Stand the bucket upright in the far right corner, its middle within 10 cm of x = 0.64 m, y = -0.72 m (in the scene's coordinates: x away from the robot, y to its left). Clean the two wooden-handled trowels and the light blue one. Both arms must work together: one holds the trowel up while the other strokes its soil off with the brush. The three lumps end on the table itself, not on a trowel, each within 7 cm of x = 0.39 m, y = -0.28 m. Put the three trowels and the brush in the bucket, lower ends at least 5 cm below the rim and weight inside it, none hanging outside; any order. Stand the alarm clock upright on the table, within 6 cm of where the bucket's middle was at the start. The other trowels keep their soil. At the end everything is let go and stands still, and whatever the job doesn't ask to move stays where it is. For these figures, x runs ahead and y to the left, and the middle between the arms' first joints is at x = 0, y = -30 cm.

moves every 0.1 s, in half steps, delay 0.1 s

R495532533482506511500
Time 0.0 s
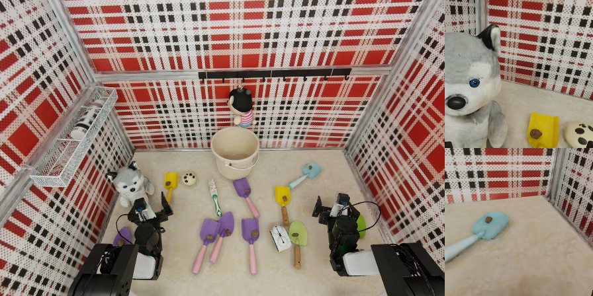C548 R599696356528519594596495472095 L426684357474499597596490526095

R491562564465512522500
R484570597457518531491
R477570602453522536491
R472568587450526536489
R472564574450528533493
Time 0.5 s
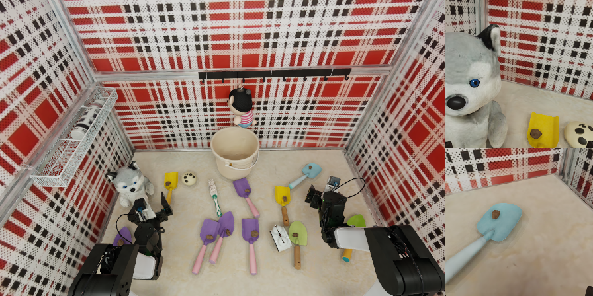C548 R595701374529538588594504467086 L426684357474499597596490526095

R471556557450532530491
R472550544451534526494
R471540527452536524491
R473532516453538520494
R474522499453540514491
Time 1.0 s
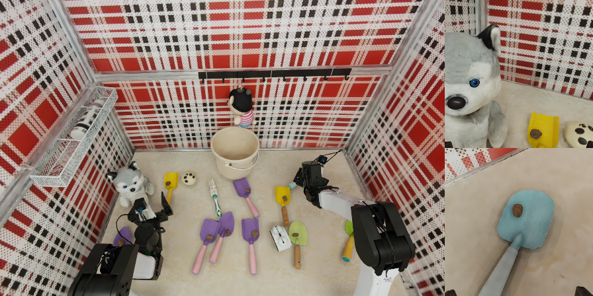C548 R587705391531562572586513451071 L426684357474499597596490526095

R475516489454540510494
R478510470455542506491
R482504460456542501494
R488496444456542496491
R490488435457542491494
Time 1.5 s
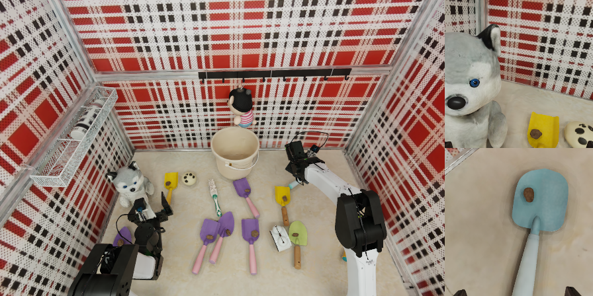C548 R579701396537578551573510433058 L426684357474499597596490526095

R496496435464540490492
R500504439470536489495
R509534457481526491500
R513554482491516495500
R514546491495510496500
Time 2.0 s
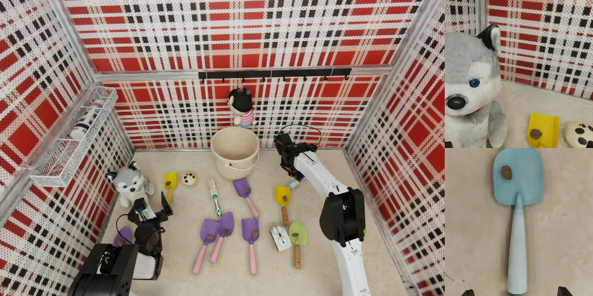C548 R575700391543584534560501420049 L426684357474499597596490526095

R513532498498506496500
R509514502501504496500
R506512500
R505510497497502495500
R508510497497504495500
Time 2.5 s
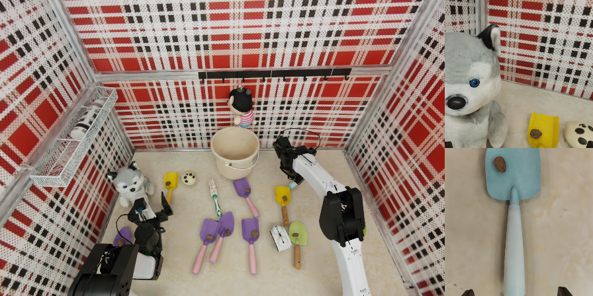C548 R575703391543584533558502419049 L426684357474499597596490526095

R510508495497504495500
R508508497497504495500
R507510495497502495500
R507510495497502495500
R508508497497502495500
R510508495497502495500
R508510494497502495500
R507510495497502495500
R507508495495502493500
R507508495497502495500
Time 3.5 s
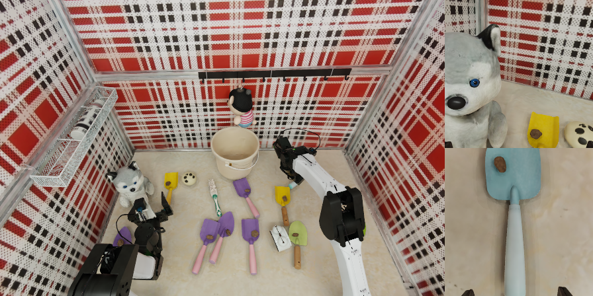C548 R575704391543584533558502419049 L426684357474499597596490526095

R510508495497502495500
R510508495497502495500
R507508495497502495500
R507508495497502495500
R507508495497502495500
R508508494495502493500
R508508494497502495500
R508508494497502495500
R510508495497502495500
R509532508498502493500
R508558521501502493500
R509586524502502491500
R511604521499502492500
R512600513499502492500
R508586512501502493500
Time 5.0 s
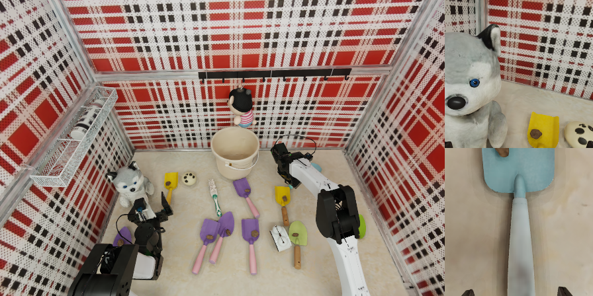C548 R575716393544584533558501419049 L426684357474499597596490526095

R508566507
R504552501500500497500
R506526500500500497487
R506510500500500497487
R505508494497500497481
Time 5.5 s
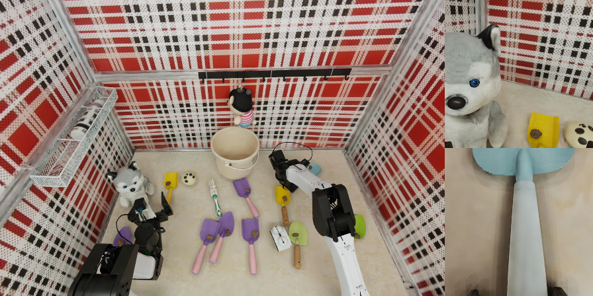C548 R575725394545583533558501419040 L426684357474499597596490526095

R505504491494500498487
R505504491494500498486
R505504491496500499492
R505504491496500499493
R505506491496500499494
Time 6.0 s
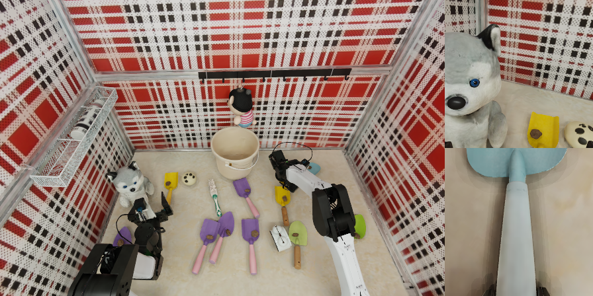C548 R575725394545583533558501418024 L426684357474499597596490526095

R505504491496500499494
R505504491496500499478
R505504491
R501494496496498499490
R498484499496494502490
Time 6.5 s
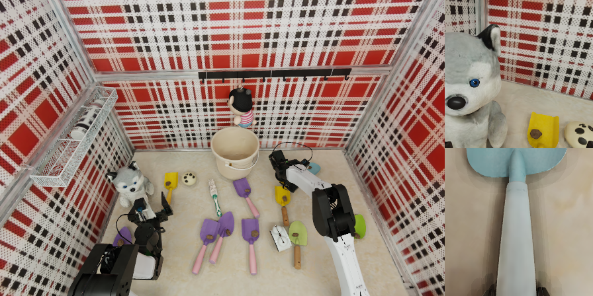C548 R575725394545583533558501419023 L426684357474499597596490526095

R491484508497486503490
R483482520502478504490
R476482527503468505490
R471482536505462507490
R473480537503458505490
R471480539503456505490
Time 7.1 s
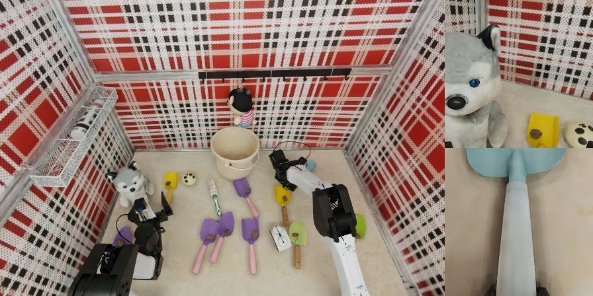C548 R573725397540583538568501427023 L426684357474499597596490526095

R475488534502456504490
R477496533500456503490
R477490536502456501490
R474486539503458503490
R481492528502466501490 L502502501
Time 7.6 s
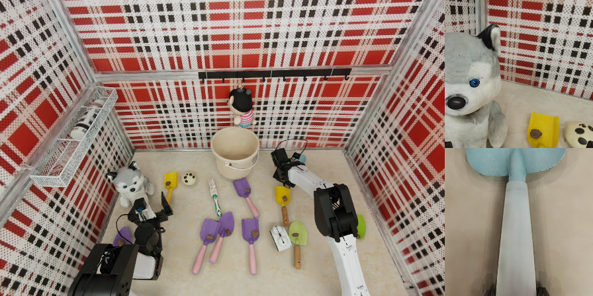C548 R570725403530584546583501445023 L426684357474499597596490526095

R487498521502476501490 L504506501497502500500
R492506512501486498504 L532514515492514503500
R498514506500494497500 L560522529483526507500
R500504503500496497514 L603532540475542510500
R500494500 L633538545468554515500
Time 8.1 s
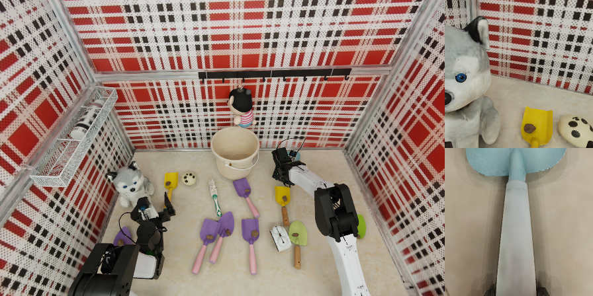C548 R568725404524584549589501454025 L430686359480503598598492520095

R500496500 L655540533467562519500
R500496500500498497495 L662540522467564519500
R501480498500498497507 L663536505469564520500
R501464498498498496508 L663530494472564520500
R502440494497498497506 L661524477473564519500
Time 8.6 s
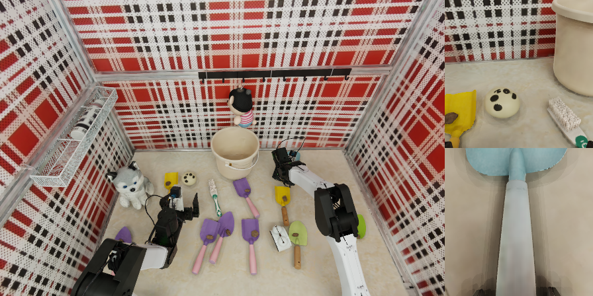C548 R568725404525584548589500454039 L460692365517521596598501483095

R501416493497498497500 L659520464476566519500
R487384497507498495500 L654516449476566519500
R473356497515498492500 L650512438477566517500
R449336498531496492500 L645508423477566517500
R422328498545494494500 L639504412478566516500
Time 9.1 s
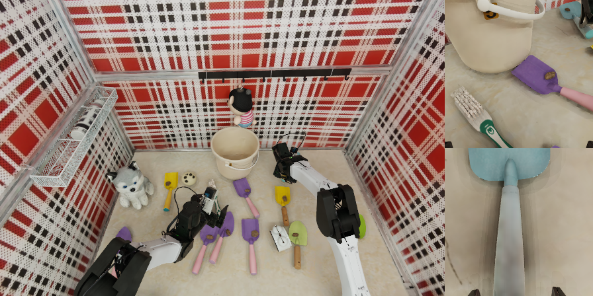C548 R567715402527584547589497455042 L491696357550539577583505444095

R407328482549492495500 L630502398480568517500
R406336471549494498500 L622498389480568517500
R413342463547496501500 L611492377478568516500
R417344459547496504500 L602488369480566514500
R418346451547494510500 L583486384485556511500
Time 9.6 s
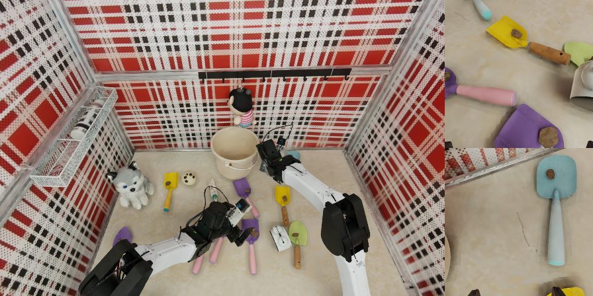C548 R548690396523571567593504464042 L517697338572553545552502415095

R416350444546492514500 L569486403491546508500
R421370444538490515500 L540486442496528505500
R429392448529488515500 L521488470499516502500
R458426469521494513500 L508490488500508500500
R486452485513500509500 L507488495500506500500
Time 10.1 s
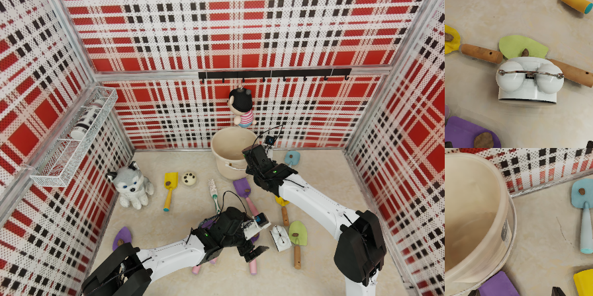C548 R530670384511558580596516476042 L526697324576559526532499405095

R501466498510504506500 L508486497500506497500
R503468500510504504500 L510484498501506496500
R504468501510504504500 L510482498501506496500
R504468501510504504500 L510484498503506497500
R506468502510504504500 L510484498503506497500
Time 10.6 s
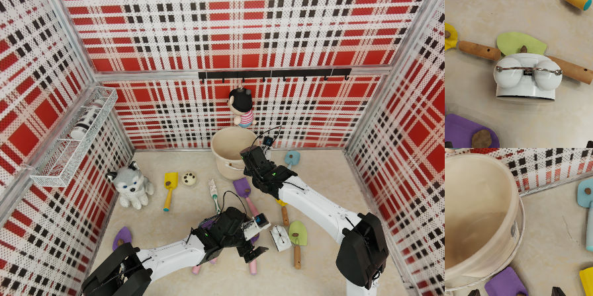C548 R528669383509558581596517477042 L526697323576560525532498405095

R506468502509504505500 L508482499503504497500
R506468502509504505500 L510482501501504496500
R504468501509504505500 L510482501502504494500
R504468501510504504500 L510480501502504494500
R504468501510504504500 L510482501502504494500
R504468501510504504500 L510480501502504494500
R506468502509504505500 L510482501502504494500
R506468502509504505500 L511482499502504494500
R506470502509504505500 L511482499502504494500
R504470501509502505500 L510482501502504494500
R504470501509502505500 L510482501502504494500
R503470500509502505500 L510482501502504494500
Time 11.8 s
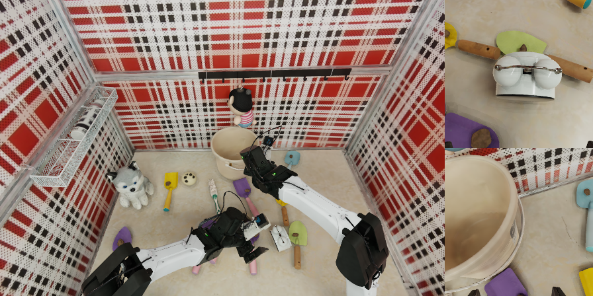C548 R529669383510557581596517477042 L526697323576561524532499405095

R503470500509502505500 L510482501502504494500
R503468500509502505500 L510482501502504494500
R503468500509502505500 L510482501504504495500
R503468500507502504500 L509482502
R504468501507502504500 L507486501
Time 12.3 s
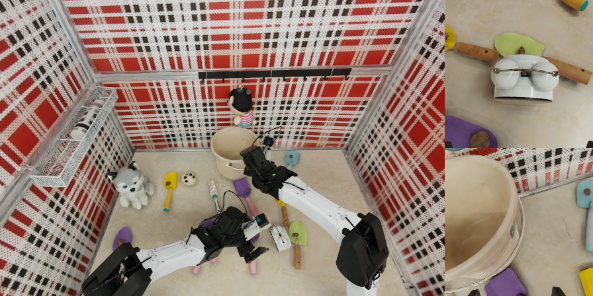C548 R528669383510557582596517477042 L527696323577560524531498405095

R504468501507502504500 L504492501
R504468501507502504500 L503492500
R503468500507502504500 L503492500
R503468500507502504500 L503492500
R503470500507502504500 L503492500
R503472500507502504500 L503492500
R502472501507502504500 L503492500
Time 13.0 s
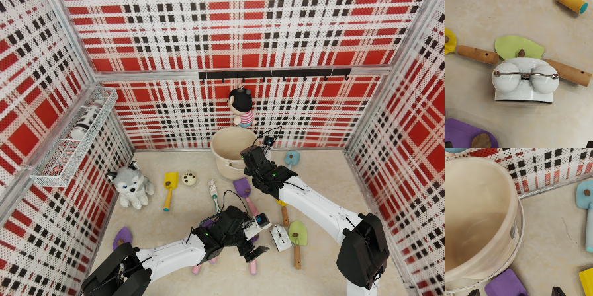C548 R529669383510557582596518477042 L527696323577559524530499405095

R502474501507502504500 L503494500
R502474501507502504500 L503494500
R502474501507502504500 L503496500
R502474501507502504500 L503496500
R503474503507502504500 L501496498
R502478501506502505500 L501496498
R502484501 L501496498
R499490502 L501496498
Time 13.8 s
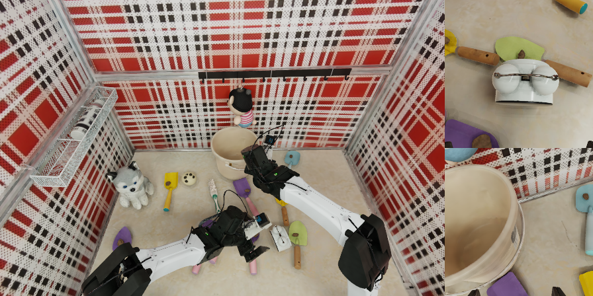C548 R529666383510555583595519476042 L527696323577559524530499405095

R500500537500498503500 L526506512504498495500
R500508572500494503500 L551518524508498491500
R507524602494492500500 L571546528508498491500
R517558614487492494500 L574576528504496495500
R516578612483490493500 L564582524501494498500
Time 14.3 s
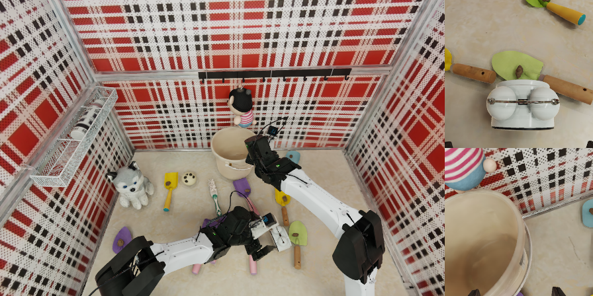C548 R531662393509551585594524476042 L535698324580555523527501404095

R511582603481488491500 L558574525500492500500
R498570594493488496500 L553556525501492498500
R487560587502490501500 L548552527500492500500
R484584561498490499500 L537548522499492502500
R480602547496492499500 L528548517497492503500
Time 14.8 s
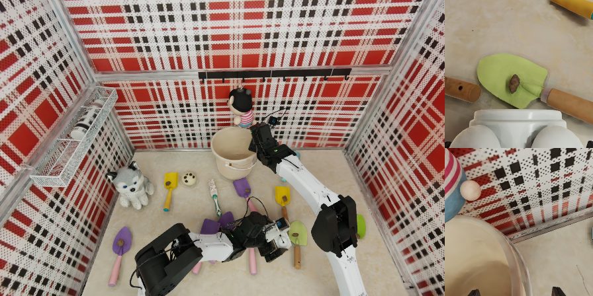C548 R535670413510552585594523475042 L547710327580555523527501404095

R482590524493494496500 L512542511496494505500
R487578512491496495500 L503536508496496505500
R489562506493496496500 L490534502495496506500
R490552505493496496500 L481536497492496509500
R493550505493496496500 L481538497492496509460
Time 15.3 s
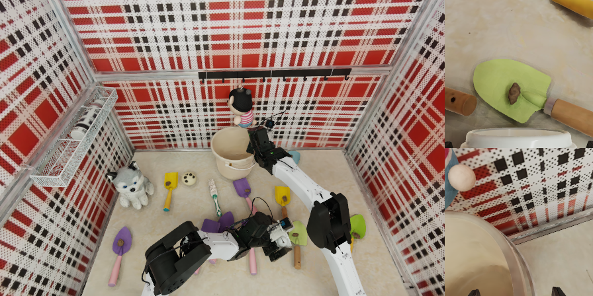C548 R534676416509552585594523476042 L550712328580555523527501404095

R493544505493496496500 L483538495492496509460
R493544505493496496500 L483538495492496509460
R492546506493496496500 L483538495492496509460
R493544505493496496500 L481538497492496509460
R493546505493496496500 L481538497492496509490
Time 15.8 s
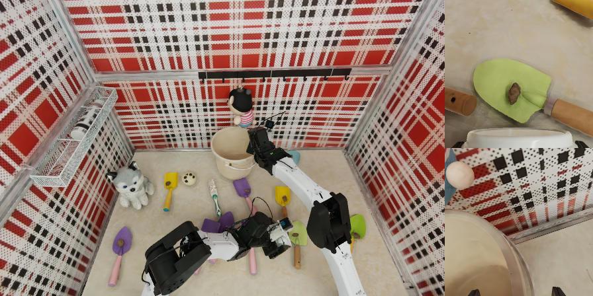C548 R534677416509552585594523476042 L550712328580555523527501404078

R493546505493496496500 L483538495492496509490
R490546505493496496500 L483528495491496511490
R490544505493496496500 L483518495491496511490
R493546505493496496500 L481502497491496511490
R493546505493496496500 L480486496489496512490
R493546505493496496500 L481474497492496509490
R493546505493496496500 L489462501496496505490
R493546505493496496500 L496462505
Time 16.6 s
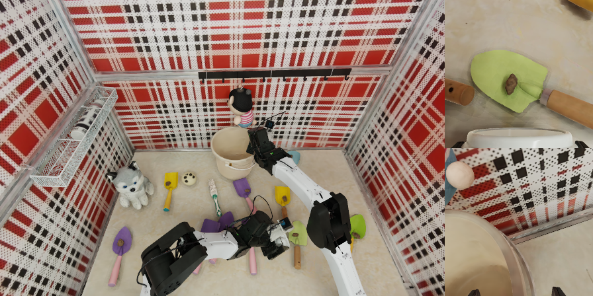C548 R534677416509552585594523476042 L548712327577560521527499404078

R493544505493496496500 L501468508
R493540502493496496500 L501476508501496496490
R494526500 L501482508
R494510500 L501480508501496496490
R494504500 L501480508501496496490
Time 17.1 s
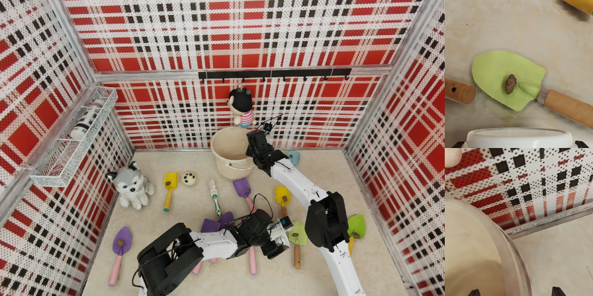C548 R533682416510554583595520476042 L548710326577561520527499404078

R494504500 L501480508501496496490
R494504500 L501480508501496496490
R496504502 L501480508501496496490
R496504502 L501480508502496494490
R496504502 L501482508501496496490
R496504502 L501482508501496496490
R497504500 L502482507
L502482507
L502482507
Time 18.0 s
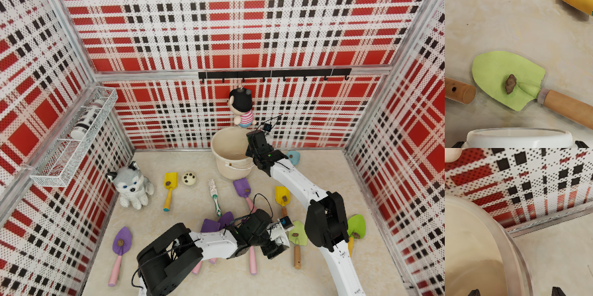C548 R533682416509555583595520477042 L548710326577561520527498404078

L501482508
L501482508
L501484508
L502488507
L502490507
L503490505
L502490504
L502490504
L502490507
L500492506
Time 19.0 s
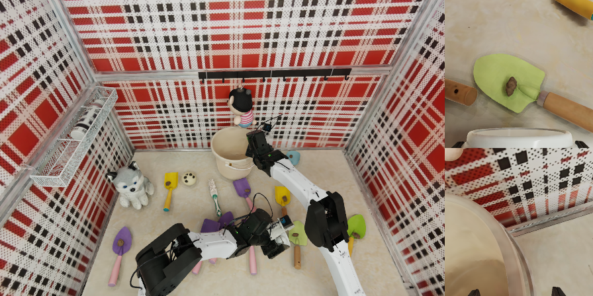C548 R533683416509555583595520477042 L548708326577560521527498404078

L500492506
L502494504
R500498500500500500460 L500498503
R500500500500500500460 L500500500500500500490
R501502498500500500481
R504502498500502500488
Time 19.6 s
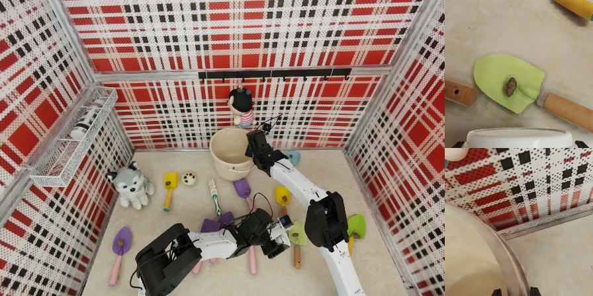C548 R532682416508555583595521478013 L548708327577560521527498404078

R504502498500502500488
R504502498500502500488
R502478501503502503490
R500456503508504507490
R513426501513510506490
R524398497517516505490
R560394486518528486490
R592394477518540471490
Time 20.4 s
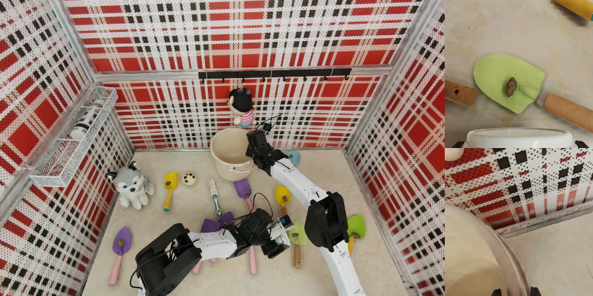C548 R534682416510555583595518476013 L548708327577560521527498404078

R620372472523544462490 L501498508
R641352467526546456490 L501494514499496502490
R652338466529544464490 L501486544499488502490
R658330471532542475490 L499482571499482502490
R652332466532538488490 L492478603500474503490
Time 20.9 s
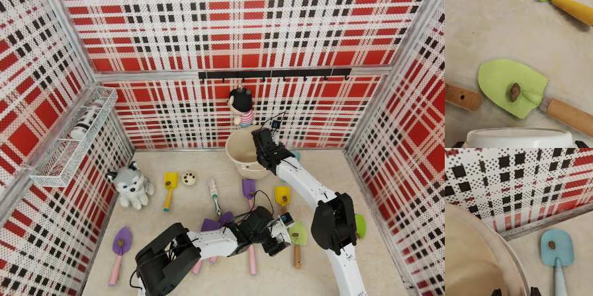C548 R552674412537548580591496460013 L549705329578559522529498404078

R642330460531534498490 L486486618499468504490
R625334458535526512490 L475508625495464509490
R611344459536520523490 L465532624491464513490
R617370461540518530490 L454548622488462516490
R621392465546518535490 L446552623488462516490
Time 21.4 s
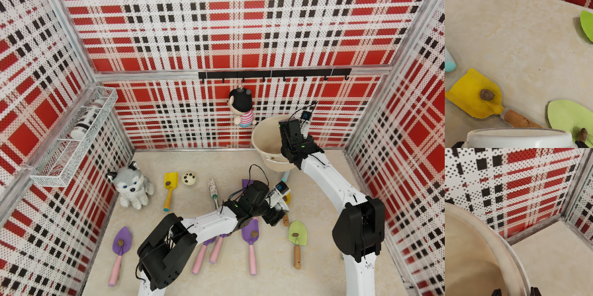C548 R577658406551542575584496445013 L547694354574555540548500412078

R627422462542518537490 L441552621488462514490
R628432463541518536490 L438550622489462512490
R622434464539518534490 L435554619491462511490
R621434462540516533490 L432556616492462509490
R613442466540516530490 L428562612493464508490
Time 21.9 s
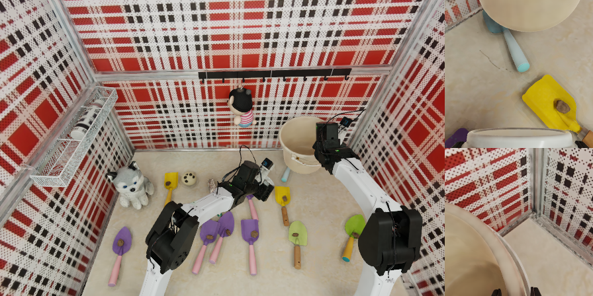C548 R605662398555548569575509434013 L537694380561557555567500426078

R606452468540514527490 L424566611493464508490
R593470476538512523490 L419570610495464506490
R584486483538510517490 L416572607493464505490
R565510490529508512490 L413574602496464505490
R549524498522506506490 L412574601497466503490
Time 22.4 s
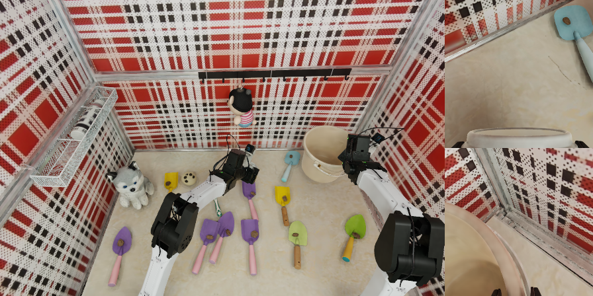C548 R627674388556554563565518426013 L522698402548557567582499442078

R524520503514504502490 L417578592500468503490
R510522506510502498490 L420580584503470500490
R504514511510502498530 L440590559502478501490
R502524504504502498530 L461596538500484500490
R501514498500502500523 L488600514499494502490
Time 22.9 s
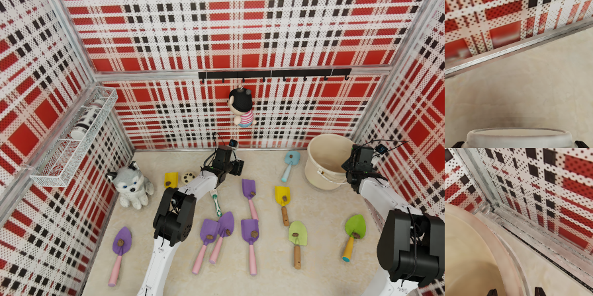C548 R632682386557554562563520425030 L506708418535557574591499458078

R500504494 L505602497496502502490
R499488489495502503500 L511594491
R499472486493502502500 L508596485493502505490
R491440476490504502500 L503586484490502505518
R483408471490504502500 L502578480486502507518
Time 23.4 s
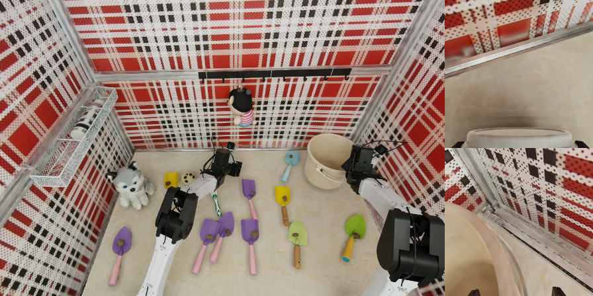C548 R632682386557554562563520425042 L506712421535554577591499460078

R455390463493502502500 L500578479486502507517
R425382455497500503500 L500580479485502508500
R377432437493494505500 L498574475485502508500
R348482425488490508500 L497568470485502508500
R338522406482486508500 L490550460485502508500
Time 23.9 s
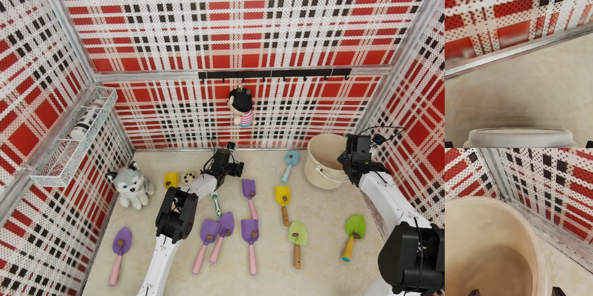C548 R617668382552557563567519428042 L506712421535553577591499459094

R343540394481486507500 L485530450486502507500
R361538380480486504500 L479494433486502507500
R371530374483488504500 L475460425489502506500
R388528361484486500500 L468436416489498506500
R400532353483486498500 L463436409486494507500
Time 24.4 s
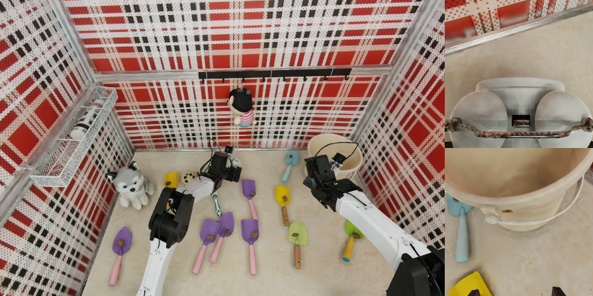C548 R582677363536568564579514440042 L502709412533558574591499459094

R420540339484484494505 L457476388468476509489
R436540334484484491505 L453516371451460510489
R459544325486482485500 L439552348436436515477
R477542323489480482500 L424572329428418519483
R504550338493478481500 L404572325434410527474
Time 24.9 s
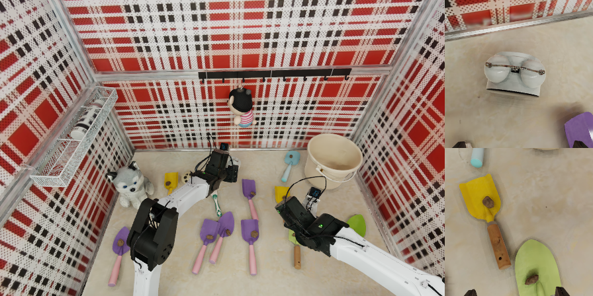C548 R560687332523574563591506459046 L498693393523567571597493476072

R521556358499480480500 L391562324443406532482
R526564413502488489500 L414570379460430524488
R516568461504494495500 L442578433477452514500
R512540495 L458574466485472511500
R505510507507504504500 L464564477487484512500
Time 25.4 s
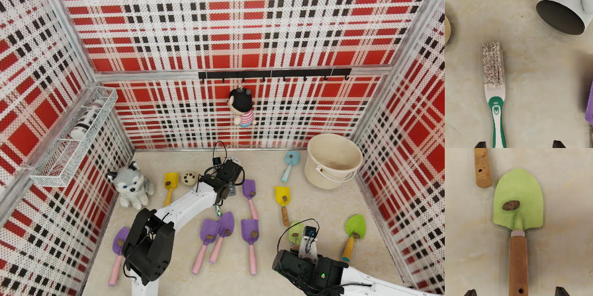C548 R559703309518576562597498476046 L491696373496581558599494515049

R499492510507504504500 L471554482488490514500
R506490505506504500500 L472552483490492515500
R511492502504504495500 L473552482488494516500
R513492501502504494500 L472552481488494516500
R514492502502504494500 L472552481488496516500
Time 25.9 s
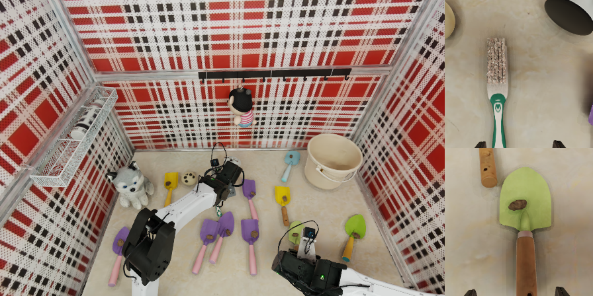C548 R557704310515576564597502475046 L491697373495581558598492519049

R514492502502504494500 L472552481487496518500
R513492501502504494500 L472552481487496518500
R513492501502504494500 L472550481487496518500
R514492502502504494500 L472550481487496518500
R514490502504504495500 L473550482487496518500
R513490501504504495500 L472550481487496518500
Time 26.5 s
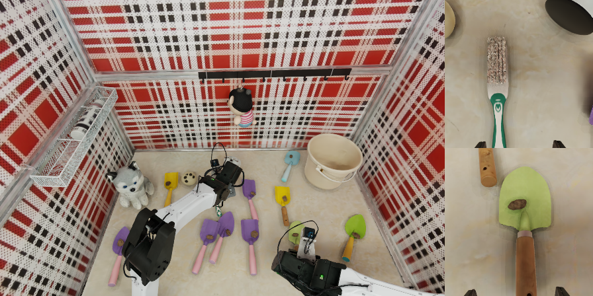C548 R557704310515576564597501475046 L491697373495581558598492519049

R516490500504504495500 L472550481487496518500
R516490500502504494500 L472550481487496518500
R516490500502504494500 L473550482487496518500
R516490500502504494500 L473550482487496518500
R516490500502504494500 L475550480488496516500
R516490500502504494500 L476550482487496515500
R516490500502504494500 L476550482487498515500
R516490500504504495500 L479546484488498514500
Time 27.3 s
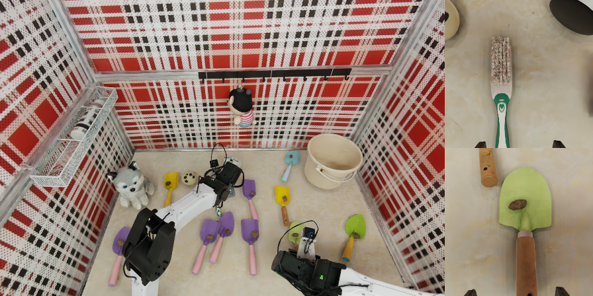C548 R557704310515576564597501475046 L490698372494581558598493520049

R514490499504504495500 L479546484488498514500
R513490501 L479546484488498514500
R510492501 L479546484488498514500
R509492502 L480546483488498514500
R509492502 L482542484488498514500
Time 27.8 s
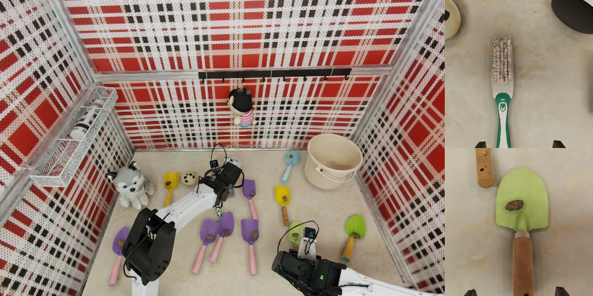C548 R558704310516575564597500475046 L489699372493582557598495520049

R507492501 L486530488491498511500
R507492501 L489518491495500506500
R509492502 L491512495496500505500
R509492502 L492512493496500505500
R507492501 L493510496
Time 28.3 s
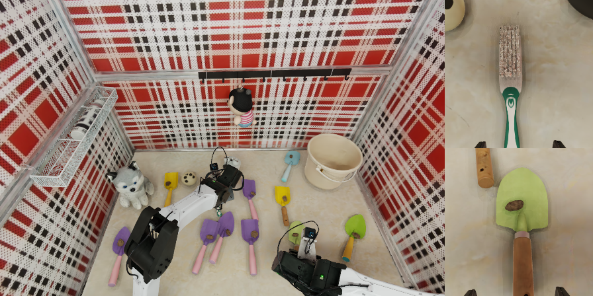C548 R558704310516575564597500475046 L488702371490583555598498521049

R507492501 L493510496
R507492501 L521508492496502510500
R507492501 L549508487497502516500
R507492501 L583508485497506519500
R507492501 L608506478497510519500
R504494501 L609506473497510519495
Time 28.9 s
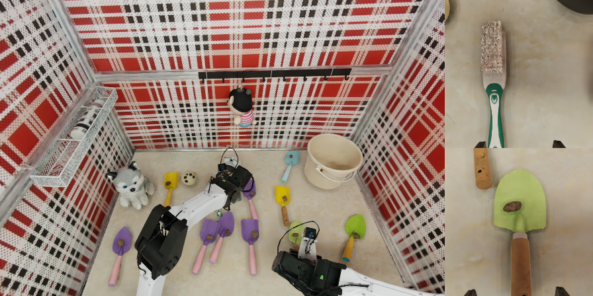C548 R559703310517575564597500474046 L497703370487583555598503518049

R502494501 L602508475498508520495
R502496501 L594506481501508514500
L590504489502508507500
L550504491500504506500
L518502495
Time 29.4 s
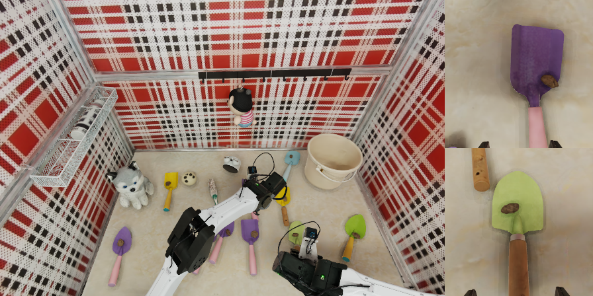C548 R559703310518574564596500474046 L522703367490581558599507508044

L492506493496498507500
L489504498498498506500
L492504501
L494504500
L494504500
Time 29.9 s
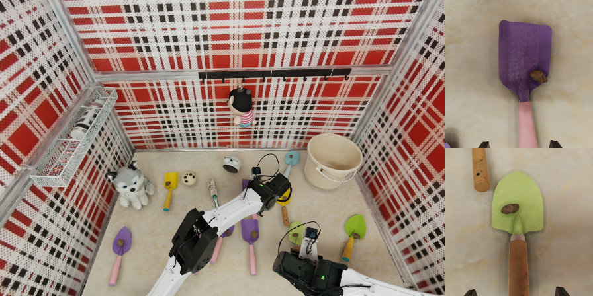C548 R559703310518574564596500474046 L524703366490581557599507508044

L494504500
L494504500
L494502500
L494502500
L496502502
L497502503
L497502503
L497502503
L497502503
hold
L497502503
hold
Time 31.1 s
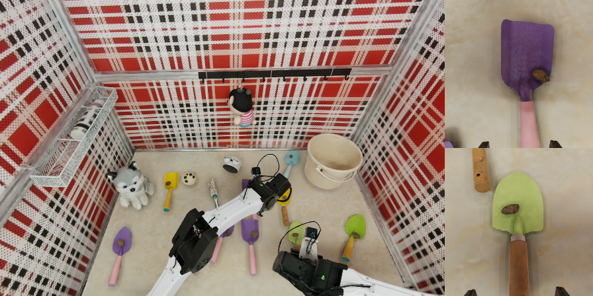C548 R559703310518574565596500474046 L523703366489581557599508508044

hold
hold
hold
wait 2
L500524497499494510494
L497548495498490517494
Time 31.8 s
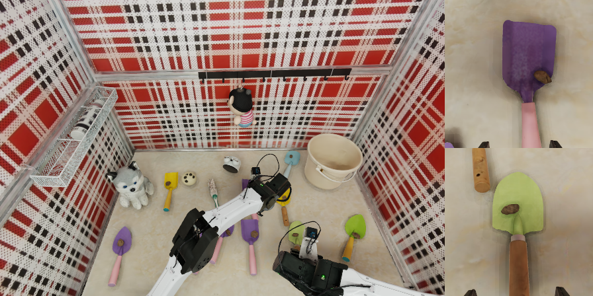C548 R559703310518574565596500474046 L523704367487581557599509509043

L500576494498488520500
L496596489497488521500
L509596492501492511500
L520592499507496501500
L517570502505498494500
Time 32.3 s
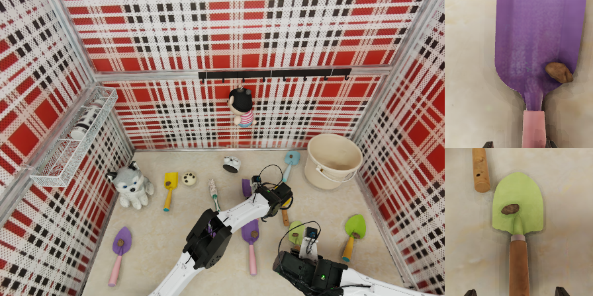C548 R559703310518574565596500474046 L522720367475580554597520515039

L511556502502500494500
L505542497498500496495
L499542489494502500495
L496530483492502503489
L493520481490502505491
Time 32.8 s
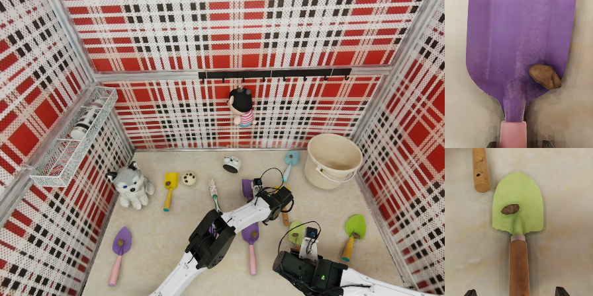C548 R559703310518574565596500474046 L525724369477578558597516517032

L493520481489502504488
L495518482489502504493
L496518483490504502500
L497518482490504502500
L497518482490504502500
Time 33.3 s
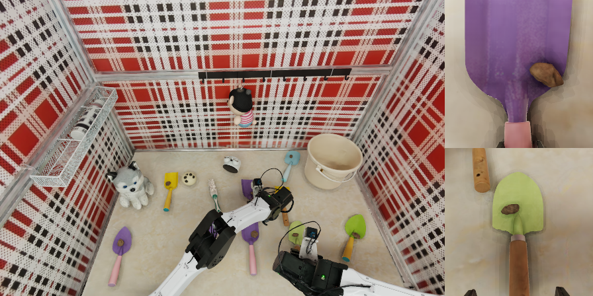C548 R559703310518574565596500474046 L524725369477578558597516517022

L497518482490504502500
L497518482490504502479
L497518482490504502479
L496518483490502502480
L496518483490502502480
L496518483490502502480
L496514483490502502490
L495510485490502505490
L489514488488502505490
L485516492485502505490
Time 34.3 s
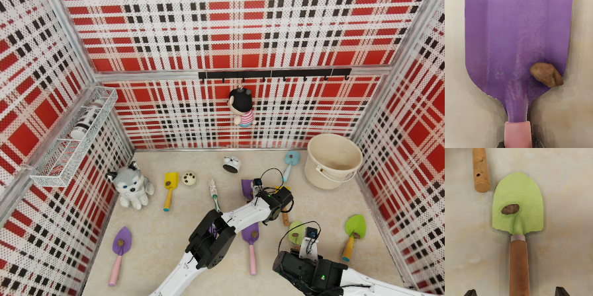C548 R559703310518574565596500474046 L524725369477578558597516517021

L496506502490500494490
L506498511494498479490
L508496512498492469490
L509494511499490462490
L509494508497486458490
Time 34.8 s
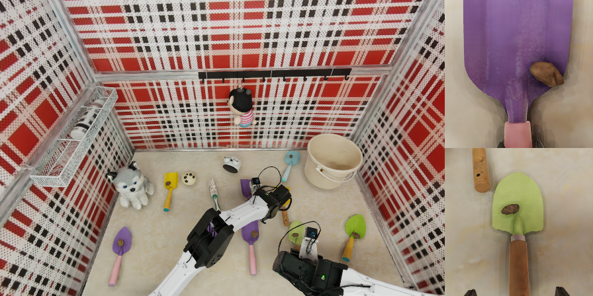C548 R559703310518574565596500474046 L524725370480580556598511518021

L508492507497486458490
L506490505497486458490
L505490504496486459490
L505488504496484459490
L503486503496484459490
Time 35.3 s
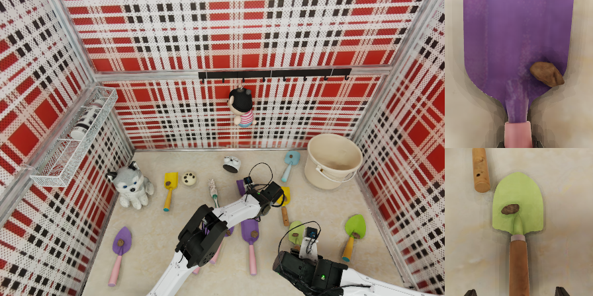C548 R559703310518574565596500474046 L523724371493584554596491527021

L502486501495486463490
L500486500497488468490
L500488500496490478490
L498490499498494485490
L497494497498496493490
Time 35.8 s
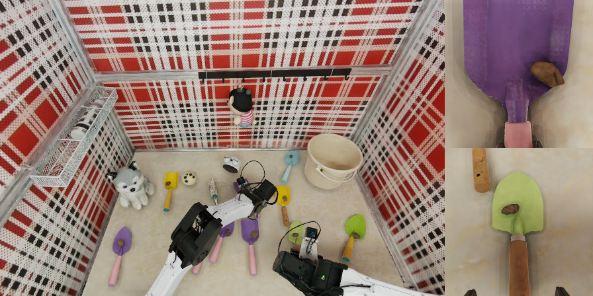C548 R559703310518574565596500474046 L523724371502585553591476535021

L497498495500498497490
L495502493497500500508
L492504491496500502500
L492504491496500502514
L492504491
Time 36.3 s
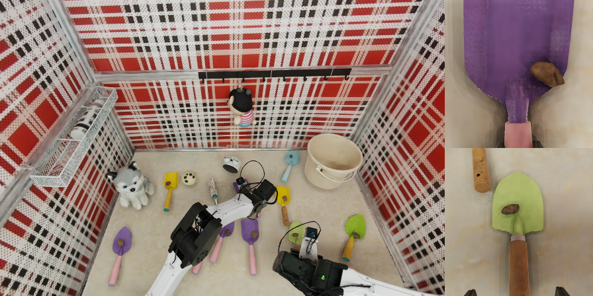C548 R559703310518574565596500474046 L523724371502585553590475535023

L492504491495500503506
L489506488495500503500
L483488485493500505505
L479468484492500506506
L469442484492500506500
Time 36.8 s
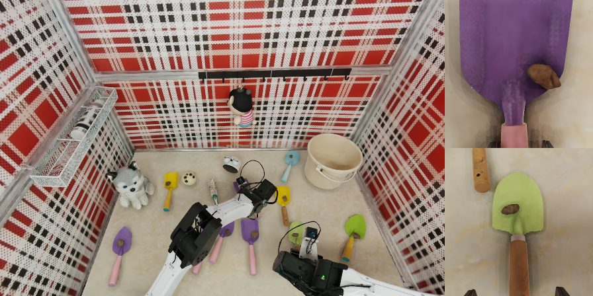C548 R559703310518574565596500474046 L523724371503584554590475535036

L464414490495500506500
L441402501501502508500
L424394513509506511500
L405398526517512515506
L390412534520516520506
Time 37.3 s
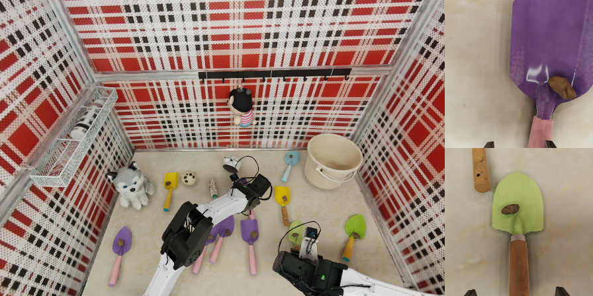C548 R559703310518574565596500474046 L512716369496587549592484536039

L384430529517518526506
L385438524514518526500
L409448510510516522500
L433454500505516515500
L468458503506512508500
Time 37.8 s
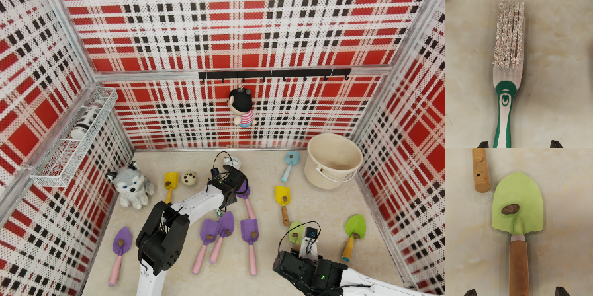C548 R559703310518574565596500474046 L488711371485586549596499530045

L489460506509508502500
L502462507510506501500
L503462505510504498500
L502462507510504498500
L502464507511502496500
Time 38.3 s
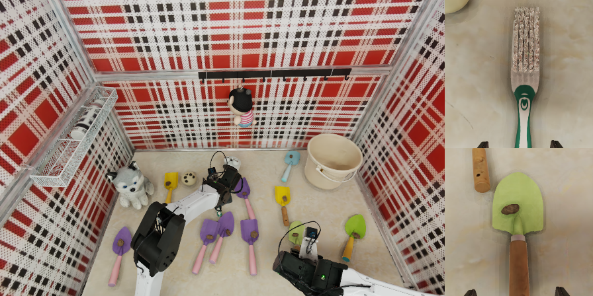C548 R559703310518574565596500474046 L485710371484586549596503526045

L502462507511502496500
L505462507511502496500
L505460510511502496500
L505458510512502495500
L505458510512502495500
L505460510512502495500
L505460510512502495500
L506460511512502495500
L506458511512500495500
L506458511512500495500
L506458511512500495500
L506458511512500495500
L506458511512500495500
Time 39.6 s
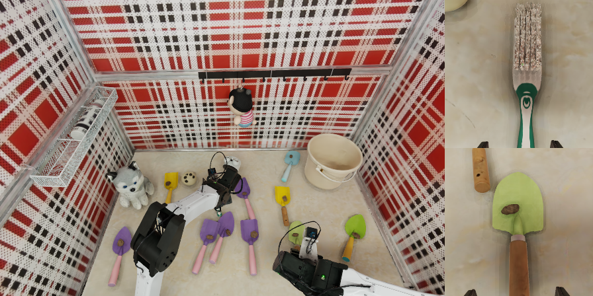C548 R559703310518574565596500474046 L485711370484586548597504525045

L506462511511500496500
L505472510510500498500
L505486507506500500500
L505494507
L506496505
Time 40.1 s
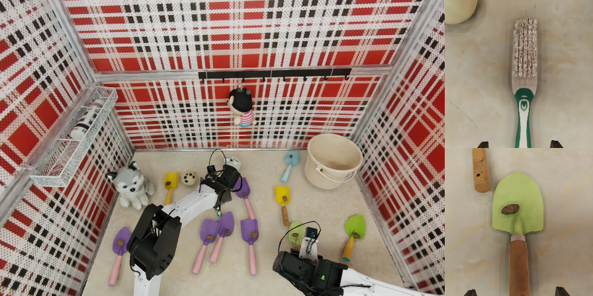C548 R559703310518574565596500474046 L485706371485584552597501526045

L506496505
L509526508504502498500
L515558510505502497500
L516588509505504497500
L519610506504506498500
L513618506
L507614504500502500500
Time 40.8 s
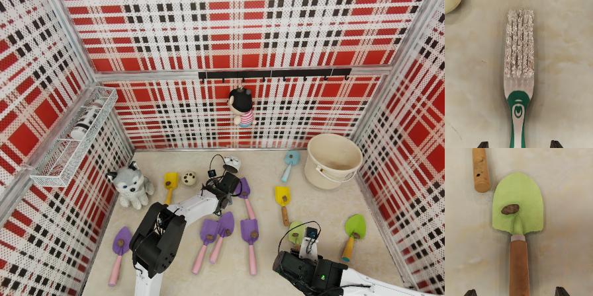C548 R559703310518574565596500474046 L486716371487583555597498525045

L503592503499500502500
L502574501
L500556497497500503460
L495554490493502505460
L495546488490502505475
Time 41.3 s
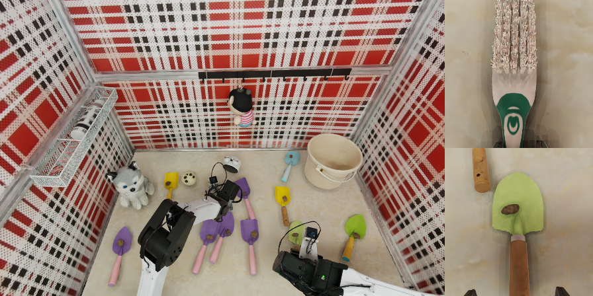C548 R559703310518574565596500474046 L486725373487581557597498525021

L496536486489502504486
L496538486489502504486
L496538486489502504486
L493536483488502505490
L493534481488502505490
L495520485488502505490
L495504488488502505490
L494510495485502505490
L493516505482502505490
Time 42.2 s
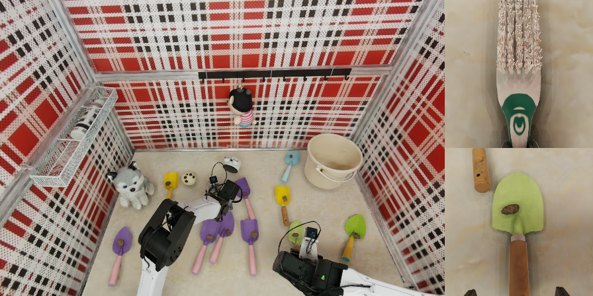C548 R559703310518574565596500474046 L486725372486582556597499525015

L500520518485504502490
L503528530486504501490
L500538524487504502490
L498540517487504502490
L502536510493504502514
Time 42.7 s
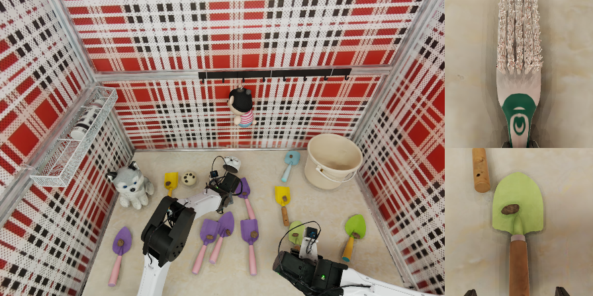C548 R559703310518574565596500474046 L487723377486583553597500525015

L506530511499502502500
L508524507500502500506
L505522504500500500495
L500522503499500502504
L499524502497500500507
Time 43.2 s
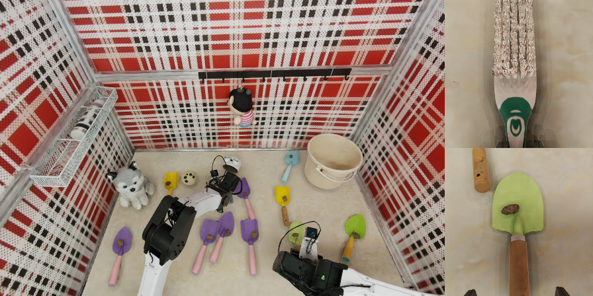C548 R559703310518574565596500474046 L487723379487583554597500524024

L499510502496500502522
L500496500496500502518
L500476494495500503511
L499458489
L500436476496498505500
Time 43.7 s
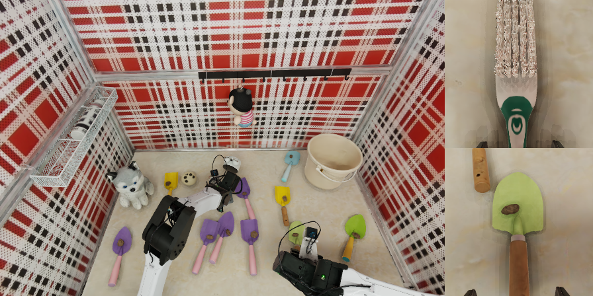C548 R559703310518574565596500474046 L487722378486584553597501524047

L502420462500498506500
L513426458503500500500
L518444455503500497500
L511476467
L497506476
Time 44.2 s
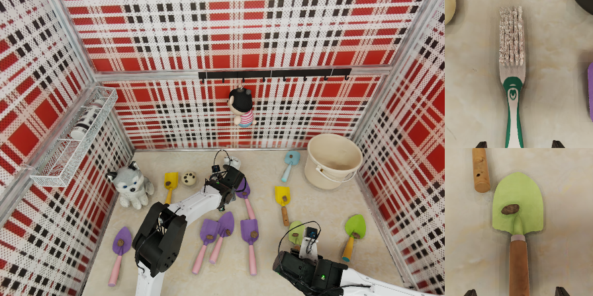C548 R559703310518574565596500474046 L490708373488582555597499523048

L490518484495498503500
L489518488495498503500
L492514491
L495508496
L495508496
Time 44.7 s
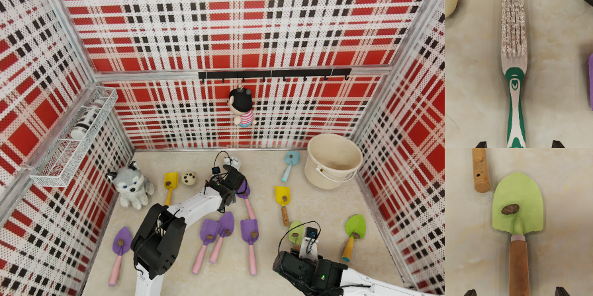C548 R559703310518574565596500474046 L489708371487583554597500523048

L495508496
L495508496
L495508496
L495508496
L495508496
L495508496
L495506496
L497504497
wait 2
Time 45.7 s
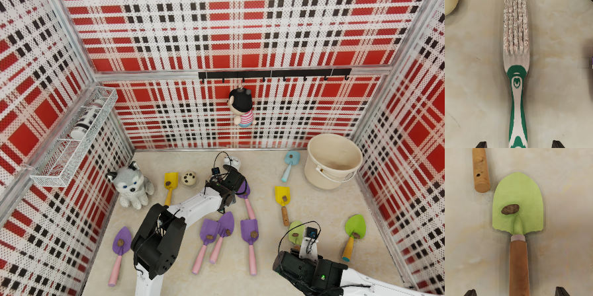C548 R559703310518574565596500474046 L489709370487584553597500524048

hold
R492526501500500503500 L502530501503496500500
R483552501503500505500 L503558503506494500500
R483582498503500508500 L506584502506492500500
R487598497503500508500 L512598505506494500500
R487588499505500510500 L513600506503496497500
R486578504506500511500 L512594505
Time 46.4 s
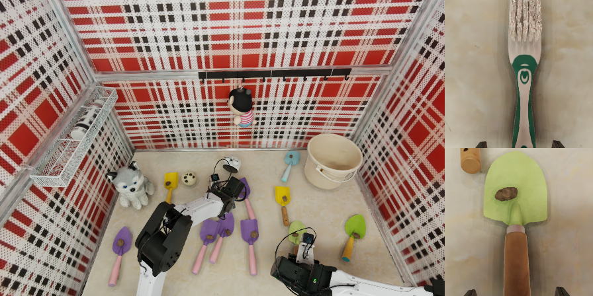C548 R560715310519575564596498474046 L488720369484583553596501527048

R489562504505500510500 L510570506501500496500
R494550500503500505500 L509556505500502497500
R498532499502500504490 L504546498496502499460
R504520495500500500490 L502538491492504501460
R504510495500500500482 L503538487489504501471
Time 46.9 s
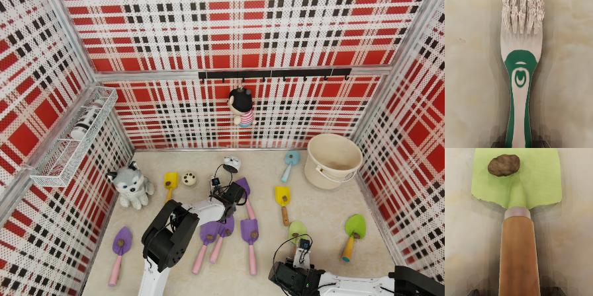C548 R559724310518574565596500474040 L489725371484581557596499528025

R504504495498500499487 L503540487489504501481
R504504495498500499486 L503540487489504501481
R504504495498500499492 L503540487489504501481
R504504495498500499494 L503540487489504501490
R504504495498500499495 L503540487489504501490
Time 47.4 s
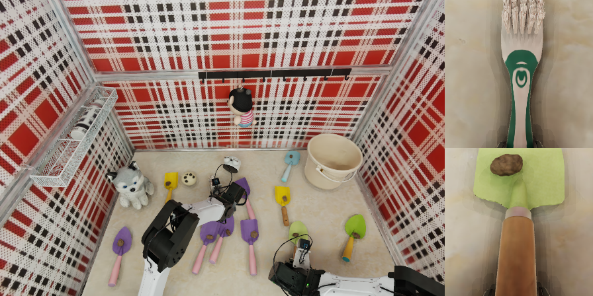C548 R559724310517574565596501474023 L489725371484581557596499528020

R504504495498500499495 L503538487489504501490
R504504495498500499478 L499532486487504502490
R504504495 L498524485486504504490
R507498495498504496490 L499510486487504502490
R510492495500506494490 L501494487489504504490
R510488495499512492490 L501480487490504502490
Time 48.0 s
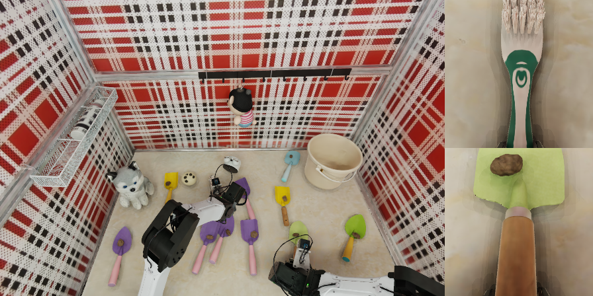C548 R559724310518574564596500473023 L489725371484581556596499528020

R508488497501516493490 L501468487490502502490
R504486501502518494490 L499450486490502502490
R505486504504516495490 L499430486492502501490
R502482501497512500490 L505412488488500489490
R497478497492506503490 L511396494487496475490
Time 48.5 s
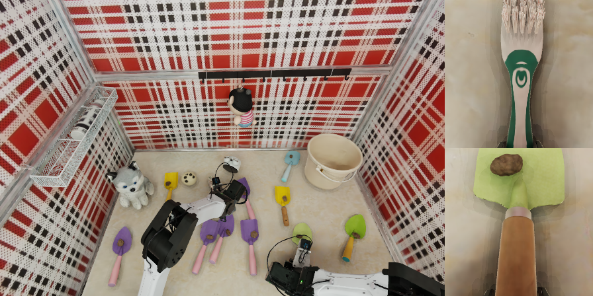C548 R560723309525575561594496466023 L488723368482585550596504527020

R498468496489504501490 L529392504480486450490
R502460494486502501490 L539398507472478432490
R505448497489500498490 L543408506461470420490
R510440495490498496490 L546416496453466414490
R502446504491488498490 L549410484449466413490
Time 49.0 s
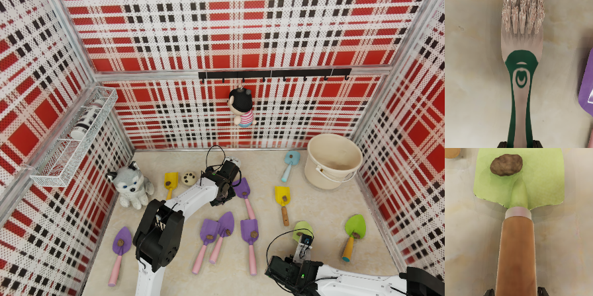C548 R559716309525578557593497464023 L492708370506594535590480540020

R494452513492482501490 L548408478443466413490
R488472526496470505490 L548406473439470415490
R477486536502462507490 L546406469435472416490
R473490540502456507490 L540406463430474419490
R473492540502452504490 L537404461427474420490
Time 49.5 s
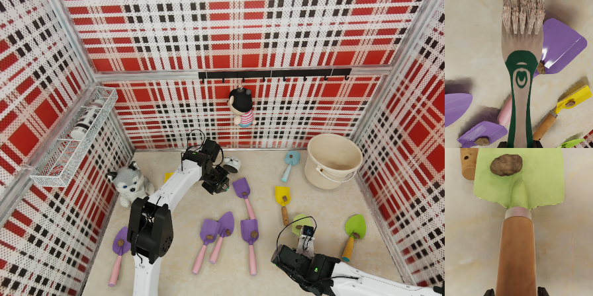C548 R560709312518579558597497474023 L497692371547587512560458568020

R470486543502450504490 L529396464424474423490
R469482545503446505490 L522388466423476424490
R468480546506444505490 L514374475421476423490
R466480548506442505490 L504364480421476420490
R461484551506440505490 L492356485423478421490
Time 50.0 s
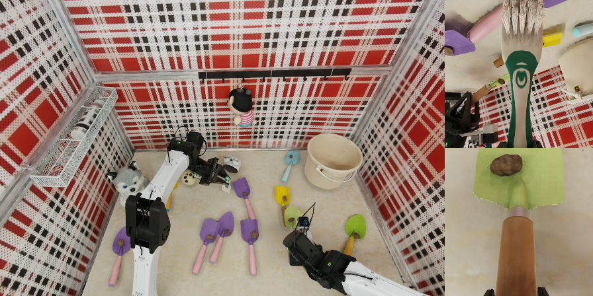C548 R559708319504580559600496499023 L499677369579560492529473592020

R457486555506438505490 L482350490423480421490
R454482561509434508490 L481370497438486435490
R452476567512432508490 L482392500451490446490
R452468570515428510490 L494426492469496465490
R449462573516426512490 L502450486482498479490
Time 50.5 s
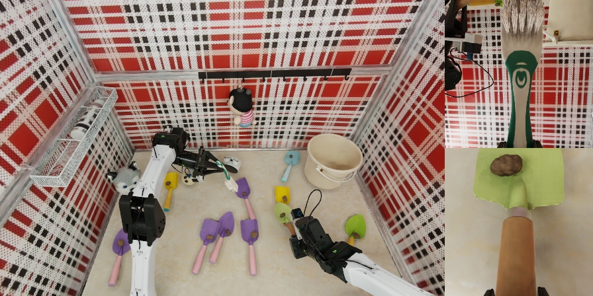C548 R559710327488583554596495528023 L495659370596526489512500599020

R453466568514424512490 L512468489495502488490
R457474561509424511490 L514476496502502491490
R461480554506424511490 L538472499511508491490
R463484548504424511490 L565480499514514491490
R466484545505424512490 L599492491511522491490
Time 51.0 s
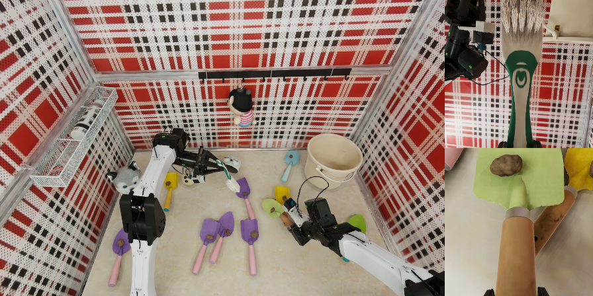C548 R558710337470585544580498560023 L497659371597523488512503599020

R468484546504424514490 L620508485505526491490
R469484545505424515490 L615520484502524491490
R470484546505424515490 L601524485502522491490
R470484540504426517490 L571516486501516493490
R473486537501426517490 L550508485498512493490
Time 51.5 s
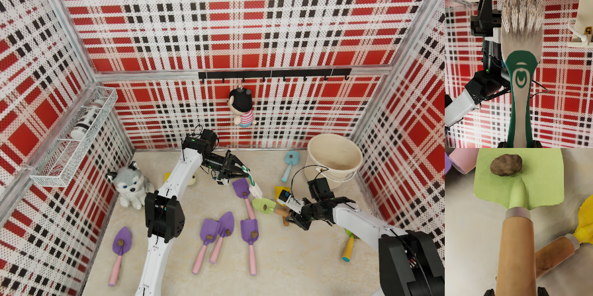C548 R557710348455586526552500586023 L519666367593522472529500596020

R477486541507436514490 L525494487495506496490
R479486545511444512490 L509484492497502495490
R480486525509462511490 L503480497500500494490
R481488510505474512490 L501480498500500494490
R483490495501484514490 L500470497501500493490
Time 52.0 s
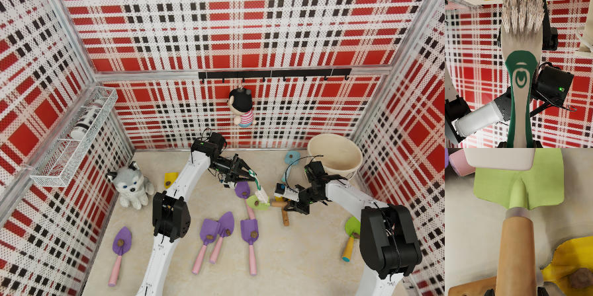C548 R556710358450586514523497597023 L524670366592522469531503595020

R483490495500490516490 L500464494504502493490
R483488501501492517490 L500464494504502493490
R483488504501494517490 L500464494504502493490
R483488504502496515490 L500474494501502493490
R483488504502496515490 L500480494500502494490
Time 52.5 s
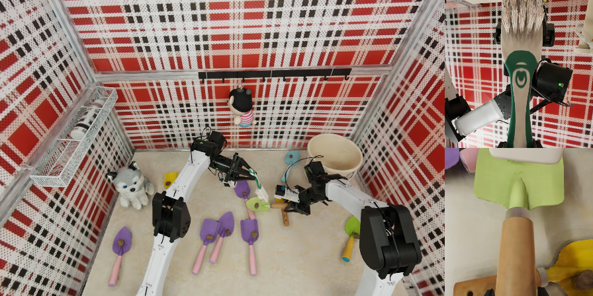C548 R556710357450586512519497598023 L524668366593522469531501595020

R482488505502496515490 L500480494500502494490
R482488505502496515490 L500480494501502493490
R483488504502496515490 L500480494501502493490
R482488505502496515490 L500482494501502493490
R483490504502496515490 L500482494501502493490
R483488504502496515490 L500480494501502493490
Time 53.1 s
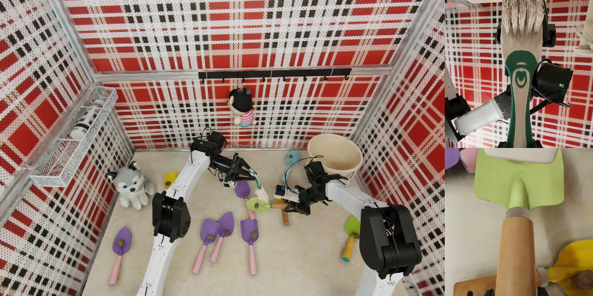C548 R556710357450586512519497598023 L524669366592522469531503595020

R483488504502496515490 L500478494501502493490
R482488505502496515490 L500476494501502493490
R482488505502496515490 L500476494501502493490
R483488504502496515490 L501476496504502493490
R483488504502496515490 L501476496504502493490
R482488505502496515490 L501476496504502493490
R483488504502496515490 L500476497504502493490
R483488504502496515490 L500476497504502493490
R482488505502496515490 L500478497504502493490
R482488505502496515490 L501482496500502494490
R482488505502496515490 L500486494500502494490
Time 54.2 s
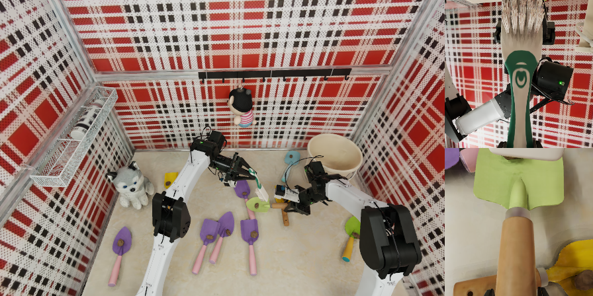C548 R556710357450586512519497598023 L524668366593522469531501595020

R483488504502496515490 L500486494498502493490
R483488504502496515490 L500486497498502493490
R485490505501496514490 L501486496
R486490507502496513490 L501486496500502494490
R486490507502496513490 L501486496500502494490
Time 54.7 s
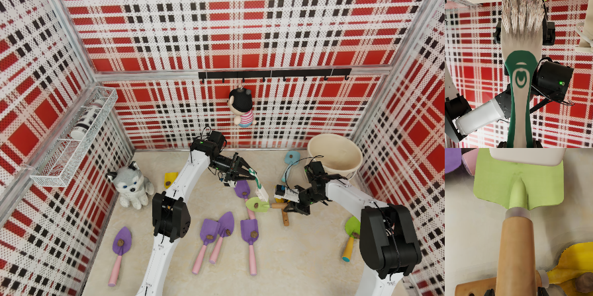C548 R555710357449585512519498598023 L524668366593522469531501595020

R488492505502496513490 L501486496500502494490
R480490514505498512490 L484494491494500495490
R472490523508498512490 L468504488491500495490
R466492526508498509490 L470512492498500490490
R465494528506500508490 L476498500512500484490
R465492512502498510490 L493500502515502486490
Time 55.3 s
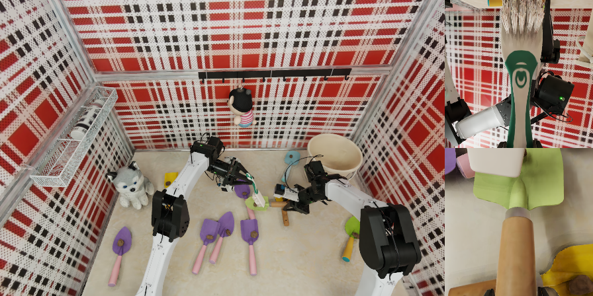C548 R555709359449585514519496598023 L521676365592523468531507595020

R467492498496498510490 L507496501519504487490
R473486497497498513490 L504492501516502490490
R476486500499498513490 L497500500512500492490
R477486501499498513490 L482500500508496494490
R473482506502498515490 L466498505511492496490
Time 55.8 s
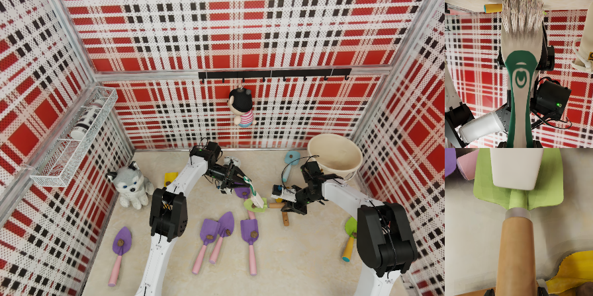C548 R554711358451586512519498598023 L520681366593519469531502595020

R472480507504498517490 L454496507508490499490
R472478510504498517490 L441496512509486502490
R474480509504498517490 L438494512509486502490
R474480509504496517490 L440490508509486502490
R474480509505496515490 L442484508509486502490
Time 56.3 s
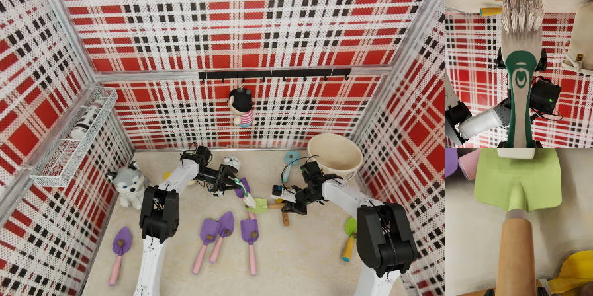C548 R553711358450586511520498598023 L510684368595518476524503597020

R474480509505496515490 L444480506509486502490
R475480510505496515490 L445464499500486503490
R476480509504498514490 L446446492495488503490
R476482509504498514490 L442410494497486500490
R478482507504498514490 L435384496500484500490
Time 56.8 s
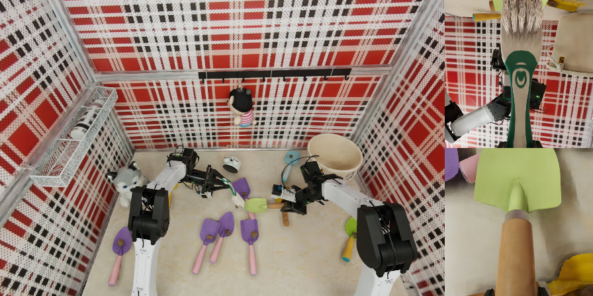C548 R553711358449585512519498598023 L499685369597520484515506599020

R478482507504498514490 L413378496501478498490
R478484507502496513490 L396382494501474498490
R479484506502496513490 L393400494505472497490
R479484506502498513490 L399420497510474498490
R479484506502498513490 L441446491507484498490
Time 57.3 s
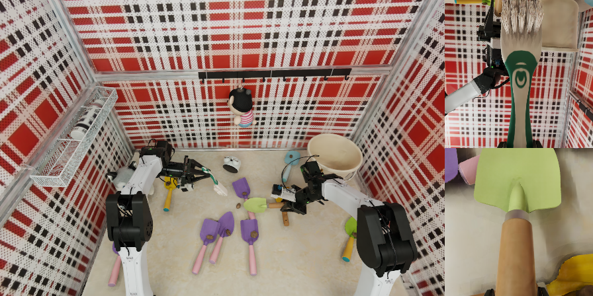C548 R553710358449585512519498598023 L480669372598521502497505600020

R479484506502498513490 L477462490504494498490
R479484506502498513490 L500474484
R479484506502498513490 L508474485
R479484506502498513490 L508474485
R482486505502498510490 L506474484
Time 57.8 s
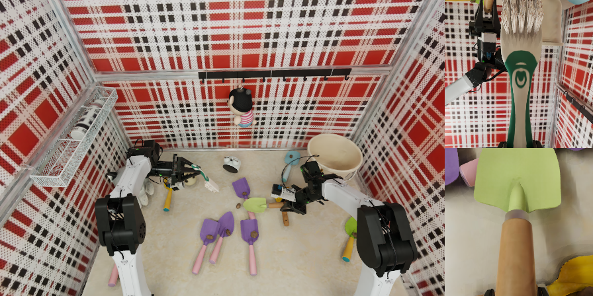C548 R552710358448584512519498598023 L473666373598521508491504600020

R485488505503498508490 L506474487
R492492503 L506474487
R495496503 L506474487
R496498502 L506474487
L506474487
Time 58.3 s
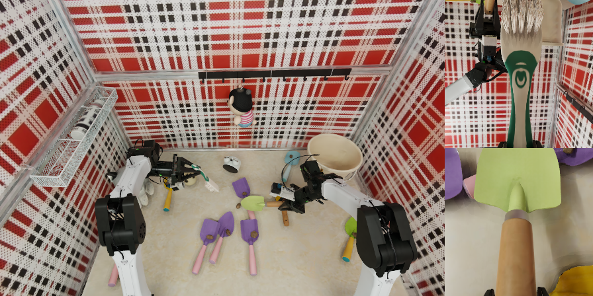C548 R550709359444582512519498598023 L473666373598521508491504600020

L506474487
R519468530514500491490 L506474487
R539438558524500481490 L506474487
R564404591538502469490 L504476490
R582394601544504459490 L502480491
R608402595542510449490 L501484493
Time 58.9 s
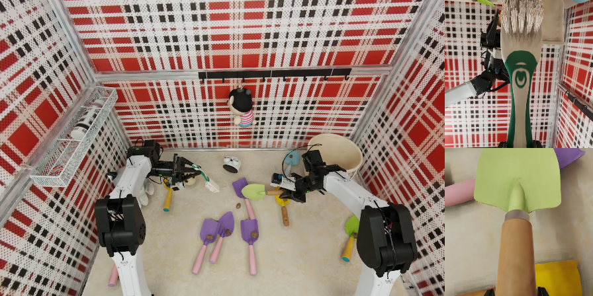C548 R552697369448582524518483597023 L474665372598521507492504600020

R622412586537514442490 L501484493
R632412574534518437490 L501484493
R640408568531520434490 L501484493
R649406554527524430490 L501484493
R657404542524528428490 L501484493
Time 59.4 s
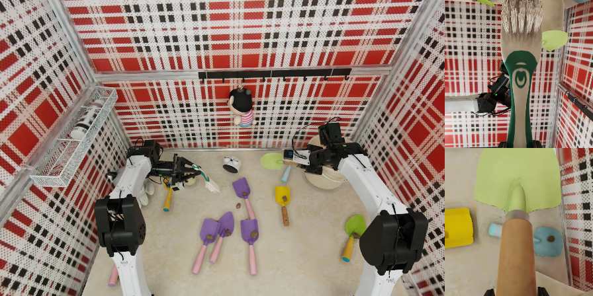C548 R571672387475581553516449585023 L474665372598521507492504600020

R663404524519532424490 L502484494
R665402509513534421490 L500484494
R660416494505532419490 L500484494
R655432484495530418490 L500484494
R632474477478524419490 L501484496
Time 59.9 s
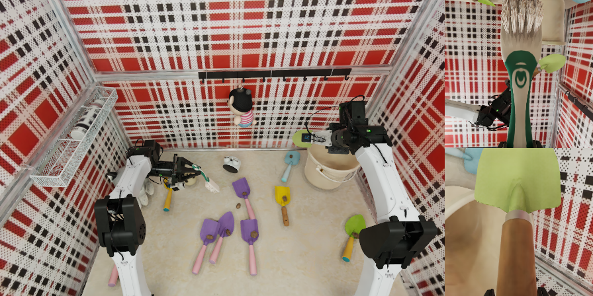C548 R594648393515572568504431572023 L474665372598521507492504600020

R612504476464518423490 L501484496
R573548484450506430490 L501484496
R545574489442496436490 L501484496
R524598494437488442490 L501484496
R507610498436482449490 L501484496
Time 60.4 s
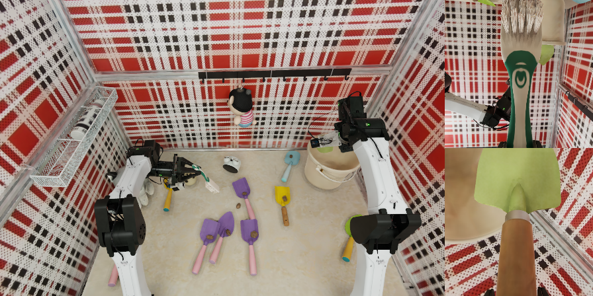C548 R607650392543572554483448584023 L474665372598521507492504600020

R503606503442482454490 L501484496
R507600504446484458490 L501484496
R513582501456486462490 L501484496
R516570500462488464490 L501484496
R518552495470492471490 L501484496
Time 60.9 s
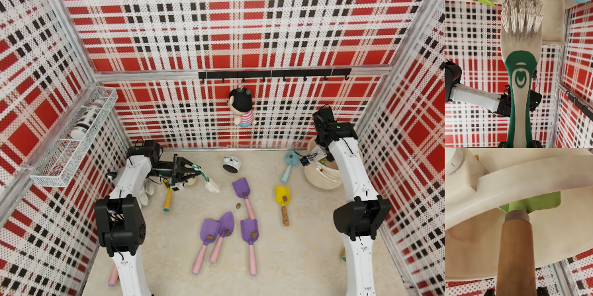C548 R603671395550578537464480591023 L474665372598521507492504600020

R520542499476496473490 L501484496
R521534500483498480515 L501484496
R523524501490500484515 L501484496
R522504496493502486513 L501484496
R521484494501502487500 L501486496
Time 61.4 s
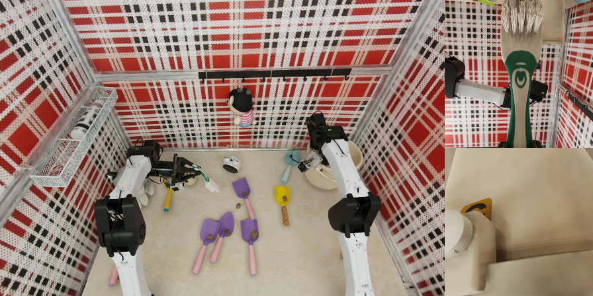C548 R602680396552579531460491591036 L474665371598521507492504600020

R523458499511506494500 L501488496
R524450497517508499500 L500488497
R519414493535516509500 L500490497
R512386489548522518500 L500490497
R485386487560536529500 L500490497
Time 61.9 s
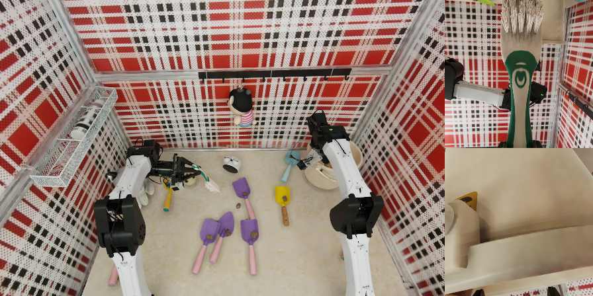C548 R601676397549579536462482591036 L474664371598521507492504600020

R458402493568546538500 L500490497
R433450489564554548500 L500488497
R413486487560556556500 L500488497
R408506478558560561505 L500490497
R416504474559564566505 L501490498
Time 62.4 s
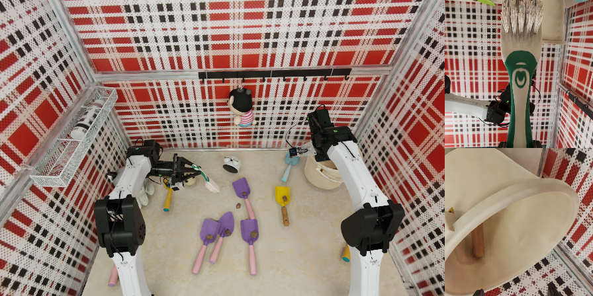C548 R589665392539577550495447585037 L474664371598521507492504600020

R426500467557568569500 L501490498
R430498462557568571500 L500490497
R433504455553568573500 L500490497
R434514448549568575500 L501490498
R438520443546568578500 L500490497
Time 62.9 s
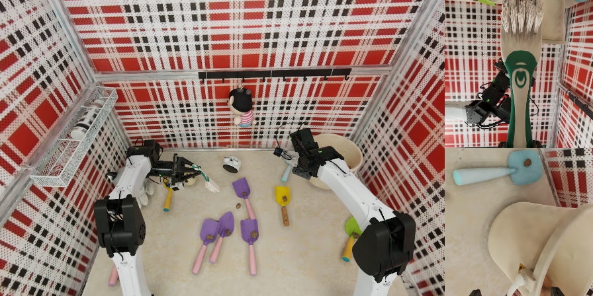C548 R572673381527578557547438563040 L474664371598521507492504600020

R442524439543570578500 L500490497
R450528432541570581506 L500490497
R453528432538570581506 L500490497
R463534427534570583500 L501490498
R464536426531568586500 L500490497
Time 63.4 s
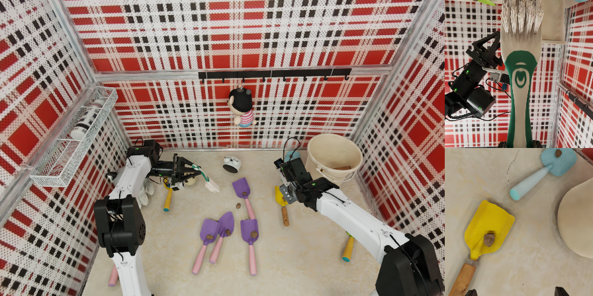C548 R559685363513578561588462529046 L474664371598521507492504600020

R473546437526562579500 L500490497
R478552449524556572500 L500490497
R499562477517544544500 L501490498
R517572493510534519500 L500490497
R520542510509522505500 L500490497
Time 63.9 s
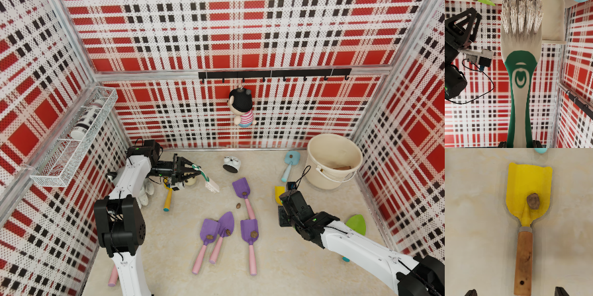C548 R554700347502578563600498499046 L474664371598521507492504600020

R517522515508516499500 L500490497
R517504515510512498500 L501490498
R518498513511510496500 L500490497
R520502510508510494500 L500490497
R522504506507508492500 L501492498
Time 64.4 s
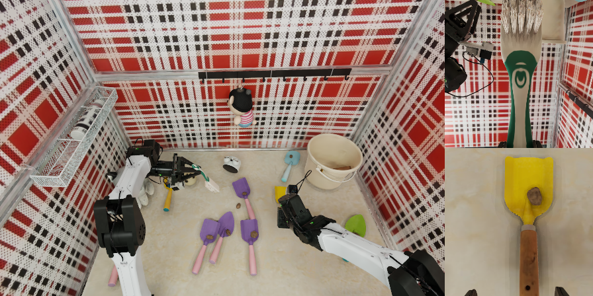C548 R554703348501577564600503495046 L474664371598521507492503600020

R523504504505508491500 L501492498
R523504504505508491500 L501494498
R523504504505508491500 L501494498
R523504504505508491500 L501494498
R523504504505508491500 L500494500
R520504504504508493500 L500494500
R517502505504506493500 L500496500
R510500504504504495500 L500496500
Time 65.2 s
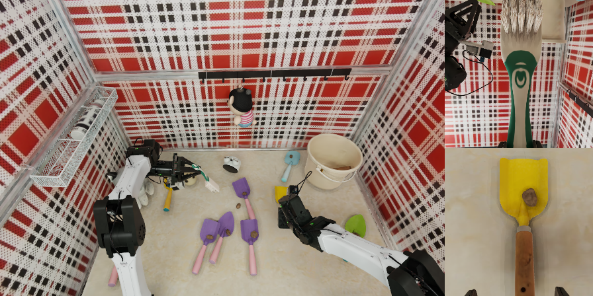C548 R555704348504576565600501493046 L474663371598521507492503600020

R507502504 L500496500
R506502502 L500496500
R506500502 L500496500
R504502501 L500496500
R504502501 L501496498
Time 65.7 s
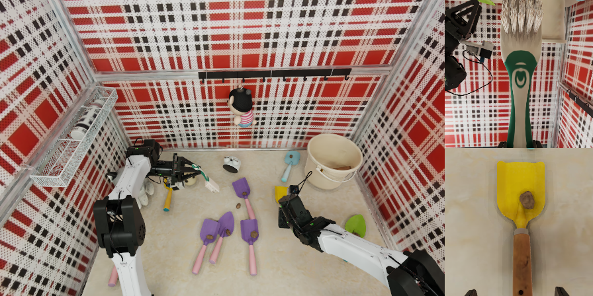C548 R556704348505575566600501492046 L474663371598521507492503600020

R504502501 L501496498
R506502500 L500496500
R506502500
R506502500
R504502501
R504500501
R504502501
R504502501
R502526507503500500500
R498552511504500501500 L500500500
R501576511504500501500
R501582514506500502500
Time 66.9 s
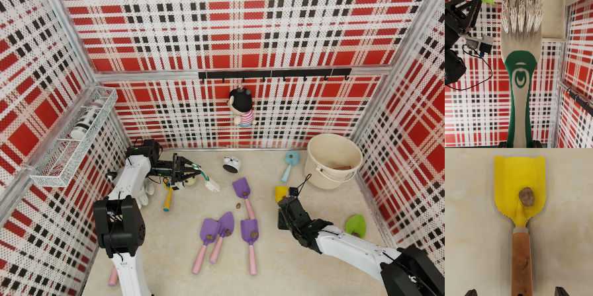C548 R556709348505575566600500492046 L474663371598520507492503600020

R498568514510500504500
R492558515510498506500
R492540512507498504500
R495528509
R495506509504498501486
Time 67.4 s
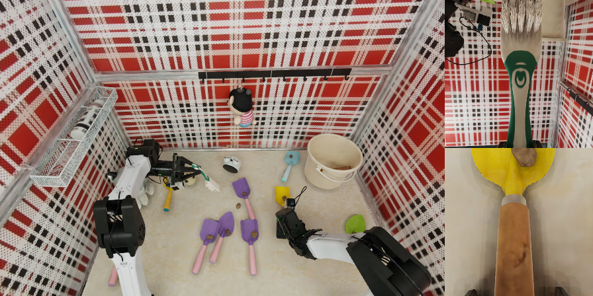C548 R557725347506575565600500491046 L474663371598520507492503600020

R496498505500498500486
R499498502498498499482
R499500502497498497489
R499498502498498499487
R499498502498498499492
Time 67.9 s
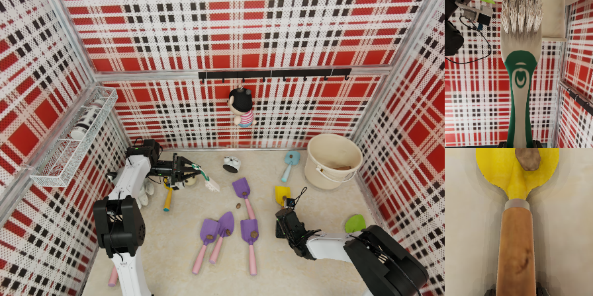C548 R556725348505574567600501491022 L474663371598520507492503600020

R499498502497498497493
R499498502498498499493
hold
R500500500495498496480
R503498497493498496490
R501488498493498496490
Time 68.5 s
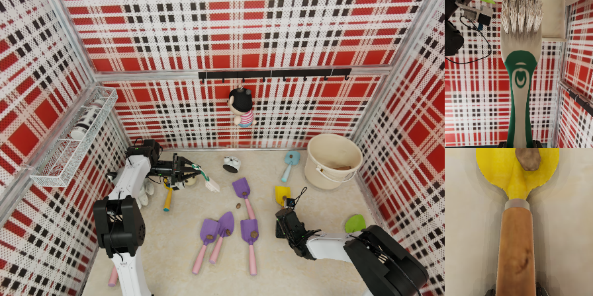C548 R556725348505574567600501491021 L474663371598520507492503600020

R500478500491498495490
R501472498490498494490
R501466496490498494490
R501454498491498495490
R500444500494498495490
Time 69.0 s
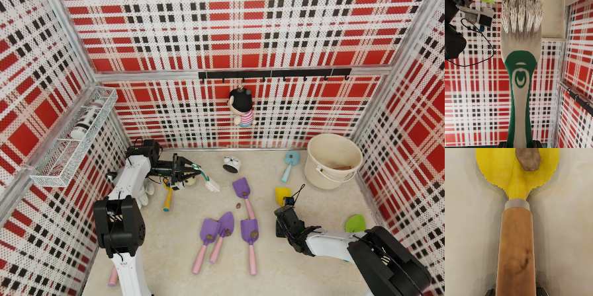C548 R557723347508578562600497492021 L474663371598520507492503600021

R499428502495496496490
R498418499495496496490
R494416500494484500490
R489420501493472502490
R483434504492452501490
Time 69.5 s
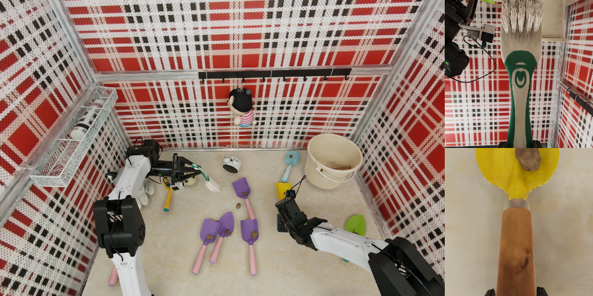C548 R557712347507580560600495494021 L474663371598520507492503600021

R476444506493436499490
R472460505491426498490
R470468503491420498490
R469478505490418499490
R469484505492418501490
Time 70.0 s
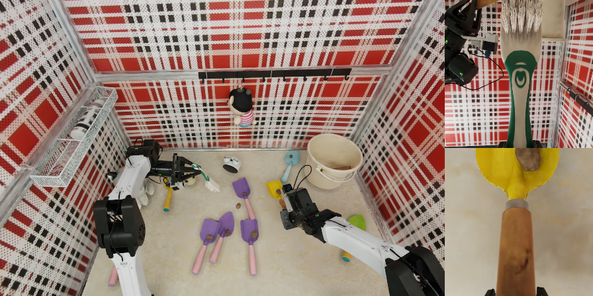C548 R556707348490584553596494527021 L474663371598520507492503600021

R469490505492416501490 L507500501499502502490
R469496499490416499490 L513500501
R470494498490416499490 L541502496496510502490
R471490496490416502490 L566506492492518501490
R473488495490416502490 L601504485492526501490
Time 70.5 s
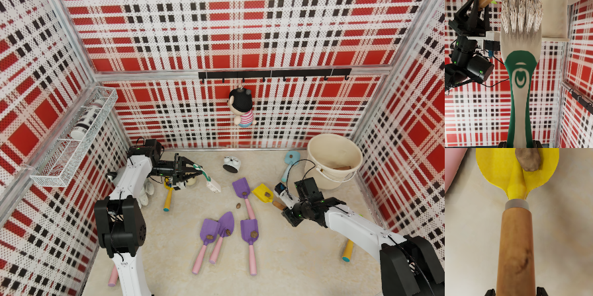C548 R554707351473588538575495566021 L477663370598520505495502600021

R475490489489418504490 L622510482490532499490
R476490485489418504490 L627522476489532501490
R479492482486418504490 L623526475487532502490
R480490493492428503490 L606532479489528504490
R482488503497438503490 L594534487490524502490
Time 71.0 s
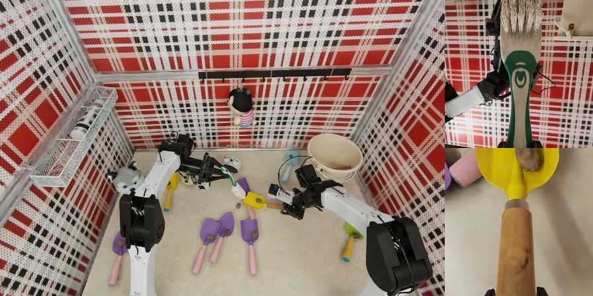C548 R552707354463591519539496592021 L502662365596520482518502598021

R486488495499456504490 L572538494496518502490
R486488488496472507490 L558538498499514502490
R488488484495484509490 L534528503500508500490
R488488487494490510490 L516522506
R488488489494492510490 L505518507
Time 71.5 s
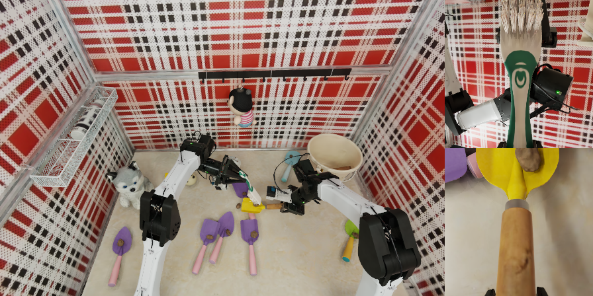C548 R552707355463592513520495598021 L515666362594520471529501596021

R488488489494494510490 L503516508
R487488491495494512490 L503516508
R488488492495494512490 L503516508
R488488492495494512490 L502516507
R488488492495496512490 L501516508
R488488492494496510490 L503516508
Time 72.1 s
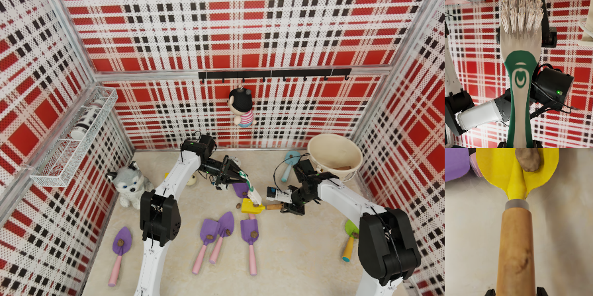C548 R552707355463592512519495598021 L515666362594520471529501596021

R488488492494496510490 L503516508
R488488492494496510490 L503518508
R488488492494496510490 L501518508
R488488492495496512490 L502516507
R488490492496496510490 L503518508
R492494493496496507490 L503518508
R492494493496498505490 L503518508
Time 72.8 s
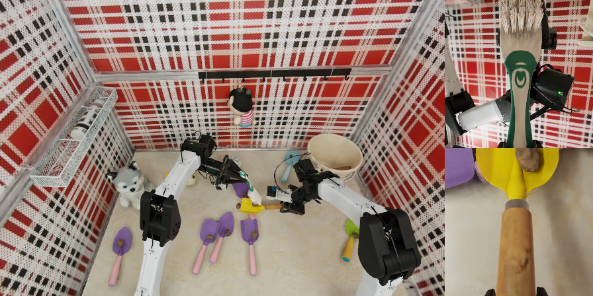C548 R551706354460591511518496598021 L515666362594520471530500596021

R494496495496498505490 L502518507
R494496498 L502518507
R494496498 L503518508
R495496496 L503518508
R495496496 L502518507
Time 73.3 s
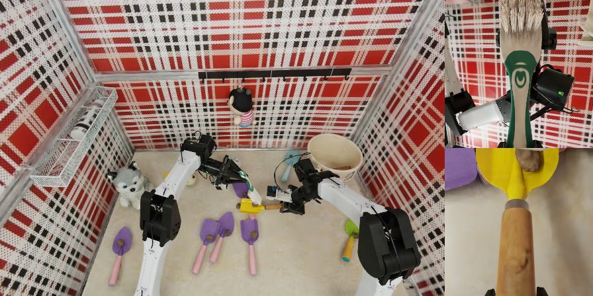C548 R551706354460591510518497598021 L515666362594520471530500596021

R495496496 L502518507
R495496496 L503518508
R495496496 L503518508
R494498498 L502518507
R497498500 L501518508
L501518508
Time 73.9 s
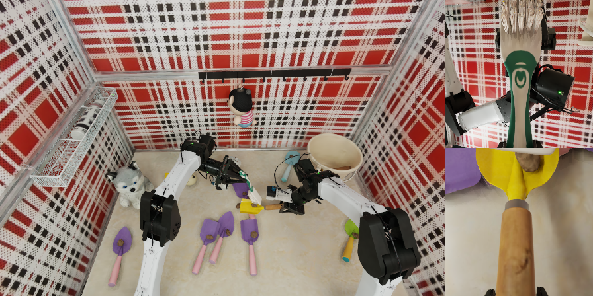C548 R550705354459591509518498598021 L515666362594520471530500596021

L503518508
L503518508
L503518508
L517518502490502505490
L531520495488506508490
L541530504495508503490
L547546510503508500490
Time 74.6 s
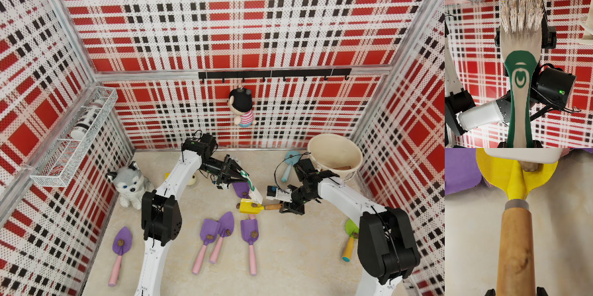C548 R550705354458590509517498598021 L517665362593520470531499595021

L533562508500506500490
L520570507
L494562513499498502490
L476552519502494501490
L460534521506490500490
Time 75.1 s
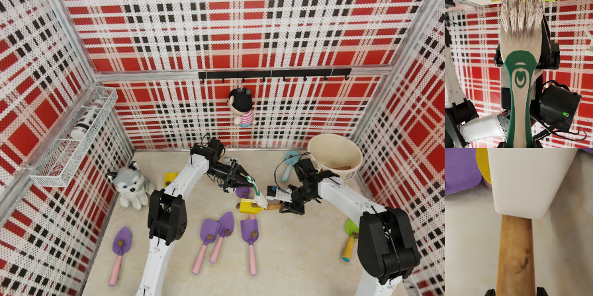C548 R550706354459591508517499598021 L522673362592519467534499594021

R497494503 L447532518506486502490
R496492505 L441524515507484504490
R496492505 L443510514510484504490
R496492505 L441506515512484505490
R496492505 L440506514509484505490
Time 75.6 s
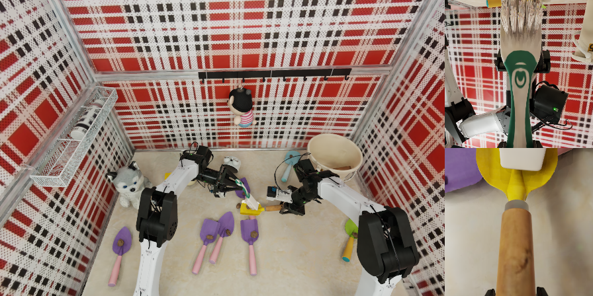C548 R551706353459591507518500598021 L511679363595516474526501597021

R497494503 L441502512508484507490
R497494503 L442496508506484508490
R497494503 L446480498498486509490
R499494502 L445466489491486511490
R499494502 L438446491491484508490
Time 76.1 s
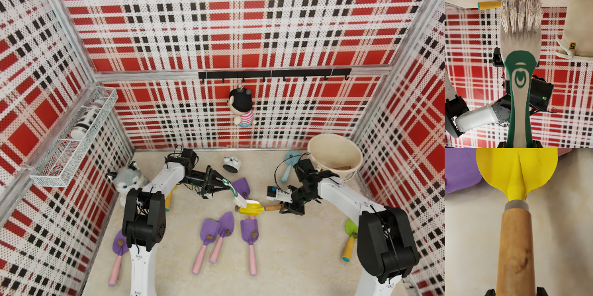C548 R550706354458591508518500598021 L500678364597517484516501599021

R499494502 L430432495492482509490
R499494502 L412430497493476508490
R499494502 L396432497493470508490
R499494502 L395442501499470507490
R499494502 L400454505503472508490
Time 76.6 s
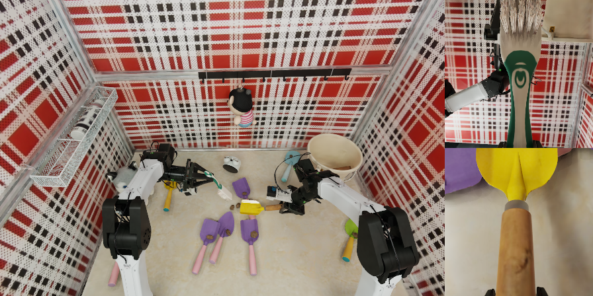C548 R550706354458591508518499598021 L483664364599517499501503600021

R500494500 L439480505502482507490
R500494500 L475498502498492506490
R500494500 L494506498498498506490
R500494500 L503506497498500506490
R500494500 L503506497498500506490
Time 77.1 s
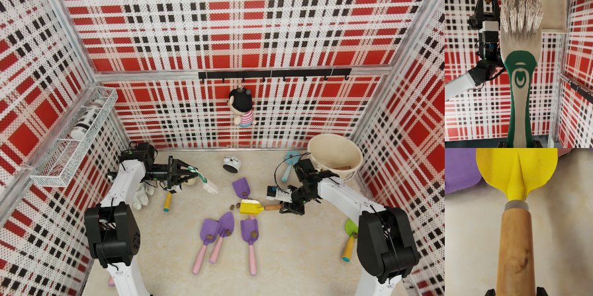C548 R550706354458591508518499598021 L472659366598517510490501599021

R500494500 L503506497498500506490
R500496500 L503506497498500506490
R500496500 L503506497498500506490
R502496501 L503506497498500506490
L501504498
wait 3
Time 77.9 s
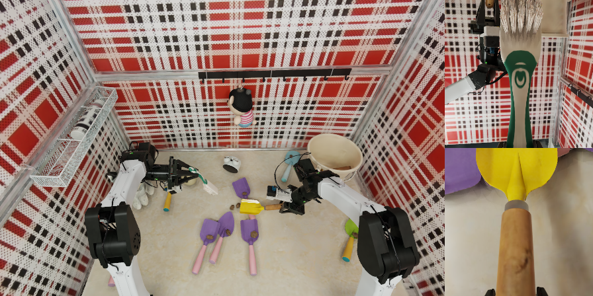C548 R550706354458590509518499598021 L472660366598519509490502600021

hold
L498496499
L498496499
L500496500
L500496500
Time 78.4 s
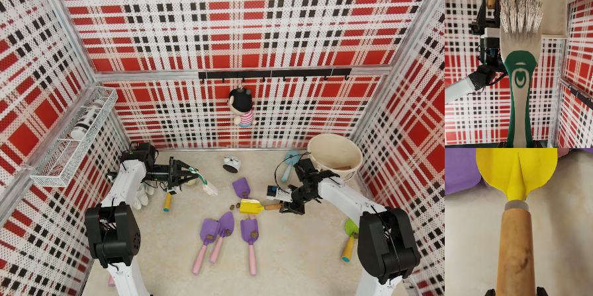C548 R550705354458590509518498598021 L472661365598520509490503599021

L500496500
L500496500
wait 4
R516474533515498486490
R534446567531494474490
R555416601546494460490
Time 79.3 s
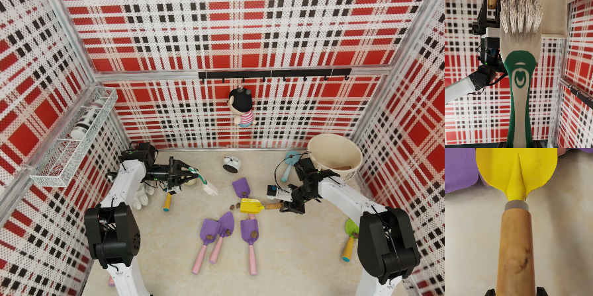C548 R551703356460591512517495598021 L472660365598520509490503599021

R572408612551496451490
R590408603546502442490
R602410595543506436490
R612406585538512432490
R618406577537516431490
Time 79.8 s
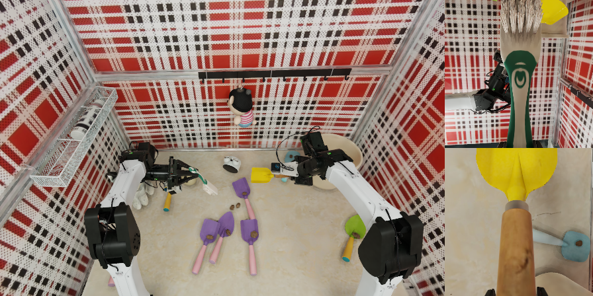C548 R561678378483587546509455589021 L472660365598520509490502599021

R626408566531522429490
R631406557527528427490
R634402541522532423490
R638400528518536422490
R635414513506538420490
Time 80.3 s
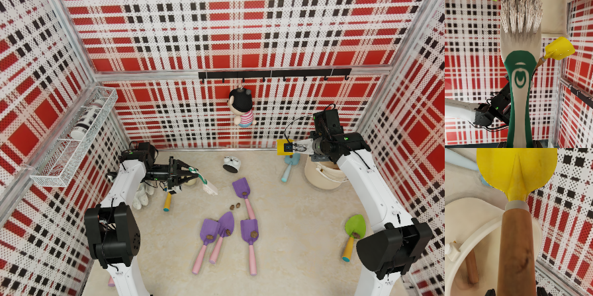C548 R581650388521571567496432573021 L472660365598520509490502599021

R632428504498538421490
R615468500481534422490
R600504495467530426490
R575544502453522432490
R559570509444516437490
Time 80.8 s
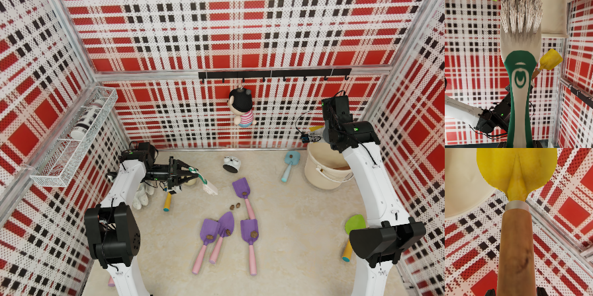C548 R599635389557554562480436574021 L472660365598520509490502599021

R535596520438506443490
R517612526436500449490
R502624528436496454490
R496626531442494460490
R491620529450492466490
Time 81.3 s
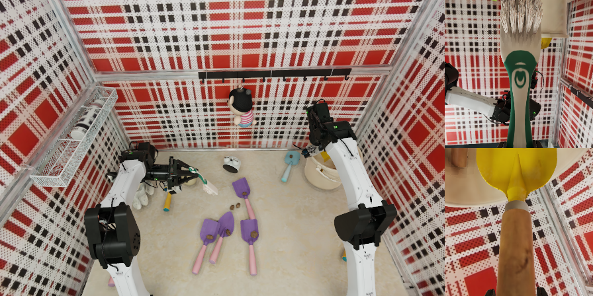C548 R603652393571555544467470590021 L472660365598520509490502599020

R492612525455492469490
R497596521463496473490
R503592518469498475490
R508578515474500478490
R513564509477502480490
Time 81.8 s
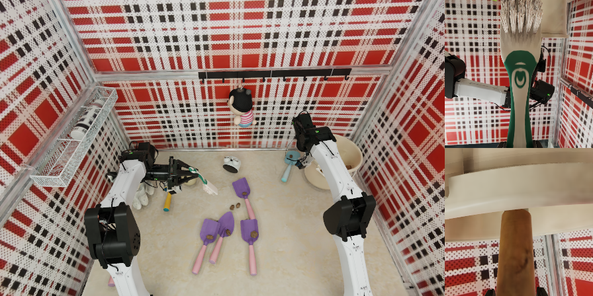C548 R600669398573557537460493591021 L472660365598520509490502599020

R511542509489504485516
R508532512494504489516
R509524505495504490514
R509520502495504490500
R510510498500504494500
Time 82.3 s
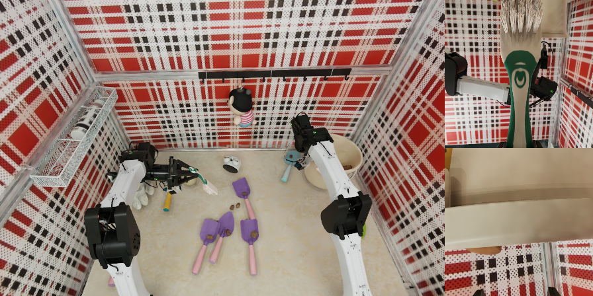C548 R599671399573557537459494591036 L472660365598520509490502599020

R508492497508506499500
R507458492525510508500
R501418490542512516500
R481418497558518527500
R465440506567524535500
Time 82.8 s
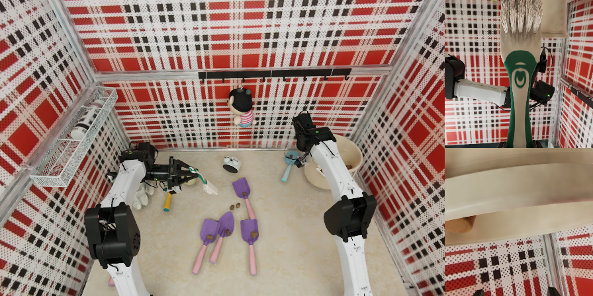C548 R599665398571557541462482591036 L472660365598520509490502599020

R450482523571530546500
R438518534567532554500
R431532536566534561500
R433530534568536565500
R434532533565538568505
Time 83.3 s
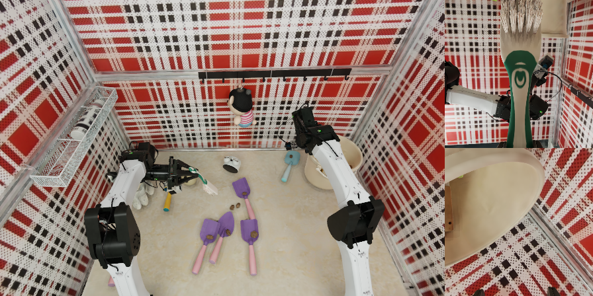C548 R590658401562557554489438578036 L472660365598520509490502599020

R435526531567538569505
R435516528566540574500
R435518525564542575500
R436522524560544580500
R437532520556546581500
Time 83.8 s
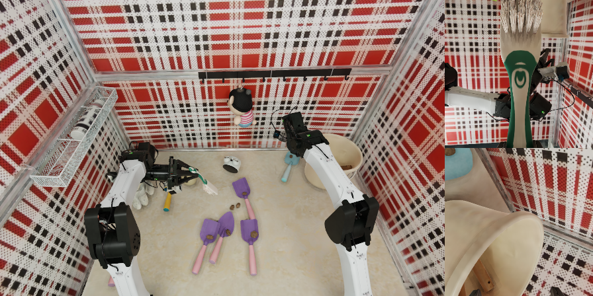C548 R579664404550561562533421551040 L472660365598520509490502599020

R440540517551548585500
R443546516548550585500
R446550513544552586505
R450552509541556587505
R456554504537560586500
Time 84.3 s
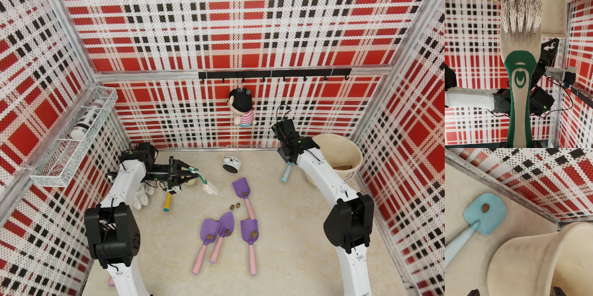C548 R569675405538566565577439517043 L472660365598520509490502599020

R460554503534562586500
R474558499529566582500
R486562495528570578500
R503578500523568568500
R517596505519566557500
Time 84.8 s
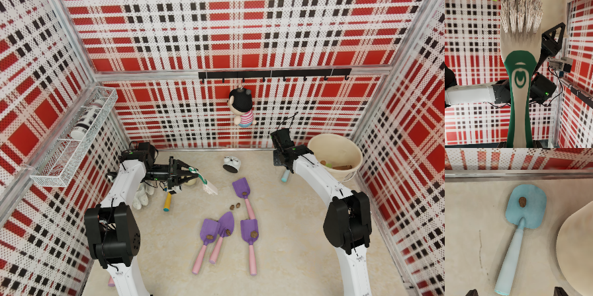C548 R563689403528574561596481479044 L472660365598520509490502599020

R523590507514550536500
R526584510510534516500
R523566510506522505500
R516554509503514500500
R515546508500510497500
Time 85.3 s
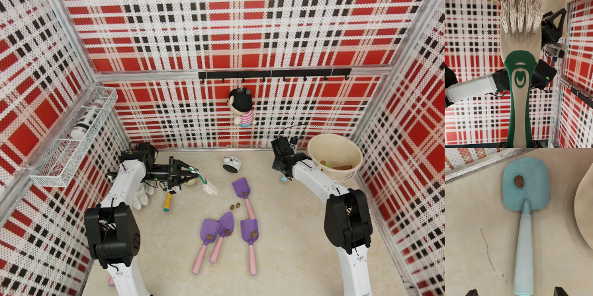C548 R564699402527575560591501458044 L472660365598520509490502599020

R515544508498508496500
R514546505497508495500
R514546505497508495500
R516546503497508495500
R516546503497508495500
R516546503497508495500
R516546503497508495500
R516546503497506495500
R516546503495506493500
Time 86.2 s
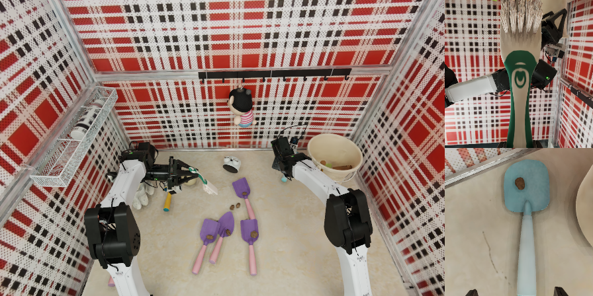C548 R564699403527575561590503457045 L472660365598520509490502599020

R516544500495506493500
R516538500495506493500
R514532502497506495500
R514532502497506495500
R514532502497506495500
R516532500497506495500
R514530502497506495500
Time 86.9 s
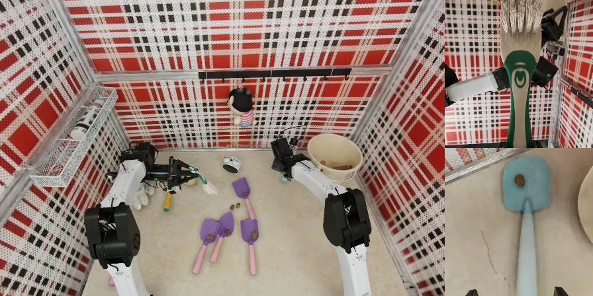C548 R564701403527575560590502456045 L472660365598520509490502599020

R513526501497506495500
R513520501500506494500
R513516501500504494500
R513514501500504494500
R511516499500504494500
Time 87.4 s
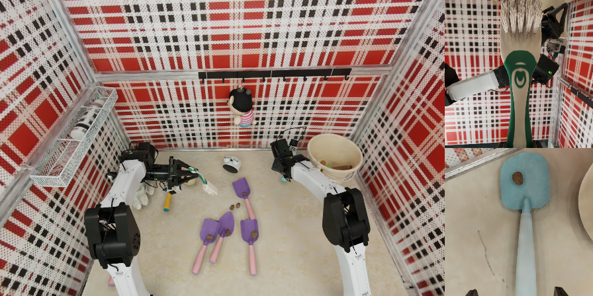C548 R565702403528575559590502456045 L472660365598520509490502599020

R511516499498504493500
R514536505501506496500
R516558512504506495500
R522586511502510494500
R526606510501510493500
R520606507501508493500
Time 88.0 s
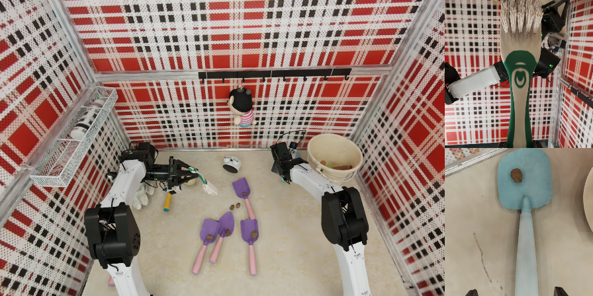C548 R565709404529575560589502454045 L472660365598520509490502599020

R513598503502506494500
R505576504504502495500
R502564501501502498500
R500544500501502498494
R503534497500502497494
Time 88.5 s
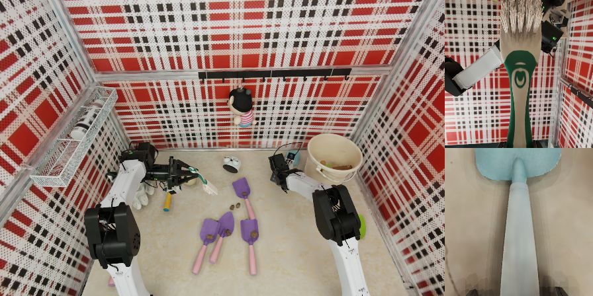C548 R567724404530575558588500453044 L472660365598520509490502599020

R502516494500502497483
R502506494497502497486
R502506494497500497485
R504506493497500497492
R502506494497500497495
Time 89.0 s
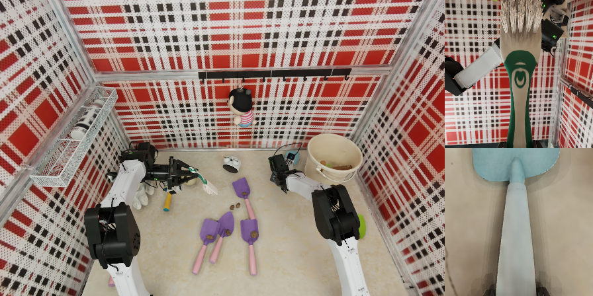C548 R567725404530575559588501453024 L472660365598520509490502599020

R504508493497500497495
R501508493497500497495
R501506493497500497477
R502506494
R504508493
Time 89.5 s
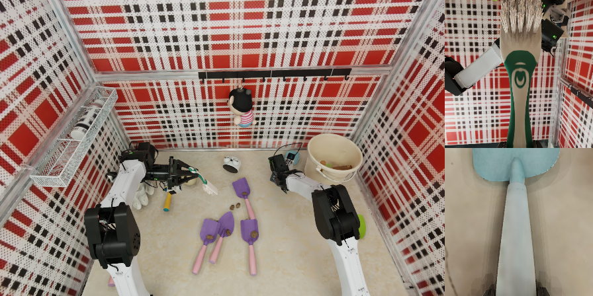C548 R567725404530575559588501453024 L472660365598520509490502599020

R504506493
R504506493
R499498492494500500490
R498490490493498502490
R501478490492500506490
R501466490492500512490
R501452490491500513490
R502438489492500515490
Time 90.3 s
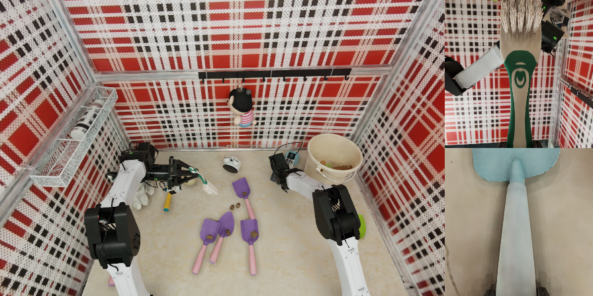C548 R567724404529577557588502453024 L472660365598520509490502599020

R502418491495500512490
R501398493499502507490
R497382497505494504490
R495374496506486502490
R488392489509468502490
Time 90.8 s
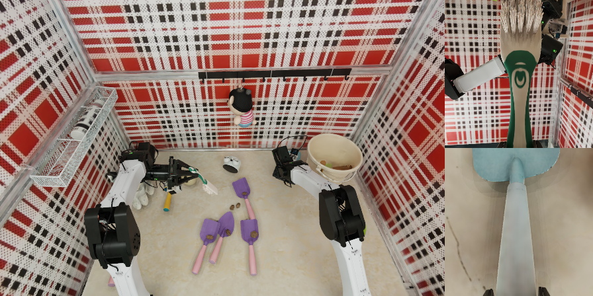C548 R567716402524582553589504454024 L472660365598520509490502599020

R479410487511454502490
R478432470508440499490
R475446462505432497490
R472450459504426495490
R472448459505424497490
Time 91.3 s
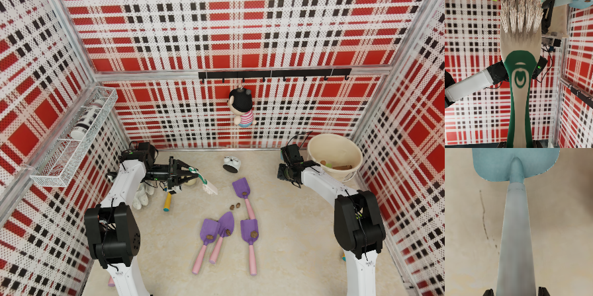C548 R565706394508583555598504479024 L472660365598520509490502599020

R473454455504424495490
R474464448503424497490
R473476437497422497490
R474488427491422498490
R474486424491422498490 L504500501
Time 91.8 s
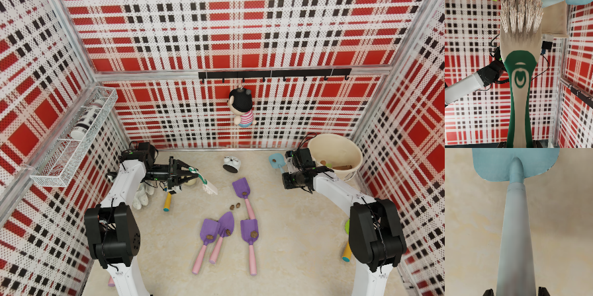C548 R563704384487586549598502521024 L472660365598520509490502599020

R474486424493422499490 L509500502500502500490
R471476430494422500490 L533502502497510500490
R472470435497422503490 L555504501493516499490
R473472437497422503490 L592508501492526501490
R473472439497422503490 L615524503490532502490
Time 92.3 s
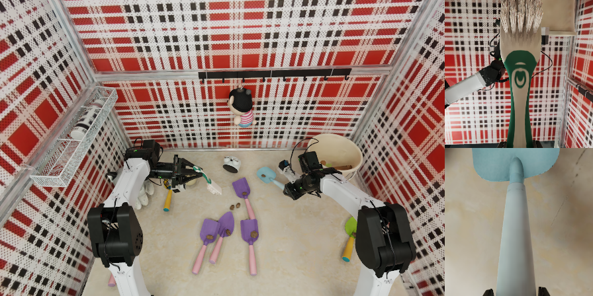C548 R560706372471590533580504559024 L478658364598520504496501600020

R473476437496422505490 L625536498489534504490
R472480435493422505490 L623540494489532504490
R471486430490424505490 L606544492492528503490
R473490425488424505490 L592546496493524502490
R476496436492432503490 L570548503496518502490
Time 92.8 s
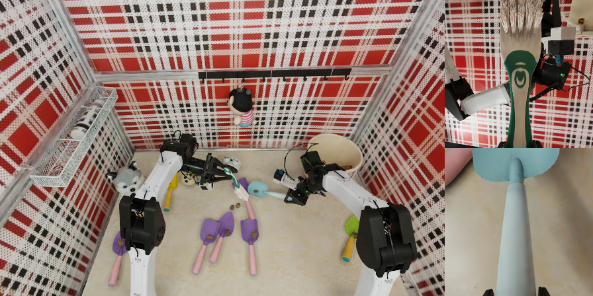C548 R558703363462591516549505587024 L504660361596519480520501598020

R478500449496440502490 L554550508499512502490
R482500463497458503490 L529540509499506502490
R483498474498472506490 L512530513
R482496481496482507490 L504526517
R482496484495488506490 L501526517
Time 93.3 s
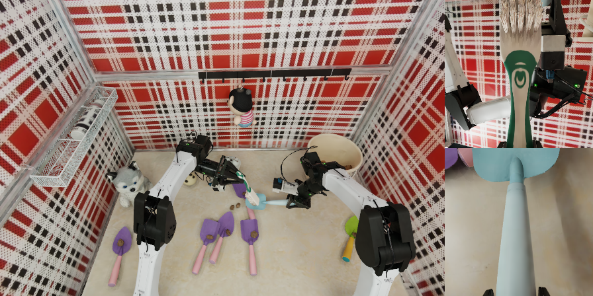C548 R557703358462592506525504597024 L513663360594519473528501596020

R482496484493490508490 L501526517
R482496484493492508490 L502528515
R482498484493492508490 L502528515
R482498484493494508490 L502528515
R482498484493494508490 L501528514
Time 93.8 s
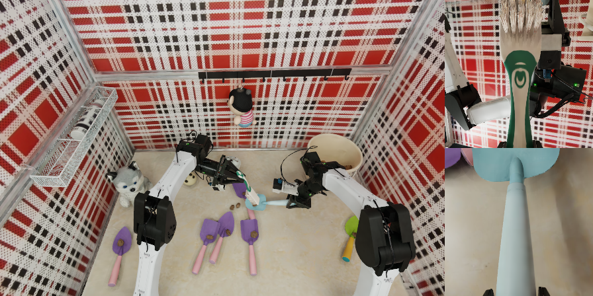C548 R557703357462592506524503597024 L513663360594519473528500596020

R482498484493494508490 L501528514
R482498484493494508490 L499526513
R482498484493494508490 L501520511
R483498485493494508490 L499516510
R488498489495496506490 L499516510
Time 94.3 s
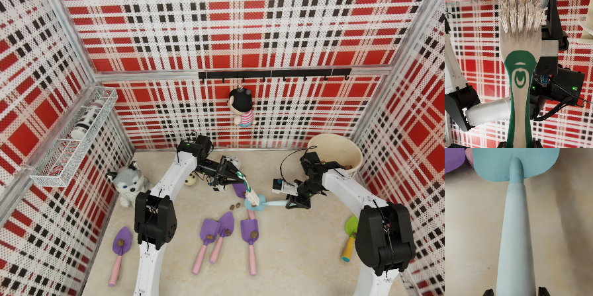C548 R556703357461592505522505597024 L513664361594519473528502596020

R494500495 L499516510
R496500499 L499516510
L499516510
L499516510
L501514508
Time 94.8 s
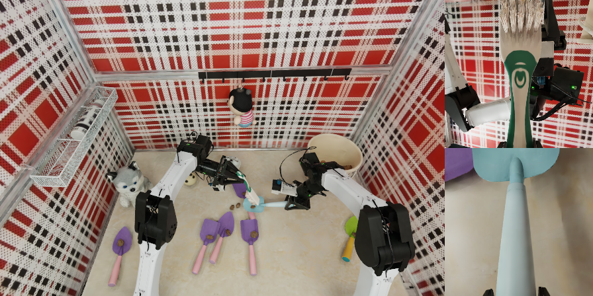C548 R555703356459591503521507597024 L513665361594519473528502596020

L500512506
L500512506
L500512506
L500512506
L499512507
L499512507
L499512507
L517518502497504503490
L534524498495508506490
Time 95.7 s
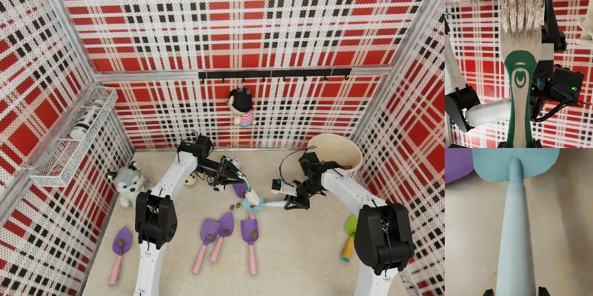C548 R555703356459591503521507598024 L513665361594519473528501596020

L546538503499510504490
L547552507506510502490
L533568508503508503490
L521574513502504501490
L494552516506498500490
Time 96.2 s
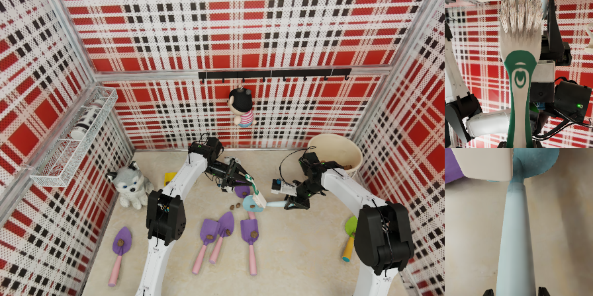C548 R555703356459591503521507598024 L521671362592519467533502594020

L474528517510492498490
R498494499 L456520517510488498490
R496488499 L440510519514484502490
R494488500 L431506524514482505490
R496488502 L431506521512482505490
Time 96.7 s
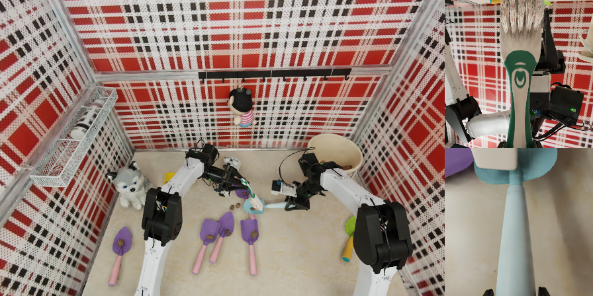C548 R556704356460592501521508597024 L516677363594516471529502596020

R497488500 L434500517510484504490
R499488502 L437494511509484505490
R499490502 L441472507503486505490
R500490503 L442452499498486506490
R502490501 L438424498499484504490
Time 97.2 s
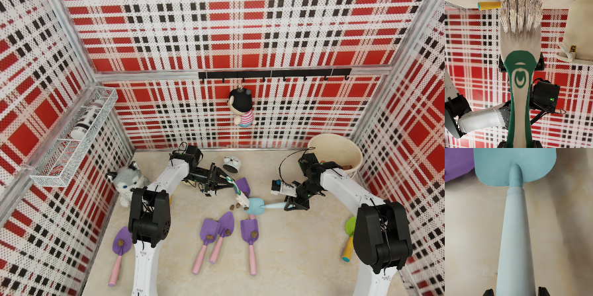C548 R555704355459591501521509597024 L503678367597518481518504598020

R502490501 L432404499502482504490
R503490503 L410402496500478503490
R503492503 L392410493496472505490
R503492503 L388428494500470503490
R503492503 L394440497506472502490
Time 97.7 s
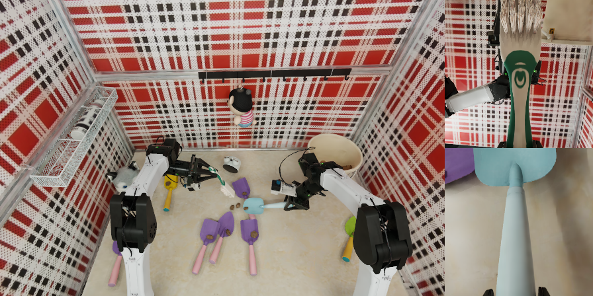C548 R555704355458591501521509597024 L486664369598519496503505600020

R503492503 L436464494506482502490
R504492501 L473482492503492503490
R503492503 L496496489
R504492501 L504496490
R503492503 L504496490
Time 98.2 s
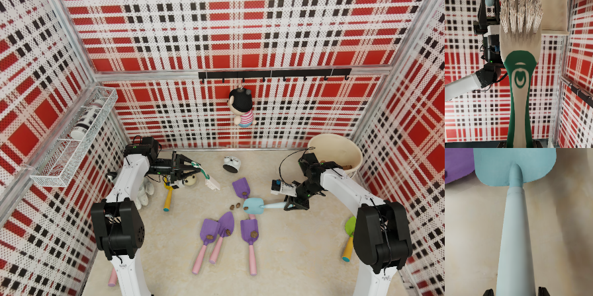C548 R555704355458591501521509597024 L474658370598519507492503600020

R504492501 L502496491
R504492501 L502494491
R504492501 L502494491
R504492501 L502494491
R503492503 L502494491
R504492501 L502494491
R503492500 L502494491
R503492500 L502494491
R503492500 L502494491
R503492500 L502494491
R503492500 L502494491
R503492500 L502494491
R503492500 L502494491
R503496500 L502494491
L502494491
R503504500 L502494491
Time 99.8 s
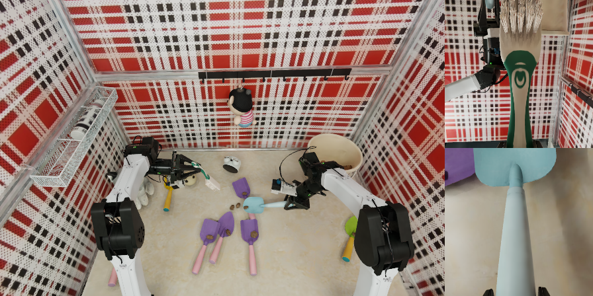C548 R555702356458591502521507598024 L475658370598519507492503600020

R503504500 L502494491
R503504500 L502494491
R503504500 L502494491
R503504500 L502494491
R503504500 L502494491
R503504500 L501496496
R503504500
R503504500
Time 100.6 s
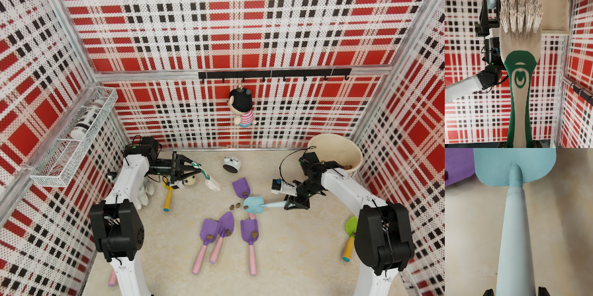C548 R555702356458591502521507598024 L475657368598520507493502600020

R503504500
R503504500 L531516504503508500490
R503504500 L566528507507518501490
L600542495506528502490
L618556490503532503490
L615562487500530503490
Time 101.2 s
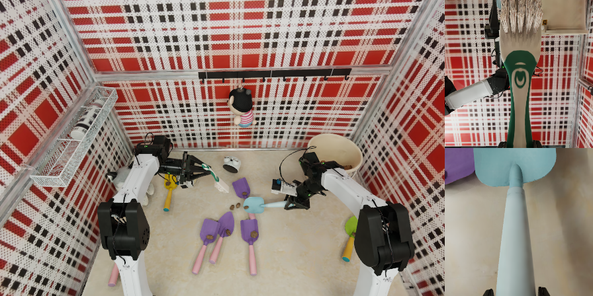C548 R555702356459591502521507598024 L486659366598520497504499600020

L608560489500528503490
L596550491493526502490
L589542493486524501490
L574546504490518499490
L562552509497514497490
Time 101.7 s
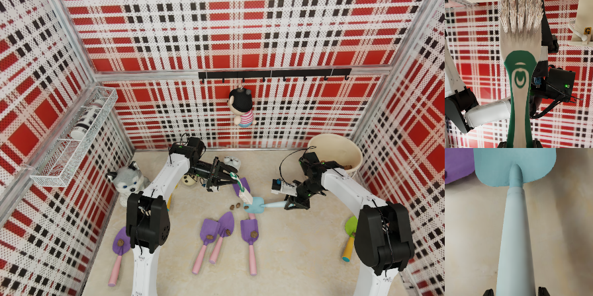C548 R555702356459591502521507598024 L509666361595521476524500597020

L541562514500508497490
L528568522503506497490
L511570523500502497490
L503574521496500499490
L487550521500496497490
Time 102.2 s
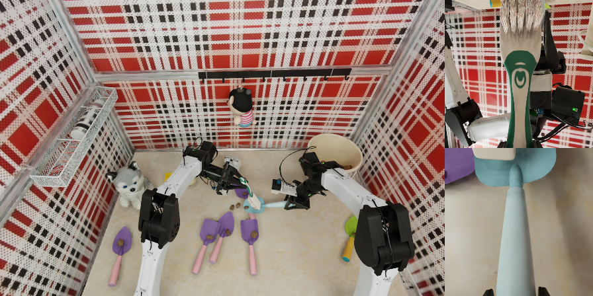C548 R555702356459591502521507598024 L516675361593521471530500595020

L473530519503492497490
R496500499 L459526517503490497490
R493498499 L447522518504486501490
R492498501 L442514518506484502490
R492498501 L444510515507486501490
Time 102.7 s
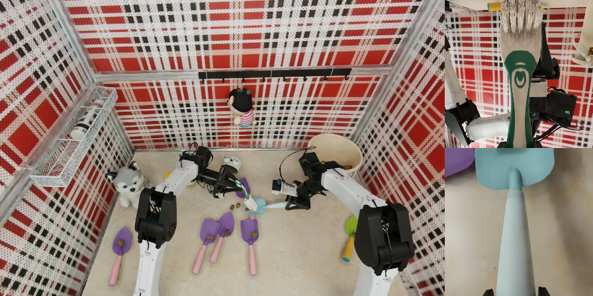C548 R556703356461592502521507598024 L511680362595518474526501597020

R493498499 L449502516507486501490
R494500500 L450496515506486500490
R494500500 L453474512502488501490
L453452512496488502490
L450430512494486500490
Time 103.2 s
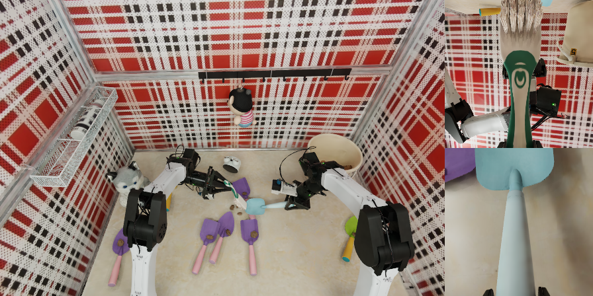C548 R555703355459591502521507598024 L501680364597520483517502599020

L443414511496486502490
L424402508497480500490
L410396506497476500490
L404420503500474500490
L408442507503474500490
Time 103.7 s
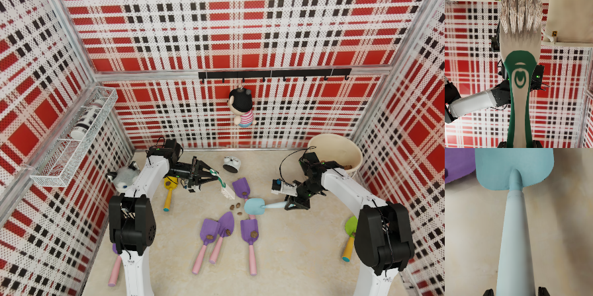C548 R555703355459591502521507598024 L488664366598520495505503600020

L442470505501484498490
L472492502497492500490
L490504502
L500506500
L500506500
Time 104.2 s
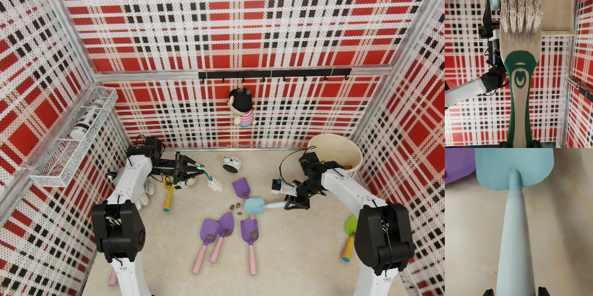C548 R555702356459591502521507598024 L478658367598520505495500600020

L499506502
L499506502
L500506500
R518464534519498490490 L500504500
R534426570537496482490 L500500500500500500490
R557386598555498468490 L506508511514504502490
R574362610563498459490 L514516520527506503490
R599360600559504448490 L522520533554512505490
R615356593559510442490 L527524545574516507490
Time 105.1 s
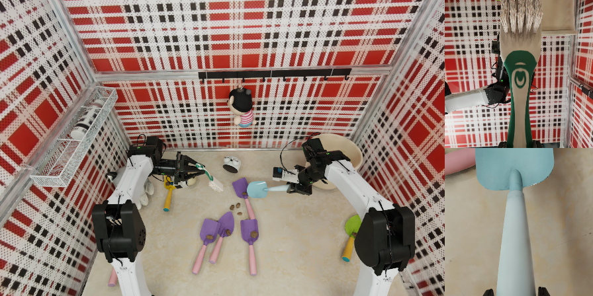C548 R559688370468592523518482597024 L479658368598521504497494600020

R629358584553516437490 L532532552585518506490
R635364574550520434490 L534538559592518504490
R641364560544524429490 L536542559595520504490
R646372549538528427490 L538542557597520502490
R652374533532532421490 L539542556597520502490
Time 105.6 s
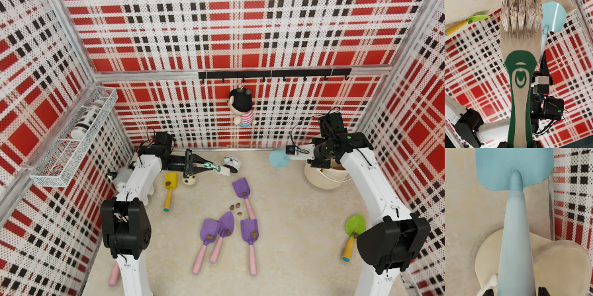C548 R578661385500584555512445583024 L486661373598521503509449585020

R656372517526536419490 L540538554598520501490
R649392500513534416490 L542532553601520501490
R638410491502532416490 L543530551602520499490
R610458487482524420490 L543528551603520498490
R586494490470516425490 L544526550605520496490
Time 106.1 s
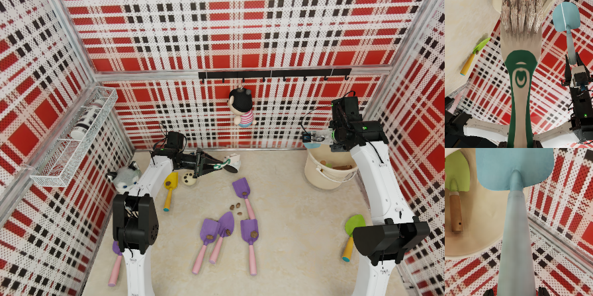C548 R598642389540567562496434575024 L494666378598521500518414547020

R555530498457506430490 L547524549606520495490
R533550502452500436490 L548522548606520495490
R515560510450494442490 L548520545607518493490
R502568513450490445490 L548520542607518493490
R499568513450488448490 L548520539609516492490
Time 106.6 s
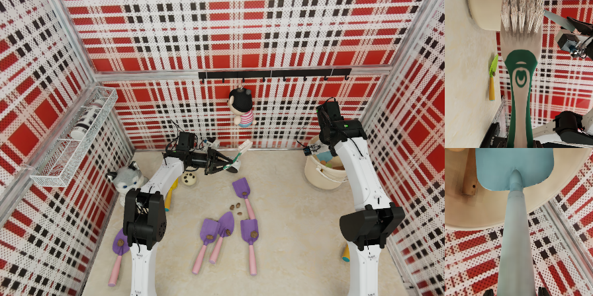C548 R604654392560566545475462589024 L504669383598518498518402493020

R501574508449486449490 L551522539609516492490
R499568507455488455490 L553522536607516490490
R499564504458488460490 L553520533608516489490
R502550501465492467490 L553518531610516487490
R507536501473494471490 L551514529611514486490
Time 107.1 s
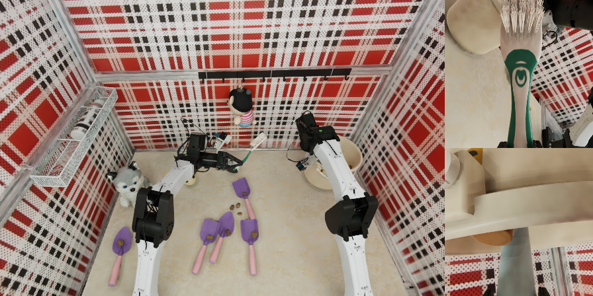C548 R600672396569564534461494592024 L514672384599515495509420441020

R514510502486498474514 L551510526610512484490
R519490503497502479514 L553510525610512484490
R516478500502502486513 L552510522609512482490
R511478499502502489500 L552512519609512482490
R511468499510504495500 L552514514608510480490
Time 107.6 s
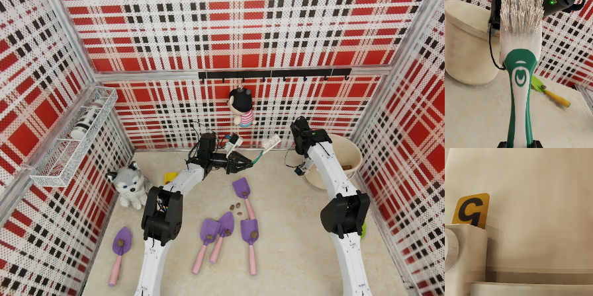C548 R600678397571563530459503591036 L524673384599511492496463407020

R513458501516504500500 L552512511608508480490
R514432496529508512500 L543514506591508481490
R518400492543514524500 L533518499575510484490
R511372475551516542508 L519518506553506488490
R512362460552520556508 L506516511535502491490
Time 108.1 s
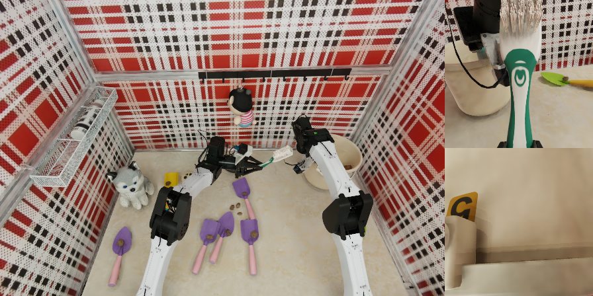C548 R598675397566567535460492591038 L532675382599507488487511401020

R496366444547518568515 L502514513524500494490
R477384435539514577511 L502516513517500496490
R445406436530508585516 L502518513511500496490
R422420440526504589511 L502518513510500498490
R394442439513500591516 L501518511508500497490
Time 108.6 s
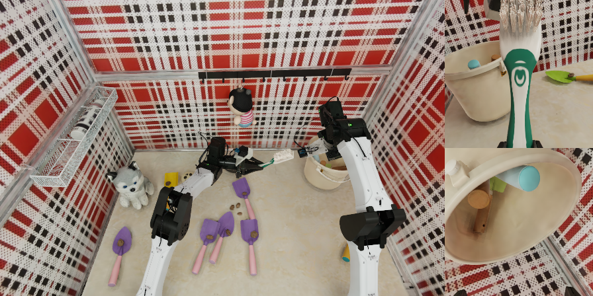C548 R594655388535580549479456587062 L533674382599506487487520403020

R377458434502496592511 L501518511508500497490
R365474432489492589515 L502518513508500497490
R360486432480490586510 L501520511507500498490
R363512444471492578505 L501520511507500498490
R368528453465492570500 L501520511507500498490
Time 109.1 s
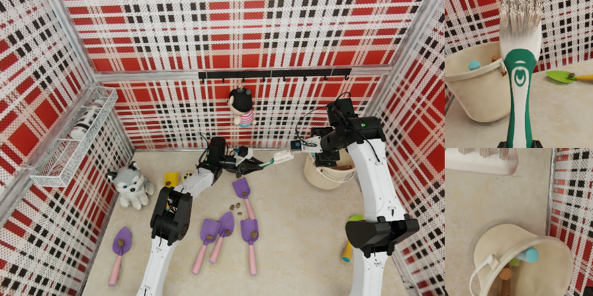C548 R572652379486588545501454589084 L533674382599506488487521403020

R383520482474494563500 L501520511507500498490
R391508508485496559500 L501520511507500498490
R406510522489496552500 L501520511507500498490
R418514527489498543500 L501520511507500498490
R446506519492500530500 L501520511
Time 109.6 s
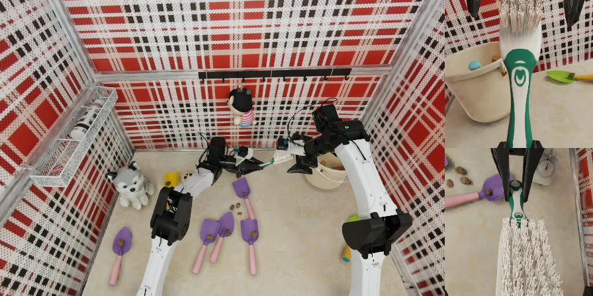C548 R551657376452582530510471595084 L533674382599506488487522403020

R468496509495502517500 L501518511
R486488504499502510500 L501510508
R495488503502504504500 L499500504
R496490505 L499492504
R498492506 L499490504
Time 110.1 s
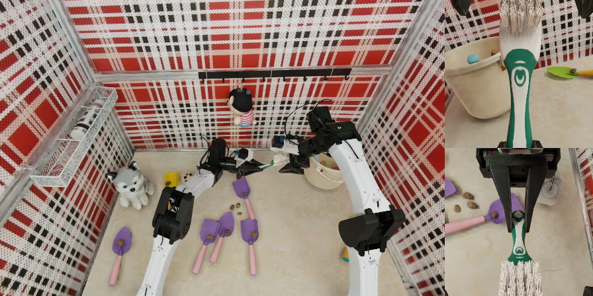C548 R546658377444578527512476596084 L533678383599506487486522403020

R498492506 L500492503
R499492504 L499494502
R499492504 L499496502
R499492504 L497496503
R499492504 L499496502
R499492504
R499492504
R499492504 L499496502
R499492504 L499496502
R500492503
R500494503
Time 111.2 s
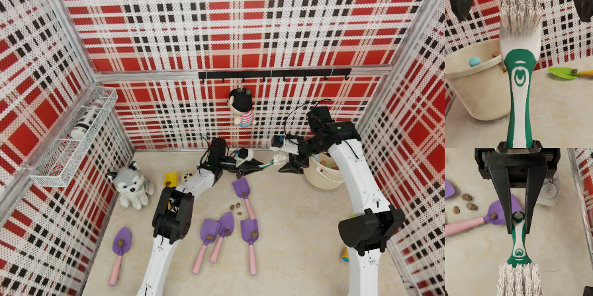C548 R546658377444578527513476596084 L533677383599505488487524404020

R500494503
R500494503
R502492501
R502492501
R502492501
R502492501
R502492501
R502492501
R502492501
R502492501
R500496500502500501460
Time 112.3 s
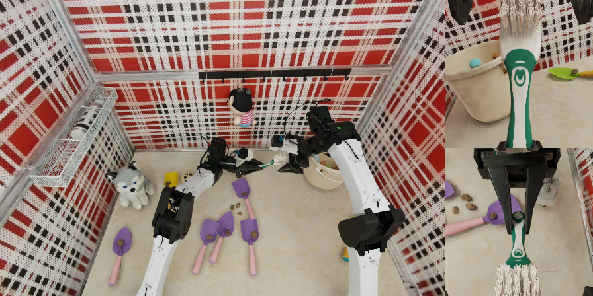C548 R546658377444578527513476596084 L533676383599505487486525404020

R500500500500500500460
R500500500500500500460
R502498501500500500460
R500498500500500500465
R500498500500500500471
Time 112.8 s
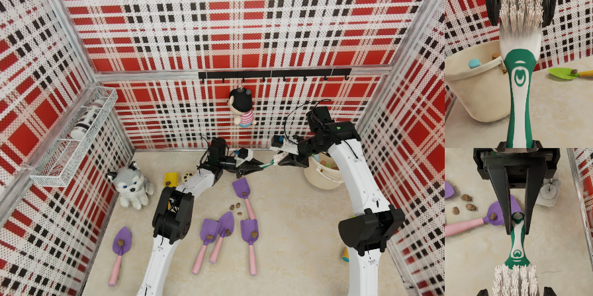C548 R546658377443578527513476596031 L533676383599505487486525404020

R500500500500500500471
R500500500500500500471
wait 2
L499500502500500500537
L499500502500500500537
R515490510505506497490 L485492505500496500529
R527480521512512495490 L469488510499494502500
R563462537519526493490 L443480519499488502500
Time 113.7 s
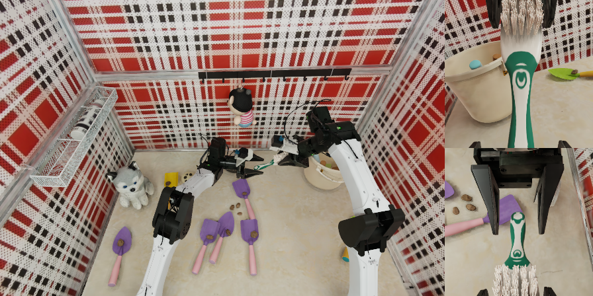C548 R546658377443578527513476596031 L533676383599505487486526404056

R595444552528540490490 L419470525499484502500
R643420562533556487490 L398448525500480500507
R671394563540568485490 L389418520507478498507
R685386553540574485490 L384390507511476496516
R687384545540576487490 L382380498514476496512
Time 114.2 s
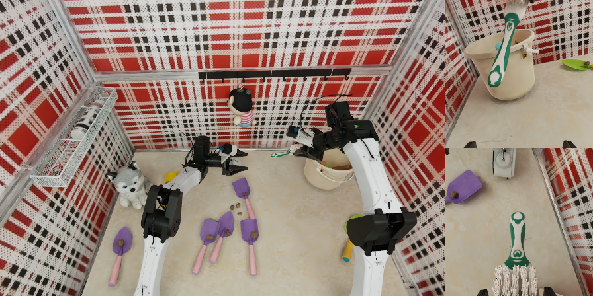C548 R565653386457577547535466587031 L516674391600506500498522403065

R683418541529578491490 L380384488515476498518
R681452542519580493490 L378390484513474498513
R660496539506574500490 L391408479511478499516
R643526538498568506490 L406422476511480499510
R612564540487558512490 L446448479506488500505
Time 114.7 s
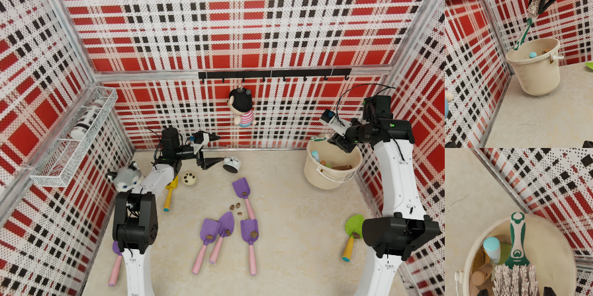C548 R596647392484574566567459562031 L492656392598504517515530406092

R590592540480550517490 L477470480
R564602543480540523490 L496484483
R545600540482534527490 L503488481
R532590539488530526490 L503488481
R522582541490526526490 L503488481
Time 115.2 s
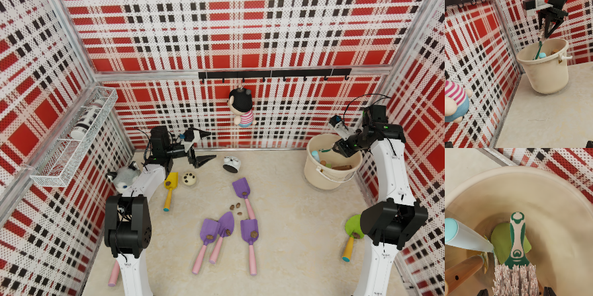C548 R608668398489583555585480548031 L486652391598503522520532407094

R514570539494520522490 L502486483
R508566536494516519490 L503486481
R509554529495514514490 L503484484
R510544522496512510490 L502484486
R515524510497510503519 L503482487
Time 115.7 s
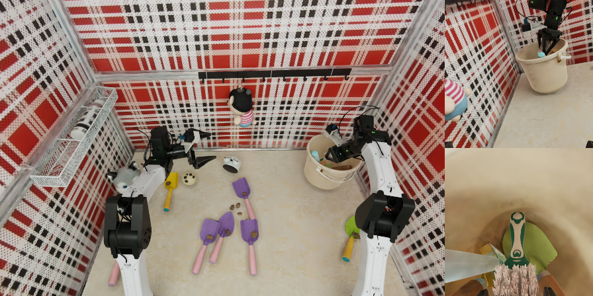C548 R607686402482586547591497541031 L486653391598504522520531407094

R519512503497508497519 L503484487
R518498500501506496517 L503484487
R518488500502504494500 L503484487
R521474494504504490500 L503484487
R523460489505502486500 L503482487
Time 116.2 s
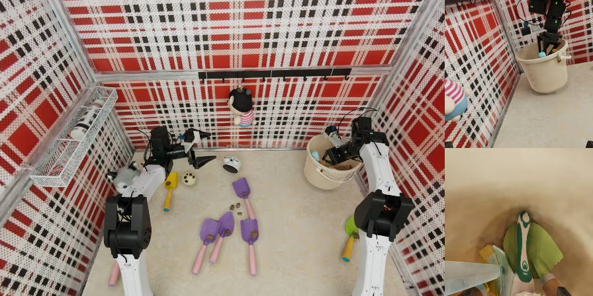C548 R607688402481587546592499539048 L486652391598503522520531407094

R517436475506498481500 L502484489
R509410460508494475500 L501490493
R489372445515490476517 L500498497
R475346435520488477517
R449336431526486483526
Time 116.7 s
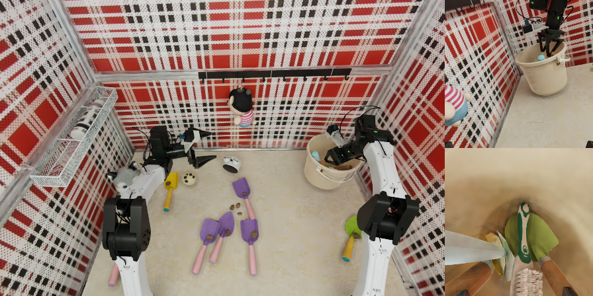C548 R607680397484587546591494542060 L486650390598503521519533407094

R433344431529486488518
R441378427522488490523
R456398435521492492514
R482432463517496493507
R499462483511500494500
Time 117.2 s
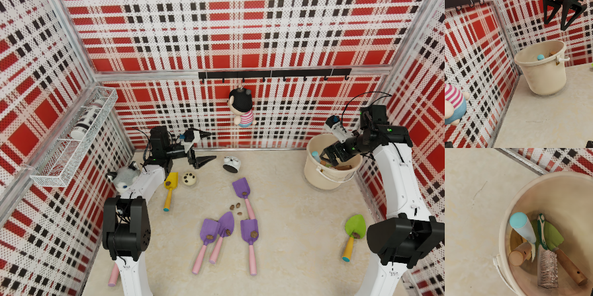C548 R594655383482581555586486548094 L486651389598503521519532407094

R507478501508500494500
R509486502507500492500
R509484502508500494500
R509486502508500494500
R509484502508502494500
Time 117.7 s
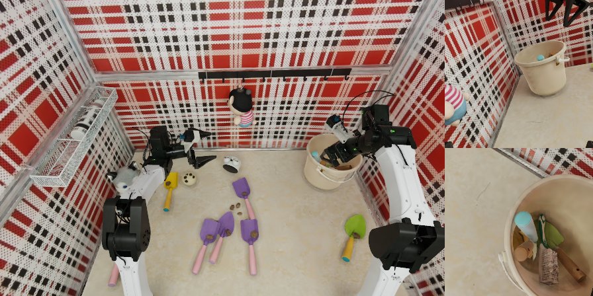C548 R593654382482581556586485549094 L486650389598503521519532407094

R507480504508502494500
R507474504511502494500
R507474504511500494500
R507474504509500492500
R509474502509502492500
R509474502509502492500
R509474502509502492500
R509474502509502492500
R509474502509502492500
R509474502509502492500
R509474502508502494500
R506476502510500495500
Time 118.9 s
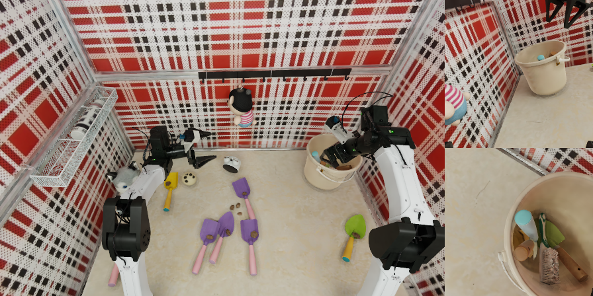C548 R593654382483581556586485549094 L486650389598503522519532407094

R504478501508500497500
R503484500505500497500
R504488498
R504490498
R503490500
R503490500
R503490500
R503490500
R503490500
R503490500
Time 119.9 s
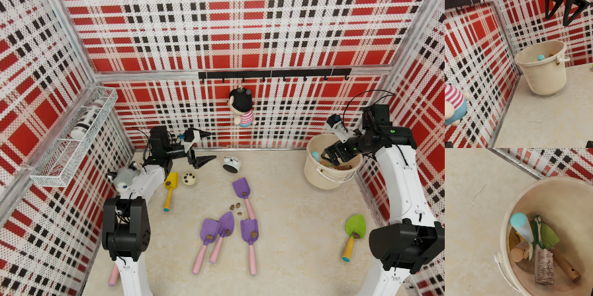C548 R594653382484580558586482548094 L486650389598503522519532407094

R501492498
R501496498
hold
hold
hold
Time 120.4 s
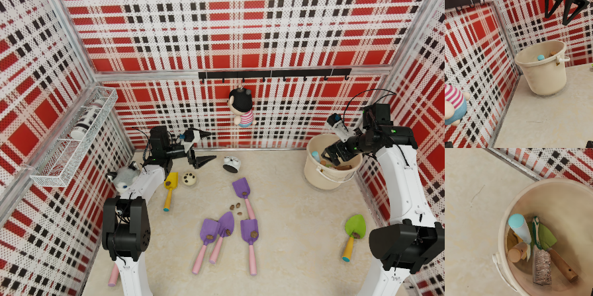C548 R594652383485580558586481548094 L486650389598503522519532407094

hold
hold
hold
hold
hold
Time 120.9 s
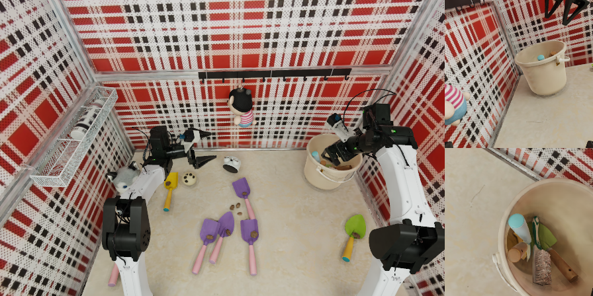C548 R594652383485580558586481548094 L486650389598503522519532407094

done
